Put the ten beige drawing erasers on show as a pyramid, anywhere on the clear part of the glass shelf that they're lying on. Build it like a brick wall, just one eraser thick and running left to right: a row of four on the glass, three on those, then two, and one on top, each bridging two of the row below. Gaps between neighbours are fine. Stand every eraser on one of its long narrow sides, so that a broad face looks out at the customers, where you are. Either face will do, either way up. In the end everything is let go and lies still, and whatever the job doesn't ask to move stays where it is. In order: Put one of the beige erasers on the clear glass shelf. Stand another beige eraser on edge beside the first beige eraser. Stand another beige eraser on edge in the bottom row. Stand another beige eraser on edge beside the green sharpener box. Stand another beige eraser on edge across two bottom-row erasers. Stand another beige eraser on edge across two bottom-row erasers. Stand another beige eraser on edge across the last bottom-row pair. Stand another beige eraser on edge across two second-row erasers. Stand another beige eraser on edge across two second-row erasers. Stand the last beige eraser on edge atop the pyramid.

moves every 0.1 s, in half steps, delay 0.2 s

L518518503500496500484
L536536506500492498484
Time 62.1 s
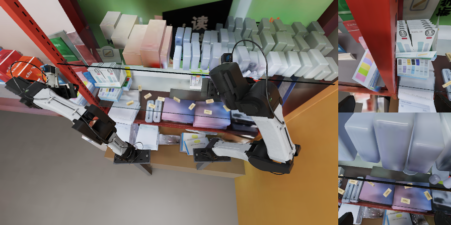C560 R546611349499555583600499502092 L374637367496555583600503502092

L565558508500484496492
L583558513502480498500
L595568516502476494500
L593580518501470490500
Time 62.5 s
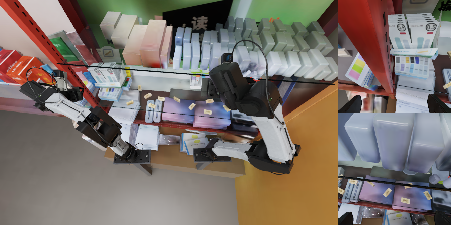C560 R546611349499555583600499502092 L377645368494555583600503505077

L590594522499468488500
L584598525499464486500
L576596529497462486500
L570596532497460488500
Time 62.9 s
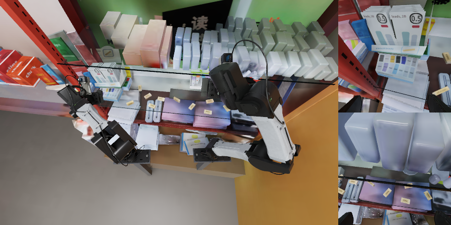C560 R546611349499555583600499502092 L397660374488553584599503513077

L564600532497458490500
L560606532495456490500
L554610533493456490500
L552612529493456492500
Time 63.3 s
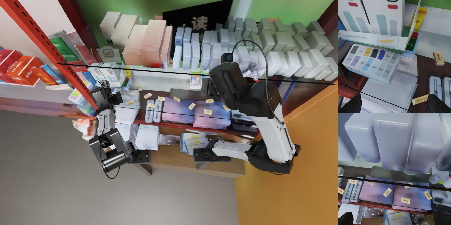C560 R546611349499555583600499502092 L415677383483553583598498522077

L540590523496458496500
L529572518498462498500
L509546511500468500500
L498532506500476502500
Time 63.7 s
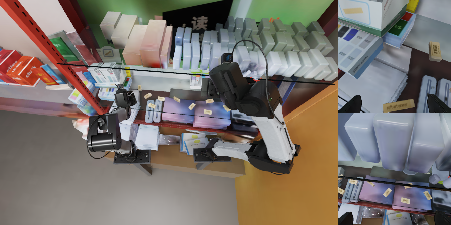C560 R546611349499555583600499502092 L427693389477558578595495532077

L490512503500482502500
L492498503502488504500
L492490505504492504500
L494488504504496504500
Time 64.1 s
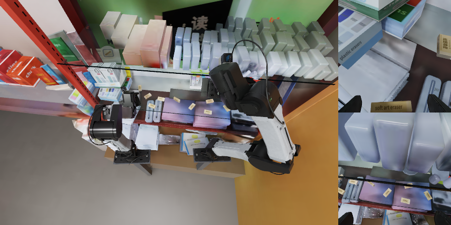C560 R546611349499555583600499502092 L430702390469560574591495542077

L496490506504496504500
L496490506
L496490506
L496488506
L496488506
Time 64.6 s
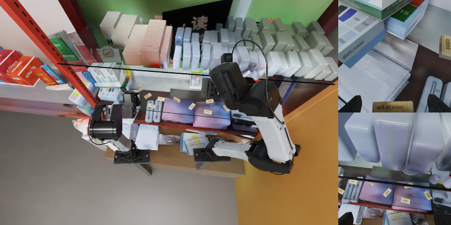C560 R546611349499555583600499502092 L429702390467560573590495544077

L498490504
L498490506
L498490506
L498490506
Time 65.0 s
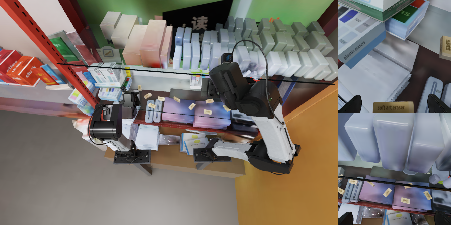C560 R546611349499555583600499502092 L429702390467560573589496545077

L498490506
L498490506
L498492506
L498492504
L500494504
L500496504
L500496504
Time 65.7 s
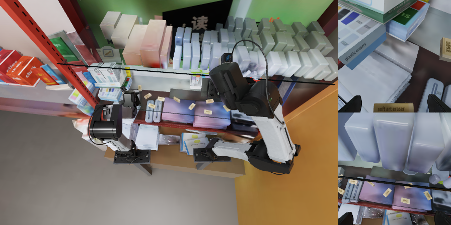C560 R546611349499555583600499502092 L429701391466559573589496545077

L500496504
L500496504
L500496504
L500496504
L500496504
L502508502498500500500
L502518500494500500500
L502518498
L502516496494500498500
L502516496
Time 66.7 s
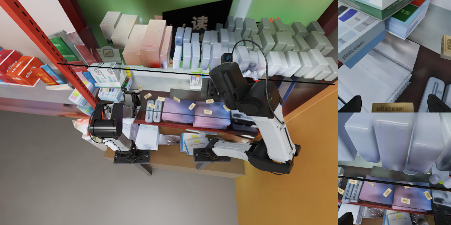C560 R546611349499555583600499502092 L429703390465560572589497545077

L502518496494500500500
L502520496494500500500
L502518494494500500500
L500516494494498500500
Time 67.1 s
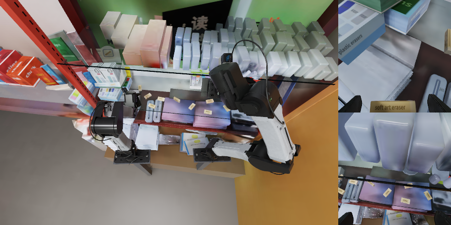C560 R546611349499555583600499502092 L429705390466561571589498545077

L500514494
L500514496494500500500
L498510496
L498506498
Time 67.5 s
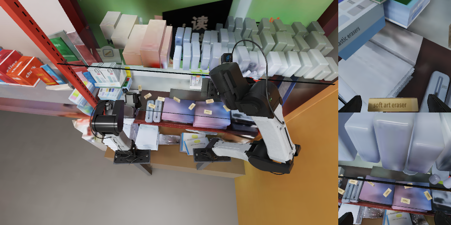C560 R546611349499555583600499502092 L429708389465564569589499546077

hold
hold
L500502498498500500466
L498502498498500500466
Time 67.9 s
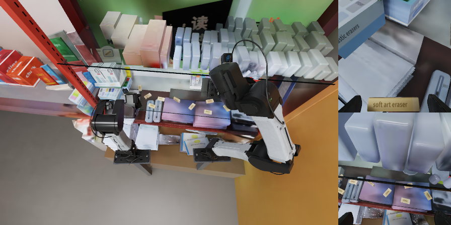C560 R546611349499555583600499502092 L429708389465564569589500546077

L498502498498500500484
L500502498498500500494
L500502498498500500494
L500502498498500500494
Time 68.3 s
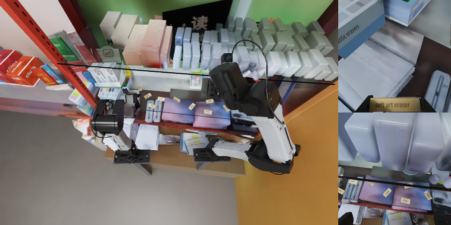C560 R546611349499555583600499502092 L429708389465564568589500546049

L500502498498500500504
hold
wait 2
L498482504506500500500
L499464508512500499500
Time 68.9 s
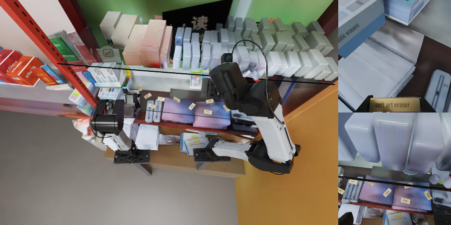C560 R546611349499555583600499502092 L429709389465564568589500546049

L499446512518500499500
L499430516524500498500
L516436535520508501490
L533446552516516501490
L559460580510528501490
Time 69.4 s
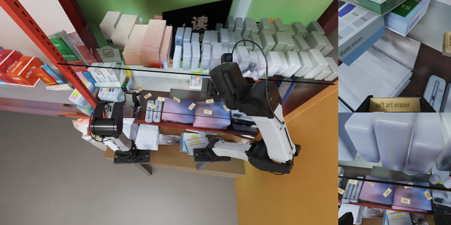C560 R546611349499555583600499502092 L429703391465560572589497545049

L578478597502536502490
L593496606496544502490
L599498608496546504490
L601496610498548504490
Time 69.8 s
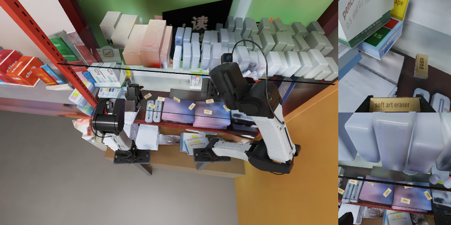C560 R546611349499555583600499502092 L437696404472556578593496536049

L601494612498548504490
L601496610498550504505
L603496610498550504500
L592500594498546502500
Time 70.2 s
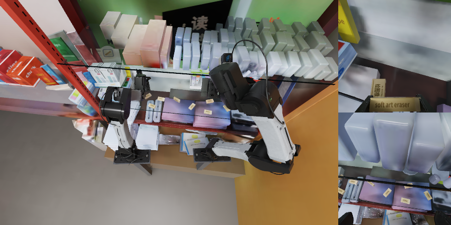C560 R546611349499555583600499502092 L452696424488557582599499516049

L581504581498540502500
L560516552498530500500
L544524533496522500500
L529522514496516500500
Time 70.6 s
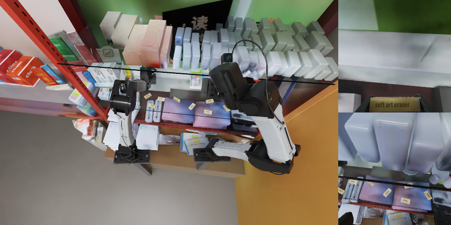C560 R546611349499555583600499502092 L464696440502558582600500497049

L520514507498512500500
L516504503500510498500
L514500503500510498500
L514502501500508498500
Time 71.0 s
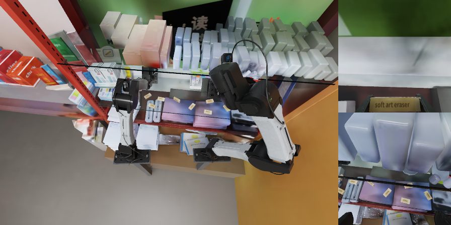C560 R546611349499555583600499502092 L467699443505559580600501493049

L514502501500508498500
L512502501500508498500
L512502501500508498500
L512504501500508498500
L512502501500508498500
L512502501500508498500
L512502501500508498500
L512502501500508498500
L510502501500508500500
L508502501
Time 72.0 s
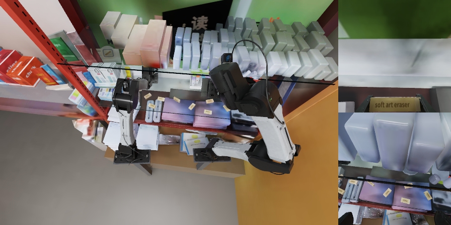C560 R546611349499555583600499502092 L467699443506559580600500492049

L506504500
L504504500
L504504500
L504504500
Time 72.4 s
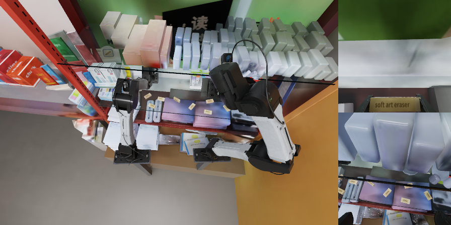C560 R546611349499555583600499502092 L468699443508559580599500489049

L504504500
L504504500
L504504500
L502502500
L502502500
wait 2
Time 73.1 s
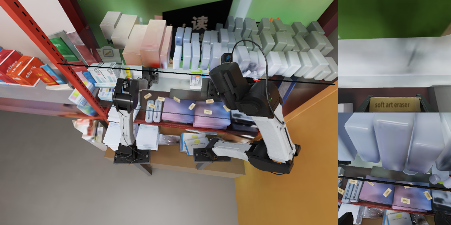C560 R546611349499555583600499502092 L468699443509559580599500489049

L500512500498500500500
L500522498496500500500
L500520498
L500518498496500500500
L500514498
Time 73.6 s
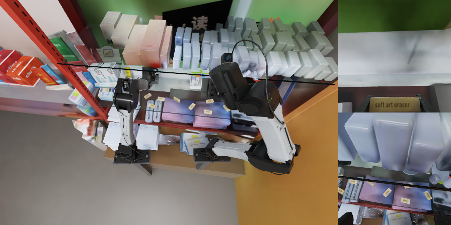C560 R546611349499555583600499502092 L468701442509561579599500488049

L500514498496500500500
L500516498
L500516498496500500500
L500514498
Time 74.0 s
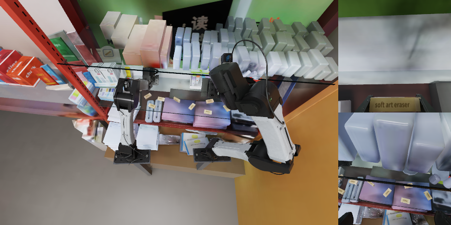C560 R546611349499555583600499502092 L468704442509562578599501488049

L500512498
L500510498498500500500
L500508498
L500504500
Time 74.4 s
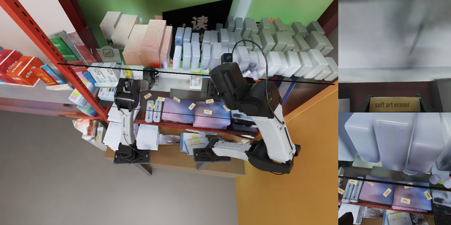C560 R546611349499555583600499502092 L468706442509563577599501488049

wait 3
L498508498498500500500
L498516498
L498514498496500500514
L500508498498500500510
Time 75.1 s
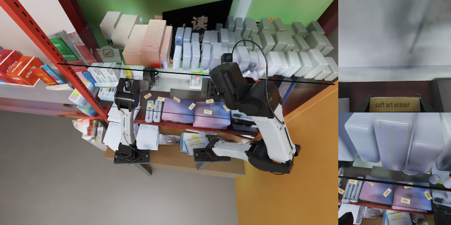C560 R546611349499555583600499502092 L468708441509564576599500488049

L498502500498500500505
hold
hold
L498504498
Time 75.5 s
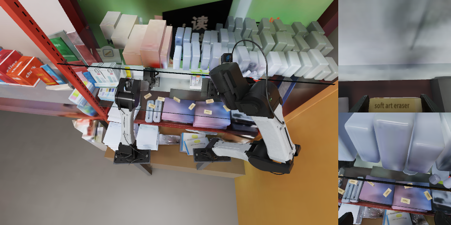C560 R546611349499555583600499502092 L469709441509565576599500488059

L498468502506500500500
L499430508514500497500
L499402510520500497500
L499376512524498494500
L496388496520492501500
L493418478512486507500
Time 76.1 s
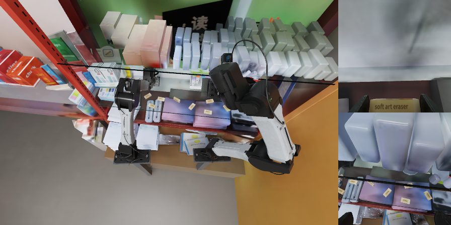C560 R546611349499555583600499502092 L469708442509564576599500487059

L489454457501476516508
L484482439492466525508
L477484431488456531513
L470472432490446535509
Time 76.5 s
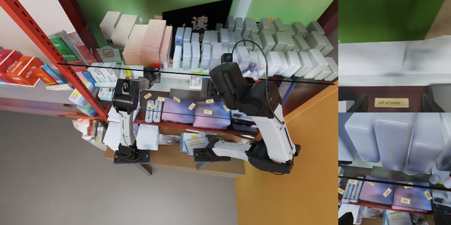C560 R546611349499555583600499502092 L470696441507560580599503489063

L462476432486440537505
L458478437486436537500
L457468451490434533500
L459478455488432527500
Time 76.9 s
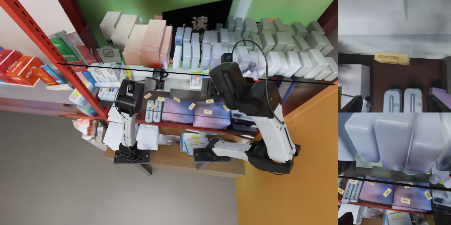C560 R546611349499555583600499502092 L471703427482573566597522502075

L459496457483430515500
L462502464482428503500
L469496478485432489500
L475494488487434479500
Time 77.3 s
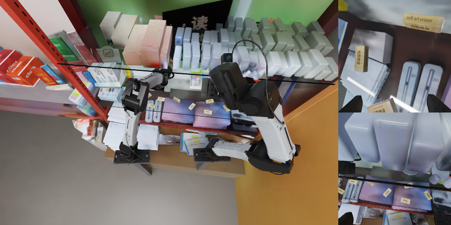C560 R546611349499555583600499502092 L466701415451580535587544523075

L477498489486438463500
L475504492485442453500
L479508487484452445500
L487508485482462439500
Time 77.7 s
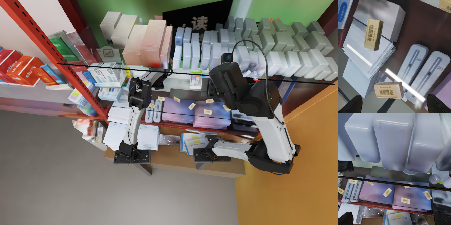C560 R546611349499555583600499502092 L463700411452587509582540541075

L493504480482470433500
L495502480485476429500
L497502480488482435500
L498498476488490441500
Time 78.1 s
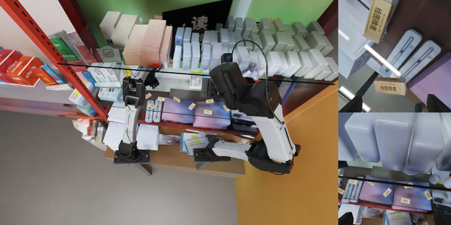C560 R546611349499555583600499502092 L460701410481598494581519555075

L505496480491494452500
L507500484494498462500
L507496488496500476500
L507490491499500486500
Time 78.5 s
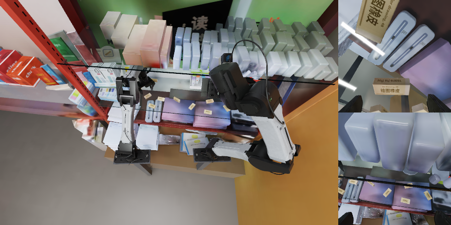C560 R546611349499555583600499502092 L458704408509599486580502560075

L502490494500500494500
L496492494
L494492494
L494492494
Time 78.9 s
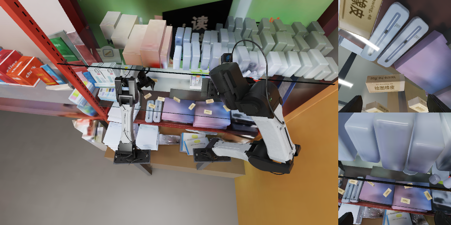C560 R546611349499555583600499502092 L460704407516598485580496560075

L492492495
L491492493
L492492495
L491492493
L492492495
L491492493
L492492495
L491492493
L492492495
L491492493
L492492495
L492492495
L492492495
L492492495
L492492495
L492492495
L492492495
L492492495
L492492495
L492492495
L492492495
L489510485492496501500
L484528477484496501500
L482540475482496499500
L482550473478494499500
L482548477480496501500
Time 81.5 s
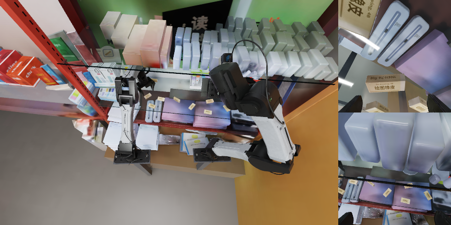C560 R546611349499555583600499502092 L460705406516597483580497559075

L485544479482496501500
L485540485486496501500
L487546483486496503500
L485554479484496503500
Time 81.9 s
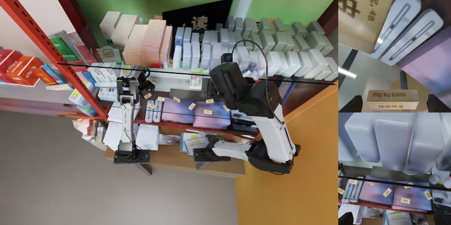C560 R546611349499555583600499502092 L460710404517595475580501560075

L486562473480496503500
L486570471478498505500
L486576469476498506500
L486556475482498505500
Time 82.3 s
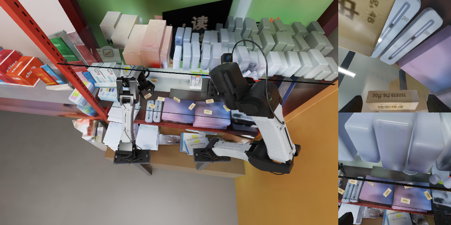C560 R546611349499555583600499502092 L460711404519595475580500561075

L487536481488498507500
L487538481488498507468
L487542479488498507468
L484548477486498507484
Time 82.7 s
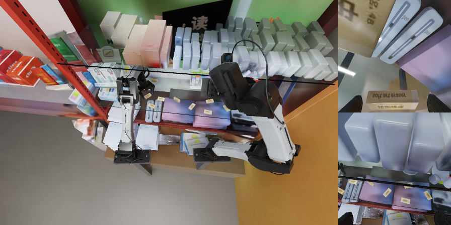C560 R546611349499555583600499502092 L460711404520595474580500561068

L484556475484498507494
L484554475484498507494
L484554475484498507494
L486554475484498507504
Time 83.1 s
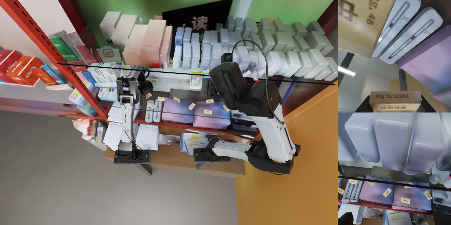C560 R546611349499555583600499502092 L460711404520595474580500561049

L486554475484498507500
L484554475484498507500
L484554475484498507500
L484554475484498507500
L486554475484498507500
L496508494500498506500
L505460512518498505500
L501444516522498505500
L501430514522498505500
L511434517523502515490
L520446533526504524490
L539460548533510540490
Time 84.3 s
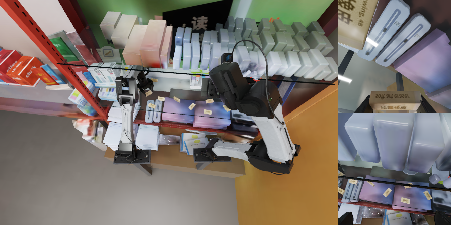C560 R546611349499555583600499502092 L461707407520597483580495560049

L548466561537514550490
L548480563542516555490
L542498563542516559490
L529506552544518559490
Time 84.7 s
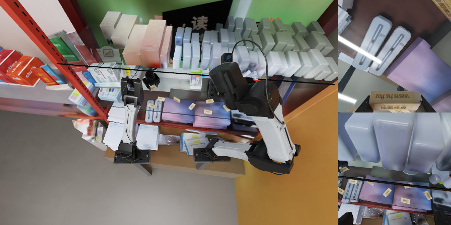C560 R546611349499555583600499502092 L469701414507600496585496553049

L521500549548520559490
L513490539550524553490
L506468534555526549490
L500440534561530538490
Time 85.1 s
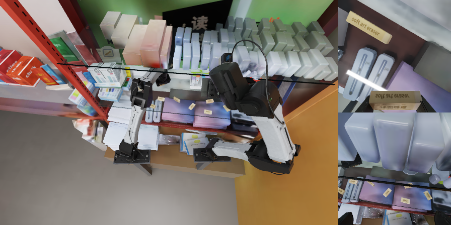C560 R546611349499555583600499502092 L483703425486596524592503540049

L494422530564534534490
L484426525562536526490
L475442516555538520490
L471458510551538515505
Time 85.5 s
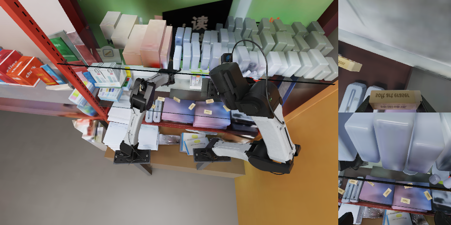C560 R546611349499555583600499502092 L490703435483576563597503523049

L474468508549542511500
L468488506538538506500
L468504502528534504500
L476512500518526501500
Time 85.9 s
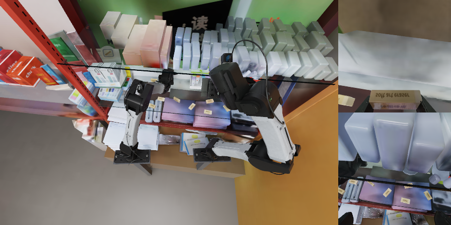C560 R546611349499555583600499502092 L491698440496551586600499505049

L484526495510520501500
L487536491500512502500
L485540487494506504500
L483530487494502502500
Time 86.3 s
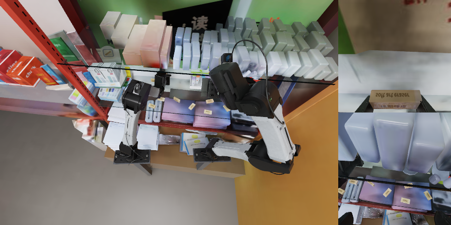C560 R546611349499555583600499502092 L488695442510534594599498490049

L481518491
L479518491
L477520491
L477520491
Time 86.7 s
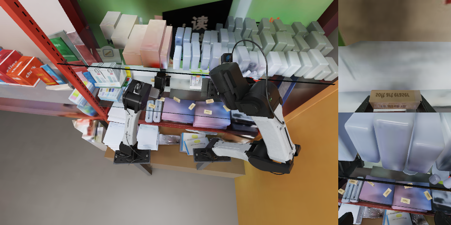C560 R546611349499555583600499502092 L489697442513534593599499487049

L477518491496496502500
L477520491494496502500
L477520491494496502500
L477518491
L477518491
L477518491
L477518491
L477518491
L479516491
L486508495
L494500498
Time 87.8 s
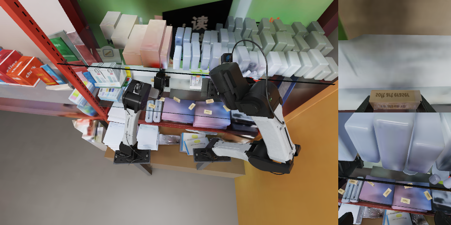C560 R546611349499555583600499502092 L488699441512536592599499487049

L498498498
L498498498
L498498498
L498498498
hold
L498496498
L498496500
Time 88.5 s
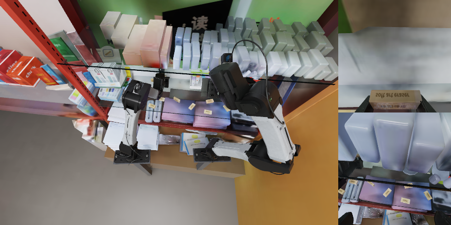C560 R546611349499555583600498502092 L487700441512537592599499488049

L498494500
L498494500
L498506500
L496516498498498502500
L496516498
L496524498
L496530496496498502500
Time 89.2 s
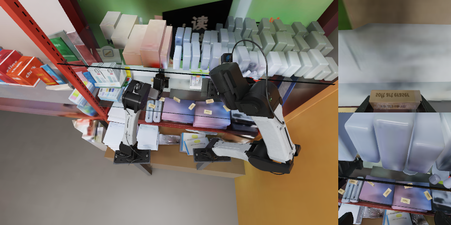C560 R546611349499555583600498502092 L487701440512537592599499488049

L496530496
L496528496496498502500
L496524498
L498522498496498502500
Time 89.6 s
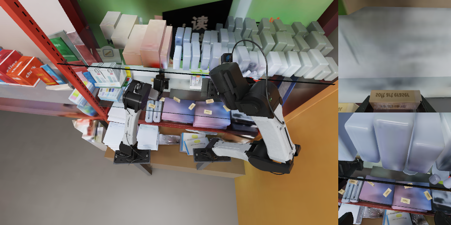C560 R546611349499555583600498502092 L486704440511539591599500488049

L498522498
L496520498
L498518498
L498514500
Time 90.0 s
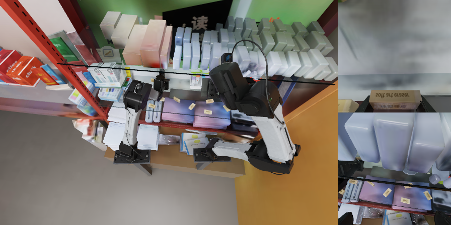C560 R546611349499555583600498502092 L486706440511540591599500488049

L498510500
L498510500
L498510500
L498510500
L498508500
L498508500
L498506500
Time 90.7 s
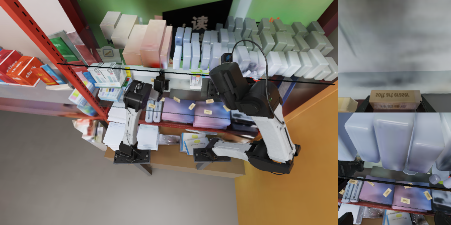C560 R546611349499555583600498502092 L486707439511541590599500488049

L498504500
L498504500
L498504500
hold
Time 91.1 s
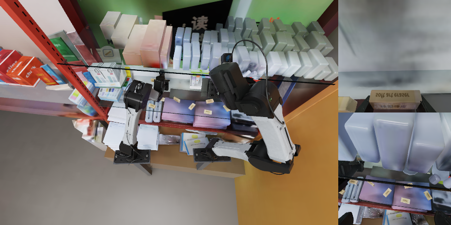C560 R546611349499555583600498502092 L486708439511541590599500488049

hold
hold
hold
hold
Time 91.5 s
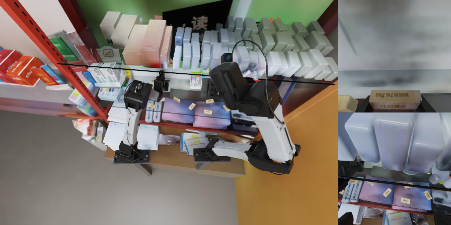C560 R546611349499555583600498502092 L486708439510541590599501489049

L500506498498500500500
L500514498496502500500
L500514498496502500514
L500510498498502500511
L500508498498500500505
L500506498
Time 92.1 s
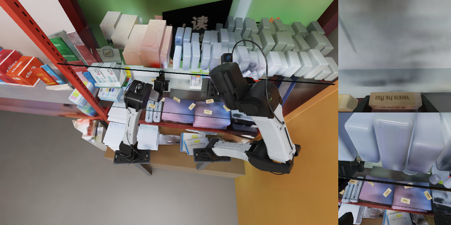C560 R546611349499555583600498502092 L486709439510542590599501489057

L502506498
L502506498
L502470504504502498500
L505434510512502495500
L505406512516502493500
L507380514522502493500
L518378501520506493500
L531396486514512493500
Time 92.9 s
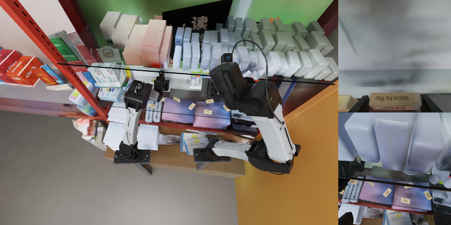C560 R546611349499555583600498502092 L486707440510540591599501489059

L543430457504520496508
L554452434498526498508
L574462411492536501513
L588460398490542501509
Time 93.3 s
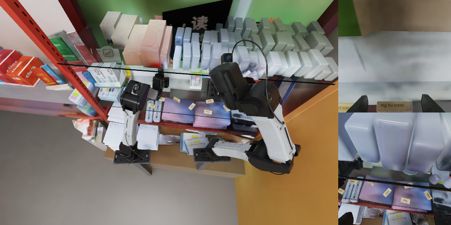C560 R546611349499555583600498502092 L486698437512537592599500487065

L591458392490546499505
L593458390492546499500
L591464388490546501500
L589470386490546503500
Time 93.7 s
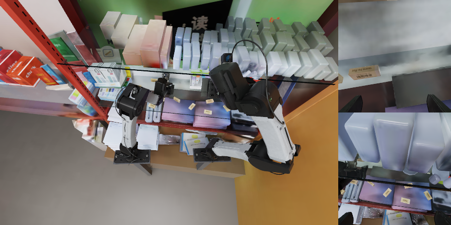C560 R546611349499555583600498502092 L496699421526547584596500470075

L576476401490540503500
L565482418492534503500
L544490443494524500500
L529498460496516500500
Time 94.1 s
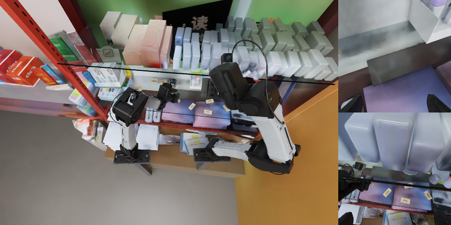C560 R546611349499555583600498502092 L507700404539556573588501453075

L519490477498512498500
L517482485500510498500
L517478487500508496500
L517476489502508496500
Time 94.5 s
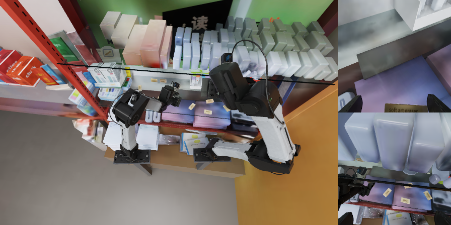C560 R546611349499555583600498502092 L510703399541560569585501448075

L517474491502508494500
L517474491502508494500
L517474491502508494500
L517474491502508494500
L517474491502508494500
L518474493504506496500
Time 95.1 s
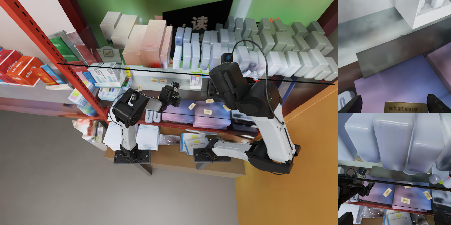C560 R546611349499555583600498502092 L510704398541561568585501448075

L514476495504506496500
L508486497
L502492500
L502492502
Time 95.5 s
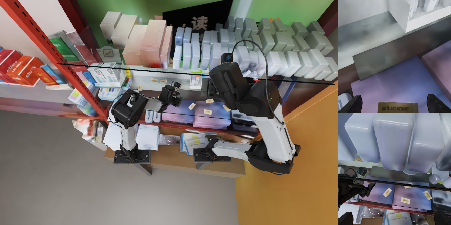C560 R546611349499555583600498502092 L512701397544560567584500445075

L500492502
L500492502
L500492502
L500492502
L500492502
L500492502
L500494502
L500496502
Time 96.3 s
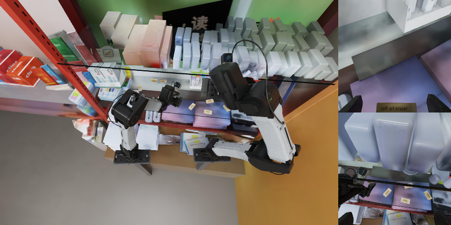C560 R546611349499555583600498502092 L512701397545560567583500444075

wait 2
L500510500498500502500
L498520498496500502500
L500520498
L498528496494502504500
L498536494492502505500
L498540494492502505500
L496544494492500507500
L494550494490500507500
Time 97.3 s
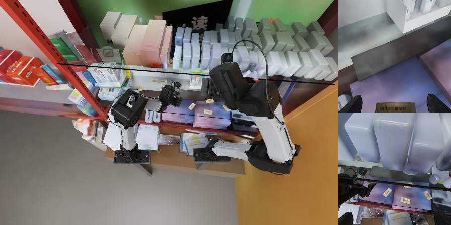C560 R546611349499555583600498502092 L512701397545559566583500444075

L494552494490500507500
L493550492490500507500
L494548494490498507500
L494544494492498507500
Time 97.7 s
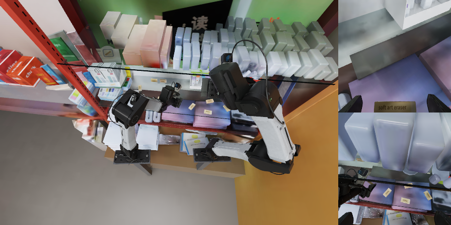C560 R546611349499555583600498502092 L512703396545561565582500443075

L494542494492498507500
L494538494492498505500
L494536496492498505500
L494536496492498505500
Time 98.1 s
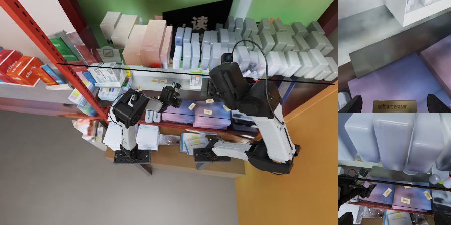C560 R546611349499555583600498502092 L512704396545562565582500443075

L496536496492498505500
L496536496492498505500
L496536496494498504500
L494536496492498505500
L494536494492498505500
L496536496494498504500
L496536496494498504500
L494536494492498505500
L494536496492498505500
L494536496492498505500
L496536494494498504500
L496536496494498504500
L494536494492498505500
L494536494492498505500
L494536496494498504500
L494536496494498504500
L496536496492498505500
L494536494492498505500
L494536496494498504500
L496536496494498504500
L496536494492500505500
L496536494492500505500
L496536494492500505500
L496536494492500505500
L496536494492500505500
L496536494494500504500
L496536494494498504500
L496536494492498505500
L496538494492498507500
L496536494492498505500
L496536494494498504500
L496536494494498504500
L496536494494498504500
L496536494492498505500
L496538494492498507500
L496536494494498504500
L496536494494498504500
L496536494492498505500
L494538494492498507500
L496536494492498505500
L496536494494498504500
L496536496494498504500
L496536494492498505500
L496536494492498505500
L496536494494498504500
L496536494494498504500
L496536494492498505500
L496536494492498505500
L496536494494498504500
L496536494494498504500
L496538494492498507500
L496538494492498507500
L496536494492498505500
L496536494494498504500
L496536494494498504500
L496536494492498505500
L496536494492498505500
L496536494494500504500
L496536494494498504500
L496536494492498505500
L496536494492498505500
L496536494494498504500
L496536494494498504500
L496536494492498505500
L496538494492498507500
L496536494492498505500
L496536494494498504500
L496536494494498504500
L496536494492498505500
L496536494492498505500
L496536494494498504500
L496536494494498504500
L496536494492498505500
L496538494492498507500
L496536494492498505500
L496536494494498504500
L496536494494498504500
L496536494492498505500
L493546492490498507500
L491554493491498509500
L491554493491498509500
L491550493490498507500
L494544494490498507500
L494530496494498504500
L496514498498498502500
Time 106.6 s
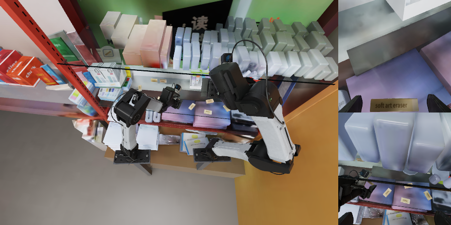C560 R546611349499555583600498502092 L512707396544564563582500443076

L498514500
L498514500
L496514500
L496514500
L498514500
L498514500
L496514500
L496514500
L498514500
L498514500
L498514500
L498514500
L496514500
L498514500
L498514498
L498514498
L498514498
L498514498
L498514498
L498516498
L498516496
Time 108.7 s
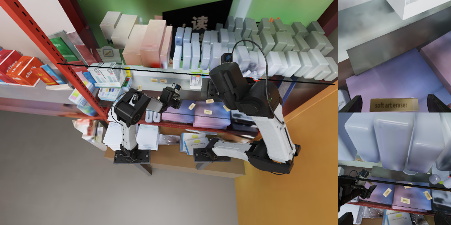C560 R546611349499555583600498502092 L512707396544564563582500443076

L498512496
L498508498
L498508498
L498508498
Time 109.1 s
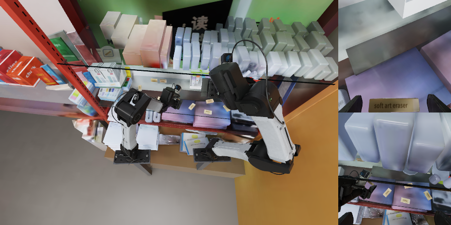C560 R546611349499555583600498502092 L512708396544564563582500443076

L498508498498498502467
L498508498498498502467
L498506498498498500484
L496506498498498500494
L496506500498498500494
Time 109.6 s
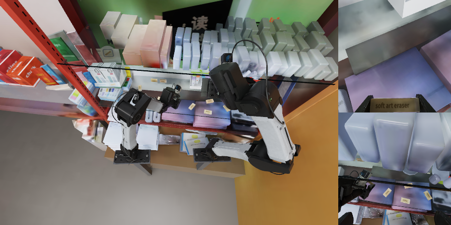C560 R546611349499555583600498502092 L512708396544564563582500443049

L496506500498498500494
L496506498498498500504
L496506498
L496506500
L496506500
L496506500
L496506500
L496506500
L496506500
L496506500
L496506498
L498506498
L498506498
L498506498
L496506498
L496506498
L496506498
L498506498
L496506498
L496506498
L496506498
L498506498
L498506498
L496506498
L496504498
L498504498
L500484502504500500500
L502462506508500495500
L503444508512500493500
L505428510515500491500
L500416534517492489490
L494412561517486489490
L488418595515474489490
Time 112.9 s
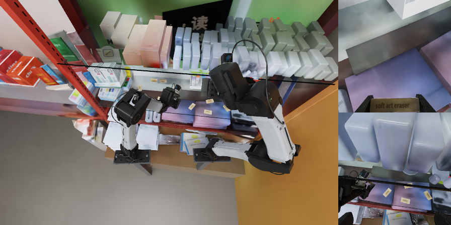C560 R546611349499555583600498502092 L512707396544563564582499443049

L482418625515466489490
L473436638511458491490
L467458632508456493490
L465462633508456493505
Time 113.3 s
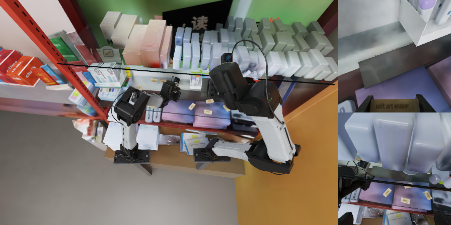C560 R546611349499555583600498502092 L511699408539559571588498453049

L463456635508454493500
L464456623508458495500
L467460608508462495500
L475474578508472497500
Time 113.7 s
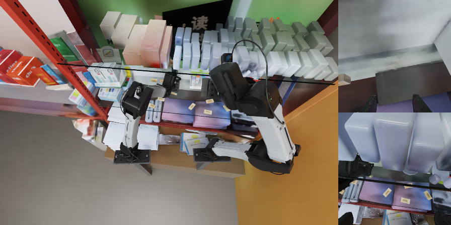C560 R546611349499555583600498502092 L507699427524560577596497472043

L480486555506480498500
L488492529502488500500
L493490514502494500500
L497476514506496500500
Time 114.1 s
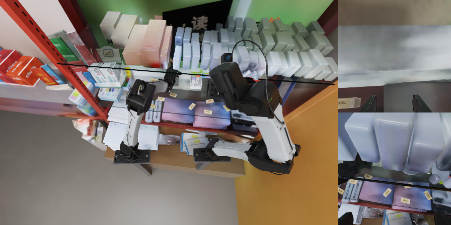C560 R546611349499555583600498502092 L505700437514560578599497484043

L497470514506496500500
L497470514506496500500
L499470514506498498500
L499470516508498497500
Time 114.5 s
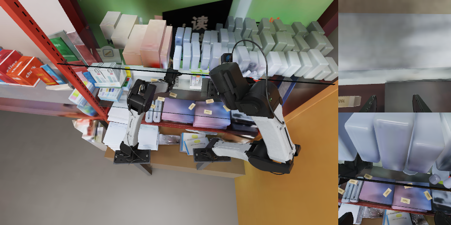C560 R546611349499555583600498502092 L504702436513562578599498486043

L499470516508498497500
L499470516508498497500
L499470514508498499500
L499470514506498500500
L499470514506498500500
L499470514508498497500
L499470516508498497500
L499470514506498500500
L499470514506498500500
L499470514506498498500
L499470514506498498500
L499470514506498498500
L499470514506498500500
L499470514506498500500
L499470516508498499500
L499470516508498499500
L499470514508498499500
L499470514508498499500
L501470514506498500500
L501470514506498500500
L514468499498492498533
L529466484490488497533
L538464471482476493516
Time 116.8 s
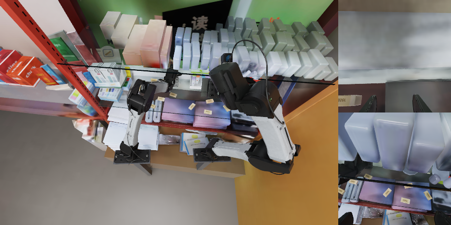C560 R546611349499555583600498502092 L504702436512562578599498486043

L554462462477470491500
L561462452471462486500
L561466448467454480500
L559468446466450474500
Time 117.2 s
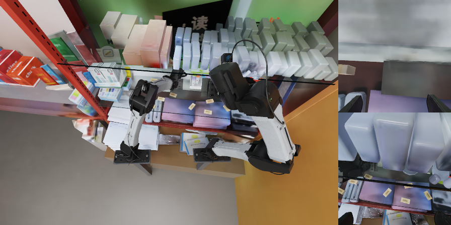C560 R546611349499555583600498502092 L508704427502578563600500497075

L561468448468448470500
L562472442466448466500
L568478435463450462500
L572482429463452458500
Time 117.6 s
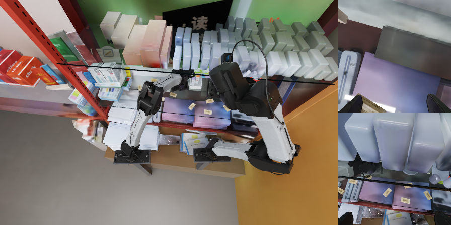C560 R546611349499555583600498502092 L514703414493591540598499520075

L573482423461452454500
L577480419459454455500
L579478419457456455500
L581482415453458455500
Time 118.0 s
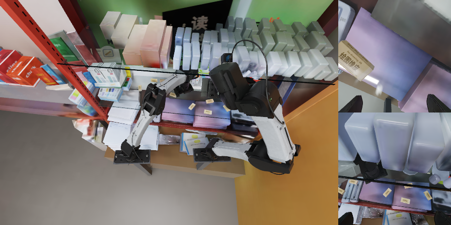C560 R546611349499555583600498502092 L521703402499598517589493545075

L578486409447458457500
L573480421453464459500
L568474429457468463500
L551488445464476474500
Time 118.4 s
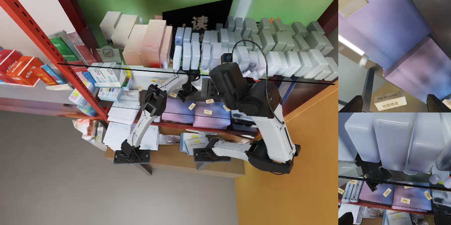C560 R546611349499555583600498502092 L531703390516599498575489565075

L539496459473482480500
L525490480485488487500
L512486493491494491500
L508480497497496492500
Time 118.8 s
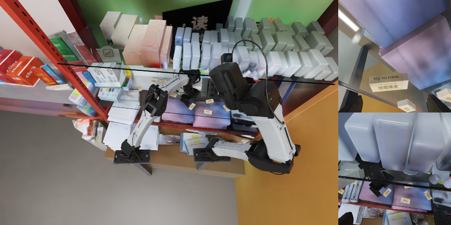C560 R546611349499555583600498502092 L536704384528595485565493576075

L508482497500498494500
L508482497
L506480498
L506480500
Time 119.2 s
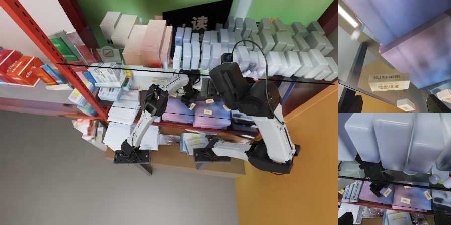C560 R546611349499555583600498502092 L537704383529594484563494577075

L506480500
L506480500
L506480500
L506480500
L506480500
L506482500
L504482500
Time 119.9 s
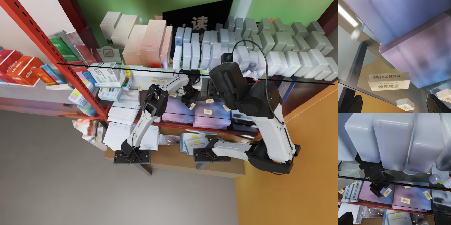C560 R546611349499555583600498502092 L537704383529594483563494578075

L504482502
L504482502
L504482502
L504482502
L502482502
L502482502
L504482502
L504482502
L502482502
L502482502
L504482502
L504482502
L504482502
L500498498498502500500
L495512492494504502500
L495524492494504502500
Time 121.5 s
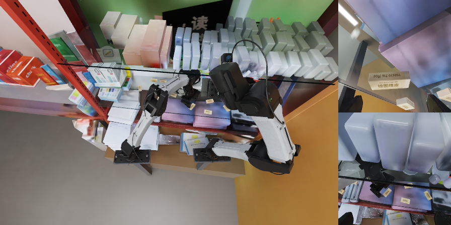C560 R546611349499555583600498502092 L537704383530594483563494578075

L495538492492504505500
L493550488490504507500
L493558488489504509500
L491556489489504509500
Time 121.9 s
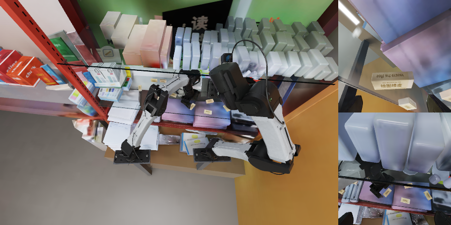C560 R546611349499555583600498502092 L537705382529594481563497578075

L491552491490504507500
L495544492492504505500
L493554490493504509500
L491560489491504509500
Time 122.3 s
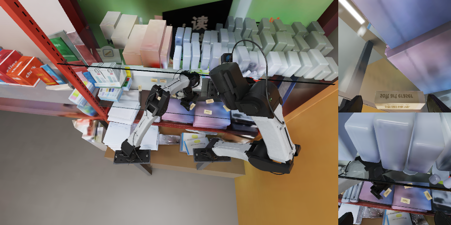C560 R546611349499555583600498502092 L536710381526594477563502577075

L485566489489502511500
L487550491493502509500
L490532495497502508500
L488534493497504508468
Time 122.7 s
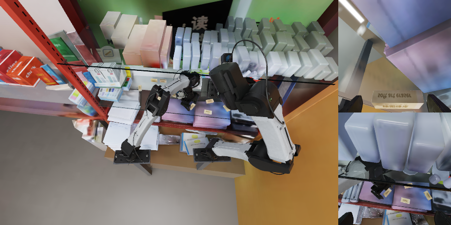C560 R546611349499555583600498502092 L537710381527593476563501577075

L488536493497502508468
L486542493495502510484
L483548489493502510494
L485548491493502510495
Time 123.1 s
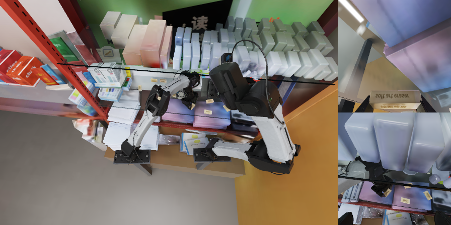C560 R546611349499555583600498502092 L537711381528593476563501577049

L485548491493502510495
L485548491493502510504
L486548493495502510500
L485548491495502510500
L485548491495502510500
L483548491493502510500
L483548489493502510500
L497496508504500502500
L510446525515496491500
L512430525519496489500
L514414525521496487500
L500408530530504494490
L486418537534512504490
L467446552543520519490
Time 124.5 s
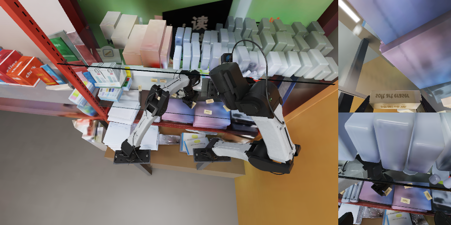C560 R546611349499555583600498502092 L538706382531593480562496578049

L454466565552526529490
L445478576558530536490
L437478580561532540490
L436472588565534542490
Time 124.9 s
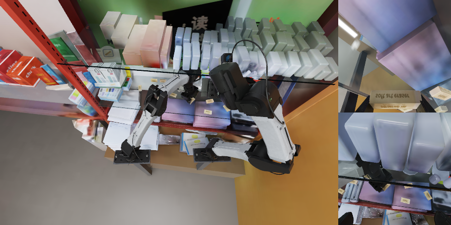C560 R546611349499555583600498502092 L536701387525596491567489573049

L430468589565534544490
L426462589563534546490
L424458591563534546490
L426454589565534544490
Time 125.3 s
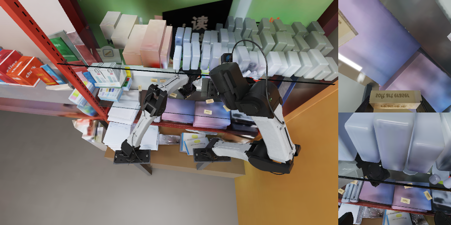C560 R546611349499555583600498502092 L528703400507598518581484556049

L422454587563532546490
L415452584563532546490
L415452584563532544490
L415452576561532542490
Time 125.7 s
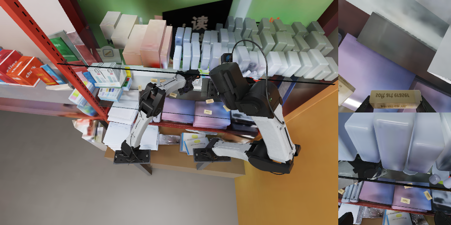C560 R546611349499555583600498502092 L522702413500587549592480535049

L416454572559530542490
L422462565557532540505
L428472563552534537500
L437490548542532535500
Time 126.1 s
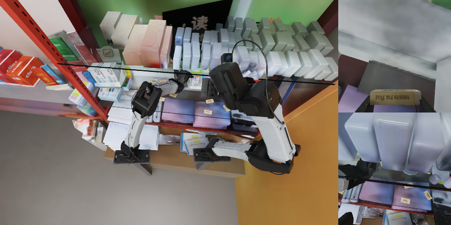C560 R546611349499555583600498502092 L515699426502567574597480515049

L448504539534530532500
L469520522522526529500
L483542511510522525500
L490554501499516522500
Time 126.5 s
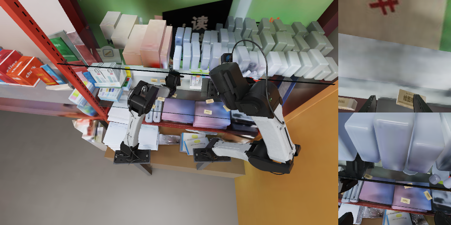C560 R546611349499555583600498502092 L505694438509539592599488496044

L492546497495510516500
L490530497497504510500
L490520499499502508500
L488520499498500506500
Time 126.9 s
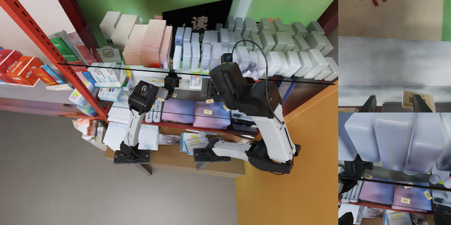C560 R546611349499555583600498502092 L505697438513538592599495488044

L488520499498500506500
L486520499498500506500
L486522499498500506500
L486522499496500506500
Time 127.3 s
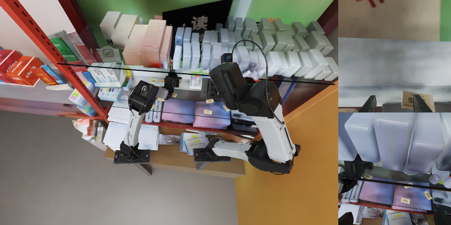C560 R546611349499555583600498502092 L505697438514537592599495487044

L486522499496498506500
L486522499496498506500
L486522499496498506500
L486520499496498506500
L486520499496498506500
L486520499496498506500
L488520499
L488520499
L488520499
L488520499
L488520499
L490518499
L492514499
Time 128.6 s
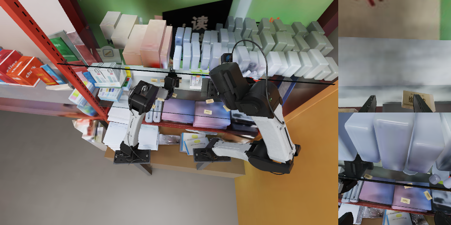C560 R546611349499555583600498502092 L505698438514538592599496487044

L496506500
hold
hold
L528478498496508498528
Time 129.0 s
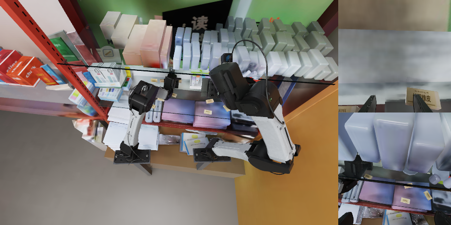C560 R546611349499555583600498502092 L504699438513539591599498487044

L558456496492514499528
L583454515490522499514
L603446537492528495500
L591468536494526494500
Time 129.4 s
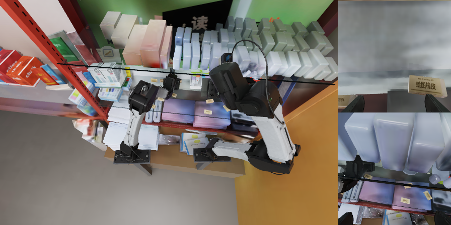C560 R546611349499555583600498502092 L504704437512549586599501486071

L566504522494520496500
L537516508496514498500
L522506503500508498500
L518484505504506496500
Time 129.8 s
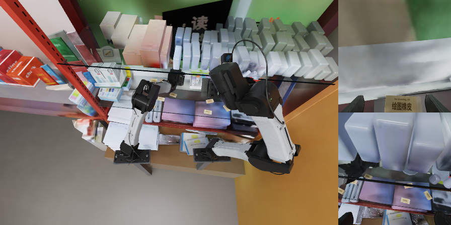C560 R546611349499555583600498502092 L513701442520554582597500477071

L520476505506504496500
L520476505506504496500
L520476505506504496500
L518476505506504496500
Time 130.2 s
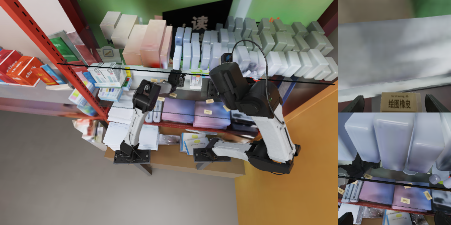C560 R546611349499555583600498502092 L514705441521556580597500475071

L520476505506504496500
L520476505506504496500
L520476505506504496500
L520476505506504496500
L520476505506504496500
L516476507506502498500
L512476507506502498500
L510482505
L508488501
L508488501
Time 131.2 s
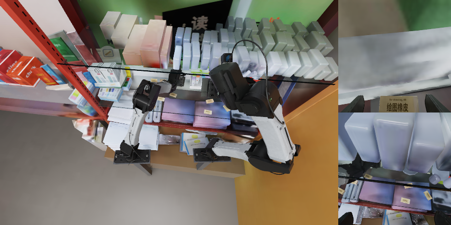C560 R546611349499555583600498502092 L515704442522555580597499474071

L508488501
L508488501
L508488501
L508488501
L508490501
L506492500
L506494500
L506494500
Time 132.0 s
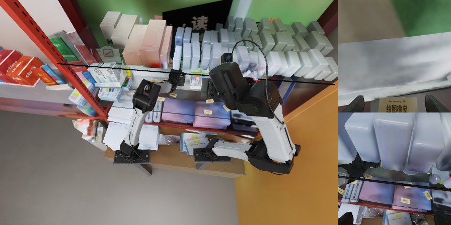C560 R546611349499555583600498502092 L515703442522554581596499474071

L506494500
L506494500
L504494498
L504496498
L504496498
L504496500
L502496500
L504506498498500500500
L506516496
L506518496
L504526494496500502500
L502532494494500502500
L500532494494500502500
L500532494494500502500
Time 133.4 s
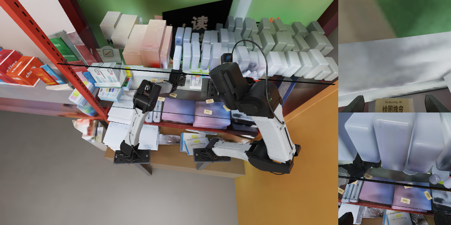C560 R546611349499555583600498502092 L516703442523554581596499473071

L498530494494500502500
L500528494494500502500
L500528494
L498526494
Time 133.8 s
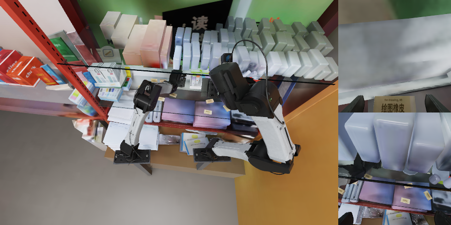C560 R546611349499555583600498502092 L516706442523555580596499473071

L500524494
L500520496
L500520496
L500518496
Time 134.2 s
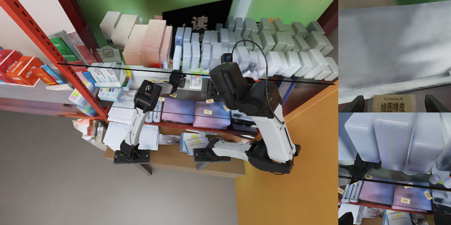C560 R546611349499555583600498502092 L516707441523556580596500473071

L500518496
L500516496
L500516496
L500516496
L500516496
L500514496
L500510496
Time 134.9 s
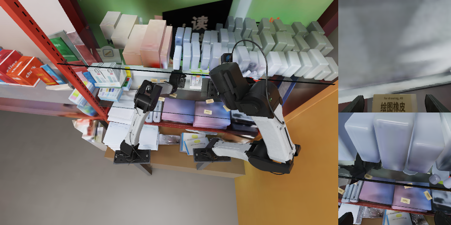C560 R546611349499555583600498502092 L516708441522557579596500473071

L500504498
hold
L500504498
L500504498
L500504498
L500504498
L500504498
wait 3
L500502498498500500472
L498502498498500500472
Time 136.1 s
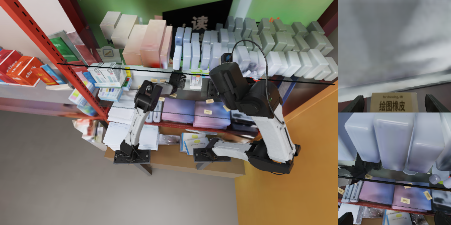C560 R546611349499555583600498502092 L516709441522557579596500473071

L498502498498500500486
L498502498498498500495
L498502498498498500494
L498502498498498500494
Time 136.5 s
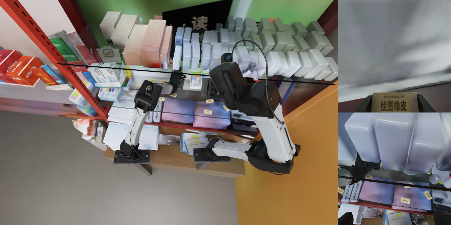C560 R546611349499555583600498502092 L516709441523557579596500473049

L498502498498498500505
L496502500
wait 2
L500480502502500500500
L500460504506500498500
L502446506508500495500
L503432508510500495500
L491428483512490493500
L479424457511482491500
L469424418509472491500
L459428398509466491500
L450436385511458491500
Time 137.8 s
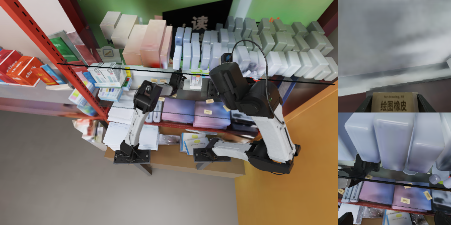C560 R546611349499555583600498502092 L515708435521558579597498475049

L442446380509452491500
L434458374508448493500
L430464374510446493500
L428472382510448495500
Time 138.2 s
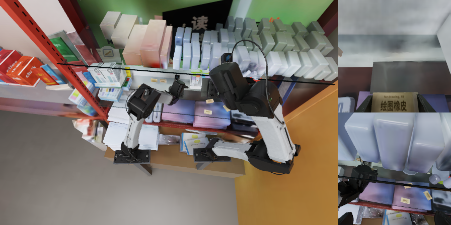C560 R546611349499555583600498502092 L512705417512558581599497487049

L431480390512448495500
L436498416510454497500
L442512434508460501500
L451514463508472503500
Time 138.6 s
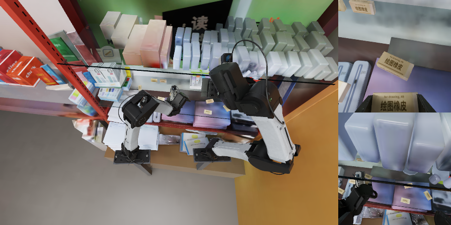C560 R546611349499555583600498502092 L505707393493560580600499509049

L461512483506480506500
L463520488503486508500
L465528488499490512500
L467528488497492512523
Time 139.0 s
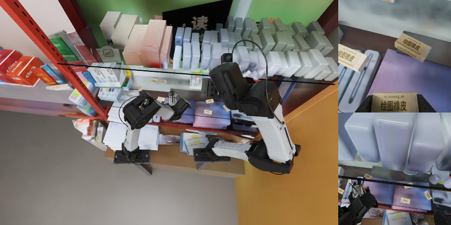C560 R546611349499555583600498502092 L501709388485559580598498520049

L467526488495494512523
L469526488495496510514
L473524488495496508500
L473526488495496508500
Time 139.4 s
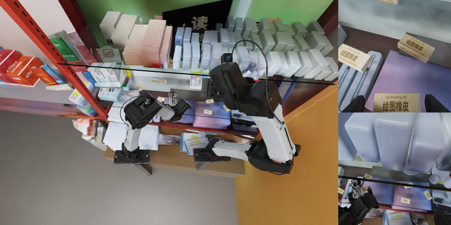C560 R546611349499555583600498502092 L501710388483557580598499522071

L475524488495496508500
L482496493498498500500
L488468497504498494500
L490450501507498490500
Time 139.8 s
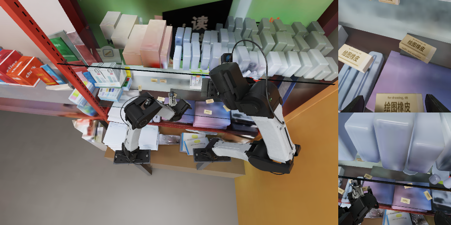C560 R546611349499555583600498502092 L500710388481556581597500522072

L494434502511498485500
L497430512499498484500
L499436518483498485500
L506456524463498486500
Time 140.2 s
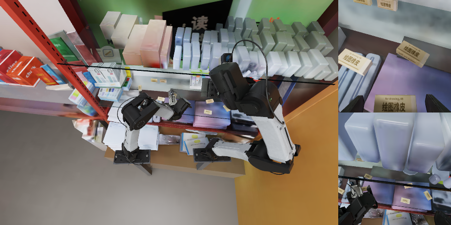C560 R546611349499555583600498502092 L501706388484557581598497522072

L512468529453498485500
L514480525445498484500
L515498521439498486500
L513512515433498488500
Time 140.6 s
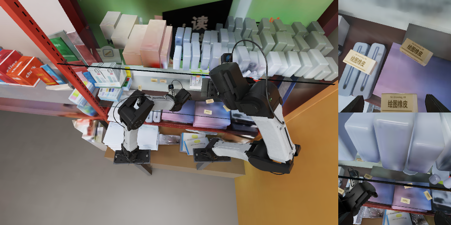C560 R546611349499555583600498502092 L500702388482572567597503522072

L515514515431498486500
L515506515433496482500
L515504513434494476500
L510496505438496466500
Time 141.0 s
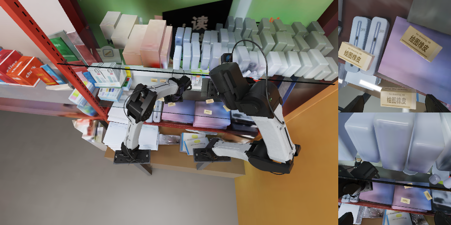C560 R546611349499555583600498502092 L501703390480594528597513522072

L506490500441496458500
L503484492451500455500
L505482490459502455500
L507490486469504462500
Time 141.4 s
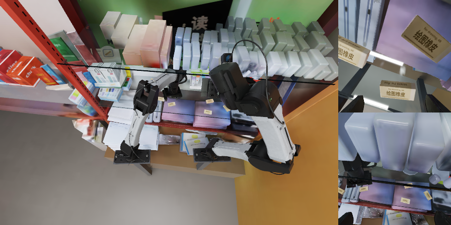C560 R546611349499555583600498502092 L500703390492599493597510523072

L507500486476504469500
L505502492485504481500
L502500496491504489500
L498496502497502492500
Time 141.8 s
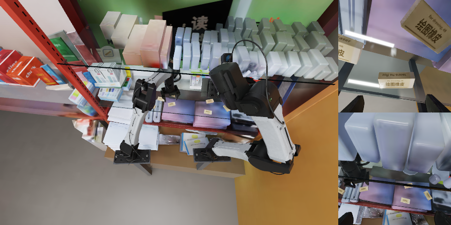C560 R546611349499555583600498502092 L501702388507597476597498523072

L494494504
L492494505
L490494507
L490494507
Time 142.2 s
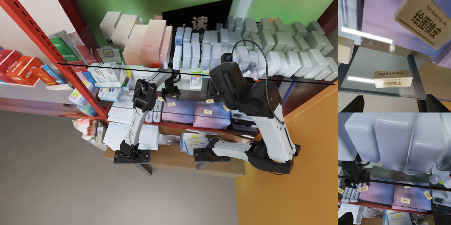C560 R546611349499555583600498502092 L502703387510596474598496522072

L490494507
L490494507
L490494507
L492494505
L494494504
L498494500
L500494500
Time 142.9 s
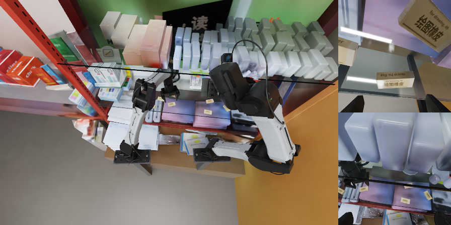C560 R546611349499555583600498502092 L501703388511596474597495522072

L500494500
L500494500
L500494500
L500496500
L500496500
L500496500
L500496500
L500496500
L500496500
L500496500
L500496500
L504510498500502506500
L508524495501502510500
L508536493499502512500
L505548492497502514500
L503558488493502516500
L499562486489502517500
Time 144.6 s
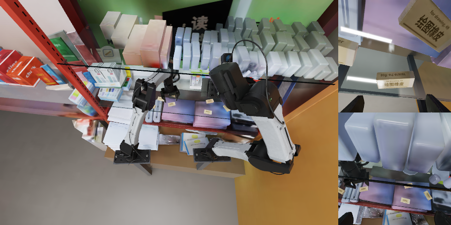C560 R546611349499555583600498502092 L501703388510596473597495522072

L495562486489502515500
L495556488491502513500
L495550488493502512500
L495550488493502512500
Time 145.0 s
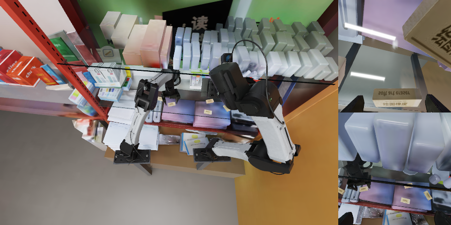C560 R546611349499555583600498502092 L501710386507595469598500521072

L493556484491502515500
L493562482489502515500
L495546486493502512500
L497530492497502510500
L497532490497502510471
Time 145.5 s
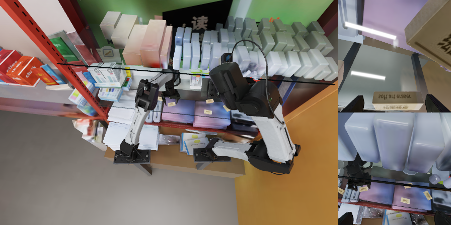C560 R546611349499555583600498502092 L501711386506595468598501521072

L497534490497502510471
L495540488495502512486
L493546486493502512494
L493546486493502512494
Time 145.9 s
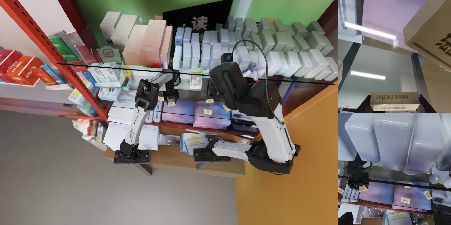C560 R546611349499555583600498502092 L501711386507595468598500521049

L493546486493502512494
L493546486493502512504
L493546486493502512500
L493546486493502512500
L493546488493502512500
L493546486493502512500
L493544488493502512500
L500504498504500504500
L509462507518498493500
L509446509519498491500
L507430508520498493500
L510440525526500500500
L513456543531502508500
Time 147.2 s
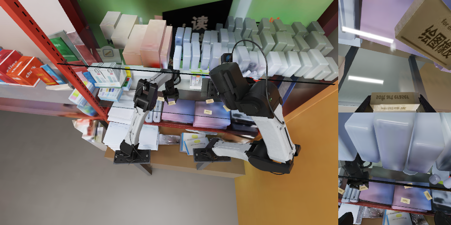C560 R546611349499555583600498502092 L502707388510596474598496521049

L517472575541504517500
L520478597552508523500
L517500601554510529500
L508522598552510535500
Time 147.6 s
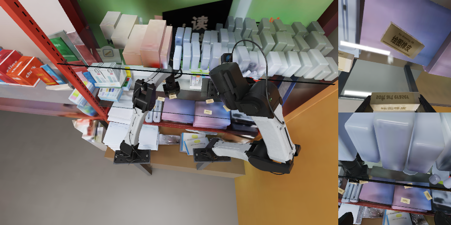C560 R546611349499555583600498502092 L505698396510599491598491519049

L498520588554512535500
L493510583560512532500
L484506567560512530500
L477488554562512528500
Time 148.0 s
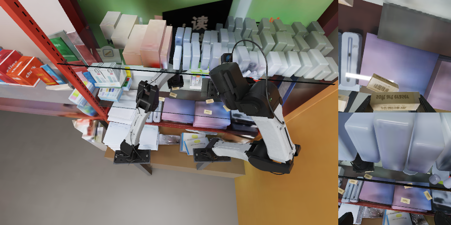C560 R546611349499555583600498502092 L509698414503597523599494512049

L471464552566514522500
L465454550567512518500
L463460541565512516500
L462472533561512514500
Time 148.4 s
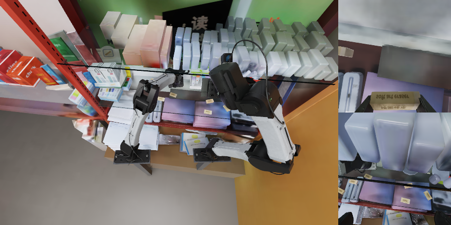C560 R546611349499555583600498502092 L509701426501583556600496504049

L462494525555514512500
L462508525553514511500
L463508520547510509500
L475510516539508508500
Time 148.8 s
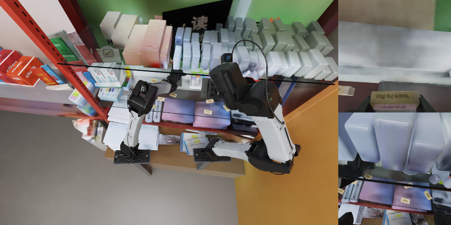C560 R546611349499555583600498502092 L508697434509554583600493493049

L486532505523508509500
L492560499511506509500
L491564493499504508500
L493554490495502508500
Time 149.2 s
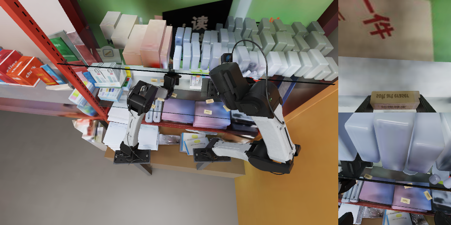C560 R546611349499555583600498502092 L505690439513530595599494489049

L493538492494500506500
L493532492
L493532492
L493532492
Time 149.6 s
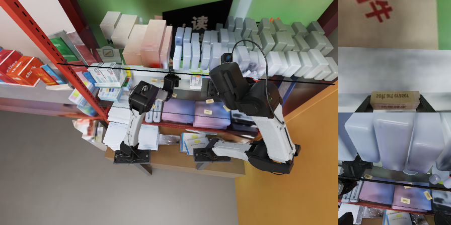C560 R546611349499555583600498502092 L504695439514529595599496487049

L493532492
L493532492
L494530494
L496522494
L498510498
hold
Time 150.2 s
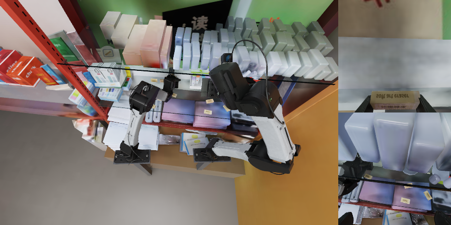C560 R546611349499555583600498502092 L504698439513531594599497487049

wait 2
L498512498498500500500
L498524496
L498524496496500500500
L496528496494500502500
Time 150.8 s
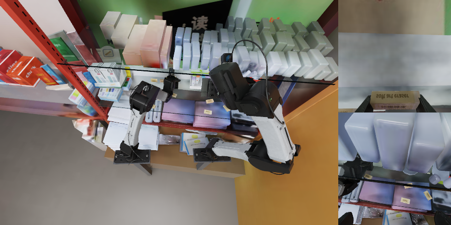C560 R546611349499555583600498502092 L504699438513531594599498487049

L496524496494500502500
L496522498
L496522496
L496524496494500502500
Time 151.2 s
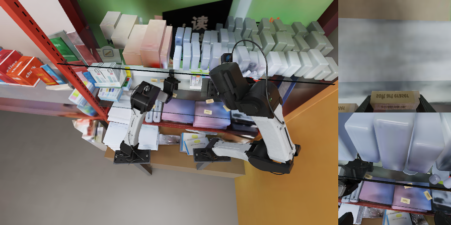C560 R546611349499555583600498502092 L504702438513533594599498487049

L498520496
L498518498
L498518498496500500500
L498514498
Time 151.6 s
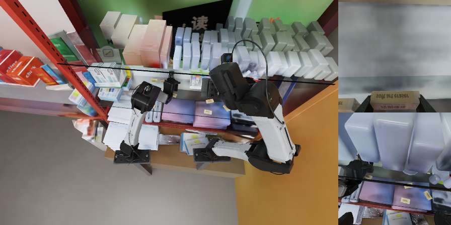C560 R546611349499555583600498502092 L503705437513535593599499487049

L498506500
hold
hold
hold
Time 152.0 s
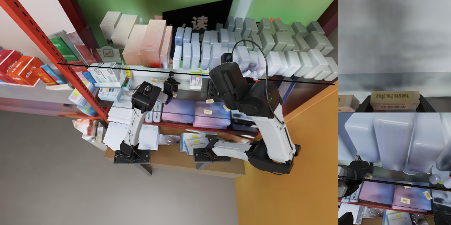C560 R546611349499555583600498502092 L503707437512536593599499487049

hold
L500514498496500500500
L498524496494500502500
L498522496494500502514
L500514498496500500511
L500512498498500500505
L500506500
L500504500
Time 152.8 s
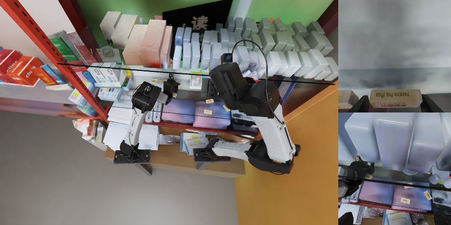C560 R546611349499555583600498502092 L503709437512537592599500487060

L500504500
L504466504506500496500
L507426510512500493500
L507398512517500491500
L509370513521500487500
L515364511515500489500
L518374507507500491500
L522400501492500497508
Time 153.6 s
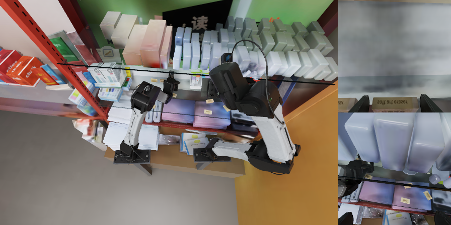C560 R546611349499555583600498502092 L503705437513535593599499487059

L528412496482500499508
L528420492472500502513
L529424490466498502509
L533432488462498502505
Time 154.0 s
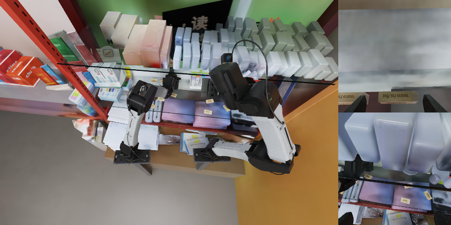C560 R546611349499555583600498502092 L502703435508553584599504488069

L535438488460496501500
L525450486458494501500
L513478483454492501500
L500500468448494501500
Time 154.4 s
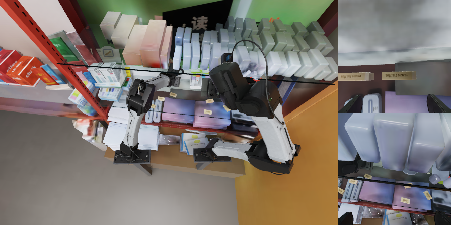C560 R546611349499555583600498502092 L501699430500578562599510487075

L495502460448496497500
L481492455451500493500
L469486450453502491500
L458484441453506489500
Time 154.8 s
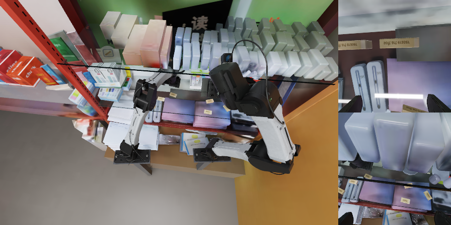C560 R546611349499555583600498502092 L499701420493595529598512485075

L456484433455510489500
L462496434457512489500
L468504436461512490500
L481512455471510492500
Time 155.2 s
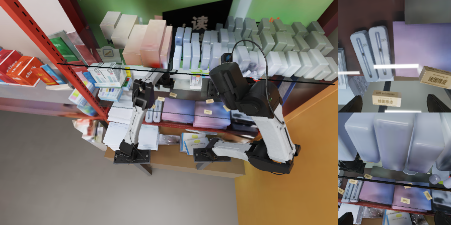C560 R546611349499555583600498502092 L488700408494600499598506483075

L490520465476508496500
L497516478486506497500
L501512488492506499500
L502502494
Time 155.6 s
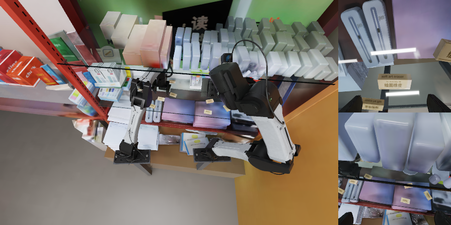C560 R546611349499555583600498502092 L484701401496599484598500480075

L502500496
hold
hold
hold
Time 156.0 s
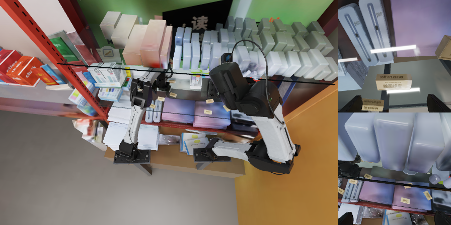C560 R546611349499555583600498502092 L484702400496598482597499478075

L499514492494500500500
L499526488490500503500
L497536486486500503500
L495540484486500505500
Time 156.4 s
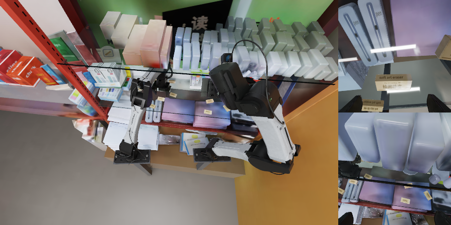C560 R546611349499555583600498502092 L484703400496598480597499477075

L497538488488500505500
L497532490490500503500
L497532490490500503500
L497532492492500503500
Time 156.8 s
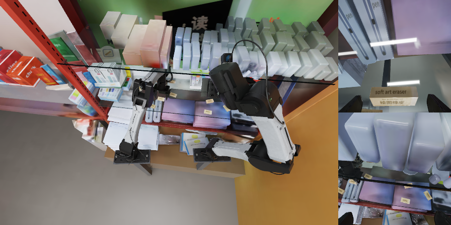C560 R546611349499555583600498502092 L483710397494596473597500477075

L497542490490500505500
L495550486486500505500
L495558484484500505500
L493564480484500505500
L495548484488500505500
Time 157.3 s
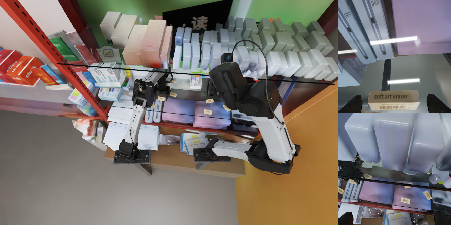C560 R546611349499555583600498502092 L483711397494596472597500477075

L495530488492500503500
L495532488492500503468
L495534488490500503468
L497538486490500503484
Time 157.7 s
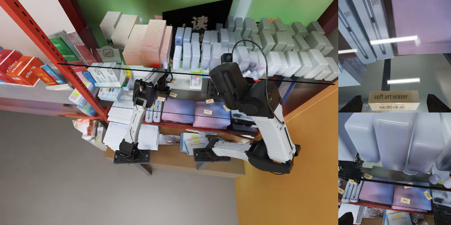C560 R546611349499555583600498502092 L483711397493596471597500477068

L497544486488500503494
L497544486488500503494
L497544486488500503494
L497544486488500503504
L497544486488500503500
L497544486488500503500
L497544486488500503500
L497544486488500503500
L497544486488500503500
L502500502504500500500
L507458516518500497500
L507442518520500495500
L507424522524500494500
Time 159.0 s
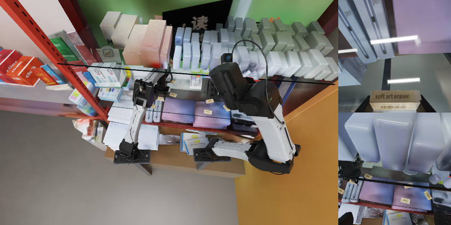C560 R546611349499555583600498502092 L483711397493596471597500477049

L526410536536498494500
L548400555548496493500
L571414574558492494500
L593432580562490496500
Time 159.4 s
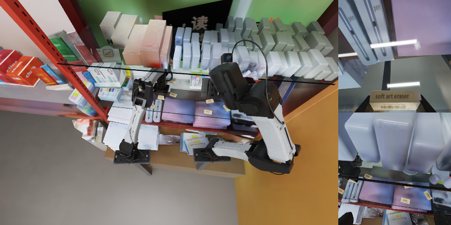C560 R546611349499555583600498502092 L484707400496597478598499478049

L601434576566488498500
L597430574568486500500
L583428569570484499500
L570424562572484497500
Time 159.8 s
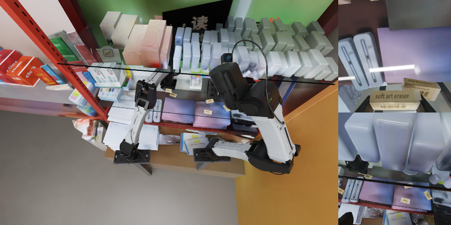C560 R546611349499555583600498502092 L499704412501600507598501480049

L556422553574486495500
L545420545576488493500
L530424536574490491500
L522430531574492491500
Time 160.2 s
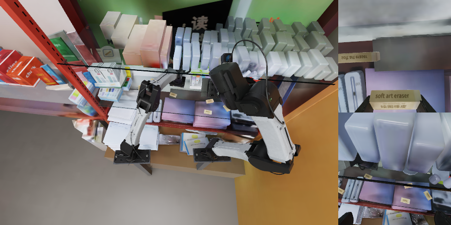C560 R546611349499555583600498502092 L514702424506590544599501484049

L514444527572492491500
L508456526570492491500
L501474518558492496500
L497488514548492499500
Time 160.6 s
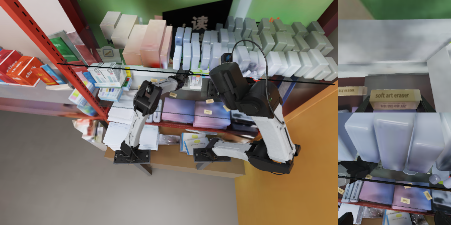C560 R546611349499555583600498502092 L520699433513563576599496486049

L497502510534494502500
L494528504520496505500
L494536494509496507500
L495518492504496506500
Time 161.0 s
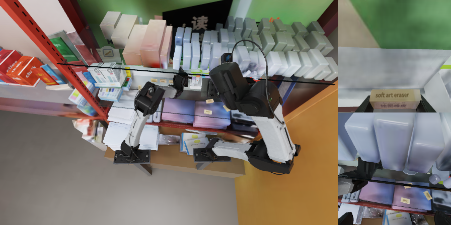C560 R546611349499555583600498502092 L521696437515538591599493486049

L498496496504496504500
L500486498504496502500
L500488498504496502500
L502488498504496502500
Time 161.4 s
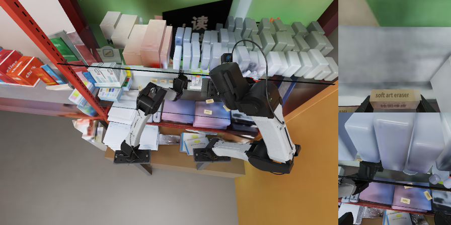C560 R546611349499555583600498502092 L520701437515538591599496486049

L502486498504496502500
L500486498504496502500
L500488498504496502500
L502486498504496500500
L502486498504496500500
L500486498504496500500
L500486498504496500500
L500488498504496500500
L500486498504496500500
L500488498504496500500
L500488498504496500500
L502486498504496500500
L502486498504496500500
L500486498504496500500
L502486498504496500500
L502486498504496500500
L500486498504496500500
L502486498504496500500
L500486498504496500500
L500498496502496502500
L500510494
L500510494
L498518494500496504500
L497518492498496504500
L497516492
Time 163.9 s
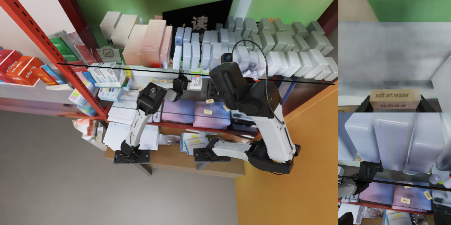C560 R546611349499555583600498502092 L520702437514539591599497486049

L497514492
L497516492500496504500
L498514494
L498512494500496504500
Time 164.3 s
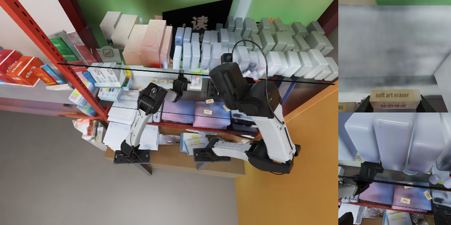C560 R546611349499555583600498502092 L520705436514540591599497486049

L500508494
L500502494
L500500496
L500498496
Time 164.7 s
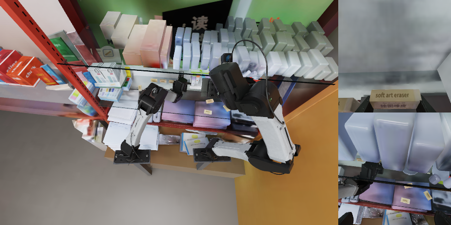C560 R546611349499555583600498502092 L520708436514542590599498486049

L500498496
L500496496
L500494496
L500496496
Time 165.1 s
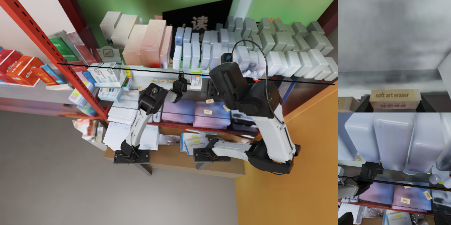C560 R546611349499555583600498502092 L519708436513542590599498486049

L502496494
L502498494
L502496494
L504496496
L504496496
L504494496
L504496496
L504496496
L504496496
L504496496
L504496496
L504496496
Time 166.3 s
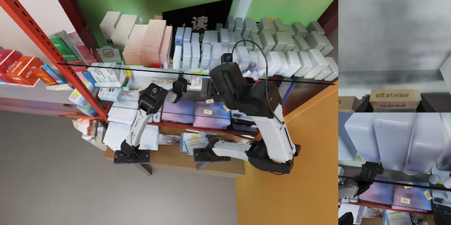C560 R546611349499555583600498502092 L519708436513541590599499487049

L504498496
hold
hold
hold
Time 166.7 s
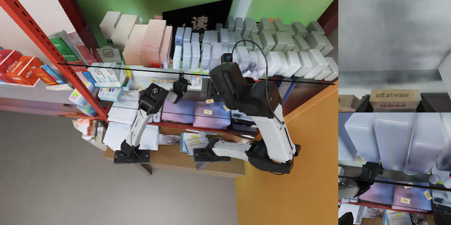C560 R546611349499555583600498502092 L519708435512541591599499487049

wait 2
L500506498498500500500
L498514498
L498514498496500500514
L498514498496500500511
L500512498496500500506
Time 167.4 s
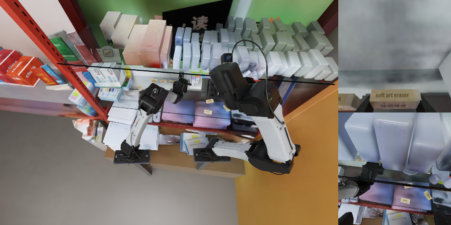C560 R546611349499555583600498502092 L519708435511541591599500488051

L498512498
L500512498
L500512498
L502474504504500496500
L505434508509500491500
L507408510513500489500
L507382510517500487500
L505380512511506489500
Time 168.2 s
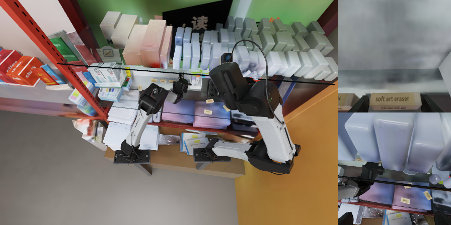C560 R546611349499555583600498502092 L519708435511541591599500488060

L501392510504512494500
L500414506492522501507
L506424504484532503507
L502424506478540507513
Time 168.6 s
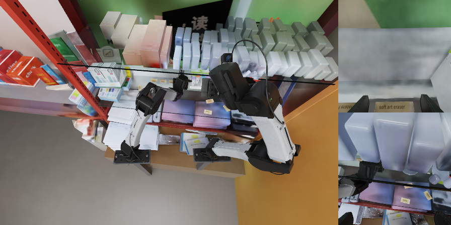C560 R546611349499555583600498502092 L520700435513541590599500486062

L505414510476546508510
L506420506475552512505
L506434504473554514500
L500438502475556518500
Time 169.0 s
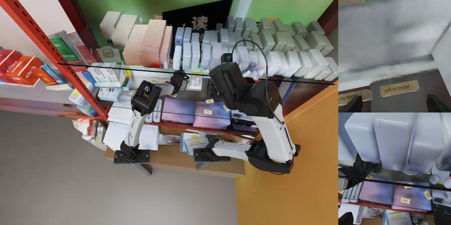C560 R546611349499555583600498502092 L517703432519561577596506472075

L496442504477556522500
L482460507478554526500
L468484506476554530500
L442496508478552533500
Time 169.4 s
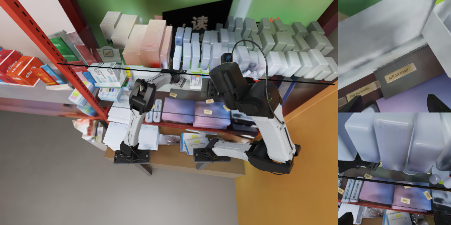C560 R546611349499555583600498502092 L514697429524582553582512445076

L423492513482550533500
L399484517486548531500
L383480520490546527500
L367484517491542523500
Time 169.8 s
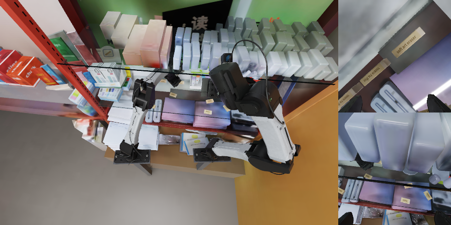C560 R546611349499555583600498502092 L503698426514594530563515424076

L359488513493540520500
L352490504491538521500
L349488496489538521500
L349490492489536519500
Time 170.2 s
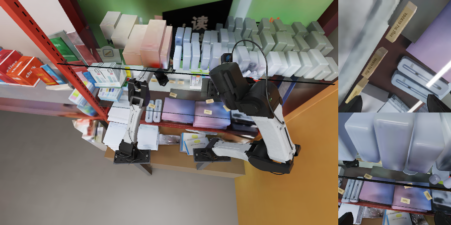C560 R546611349499555583600498502092 L482698427506598519545515412076

L349494496491534519500
L369502494491532515500
L389512491489528513500
L425518493491522509500
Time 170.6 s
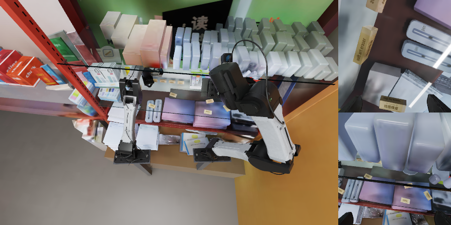C560 R546611349499555583600498502092 L457699425497599511530512405076

L451524493490518507500
L474516496494510502500
L484508497496506500500
L486504497
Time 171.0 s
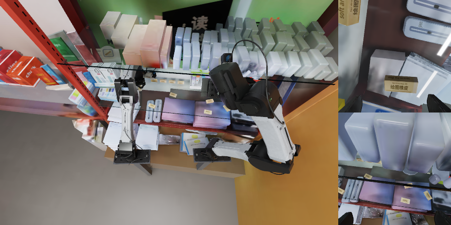C560 R546611349499555583600498502092 L446701424492599507518509402076

L488504497
L488504497
L488504497
L488504497498496496500
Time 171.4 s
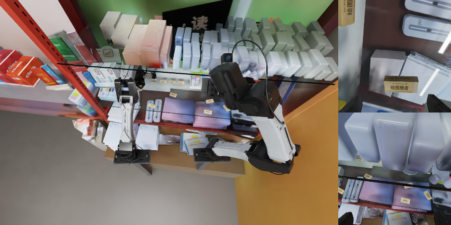C560 R546611349499555583600498502092 L446701424492599507515508402076

L490504497498496496500
L488504497498496496500
L488504497498496496500
L488504497498496498500
L488504497498494498500
L488504497498494498500
L490504497498496496500
L490504497498496496500
L490504497498494496500
L490504497498494496500
L488504497498494496500
L488504497498496496500
L488504497498494496500
L488504497498494498500
L488504497498496498500
L488504497498496496500
L490504497498494496500
L490504497498496496500
L485518491494492496500
L481532485488490495500
L481544481484490495500
L481550481484490495500
L485542487488490495500
L489536489490490495500
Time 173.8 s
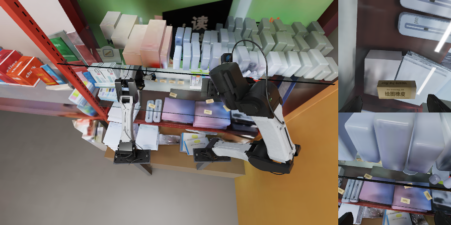C560 R546611349499555583600498502092 L444706423492600502516503401076

L491536489490492495500
L491540489490492495500
L491544487488492495500
L491554481484492495500
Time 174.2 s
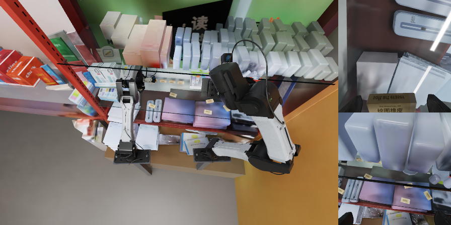C560 R546611349499555583600498502092 L444711422492600498516499401076

L491562481484492495500
L490568477482492495500
L491550483486492495500
L491532487490492495500
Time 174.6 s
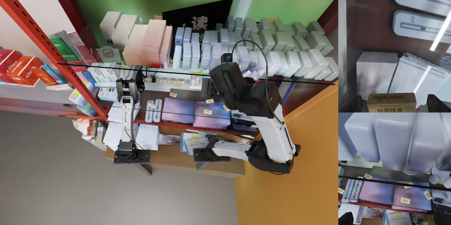C560 R546611349499555583600498502092 L444711422491600498516499401076

L491534487490492495467
L491536487490492495467
L491542483488492495484
L491548481486492495495
L493548478486492495495
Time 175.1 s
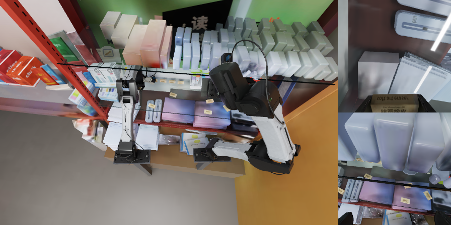C560 R546611349499555583600498502092 L444711422491600499516500401049

L493548478486492495495
L492548476484492495505
L492548476484492495500
L491548479486492495500
L491548481486492495500
L492548476484492495500
L493548478486492495500
L491548481486492495500
L492548476484492495500
L498500496500498498500
L505452516514504501500
L505436516518504501500
L501420516520502499500
L509402521525494484500
L518390531530490468500
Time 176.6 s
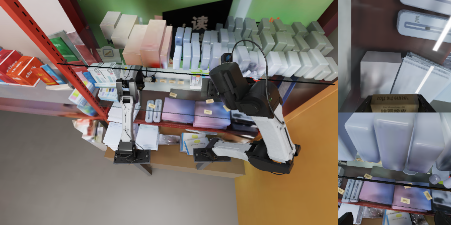C560 R546611349499555583600498502092 L444711423491600500516502401049

L534396536531486448500
L549404541530484432500
L555426541523480420500
L563440538518480413500
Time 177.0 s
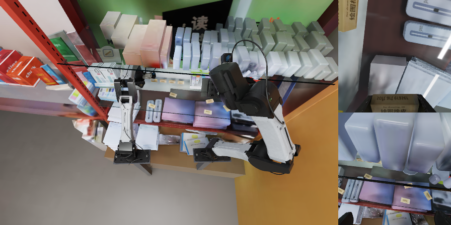C560 R546611349499555583600498502092 L446704426498600508516508402049

L569440542516478409500
L573440539512478407500
L572434533512474407500
L570428530512472407500
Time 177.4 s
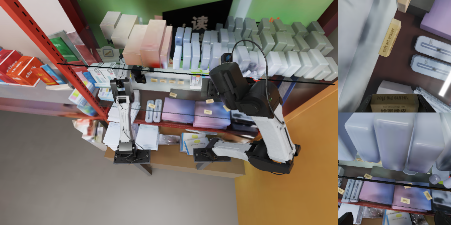C560 R546611349499555583600498502092 L452700433530593519528510405049

L569420512510466411500
L569398508514462415500
L560394496515456421500
L551410487511450425500
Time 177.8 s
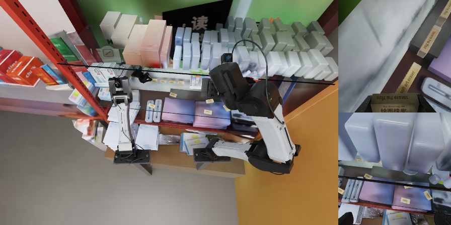C560 R546611349499555583600498502092 L463701442561569540547509412049

L547436477506448431500
L546456475502446436500
L535476482502440446500
L523486490507434453500
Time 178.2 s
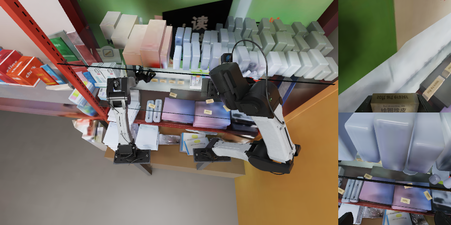C560 R546611349499555583600498502092 L468691444565538566568511427049

L512482499514428463500
L504480506520424471500
L492494507519428481500
L484516507513434487500
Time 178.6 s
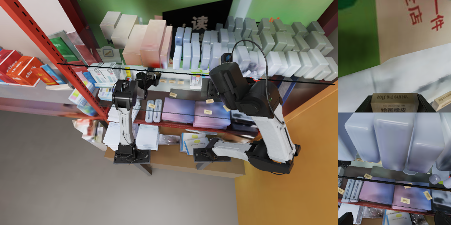C560 R546611349499555583600498502092 L479688441547512588588502453049

L475526510506446494500
L473518512506456496500
L473512510502470496500
L474510506498482496500
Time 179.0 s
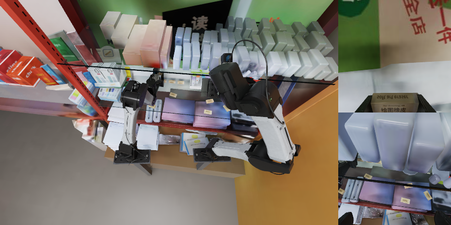C560 R546611349499555583600498502092 L481689441523501597597501477049

L482502507500492496500
L490500505
L494500504
L494500504
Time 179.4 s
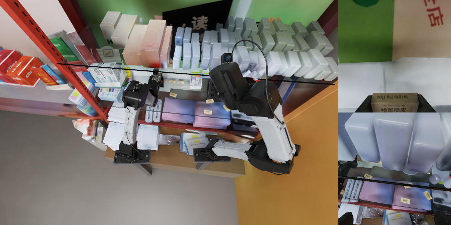C560 R546611349499555583600498502092 L478691441511501599599501489049

L494500504
L496500504
L496500504
L494500504
L496500504
L496500504
L496500504
L496500504
L496500504
L496498504
L498498504
L500496504
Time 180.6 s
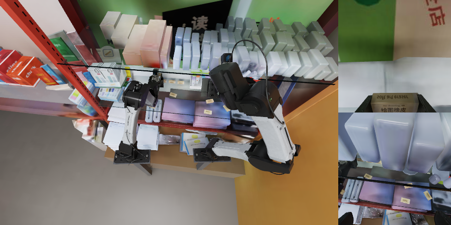C560 R546611349499555583600498502092 L478691441511501599599500489049

L502496504
L502496504
L502496504
L502496504
L502494504
L502492504
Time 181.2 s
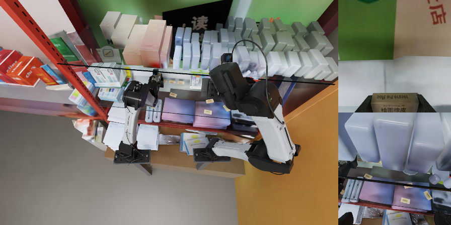C560 R546611349499555583600498502092 L478692441511502599599499489049

L502492504
L500492504
L500494502
hold
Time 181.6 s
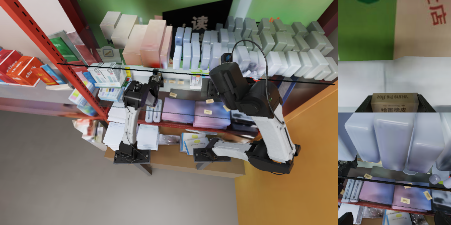C560 R546611349499555583600498502092 L478691441511501599599499489049

hold
L500510500498500500500
L500522498496500500500
L500522498
L498524498496500500500
L498520496496500500500
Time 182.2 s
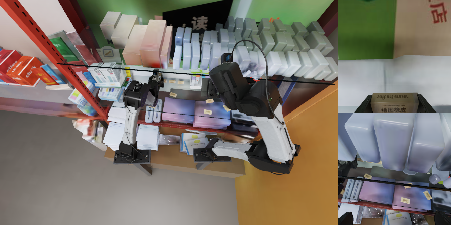C560 R546611349499555583600498502092 L478693441511502599599499489049

L500518496
L500520496496500500500
L500522496
L498520496496500502500
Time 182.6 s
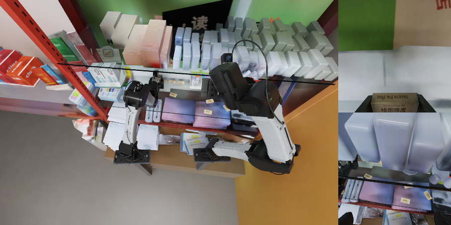C560 R546611349499555583600498502092 L478696441511504599599499489049

L498518496
L498516496496500502500
L500514498
L500510498
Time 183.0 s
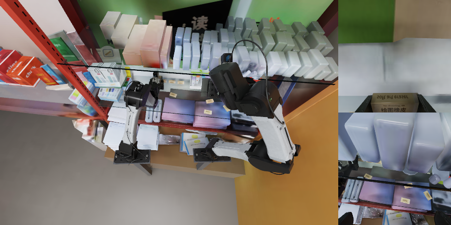C560 R546611349499555583600498502092 L478698441511506599599499489049

L500508498
L498508498
L500508498
L500508498
L500508498
L500508498
L500508498
L498508498
L500506498
L500504498
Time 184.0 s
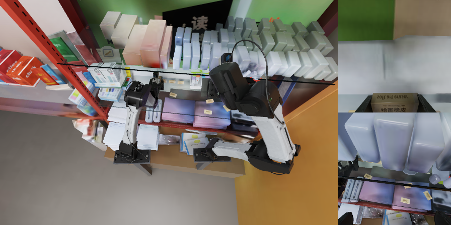C560 R546611349499555583600498502092 L478699440511506599599499489049

hold
L500504498
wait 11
L498514496
L498524496496500500500
L500520496496500500514
L500510498498500500511
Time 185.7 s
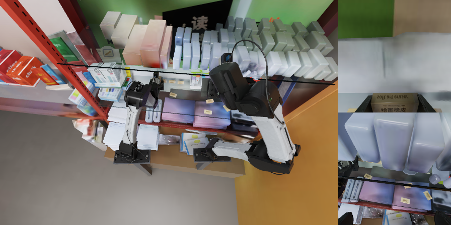C560 R546611349499555583600498502092 L478700440511507599599500489049

L500508498498500500505
L500504498
hold
hold
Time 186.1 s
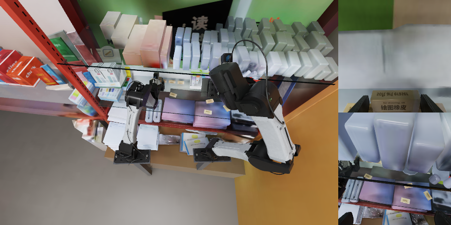C560 R546611349499555583600498502092 L478702440511508599599500489060

L500462502506500498500
L500422506514500495500
L500392506520500493500
L502366506526500492500
L490376495520498493500
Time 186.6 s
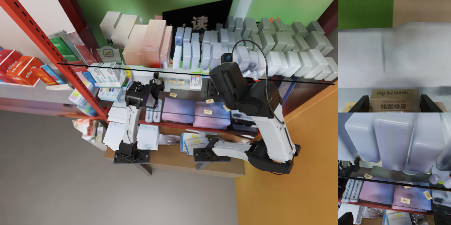C560 R546611349499555583600498502092 L478701440511508599599500489060

L477404481510496493500
R490524499500502498484 L459430455498492496504
R478546495500506494484 L442438438490488497500
R458582499499510488492 L424436417484484495507
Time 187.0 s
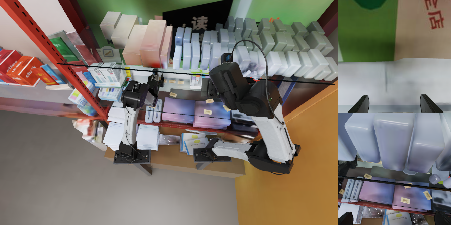C560 R546611348499555583600498502088 L477690438511505599599499489060

R446598508501518486500 L416430403482480493505
R439612514503526488500 L411432396480478493500
R433616518505528490500 L411436394480476493500
R431620523503530492500 L415442393479478491500
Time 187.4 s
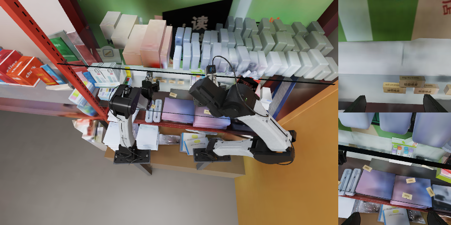C560 R537625348503559581599489504076 L467689423505524597600501495067

R433620524499528492500 L419446393479478491500
R438622530493528490500 L419448395479478489500
R442620536489528491500 L421450395481478489500
R441614546485530491500 L421444399483480489500
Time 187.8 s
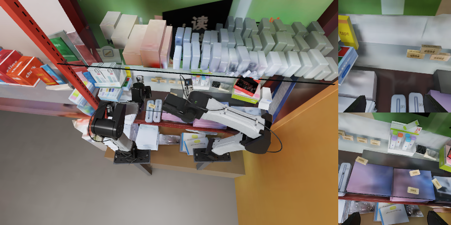C560 R524647352519561577597478493076 L453686403495546589600501505067

R441610554480530493500 L426438405483482491500
R442606564474532496500 L428442406483484489500
R439594572472532502500 L432438412485486489500
R441588578470532502500 L441434430493490490500
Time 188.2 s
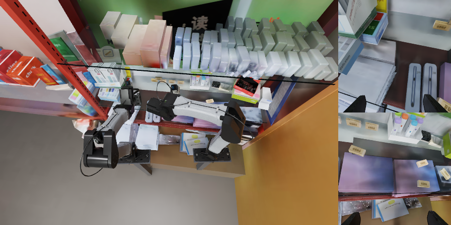C560 R515665358534564569593468483076 L440684384486563577599502516067

R445590580466532502500 L452438443496494494500
R449586583464532506500 L467450462500498496500
R456586587463532512500 L478456473502500498500
R464578593462530525500 L489470491504502500500
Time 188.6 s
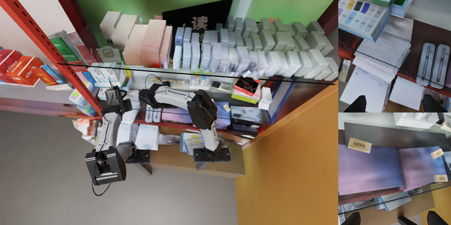C560 R504683373548573548588461472076 L428681366482577561596501527067

R470572594460528533500 L496478502506502500500
R482558591463522545500 L499478508508502501500
R488550587467518554500 L499478508508500499500
R501534572470508562500 L499476508508500499500
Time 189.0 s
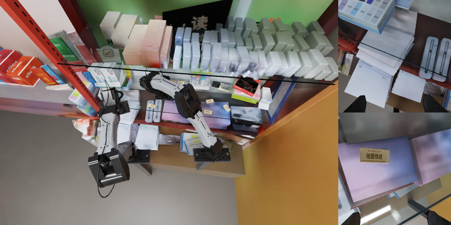C560 R499695391546585525586464464076 L426681363483579558596501527067

R506522564472502568500 L499476508508500499500
R507520546474496562500 L499476508508500501500
R504518534476492558500 L499476508508500501500
R493518518481490545500 L497476508508500499500
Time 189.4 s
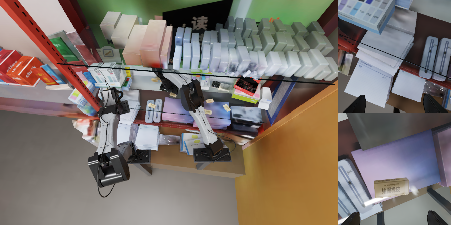C560 R503700405521597510590485458076 L426681363483579558596501527067

R488522507482490535500 L497476508508500499500
R486520497487492521500 L499476508508500501500
R486520495491494513500 L499474508510500501500
R490520497493496509500 L499474508510500501500
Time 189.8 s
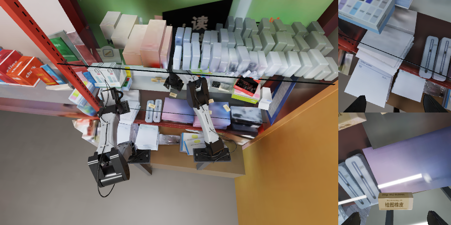C560 R505701409500600503592501460076 L426681363483580558596501527067

R494520496492498507500 L499474508510500501500
R496520498494498504500 L499476508510498501500
R498518498494500502500 L499474508510500501500
R498518500 L499476508508500501500
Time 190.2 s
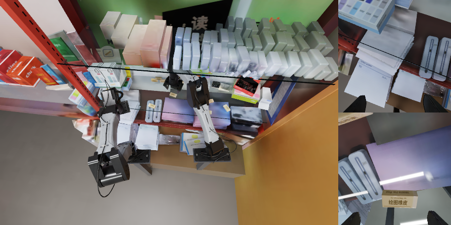C560 R503701409497600502592504462076 L426681363483580558596501527067

R498518500 L499476508508500501500
R498516500 L499476508508498501500
R496512502 L499476508508500501500
R496510502 L497476508508498501500
R498510500 L497476508508498501500
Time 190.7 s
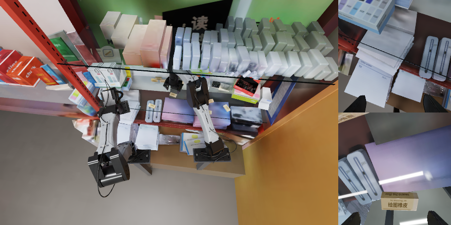C560 R504703409497600501592503462076 L426681363483580558596501527067

R496510500 L499476508508500501500
R498510500 L499476508510500501500
R498510500 L499476508508500501500
R498510500 L499476508508500501500
R498510500 L499476508508498501500
R498510500 L499476508508498501500
R498510500 L497476508508498501500
R500506502 L497476508510498499500
L497476508510498499500
R500496504 L499476508508500501500
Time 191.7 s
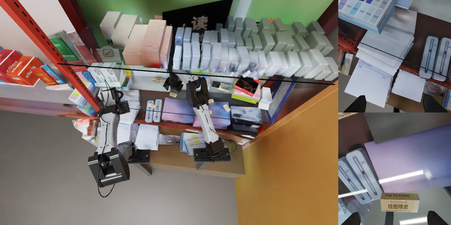C560 R503704408496600500592503462076 L426681363483580558596501527067

R498494504 L499476508508500501500
R498496502 L499476508508500501500
R498496504 L499476508508498501500
R506510496498500498500 L499476508508500501500
R511524491493500492500 L498478506508498499500
R513536485489500491500 L498478506508498499500
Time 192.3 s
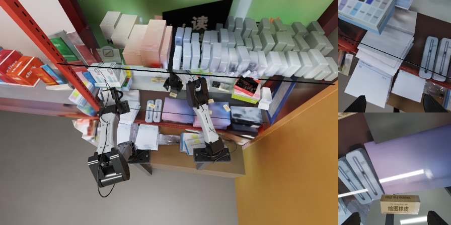C560 R503704409496600499592503462076 L426681363483579558596501527067

R515544483487500491500 L498480506508500499500
R513544485487500491500 L498480506508500499500
R513538485489500491500 L498480506508498499500
R511538489491500493500 L496480506508498501500
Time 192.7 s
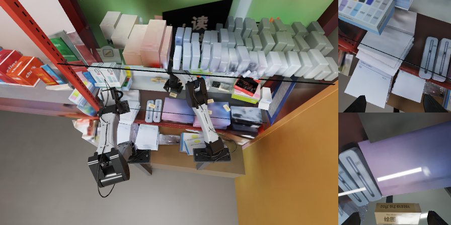C560 R504708408497600496592501462076 L426681363483579559596501527067

R511542489491500493500 L496480506508498501500
R513550487487500491500 L496480506508498501500
R515558483485500489500 L496482506506498502500
R515564483485500489500 L496482506506498502500
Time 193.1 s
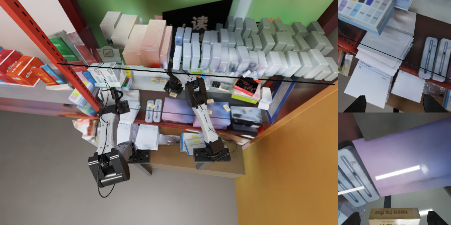C560 R504711407499600493592498462076 L426680363483579559596501527067

R517572479485500487500 L496484506506498500500
R513552483489500489500 L498484504
R511534487493500490500 L498486504
R511536487493500490467 L498486504
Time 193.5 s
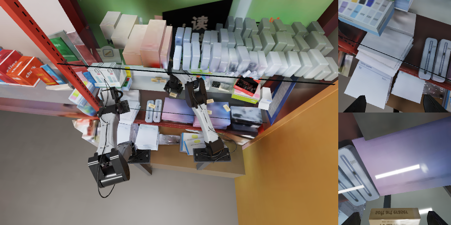C560 R504710407498600492592498462076 L426680363483579559596501527067

R513540487493500490467 L498486504
R517544483489500489484 L498486504
R519552479487500487494 L498486504
R517550481489500487494 L498486504
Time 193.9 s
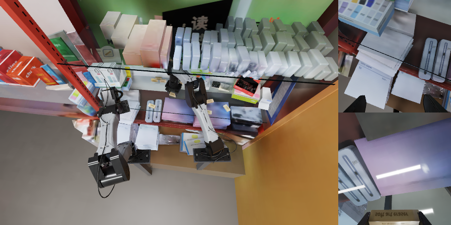C560 R504711407497600492592500462049 L426680363483579559596501527067

R517550483489500487494 L498486504
R517550481489500487504 L498488504
R517550481489500487500 L498494502
R517550481489500487500
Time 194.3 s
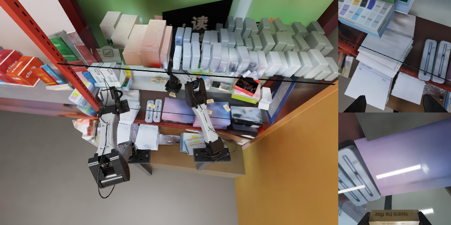C560 R504711407497600492592500462049 L426679363483578560596501527067

R519550481489500487500
R519550481489500487500
R519550481489500487500
R519550481489500487500
R519550481489500487500
R506504494500500498500
R494456506510500507500
R494440506515500509500
R494424506517500509500
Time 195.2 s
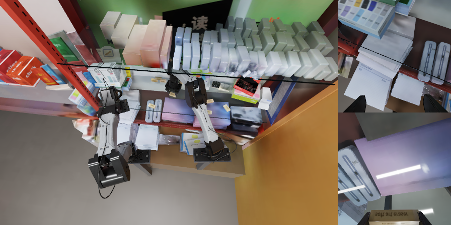C560 R504711407497600493592500462049 L426678363483577561596500527067

R489410519528502502500
R480404531540502495500
R477426544549504481500
R475446548552506467500
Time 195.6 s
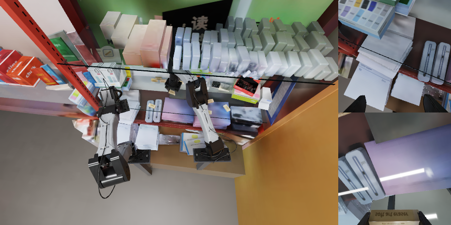C560 R503705410494600500592505462049 L426678364483577561596500527067

R475456550557504458500
R482462555561506456500
R494458557565506454500
R502450554567504454500
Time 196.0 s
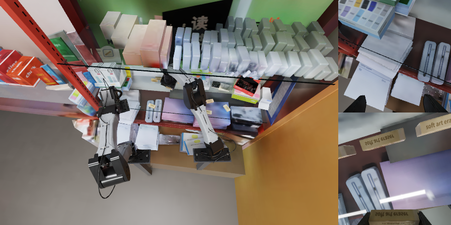C560 R498701416504598521593504463049 L426678364483577561596500527067

R509454544567502454500
R510448535567500456500
R514430529570494459500
R516414525572492463500
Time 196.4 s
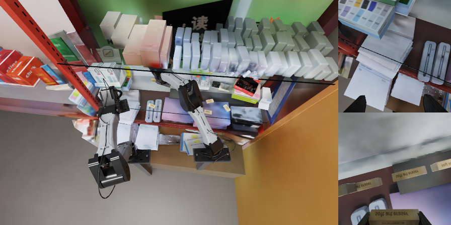C560 R493700427519583552593501464049 L426678364483577561596500527067

R519412515570488467500
R520422505566488468500
R522454501558486466500
R520480499552484465500
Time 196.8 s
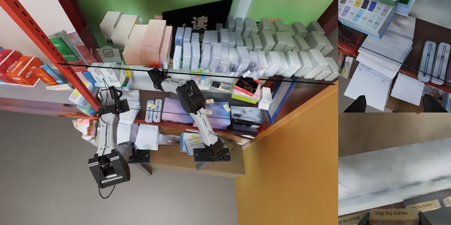C560 R491694436520548585596509472049 L426678364483577561596500527067

R518496497540486467500
R514520495530488468500
R514550495514492471500
R512558495506494474500
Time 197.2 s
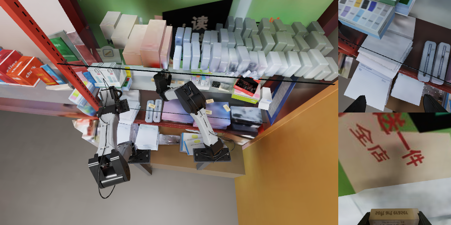C560 R491685439514510598598515484049 L426678364483577561596500527067

R508540495501496482500
R504524494497496488500
R503512492495498492500
R505508492
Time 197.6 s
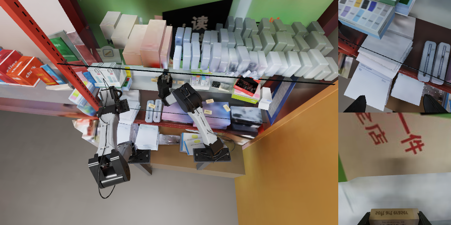C560 R492691439512503599599506488049 L426678364483577561596500527067

R505508492
R505508492
R506508494
R506508494
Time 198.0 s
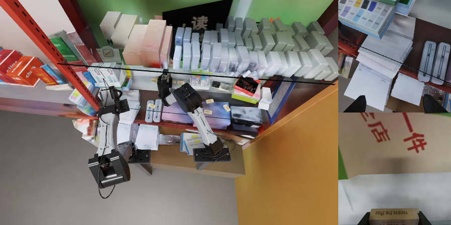C560 R492691439512503599599505488049 L426678364483577561596500527067

R506508494
R506508494
R505508492
R506506494
R504500496
R502496498
R502496498
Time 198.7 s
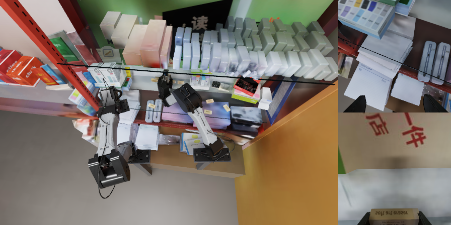C560 R493693438512504599599504488049 L426678364483577561596500527067

R502494498
R502496498
R502496498
R502496498
R502496498
R502496498
R502494498
R502494498
R500492500
R500490500
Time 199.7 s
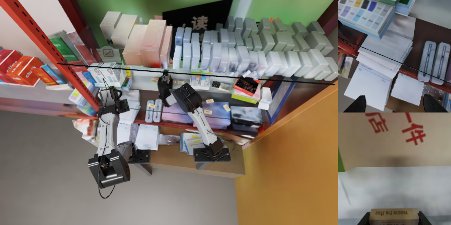C560 R493694438512505599599503488049 L426678364483577561596500527067

R500490500
R500498500
R502504500500500500500
R502506500
R502512500
R502516500498500498500
R502518500
R502524500
R502530500496500498500
R502530498
R502526498496500498500
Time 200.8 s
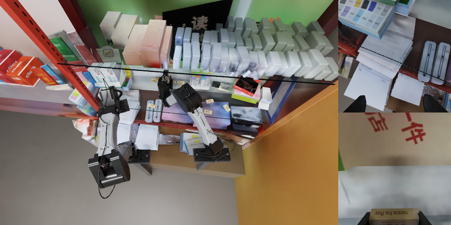C560 R493694438512505599599503488049 L426678364483577561596500527067

R502520500
R502520500
R502520500
R502520500
R502518500
R502518500
R502514500
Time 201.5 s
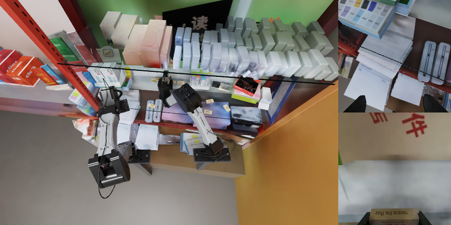C560 R493696438511506599599502488049 L426678364483577561596500527067

R502512500
R502510500
R500510498
R500510498
R500510498
R500510498
R500510500
R500510500
R500508498
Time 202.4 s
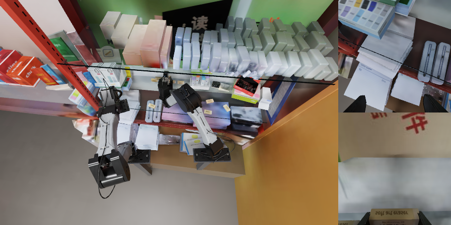C560 R493697438512506599599501488049 L426678364483577561596500527067

R500504500
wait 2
R500508500
R502512500498502498500
R502516500
R502516500
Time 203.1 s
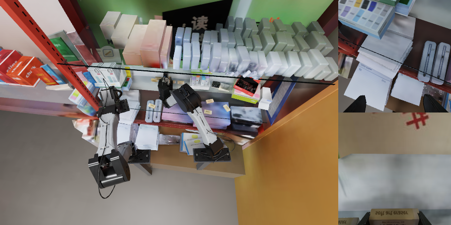C560 R493698438512507599599501488049 L426678364483577561596500527067

R502510500
hold
R500494502
R500494502
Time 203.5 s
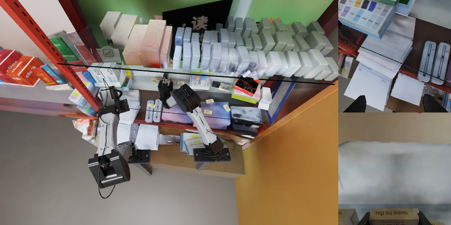C560 R493701438512508599599499488049 L426678364483577561596500527067

R500494502
R500494502
R500494502
R500492502
R500494502
R500494502
R500494502
R500494502
R500494502
R500494502
R500496502
R500496502
R500496502
R500496502
R500496502
R500496502
hold
R500496502
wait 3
R500502500498500500500
R500510500
R500510500498500498514
R500510500498500498510
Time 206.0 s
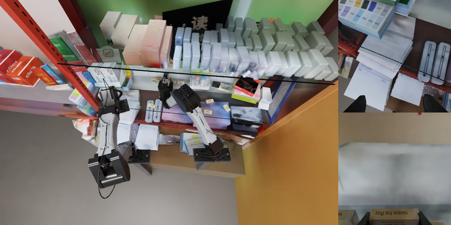C560 R493701438512508599599500488049 L426678364483577561596500527067

R500506500498500498505
hold
hold
hold
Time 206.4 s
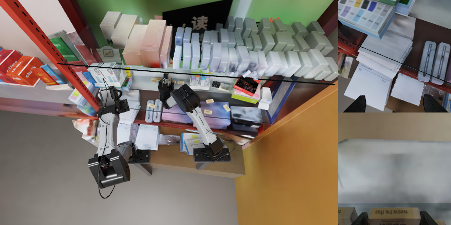C560 R493702438512508599599499488059 L426678364483577561596500527067

hold
R498468502504500504500
R496432504510500507500
R496406504515500511500
R496380506519500515500
R512388493515504513500
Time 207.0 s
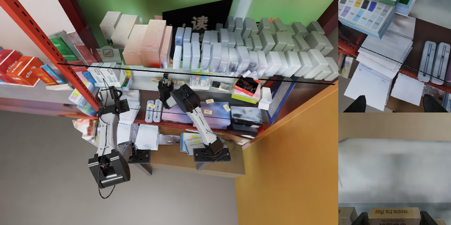C560 R493702438512508599599499488059 L426678364483577561596500527067

R529412480507508512500
R560446460497514510508
R583474445489520509508
R608488431485528513513
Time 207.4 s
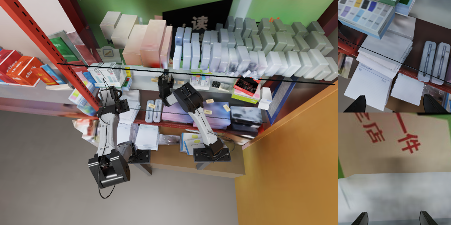C560 R494691438512504599599504487059 L426678364483577561596500527067

R623486422485532517509
R633484417485536521505
R635482417485538523500
R635486419488538525500
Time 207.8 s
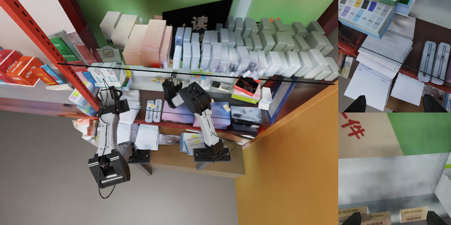C560 R511693427526518595596500474075 L426678364483577561596500527067

R631488419490538527500
R629494419490538531500
R623498422488536533500
R621498424490536535500
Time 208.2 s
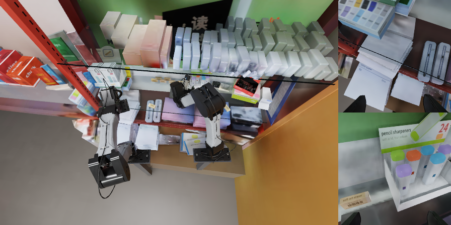C560 R533694415542534584589499455076 L426678364483577561596500527067

R618502428492536535500
R616508428490534535500
R613512426488532535500
R609514427490532537500
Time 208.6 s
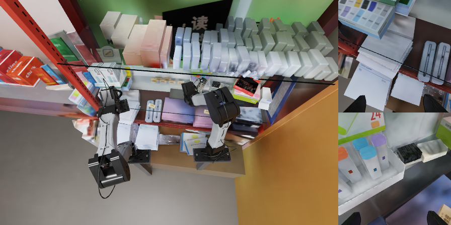C560 R552695405554546570579502439076 L426678364483577561596500527067

R606516429490532537500
R604516433490528537500
R602516435488526535500
R586520442490522533500
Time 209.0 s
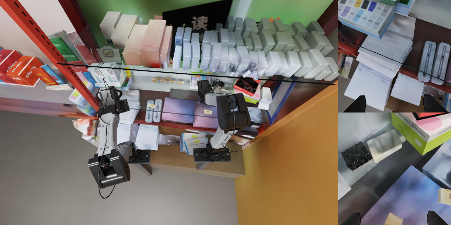C560 R574696394560561553563505423076 L426678364483577561596500527067

R569522453490518529500
R542522469493510522500
R525518482495506516500
R506510496499500510500
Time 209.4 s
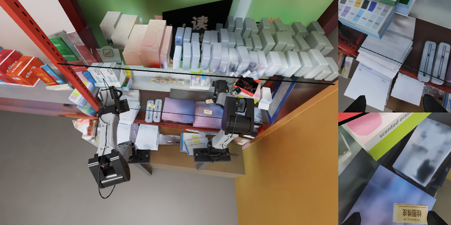C560 R593700383558574535546506411076 L426678364483577561596500527067

R496504500500498506500
R492500503
R494498502
R494498502
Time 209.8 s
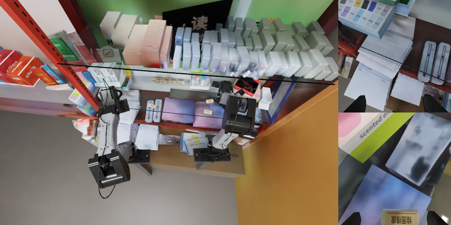C560 R597703381555578531542507410076 L426678364483577561596500527067

R496498502
R496498502
R496498502
R496498502
R496498502
R496496500
R498496500
R498496500
R498496500
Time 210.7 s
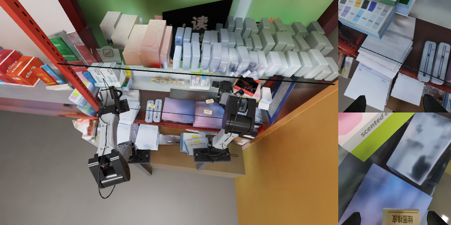C560 R597703381554578532543507410076 L426678364483577561596500527067

R498496500
R498496500
R498496500
hold
R498496500
R498496500
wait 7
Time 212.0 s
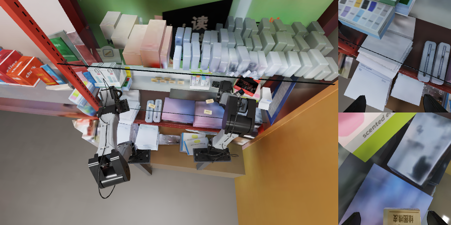C560 R596702381554578532543508410076 L426678364483577561596500527067

R500514496494500502500
R497526492490500503500
R498524494490500503500
R497532492488500503500
R497536492488500503500
R497536492488500503500
R497534492488500503500
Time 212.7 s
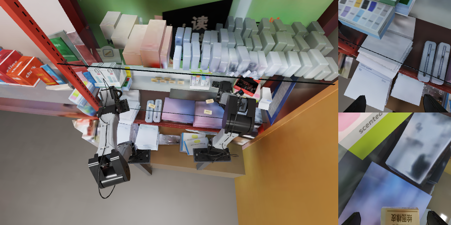C560 R596704380553579530543506410076 L426678364483577561596500527067

R497534492488500503500
R497532492488500503500
R499532492490500503500
R499530492490500503500
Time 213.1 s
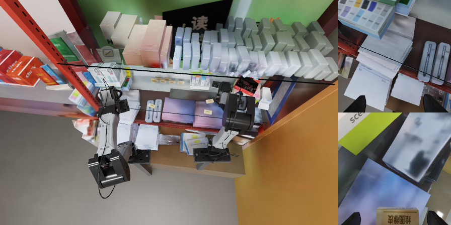C560 R596707380552581527543503410076 L426678364483577561596500527067

R497526492490500503500
R498522494492500501500
R500518496494500500500
R500518494494500500500
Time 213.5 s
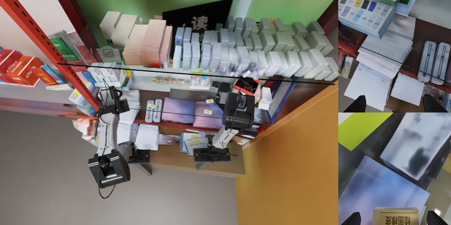C560 R596709379552582526543501410076 L426678364483577561596500527067

R500518494494500500500
R500518494494500500500
R500518494494500500500
R500518494494500500500
R500516496
R502510496
R502506496
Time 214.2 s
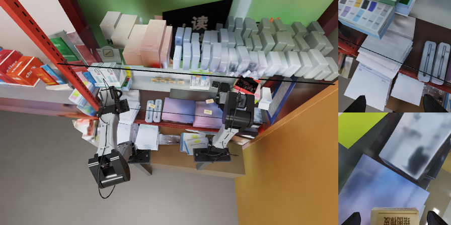C560 R596710379552582525543500410076 L426678364483577561596500527067

R500506496
R500506498
R500506498
R500506498
R500506496
R500506496
R500506498
R500506498
R500506496
R500506496
R500506496
R500506496
R500506496
R500506496
R502506496498502500467
R502506496498500500467
R500506496496500500484
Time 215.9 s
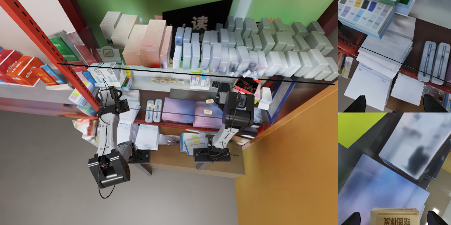C560 R596710379552582525543500410076 L426678364483577561596500527067

R498506496496500502494
R498506496496500502494
R498506496496500502494
R498506496496500500504
R498506496
R500506496
R500506496
R500506496
R500506496
R500506496
R500506496
R502490500502500500500
R502474506508500499500
R503460510512500497500
R501446514518500497500
R482444501518502497500
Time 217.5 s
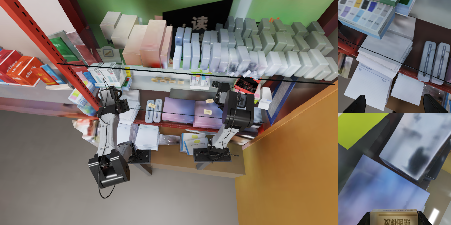C560 R596710379552582525543500410049 L426678364483577561596500527067

R461452488516504497500
R430474472510506497500
R411492462506510500500
R431514460498512498500
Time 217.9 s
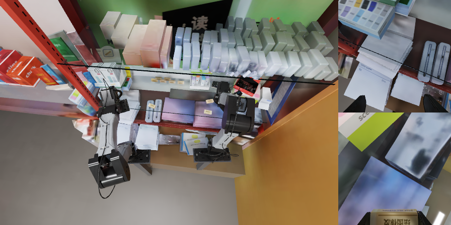C560 R594705380552580529543505410049 L426678364483577561596500527067

R460528467494514498500
R488530473494514496500
R498532474490510495500
R503524478490508495500
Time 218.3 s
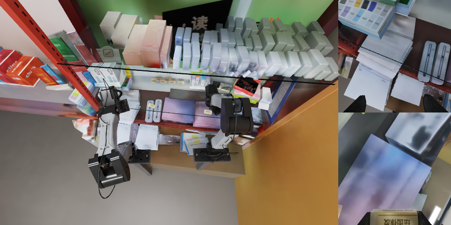C560 R580707375551582527543502410049 L426678364483577561596500527067

R503524480490504495500
R503524482490504497527
R501524480488502501527
R495524480488500505516
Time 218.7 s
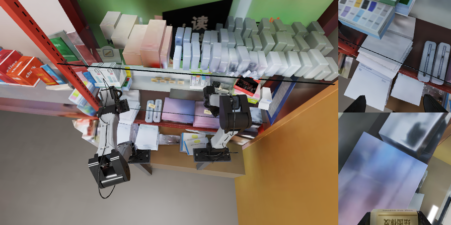C560 R581710373555580522539498408054 L426678364483577561596500527067

R489524483488498507500
R489524485491498509500
R489524485491498509500
R488498495501496508500
R488472505511496509500
R489456509519496509500
R491440513525498508500
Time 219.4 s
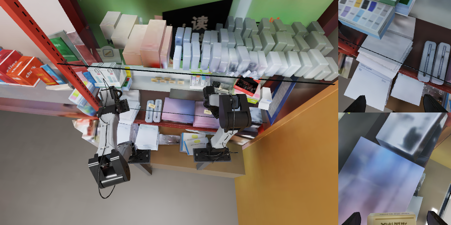C560 R582710373557579521538497408076 L426678364483577561596500527067

R495440514519498515500
R499446516514496523500
R499468516498494538500
R497478522491490549500
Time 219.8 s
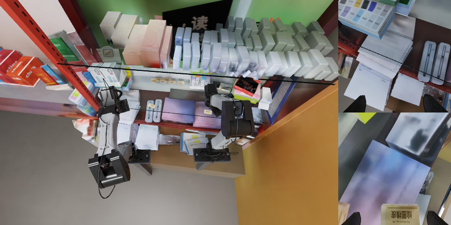C560 R580703374553580529539507408076 L426678364483577561596500527067

R491488521486488555500
R487498519482486559500
R483500517484486557500
R483496521489488551500
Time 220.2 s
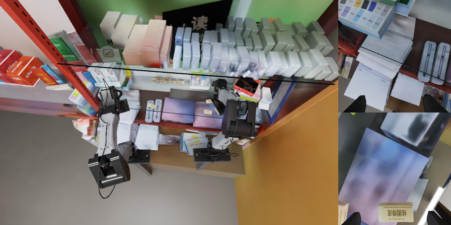C560 R582702373536591521537507407076 L426678364483577561596500527067

R483496521494490538500
R485496519498492530500
R489492517501494518500
R493488514505496512500
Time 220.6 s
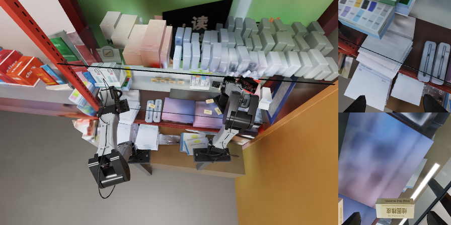C560 R581704374510599508538504408076 L426678364483577561596500527067

R497484514506498506500
R501484514506500504500
R503484514506500504500
R503484514506500504500
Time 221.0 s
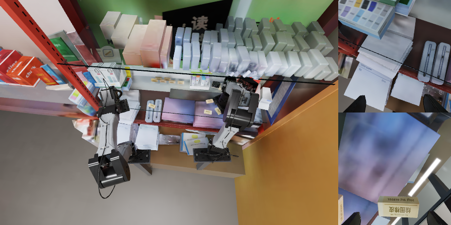C560 R580705374504600507540505408076 L426678364483577561596500527067

R503484512
R503484512
R503484512
R503484512
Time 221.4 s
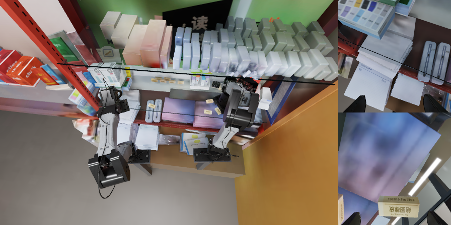C560 R580705374503600507540505409076 L426678364483577561596500527067

R503484512
R503486512
R500490506
R500492504
R500494502
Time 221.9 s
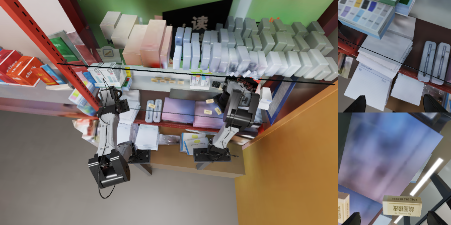C560 R580704375503600509540507409076 L426678364483577561596500527067

R500494502
R500494502
R502494502
R502494502
R500494502
R500494502
R500494502
R500494502
R500494502
R500494502
R502510494494500500500
R503526488488500501500
R505538482482500501500
R505550478478500503500
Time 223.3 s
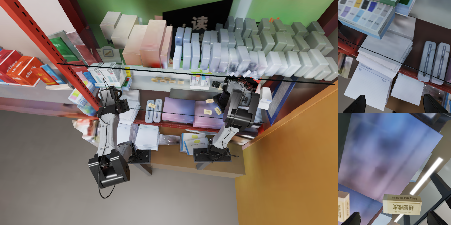C560 R580704375502600509540507409076 L426678364483577561596500527067

R503550478480500503500
R503546480482500501500
R501540482482500501500
R501540480482500501500
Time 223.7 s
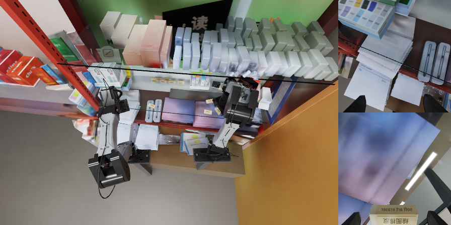C560 R580709373500600501540501408076 L426678364483577561596500527067

R501528484488500501500
R501520484492500499500
R501520484492500499467
R501522482492500499467
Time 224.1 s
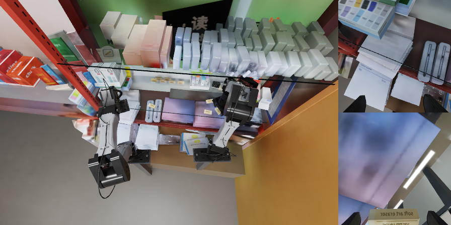C560 R580711373499600498540498408076 L426678364483577561596500527067

R501526480490500499484
R501528480490500499494
R501528480490500499494
R501528480490500499494
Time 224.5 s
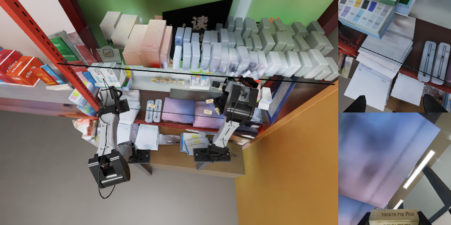C560 R580711373499600498540498408049 L426678364483577561596500527067

R501528480490500499504
R501528480490500499500
R501528480490500499500
R501528480490500499500
R501528480490500499500
R501528480490500501500
R498496500504500498500
R497466520520502497500
R497450522526502494500
R497438518526502494500
R479452515521496489500
R463470518517490481500
R438480528518484469500
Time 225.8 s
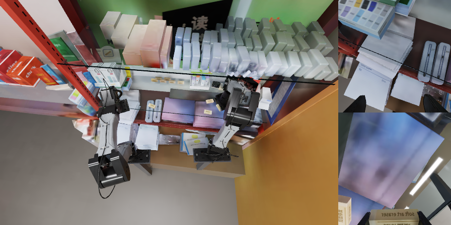C560 R581703377502599510540508409049 L426678364483577561596500527067

R426482533519482461500
R424488537521480455500
R428492539523482450500
R432490538525484448500
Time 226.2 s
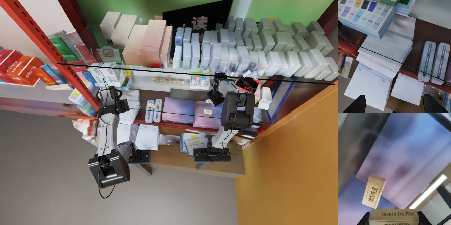C560 R572700384511597522551513415049 L426678364483577561596500527067

R434490538529484448500
R438492540529482448500
R440496540529482448500
R442494540531480448500
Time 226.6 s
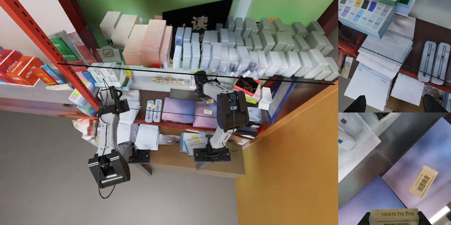C560 R553696395527585545568516429049 L426678364483577561596500527067

R441494542533480450500
R443492542533478450500
R444496540533478450500
R446500540533478450500
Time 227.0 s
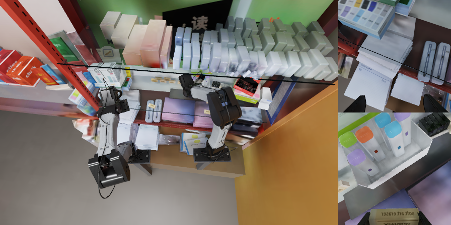C560 R541693405533568565579518441049 L426678364483577561596500527067

R444504540533478450500
R441504544533476452500
R435504550531472454500
R439512554531474454500
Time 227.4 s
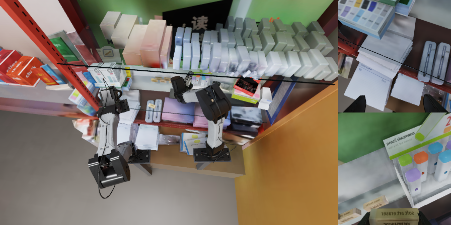C560 R526687420531536588589522460049 L426678364483577561596500527067

R440516562531474456500
R438516560527474460500
R438512556524472466500
R449516541516476473500
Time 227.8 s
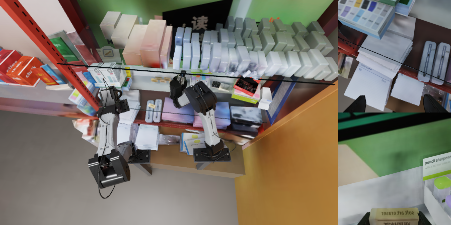C560 R517687430524507597595517475049 L426678364483577561596500527067

R462522531511482479500
R481526515501490484500
R494526504497494488500
R498514500498496494500
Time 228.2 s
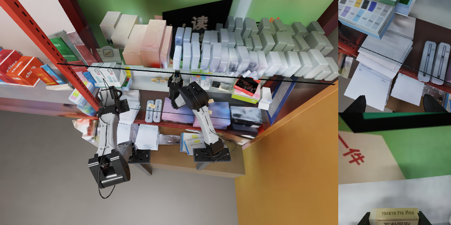C560 R511689436515495599599509486049 L426678364483577561596500527067

R498510500
R498510500
R498512500
R498510500
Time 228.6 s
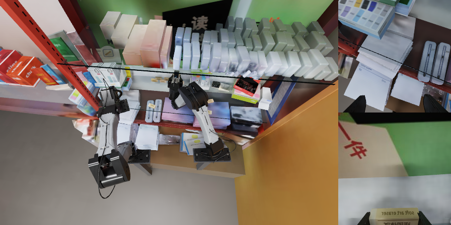C560 R510691437513496599599505487049 L426678364483577561596500527067

R498510500
R498512500
R498512500
R498510500
R498510500
R500510500
R498510500
R498510500
R498510500
R498510500
R498510500
R498510498
R500510498
R500506498
R500506498
R502504498
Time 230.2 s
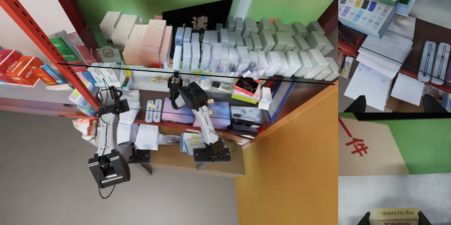C560 R510691437512496599599504488049 L426678364483577561596500527067

R502504498
R502504498
R502504498
R502504498
R502506498
R502506498
R502518498496500496500
R502530496494500496500
R502528496494500496500
R502528496494500496500
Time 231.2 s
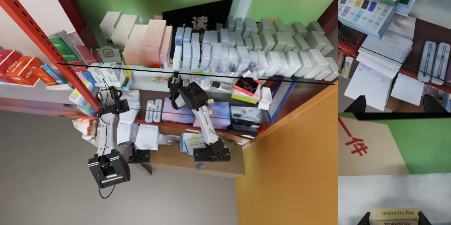C560 R510692437512496599599504488049 L426678364483577561596500527067

R502524496496500496500
R502526496496500496500
R502526496494500496500
R502522496
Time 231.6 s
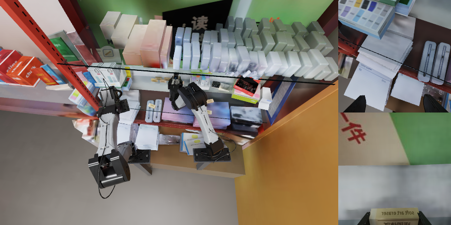C560 R510696436512498599599502488049 L426678364483577561596500527067

R502518496
R502522496496500496500
R502522496
R500514496
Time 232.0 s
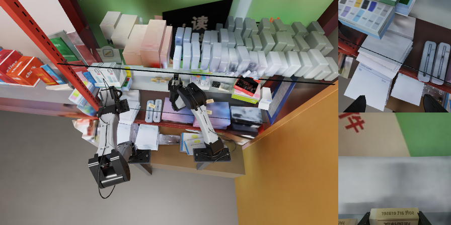C560 R510698436512499599599501488049 L426678364483577561596500527067

R500508496
R500504498
R500504498
R500504498
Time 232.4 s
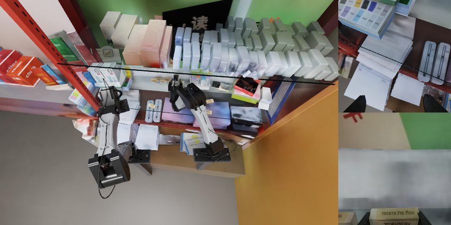C560 R510700436512500599599500488049 L426678364483577561596500527067

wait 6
R500510496496500498500
R502520496
R502518496496500498514
R502516496496500498510
R502508498498500500505
R500506498
R500506498
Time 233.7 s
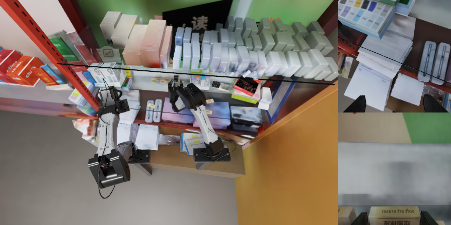C560 R510702436512501599599499488060 L426678364483577561596500527067

R500506498
R500506498
R498470500504500504500
R496432504510500507500
R496406504515500509500
R496380504521500513500
R488388495513502513500
R481414481501502514500
R472442464485506515508
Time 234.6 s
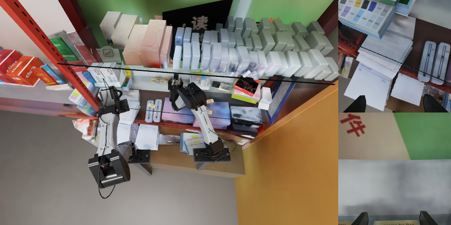C560 R510695436512498599599502488059 L426678364483577561596500527067

R459454451475506518508
R444446442469510524513
R440434438468512532509
R438430438468516538505
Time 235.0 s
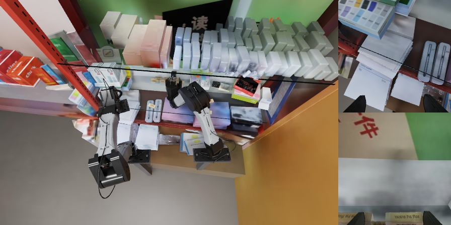C560 R505695432513516598599497488069 L426678364483577561596500527067

R428420447471518544500
R427430449469520546500
R423446449467522546500
R418454447467520548500
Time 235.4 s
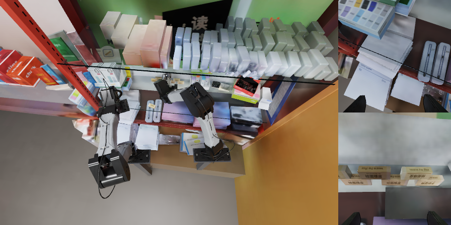C560 R499698420517547587599492485076 L426678364483577561596500527067

R412460448465520548500
R410478442459518545500
R410498438453518541500
R410506434451516541500
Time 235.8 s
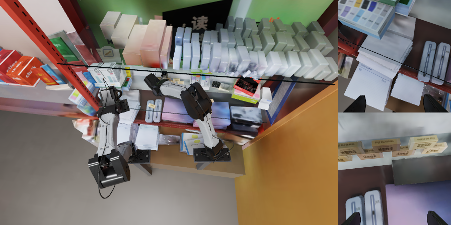C560 R489694408518573566597498476076 L426678364483577561596500527067

R407504432449514541500
R409502430446514540500
R409502428446512540500
R415506431452510535500
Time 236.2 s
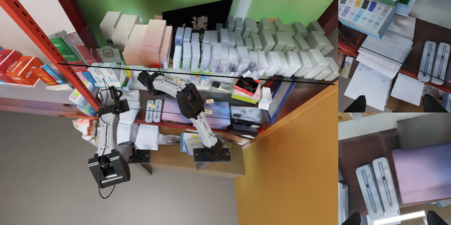C560 R480697397511591539595502468076 L426678364483577561596500527067

R426510435456508531500
R443510450465506522500
R455512461475506516500
R472504478487504511500
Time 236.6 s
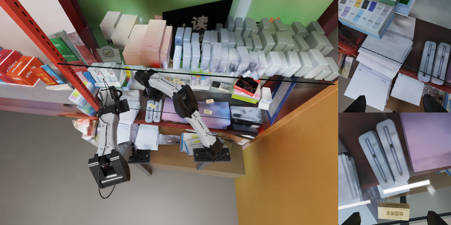C560 R470700389499599513592506462076 L426678364483577561596500527067

R485498489494502506500
R491490493
R496490494
R496490494
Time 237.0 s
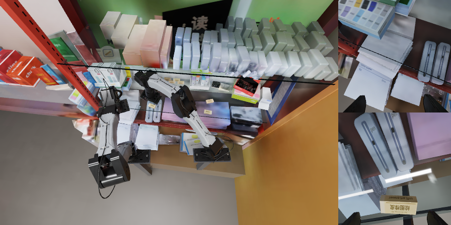C560 R467703386495600505591506460076 L426678364483577561596500527067

R498490496
R498490496
R498490496
R498490496
R498490496
R498490496
R498490496
R496490498
R496490496
R496490498
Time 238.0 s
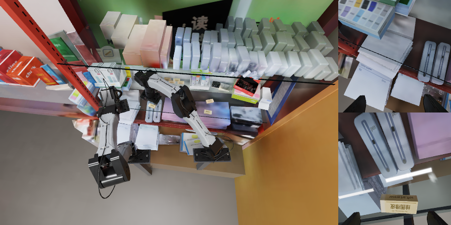C560 R467703385495600504591506460076 L426678364483577561596500527067

R496490498
R496490498
R496490498
R496490498
R496490498
R496490498
R496490498
R496490498
R496490498
R496490498
R496490498
R496490498
R499504492498498498500
R501518488494498496500
R505530486491498493500
R507542484487496491500
R507548486489496491500
R501546490491496493500
R501536492494498494500
R503538492494498494500
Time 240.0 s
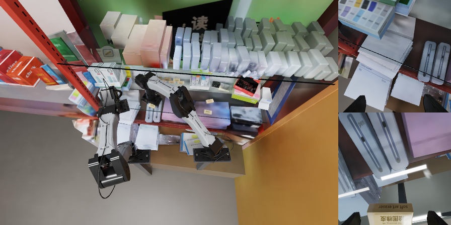C560 R469709383499600499591500459076 L426678364483577561596500527067

R503540492494498494500
R505548490491498491500
R507554488489498491500
R509562487489496489500
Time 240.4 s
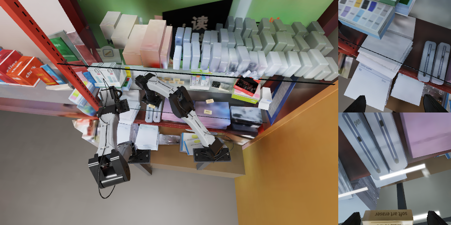C560 R469711383500600497591499459076 L426678364483577561596500527067

R507544488491496493500
R503528492496498494500
R505530490494498494467
R505532490494498494467
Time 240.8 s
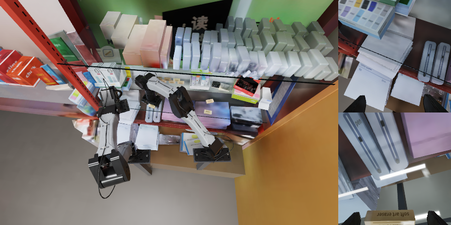C560 R469711383500600497591499459076 L426678364483577561596500527067

R507538490493496492484
R511544487491496491494
R511544487491498491494
R511542487491498491494
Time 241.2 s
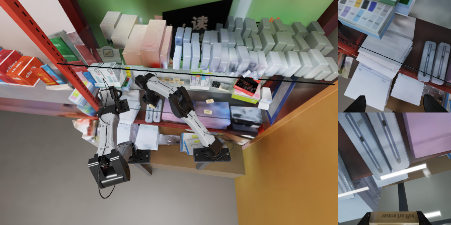C560 R468711384499600498591500459049 L426678364483577561596500527067

R511542487491498491504
R511542487491498491500
R511542487491498491500
R509542487493496490500
R509542487493496490500
R511542487491498491500
R496492504506500500500
R481442521519502511500
R481426521521502513500
R481410521523502515500
R494404528531498508500
R502410536538494502500
R513420553550494491500
R526432564559492480500
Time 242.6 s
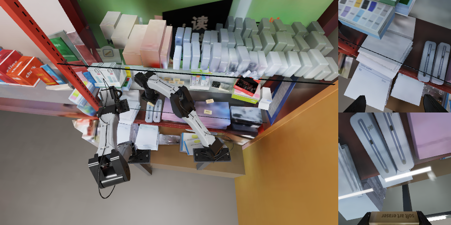C560 R467705386495600505591506459049 L426678364483577561596500527067

R535440576566492474500
R541438581570492469500
R548432585574494467500
R552426585574496465500
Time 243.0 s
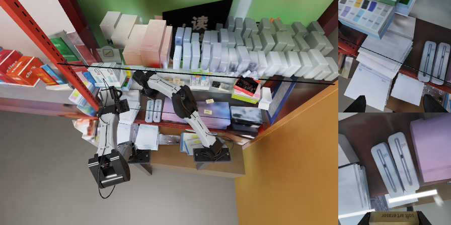C560 R468700396500595531592512464049 L426678364483577561596500527067

R557424582574498465500
R562422584574498465500
R565424580572500463500
R567424576570500461500
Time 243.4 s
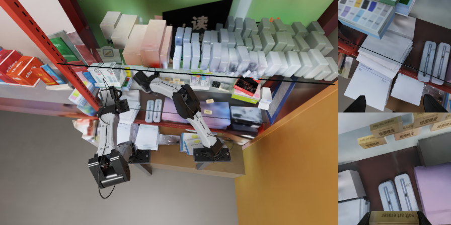C560 R471696410507577563594516471049 L426678364483577561596500527067

R573438575568502460500
R579452573563504456500
R577458567559504454500
R568466564555504454500
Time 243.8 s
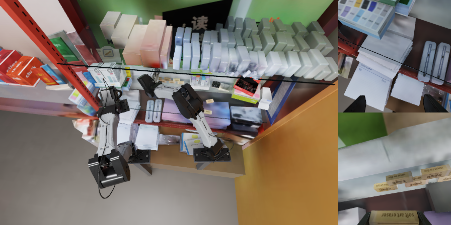C560 R474689424508544589596521481049 L426678364483577561596500527067

R556488558543504455500
R546518553531506454500
R533536538517504459500
R520536529510502465500
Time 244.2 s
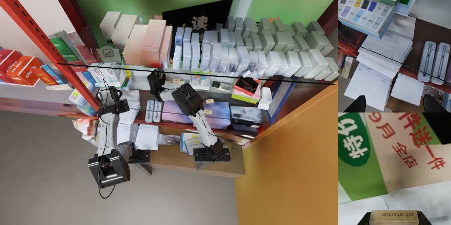C560 R481678436511505599597522488049 L426678364483577561596500527067

R505524516502498474500
R496514506499496482500
R496500504501498490500
R498496504
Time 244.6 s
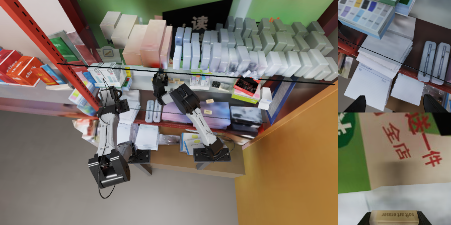C560 R485686439513499599599507487049 L426678364483577561596500527067

R500498504
R500500504
R498500504
R500500504
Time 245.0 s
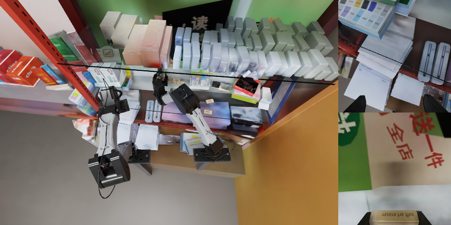C560 R485685439512499599599504488049 L426678364483577561596500527067

R500500504
R498500504
R500500504
R500500504
R500500504
R500500504
R500500504
R498500504
R500500504
R500496504
R500494504
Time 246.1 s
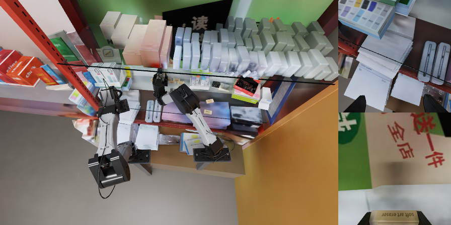C560 R485686439512498599599503488049 L426678364483577561596500527067

R500494504
R500494504
R500494504
R500494504
R500494504
R500492504
R500494504
R502496502
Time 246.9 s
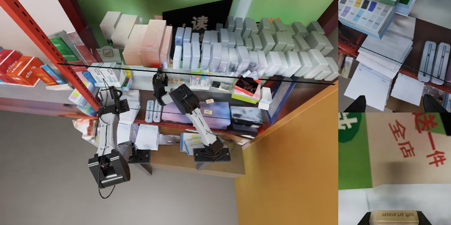C560 R484686439512498599599503488049 L426678364483577561596500527067

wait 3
R502512502498500498500
R502522500
R502522500
R500524500496500496500
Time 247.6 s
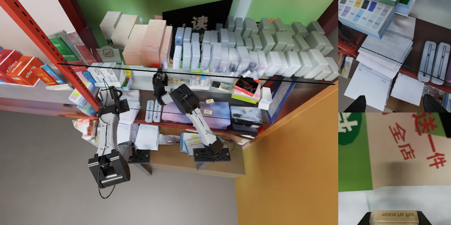C560 R485686439512498599599503488049 L426678364483577561596500527067

R502522500
R502520500496500498500
R502522498496500496500
R502522498
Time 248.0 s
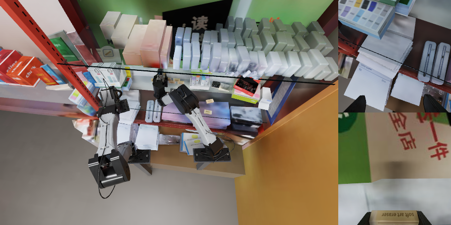C560 R485689439512499599599502488049 L426678364483577561596500527067

R502522498496500496500
R502522498
R502518498
R502514498
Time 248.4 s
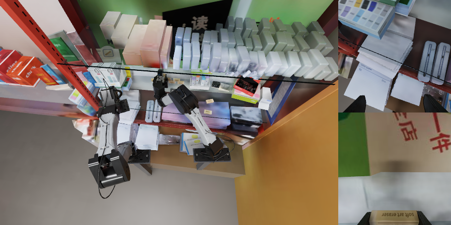C560 R485692439512500599599501488049 L426678364483577561596500527067

R502512498
R502508500
R500506498
R502506500
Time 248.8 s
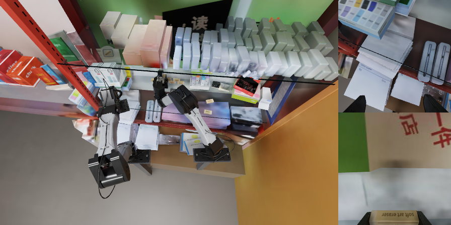C560 R485693439512501599599500488049 L426678364483577561596500527067

R502506500
R502506498
R502506498
R502506500
R502506500
R502506500
R500504498
R502504498
R502504500
R502504500
R502504498
R500504498
R500504498
R500504498
R500504498
R502504500
R502504500
R500504498
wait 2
R502514498496500498500
R502526498494500496500
R502526498494500496514
R502520498496500496510
R502512498498500498505
R502508498
R502508498
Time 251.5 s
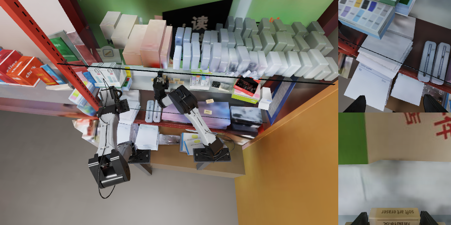C560 R485696439512502599599499488060 L426678364483577561596500527067

R502506498
R500506498
R500466500504500504500
R500428502509500509500
R500402500513500513500
R500376500517500515500
R513382489511500515500
R527406478501500514500
R551444459485500513508
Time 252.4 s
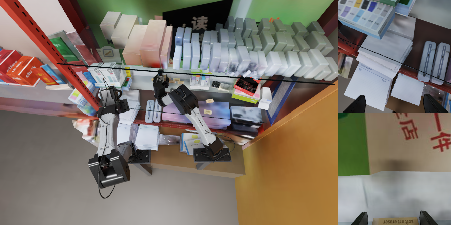C560 R485690439512500599599501488059 L426678364483577561596500527067

R569470445475500514508
R590482430465502518513
R599482419459502523509
R603480413460504527500
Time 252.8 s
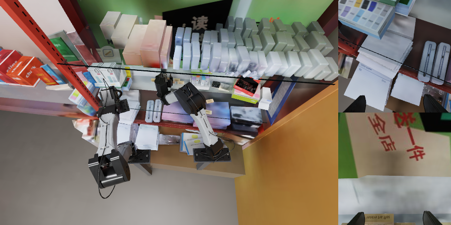C560 R493687433512514598599498488069 L426678364483577561596500527067

R601480413460504529500
R599490413458504529500
R596500412456504527500
R592504412456504527500
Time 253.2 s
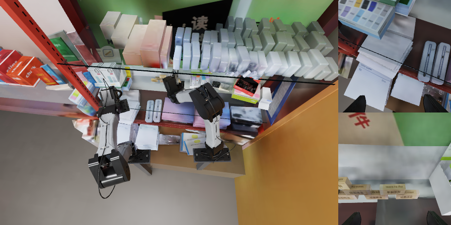C560 R511689419514544589599496486075 L426678364483577561596500527067

R590508410454504525500
R588512408453502523500
R586514408453500521500
R584510412455498521500
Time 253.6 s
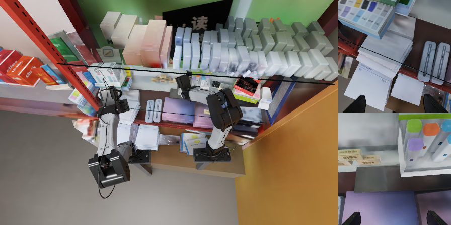C560 R528691406514567573598498482075 L426678364483577561596500527067

R581504419455498521500
R581510417453496519500
R579514419453494519500
R564512436461492519500
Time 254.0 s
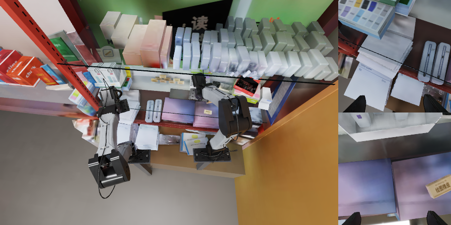C560 R548696389511589544597500476075 L426678364483577561596500527067

R549508451469492516500
R528510468477492512500
R516518475481492509500
R505508490490494507500
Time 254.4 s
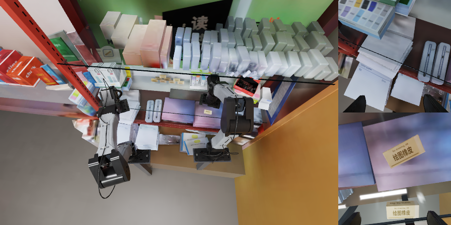C560 R561701376505598518597500474075 L426678364483577561596500527067

R500496498498494504500
R496490504
R498488504
R498488504
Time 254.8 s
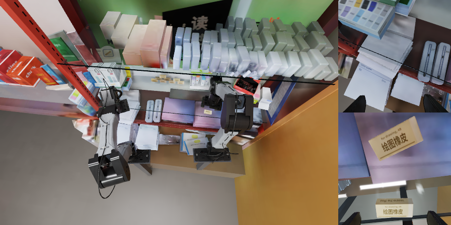C560 R563704374501599511597501476075 L426678364483577561596500527067

R498488504
R500488504
R500488502
R498488502
R500490502
R500490502
R500490502
R500488502
R500488502
R500490504
R500490504
R500490504
R500490504
R500490504
R500490504
R500490504
R500490502
R500492500
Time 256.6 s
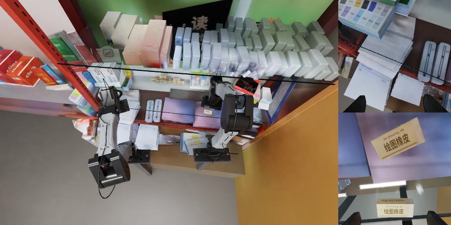C560 R563703374501599511597502477075 L426678364483577561596500527067

R500494502
R500492502
R500506496496500500500
R499522490490498501500
R499532486486498501500
R499540482482498501500
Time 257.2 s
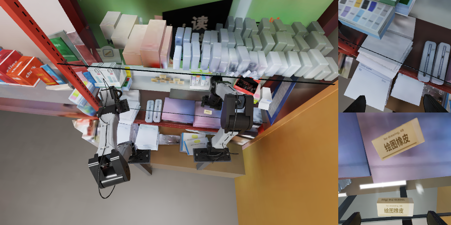C560 R563703374501599510597502477075 L426678364483577561596500527067

R499540482482500501500
R499540482482500501500
R499538482484500499500
R499536484484500499500
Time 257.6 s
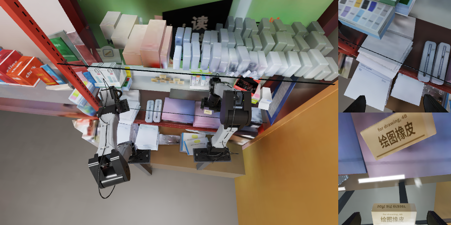C560 R562709372500600502598500478075 L426678364483577561596500527067

R499532484486500501500
R499538478484500499500
R501528480490500499500
R499518486494500498500
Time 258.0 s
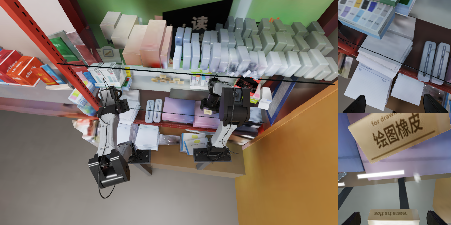C560 R562711371500600498598500478075 L426678364483577561596500527067

R501518484494500498468
R501520484494500498468
R499524480490500499484
R501528478490500499494
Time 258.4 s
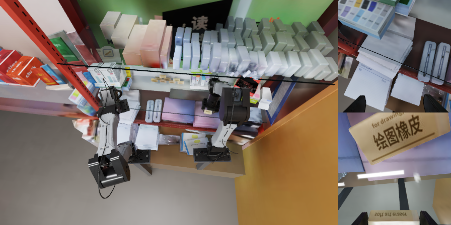C560 R562711372500600498598500478054 L426678364483577561596500527067

R501528480490500499494
R499526478490500499494
R499528478490500499504
R501528478490500499500
R499528478490500499500
R499526478490500499500
R501526478490500499500
R501528478490500499500
R500496494504500500500
R499464510520500499500
R499446516526500498500
R499436514530500498500
R487448519530500496500
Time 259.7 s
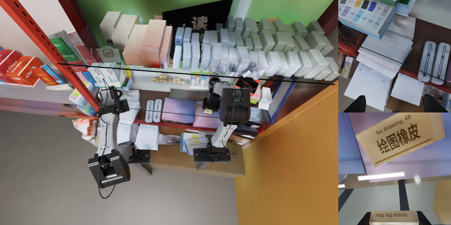C560 R562708373500600503598501478049 L426678364483577561596500527067

R474460526532500494500
R450470539540500491500
R429476549543500489500
R421488551545504487500
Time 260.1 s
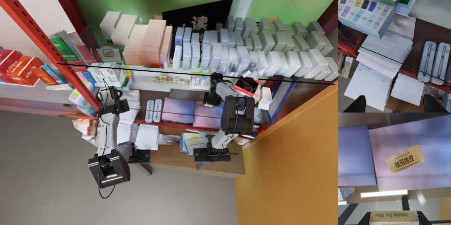C560 R560698381500597525598505480049 L426678364483577561596500527067

R425498553545508487500
R429500553545510487500
R434500556547512485500
R436506558545512483500
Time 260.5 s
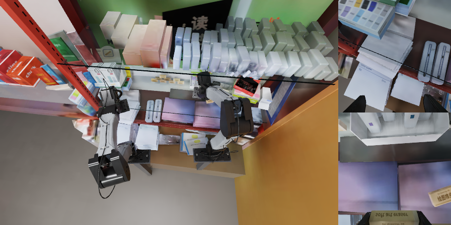C560 R544692395501584555599508487049 L426678364483577561596500527067

R439514554543512481500
R440506558547512481500
R436494564551512483500
R436496562551512483500
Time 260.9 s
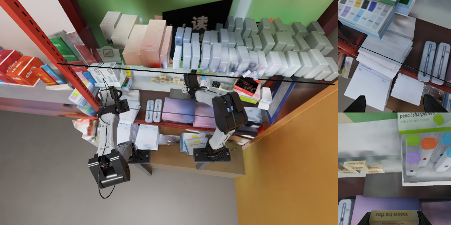C560 R529686410502560580599510490049 L426678364483577561596500527067

R436494566551512481500
R432488571551512483500
R428486571551512483500
R436496558543510481500
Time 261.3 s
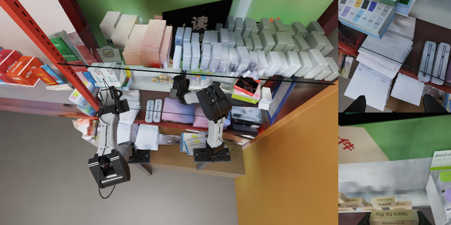C560 R517684422505533594599512491049 L426678364483577561596500527067

R443506548535510482500
R458518531521508483500
R467526520513508483500
R484530505503506488500
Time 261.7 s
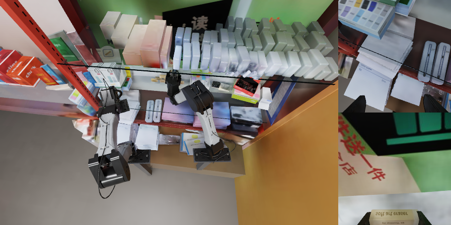C560 R504681436508501600599510492049 L426678364483577561596500527067

R494532496497504490500
R497524492496502494500
R497518492
R497518490
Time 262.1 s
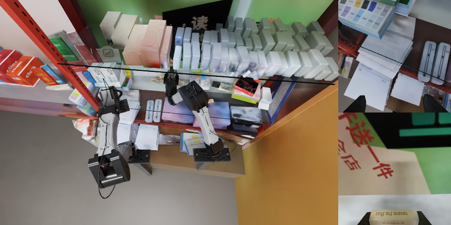C560 R503684439510497599599505490049 L426678364483577561596500527067

R497516490
R497518490
R495516490
R497518490
R497516490
R497516490
R497518490
R497516490
R495516490
R497518490
R497516490
R497518490
R497516490
R495516490
R497516490
R497516490
R497516490
R497516492
R497518490
R497516492
R497516492
R497516492
R497528490
R497540490494502496500
R497540490494502494500
R495540490494502494500
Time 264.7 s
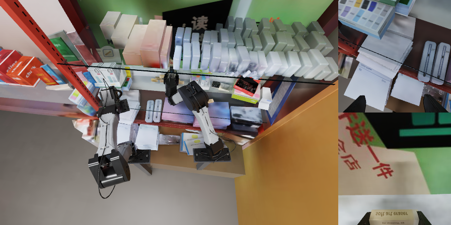C560 R503684439510497599599504490049 L426678364483577561596500527067

R495536490494502496500
R495534490494502496500
R495532490494500496500
R495530490494500496500
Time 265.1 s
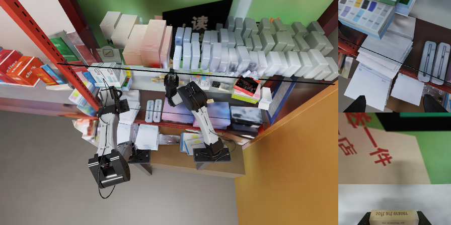C560 R503688439511499599599502489049 L426678364483577561596500527067

R495530490494500496500
R495532490494500496500
R495534490494500496500
R495530490494500496500
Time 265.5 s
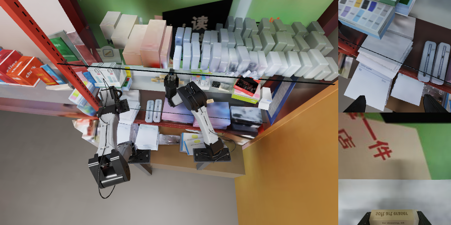C560 R503690439511500599599501489049 L426678364483577561596500527067

R495524490
R495518490
R495518490
R495518490
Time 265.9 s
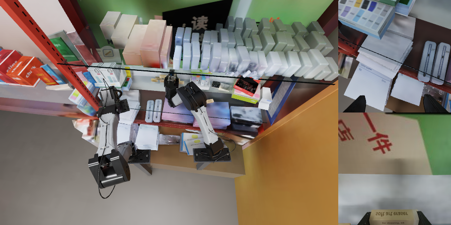C560 R503692439511501599599500489049 L426678364483577561596500527067

R495518490
R495518492
R499516492
R502514494
R504510496
R504510496
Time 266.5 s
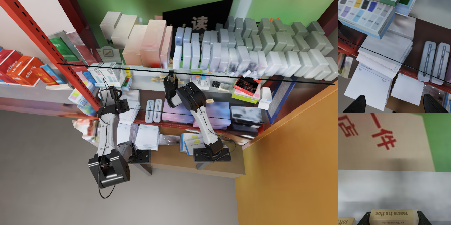C560 R502693438510502599599500490049 L426678364483577561596500527067

R502510496
R504510496
R504510496
R502510496
R502510496
R502510496
R502510496
R502510496
R502508496
R502506498
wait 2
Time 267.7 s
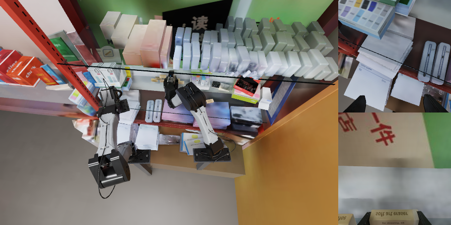C560 R502694437511503599599499489049 L426678364483577561596500527067

hold
R502506500
R502514500
R502512500498500498514
R502506500500500500510
R500504500498500500505
hold
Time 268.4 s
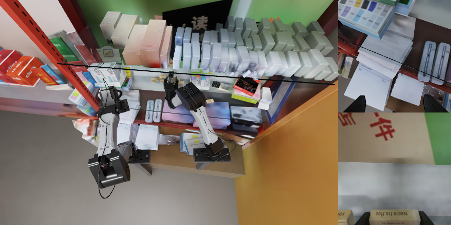C560 R502695437511503599599499489057 L426678364483577561596500527067

hold
hold
hold
R500460502508500505500
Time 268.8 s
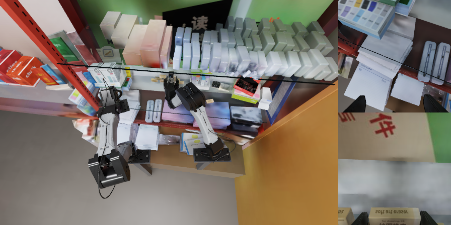C560 R502696437511504599599498489059 L426678364483577561596500527067

R500424502513500509500
R500398502517500513500
R500372502523500515500
R514382497517498515500
R527410488507496514500
R548442475493492510508
R562456464485488511508
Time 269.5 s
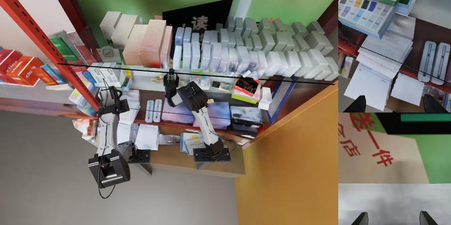C560 R503686437511500599599502489059 L426678364483577561596500527067

R585462456477486512513
R595462450473484512509
R595466446471482514500
R589470444471480514500
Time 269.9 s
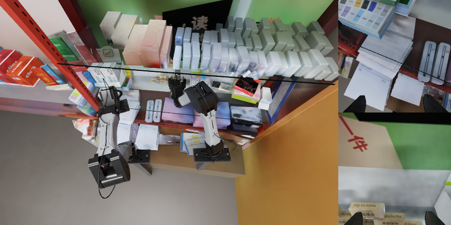C560 R514688428508519598600498492073 L426678364483577561596500527067

R585480444469478510500
R583484445468476506500
R581488447468476506500
R579490449468474504500
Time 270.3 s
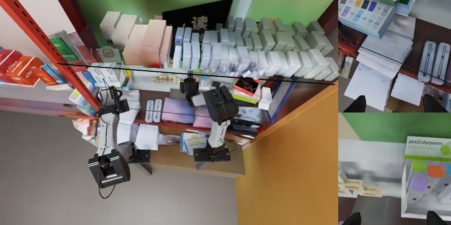C560 R533691417504544590600497497075 L426678364483577561596500527067

R577484455470474502500
R578478463474472500500
R578482467474472498500
R579480475476472498500
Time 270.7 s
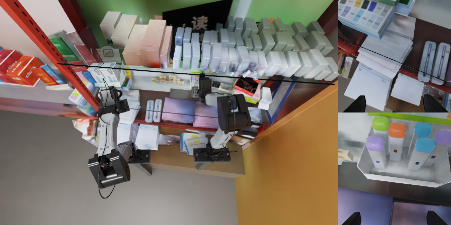C560 R550696405500568573600497504075 L426678364483577561596500527067

R567476488484474497500
R556480496490474497500
R536486506494478498500
R525496508496482500500
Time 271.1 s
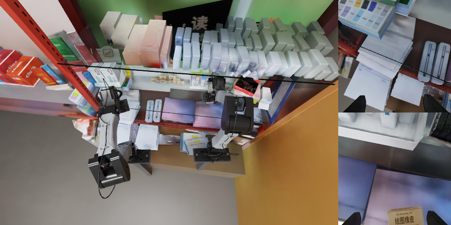C560 R564701395496584554599497511075 L426678364483577561596500527067

R509490513502488500500
R503484518506490500500
R501476520508494499500
R501476522508496501500
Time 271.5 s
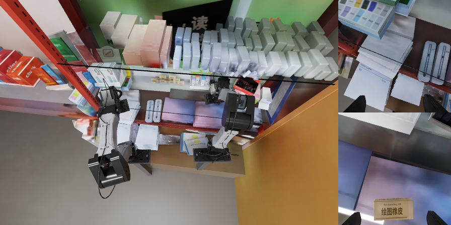C560 R568705392494588547598497518075 L426678364483577561596500527067

R503474522508496501500
R503474522510498501500
R504474524510498501500
R504474524510498501500
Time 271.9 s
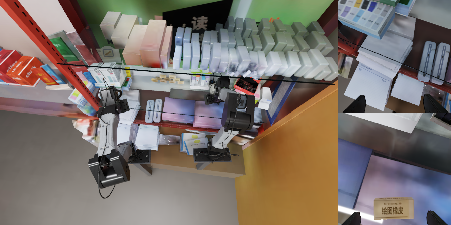C560 R568705392494589546598497519075 L426678364483577561596500527067

R504472524510498501500
R504472524510498501500
R504472524510498501500
R504474524510498501500
R504472524510498501500
R501476520508498501500
R501478520508498501500
R501478520508498503500
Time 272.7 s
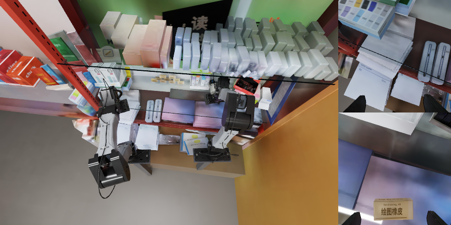C560 R568705392494588546598496520075 L426678364483577561596500527067

R501478518508498501500
R501478518508498501500
R501478518508498503500
R501478518508498503500
R501478518508498501500
R501478518508498501500
R501478518508498501500
R501478518508498501500
R501478518508498501500
R501482516508498501500
R501488510
R502492506
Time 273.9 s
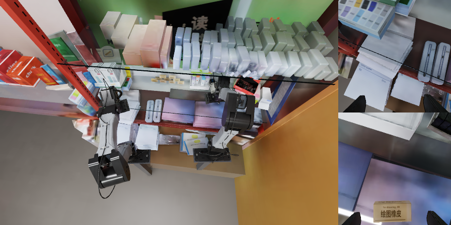C560 R568703394494588548598496520075 L426678364483577561596500527067

R502492504
R504492504
R504506498496502502500
R503522492492502503500
R503534490488504503500
R501542484484504503500
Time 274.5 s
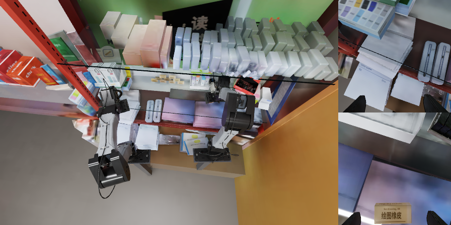C560 R568703394493587548598496521075 L426678364483577561596500527067

R501542484484504503500
R503540484486504503500
R503538486486502503500
R503538486486502503500
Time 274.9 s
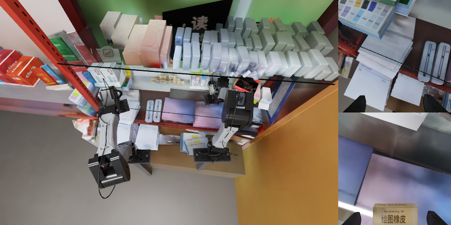C560 R567709393492590542598499521075 L426678364483577561596500527067

R503540484486504501500
R502546476484504501500
R502534476488504501500
R503522478490504501500
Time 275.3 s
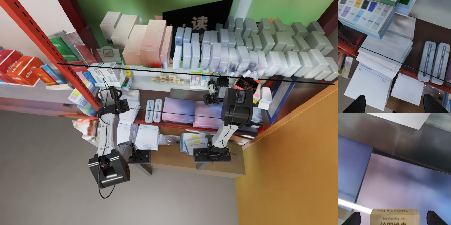C560 R567710394491591541598500521075 L426678364483577561596500527067

R502524476490504501468
R502526476490504501468
R502530474488504501484
R502534474488504501494
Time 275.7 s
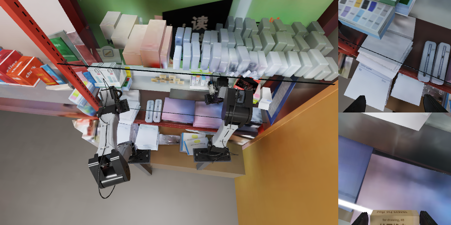C560 R567710394491591541598500521059 L426678364483577561596500527067

R502534474488504501494
R502534474488504501494
R502534474488504501504
R502534474488504501500
R502534474488504501500
R502534474488504501500
R502534472488504501500
R502534472488504501500
R503496492502500500500
R505460510516498499500
R505446512520498499500
R505434512522498499500
R487442487518498499500
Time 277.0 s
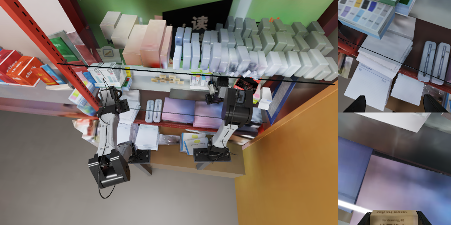C560 R568709395491590543598499521049 L426678364483577561596500527067

R472456464514498499500
R451480427506498500500
R434500406500496502500
R444528413490498501500
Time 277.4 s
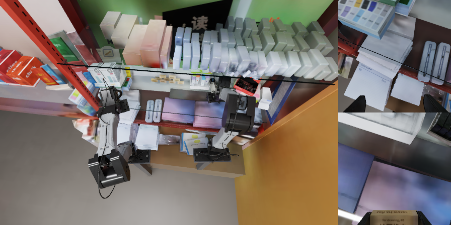C560 R566702393492586550598497522049 L426678364483577561596500527067

R463548428482502501500
R485550451480504499500
R494544462482504499500
R498540472484504499500
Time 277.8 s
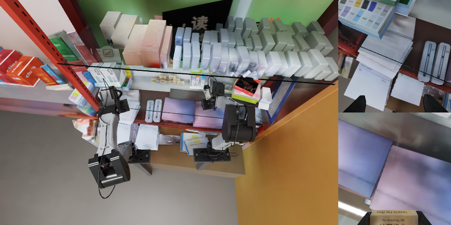C560 R558704382488587547597499526049 L426678364483577561596500527067

R496540472484504499500
R496532474488502499527
R497522478492502497527
R499514480494502496515
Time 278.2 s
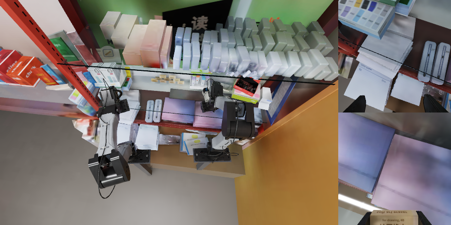C560 R557709379488591541597502524049 L426678364483577561596500527067

R499516480494502496500
R499514480494502498500
R499514480494502498500
R499488490504502498500
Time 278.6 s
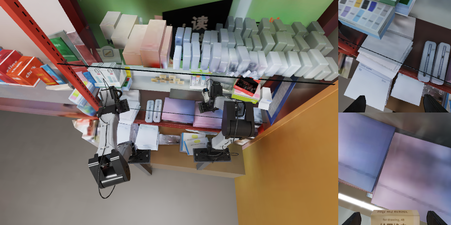C560 R557710379489591540597502524075 L426678364483577561596500527067

R500460498516502497500
R500442504522502497500
R500436506524502496500
R498448506510502495500
R498456506498502494500
R499464512481502489500
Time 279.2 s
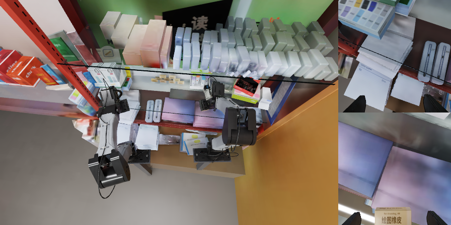C560 R557702380489587549597499524075 L426678364483577561596500527067

R501466520473504486500
R503488514467504486500
R505498510469504486500
R505506508479504489500
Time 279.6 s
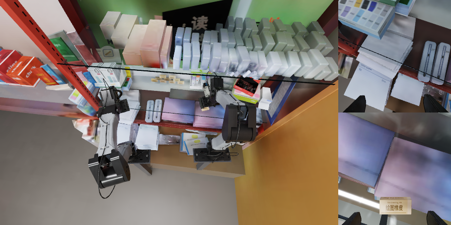C560 R557698380491593537597499525075 L426678364483577561596500527067

R504512506488504493500
R504512496492502495500
R503508492494502494500
R504500496
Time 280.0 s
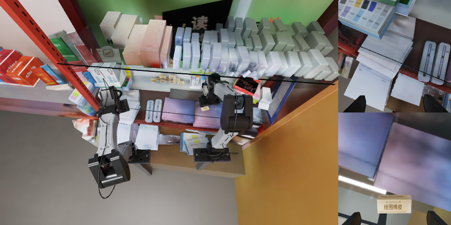C560 R557701379496598520597500524075 L426678364483577561596500527067

hold
hold
hold
R502510500498502496500
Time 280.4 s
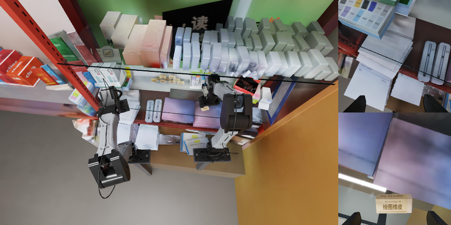C560 R558702379496598518597499524075 L426678364483577561596500527067

R500524502494500498500
R500534500492500499500
R500536500490500499500
R500532496490500499500
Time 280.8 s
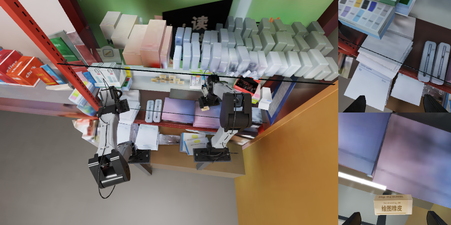C560 R558705378497599515597499523075 L426678364483577561596500527067

R500532494490500499500
R500530494492500499500
R500528494492500499500
R499532492490500501500
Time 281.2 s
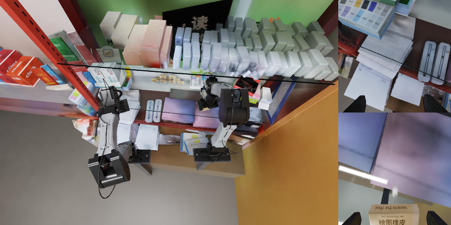C560 R558710377497600508597501523075 L426678364483577561596500527067

R499538486486500501500
R499528488490500501500
R499518490496500500500
R499518488496500500468
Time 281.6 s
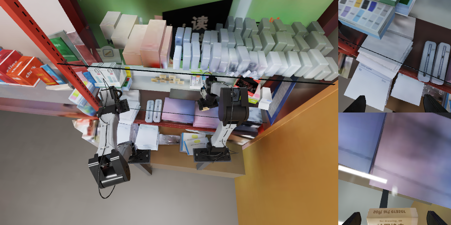C560 R558711378498600508597500523075 L426678364483577561596500527067

R499520488494500500468
R499524482492500501484
R499528480490500501494
R499528480490500501494
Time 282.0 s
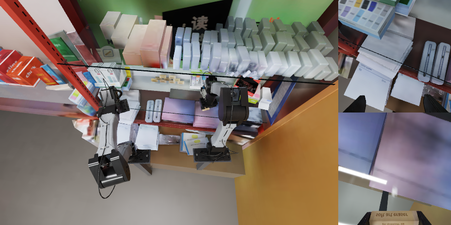C560 R558711379498600509597500523049 L426678364483577561596500527067

R499526480490500501494
R499526480490500501504
R499526480490500501500
R499526480490500501500
R499526480490500501500
R499526480490500501500
R499526480490500501500
R500490498502498500500
R501452516512498499500
R499436520520498499500
R500418530528498500500
R482424537536500504500
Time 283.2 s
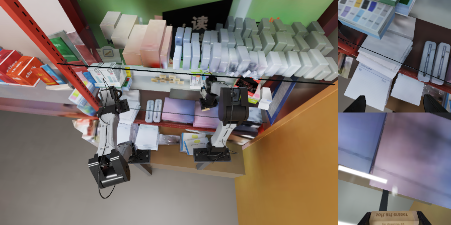C560 R558710378498600508597500523049 L426678364483577561596500527067

R466442538537504508500
R445452548543508509500
R435460546545510511500
R427464547547514513500
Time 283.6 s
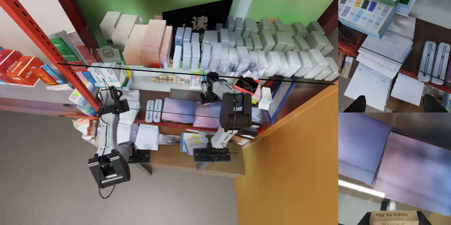C560 R555700386497596527597497522049 L426678364483577561596500527067

R425466549547516515500
R427474549545520515500
R431484547543522513500
R435486546543522511500
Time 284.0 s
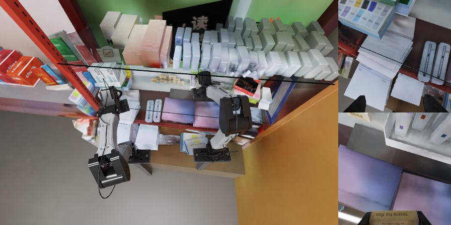C560 R541693398491583555598498519049 L426678364483577561596500527067

R437492548543524509500
R439488552545524507500
R440480558547526507500
R444480558546526505500
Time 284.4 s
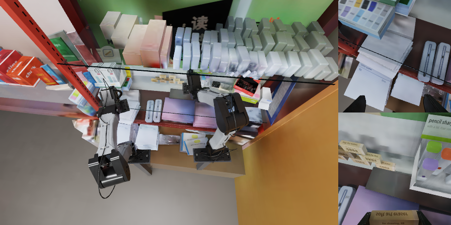C560 R526686410488560579599502513049 L426678364483577561596500527067

R446480560546526501500
R444470564550526501500
R440458568554528500500
R440460566552528497500
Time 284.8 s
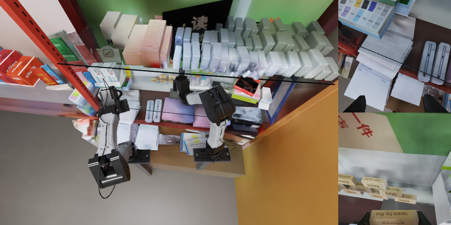C560 R514684419492538592600504507049 L426678364483577561596500527067

R442466562550528495500
R451474553544526491500
R459484545537524490500
R472498534525520486500
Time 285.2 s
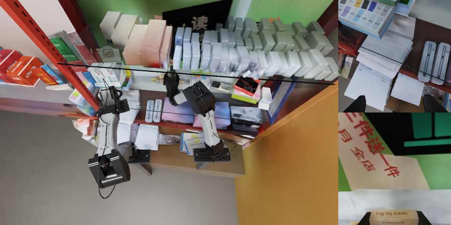C560 R501678431501505600600509499049 L426678364483577561596500527067

R479508523515516487500
R493512510505510488500
R500510504501506490500
hold
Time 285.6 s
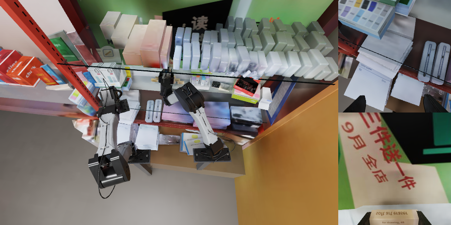C560 R494679438510487599599507491049 L426678364483577561596500527067

hold
hold
hold
hold
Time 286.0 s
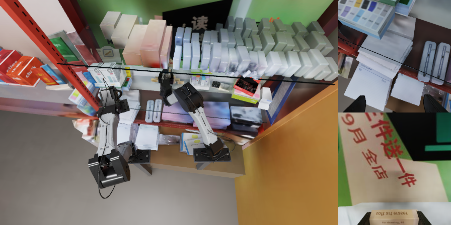C560 R494680439511487599599503489049 L426678364483577561596500527067

hold
hold
hold
hold
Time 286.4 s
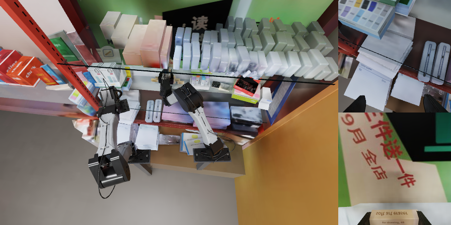C560 R494679439512487598599503489049 L426678364483577561596500527067

hold
R498512498498498500500
R498524498496498498500
R498522498
R498526498496500498500
R498524498496500498500
R498522498
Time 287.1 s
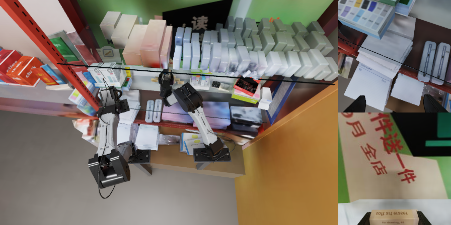C560 R494681439512487599599502488049 L426678364483577561596500527067

R498520498496498498500
R498518498
R498516498
R498518498496498498500
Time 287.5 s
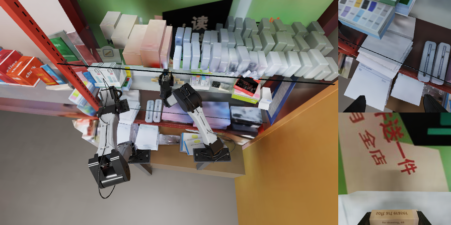C560 R494685439512489599599500488049 L426678364483577561596500527068

R498518498
R498512498
R498510498
R498508498
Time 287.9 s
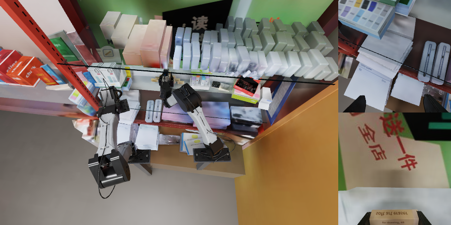C560 R494687439512490599599500488049 L426678364483577561596500527068

R498506498
R498506498
R498506498
R498506498
R498506498
R500506498
R500506498
R500504498
R500506498
R500506498
R500506498
R500506498
R500504498
R500506498
R500504498
R500504498
R500504498
R500504498
R500504498
R500504498
R500504498
R500504498
R500512498498500498500
R500520498496500496500
R500518500496500498514
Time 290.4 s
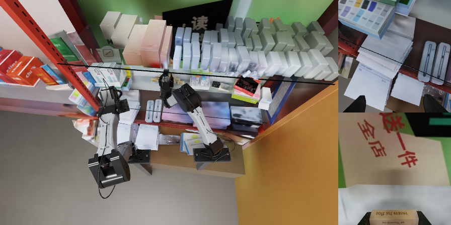C560 R494688439512491599599500488049 L426678364483577561596500527068

R500514500498500498510
R502510500498500498505
R502508500
R502506500
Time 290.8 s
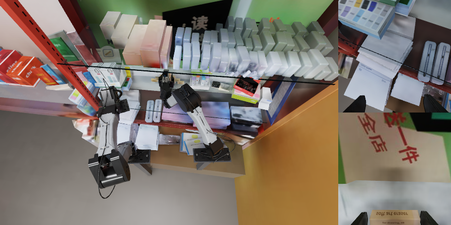C560 R494689438511492599599499488060 L426678364483577561596500527068

R500506500
R500506500
R500466500506500504500
R500428500513500509500
R502404498517500511500
R504378498519500515500
R519384487515502515500
R532404476509504513500
R559436458497506510504
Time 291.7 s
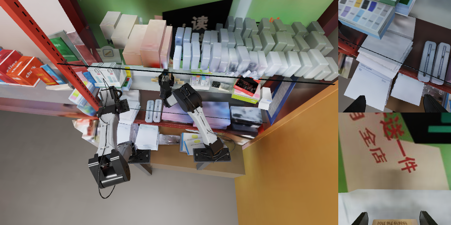C560 R494683438512489599599501488059 L426678364483577561596500527068

R583454445489510509500
R605454427483514513507
R621450416481518515505
R634450409481522519500
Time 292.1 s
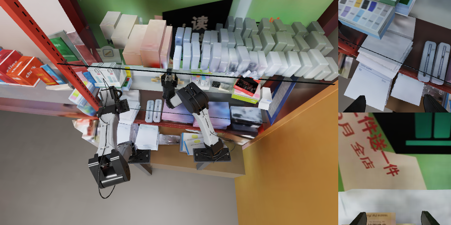C560 R499680431511496599599500489062 L426678364483577561596500527068

R638456409481522521500
R632462409481522521500
R628466409481520523500
R624468410483520523500
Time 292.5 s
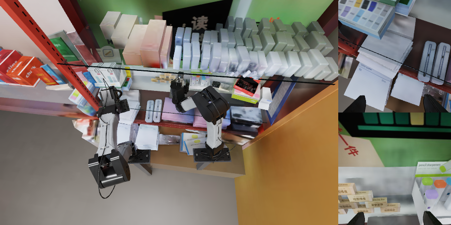C560 R520680413518519596598497482067 L426678364483577561596500527068

R620472410483518523500
R615476412483518523500
R613480412481518523500
R609482413481516523500
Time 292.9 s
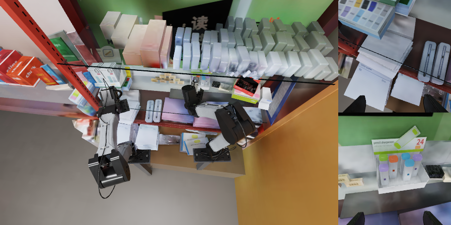C560 R541679395527538589596497472067 L426678364483577561596500527068

R607482413481514521500
R603476415483512521500
R599470419485510519500
R597474420483508517500
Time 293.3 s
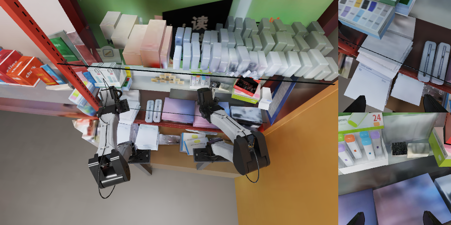C560 R561679378533555576592498461067 L426678364483577561596500527068

R593474422483504515500
R578468439487498513500
R563464456493492509500
R542466475496488504500
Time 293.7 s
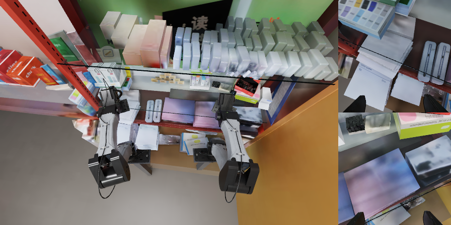C560 R579682362536571561586499450067 L426678364483577561596500527068

R531470484498486502500
R518468499502486498500
R511466509506490496500
R505464514508492493500
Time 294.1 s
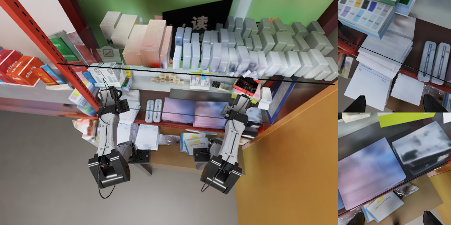C560 R588682352533578553585500447067 L426678364483577561596500527068

R509464511510496493500
R509464509510496493500
R509464509510498493500
R511464509510498493500
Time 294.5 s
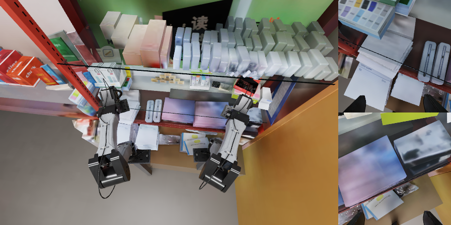C560 R589682352530579553587500450067 L426678364483577561596500527068

R511464509510500493500
R511464509510500493500
R513464509510500493500
R512464507510500493500
R513464509510500493500
R513464509510500493500
R511464509510500493500
R511464509510500493500
R512464507510500493500
R513464509510500493500
R513464509510500493500
R511464509510500493500
R511464509510500493500
R513464509510500493500
R513464509509500491500
R511464509510500493500
R512464507508500493500
R513464509510500493500
R513462509509500491500
R513464509509500491500
R513464509509500491500
R513464509509500491500
R513464509510500493500
R513464509510500493500
R510468507508500493500
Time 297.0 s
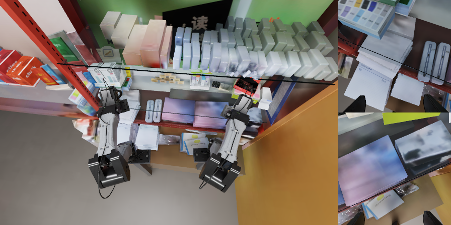C560 R588682352529579553587501451067 L426678364483577561596500527068

R508472505508500493500
R508472505508500493500
R508474505508500493500
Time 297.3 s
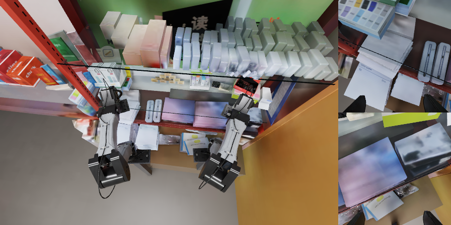C560 R589681353530579554587500451067 L426678364483577561596500527068

done
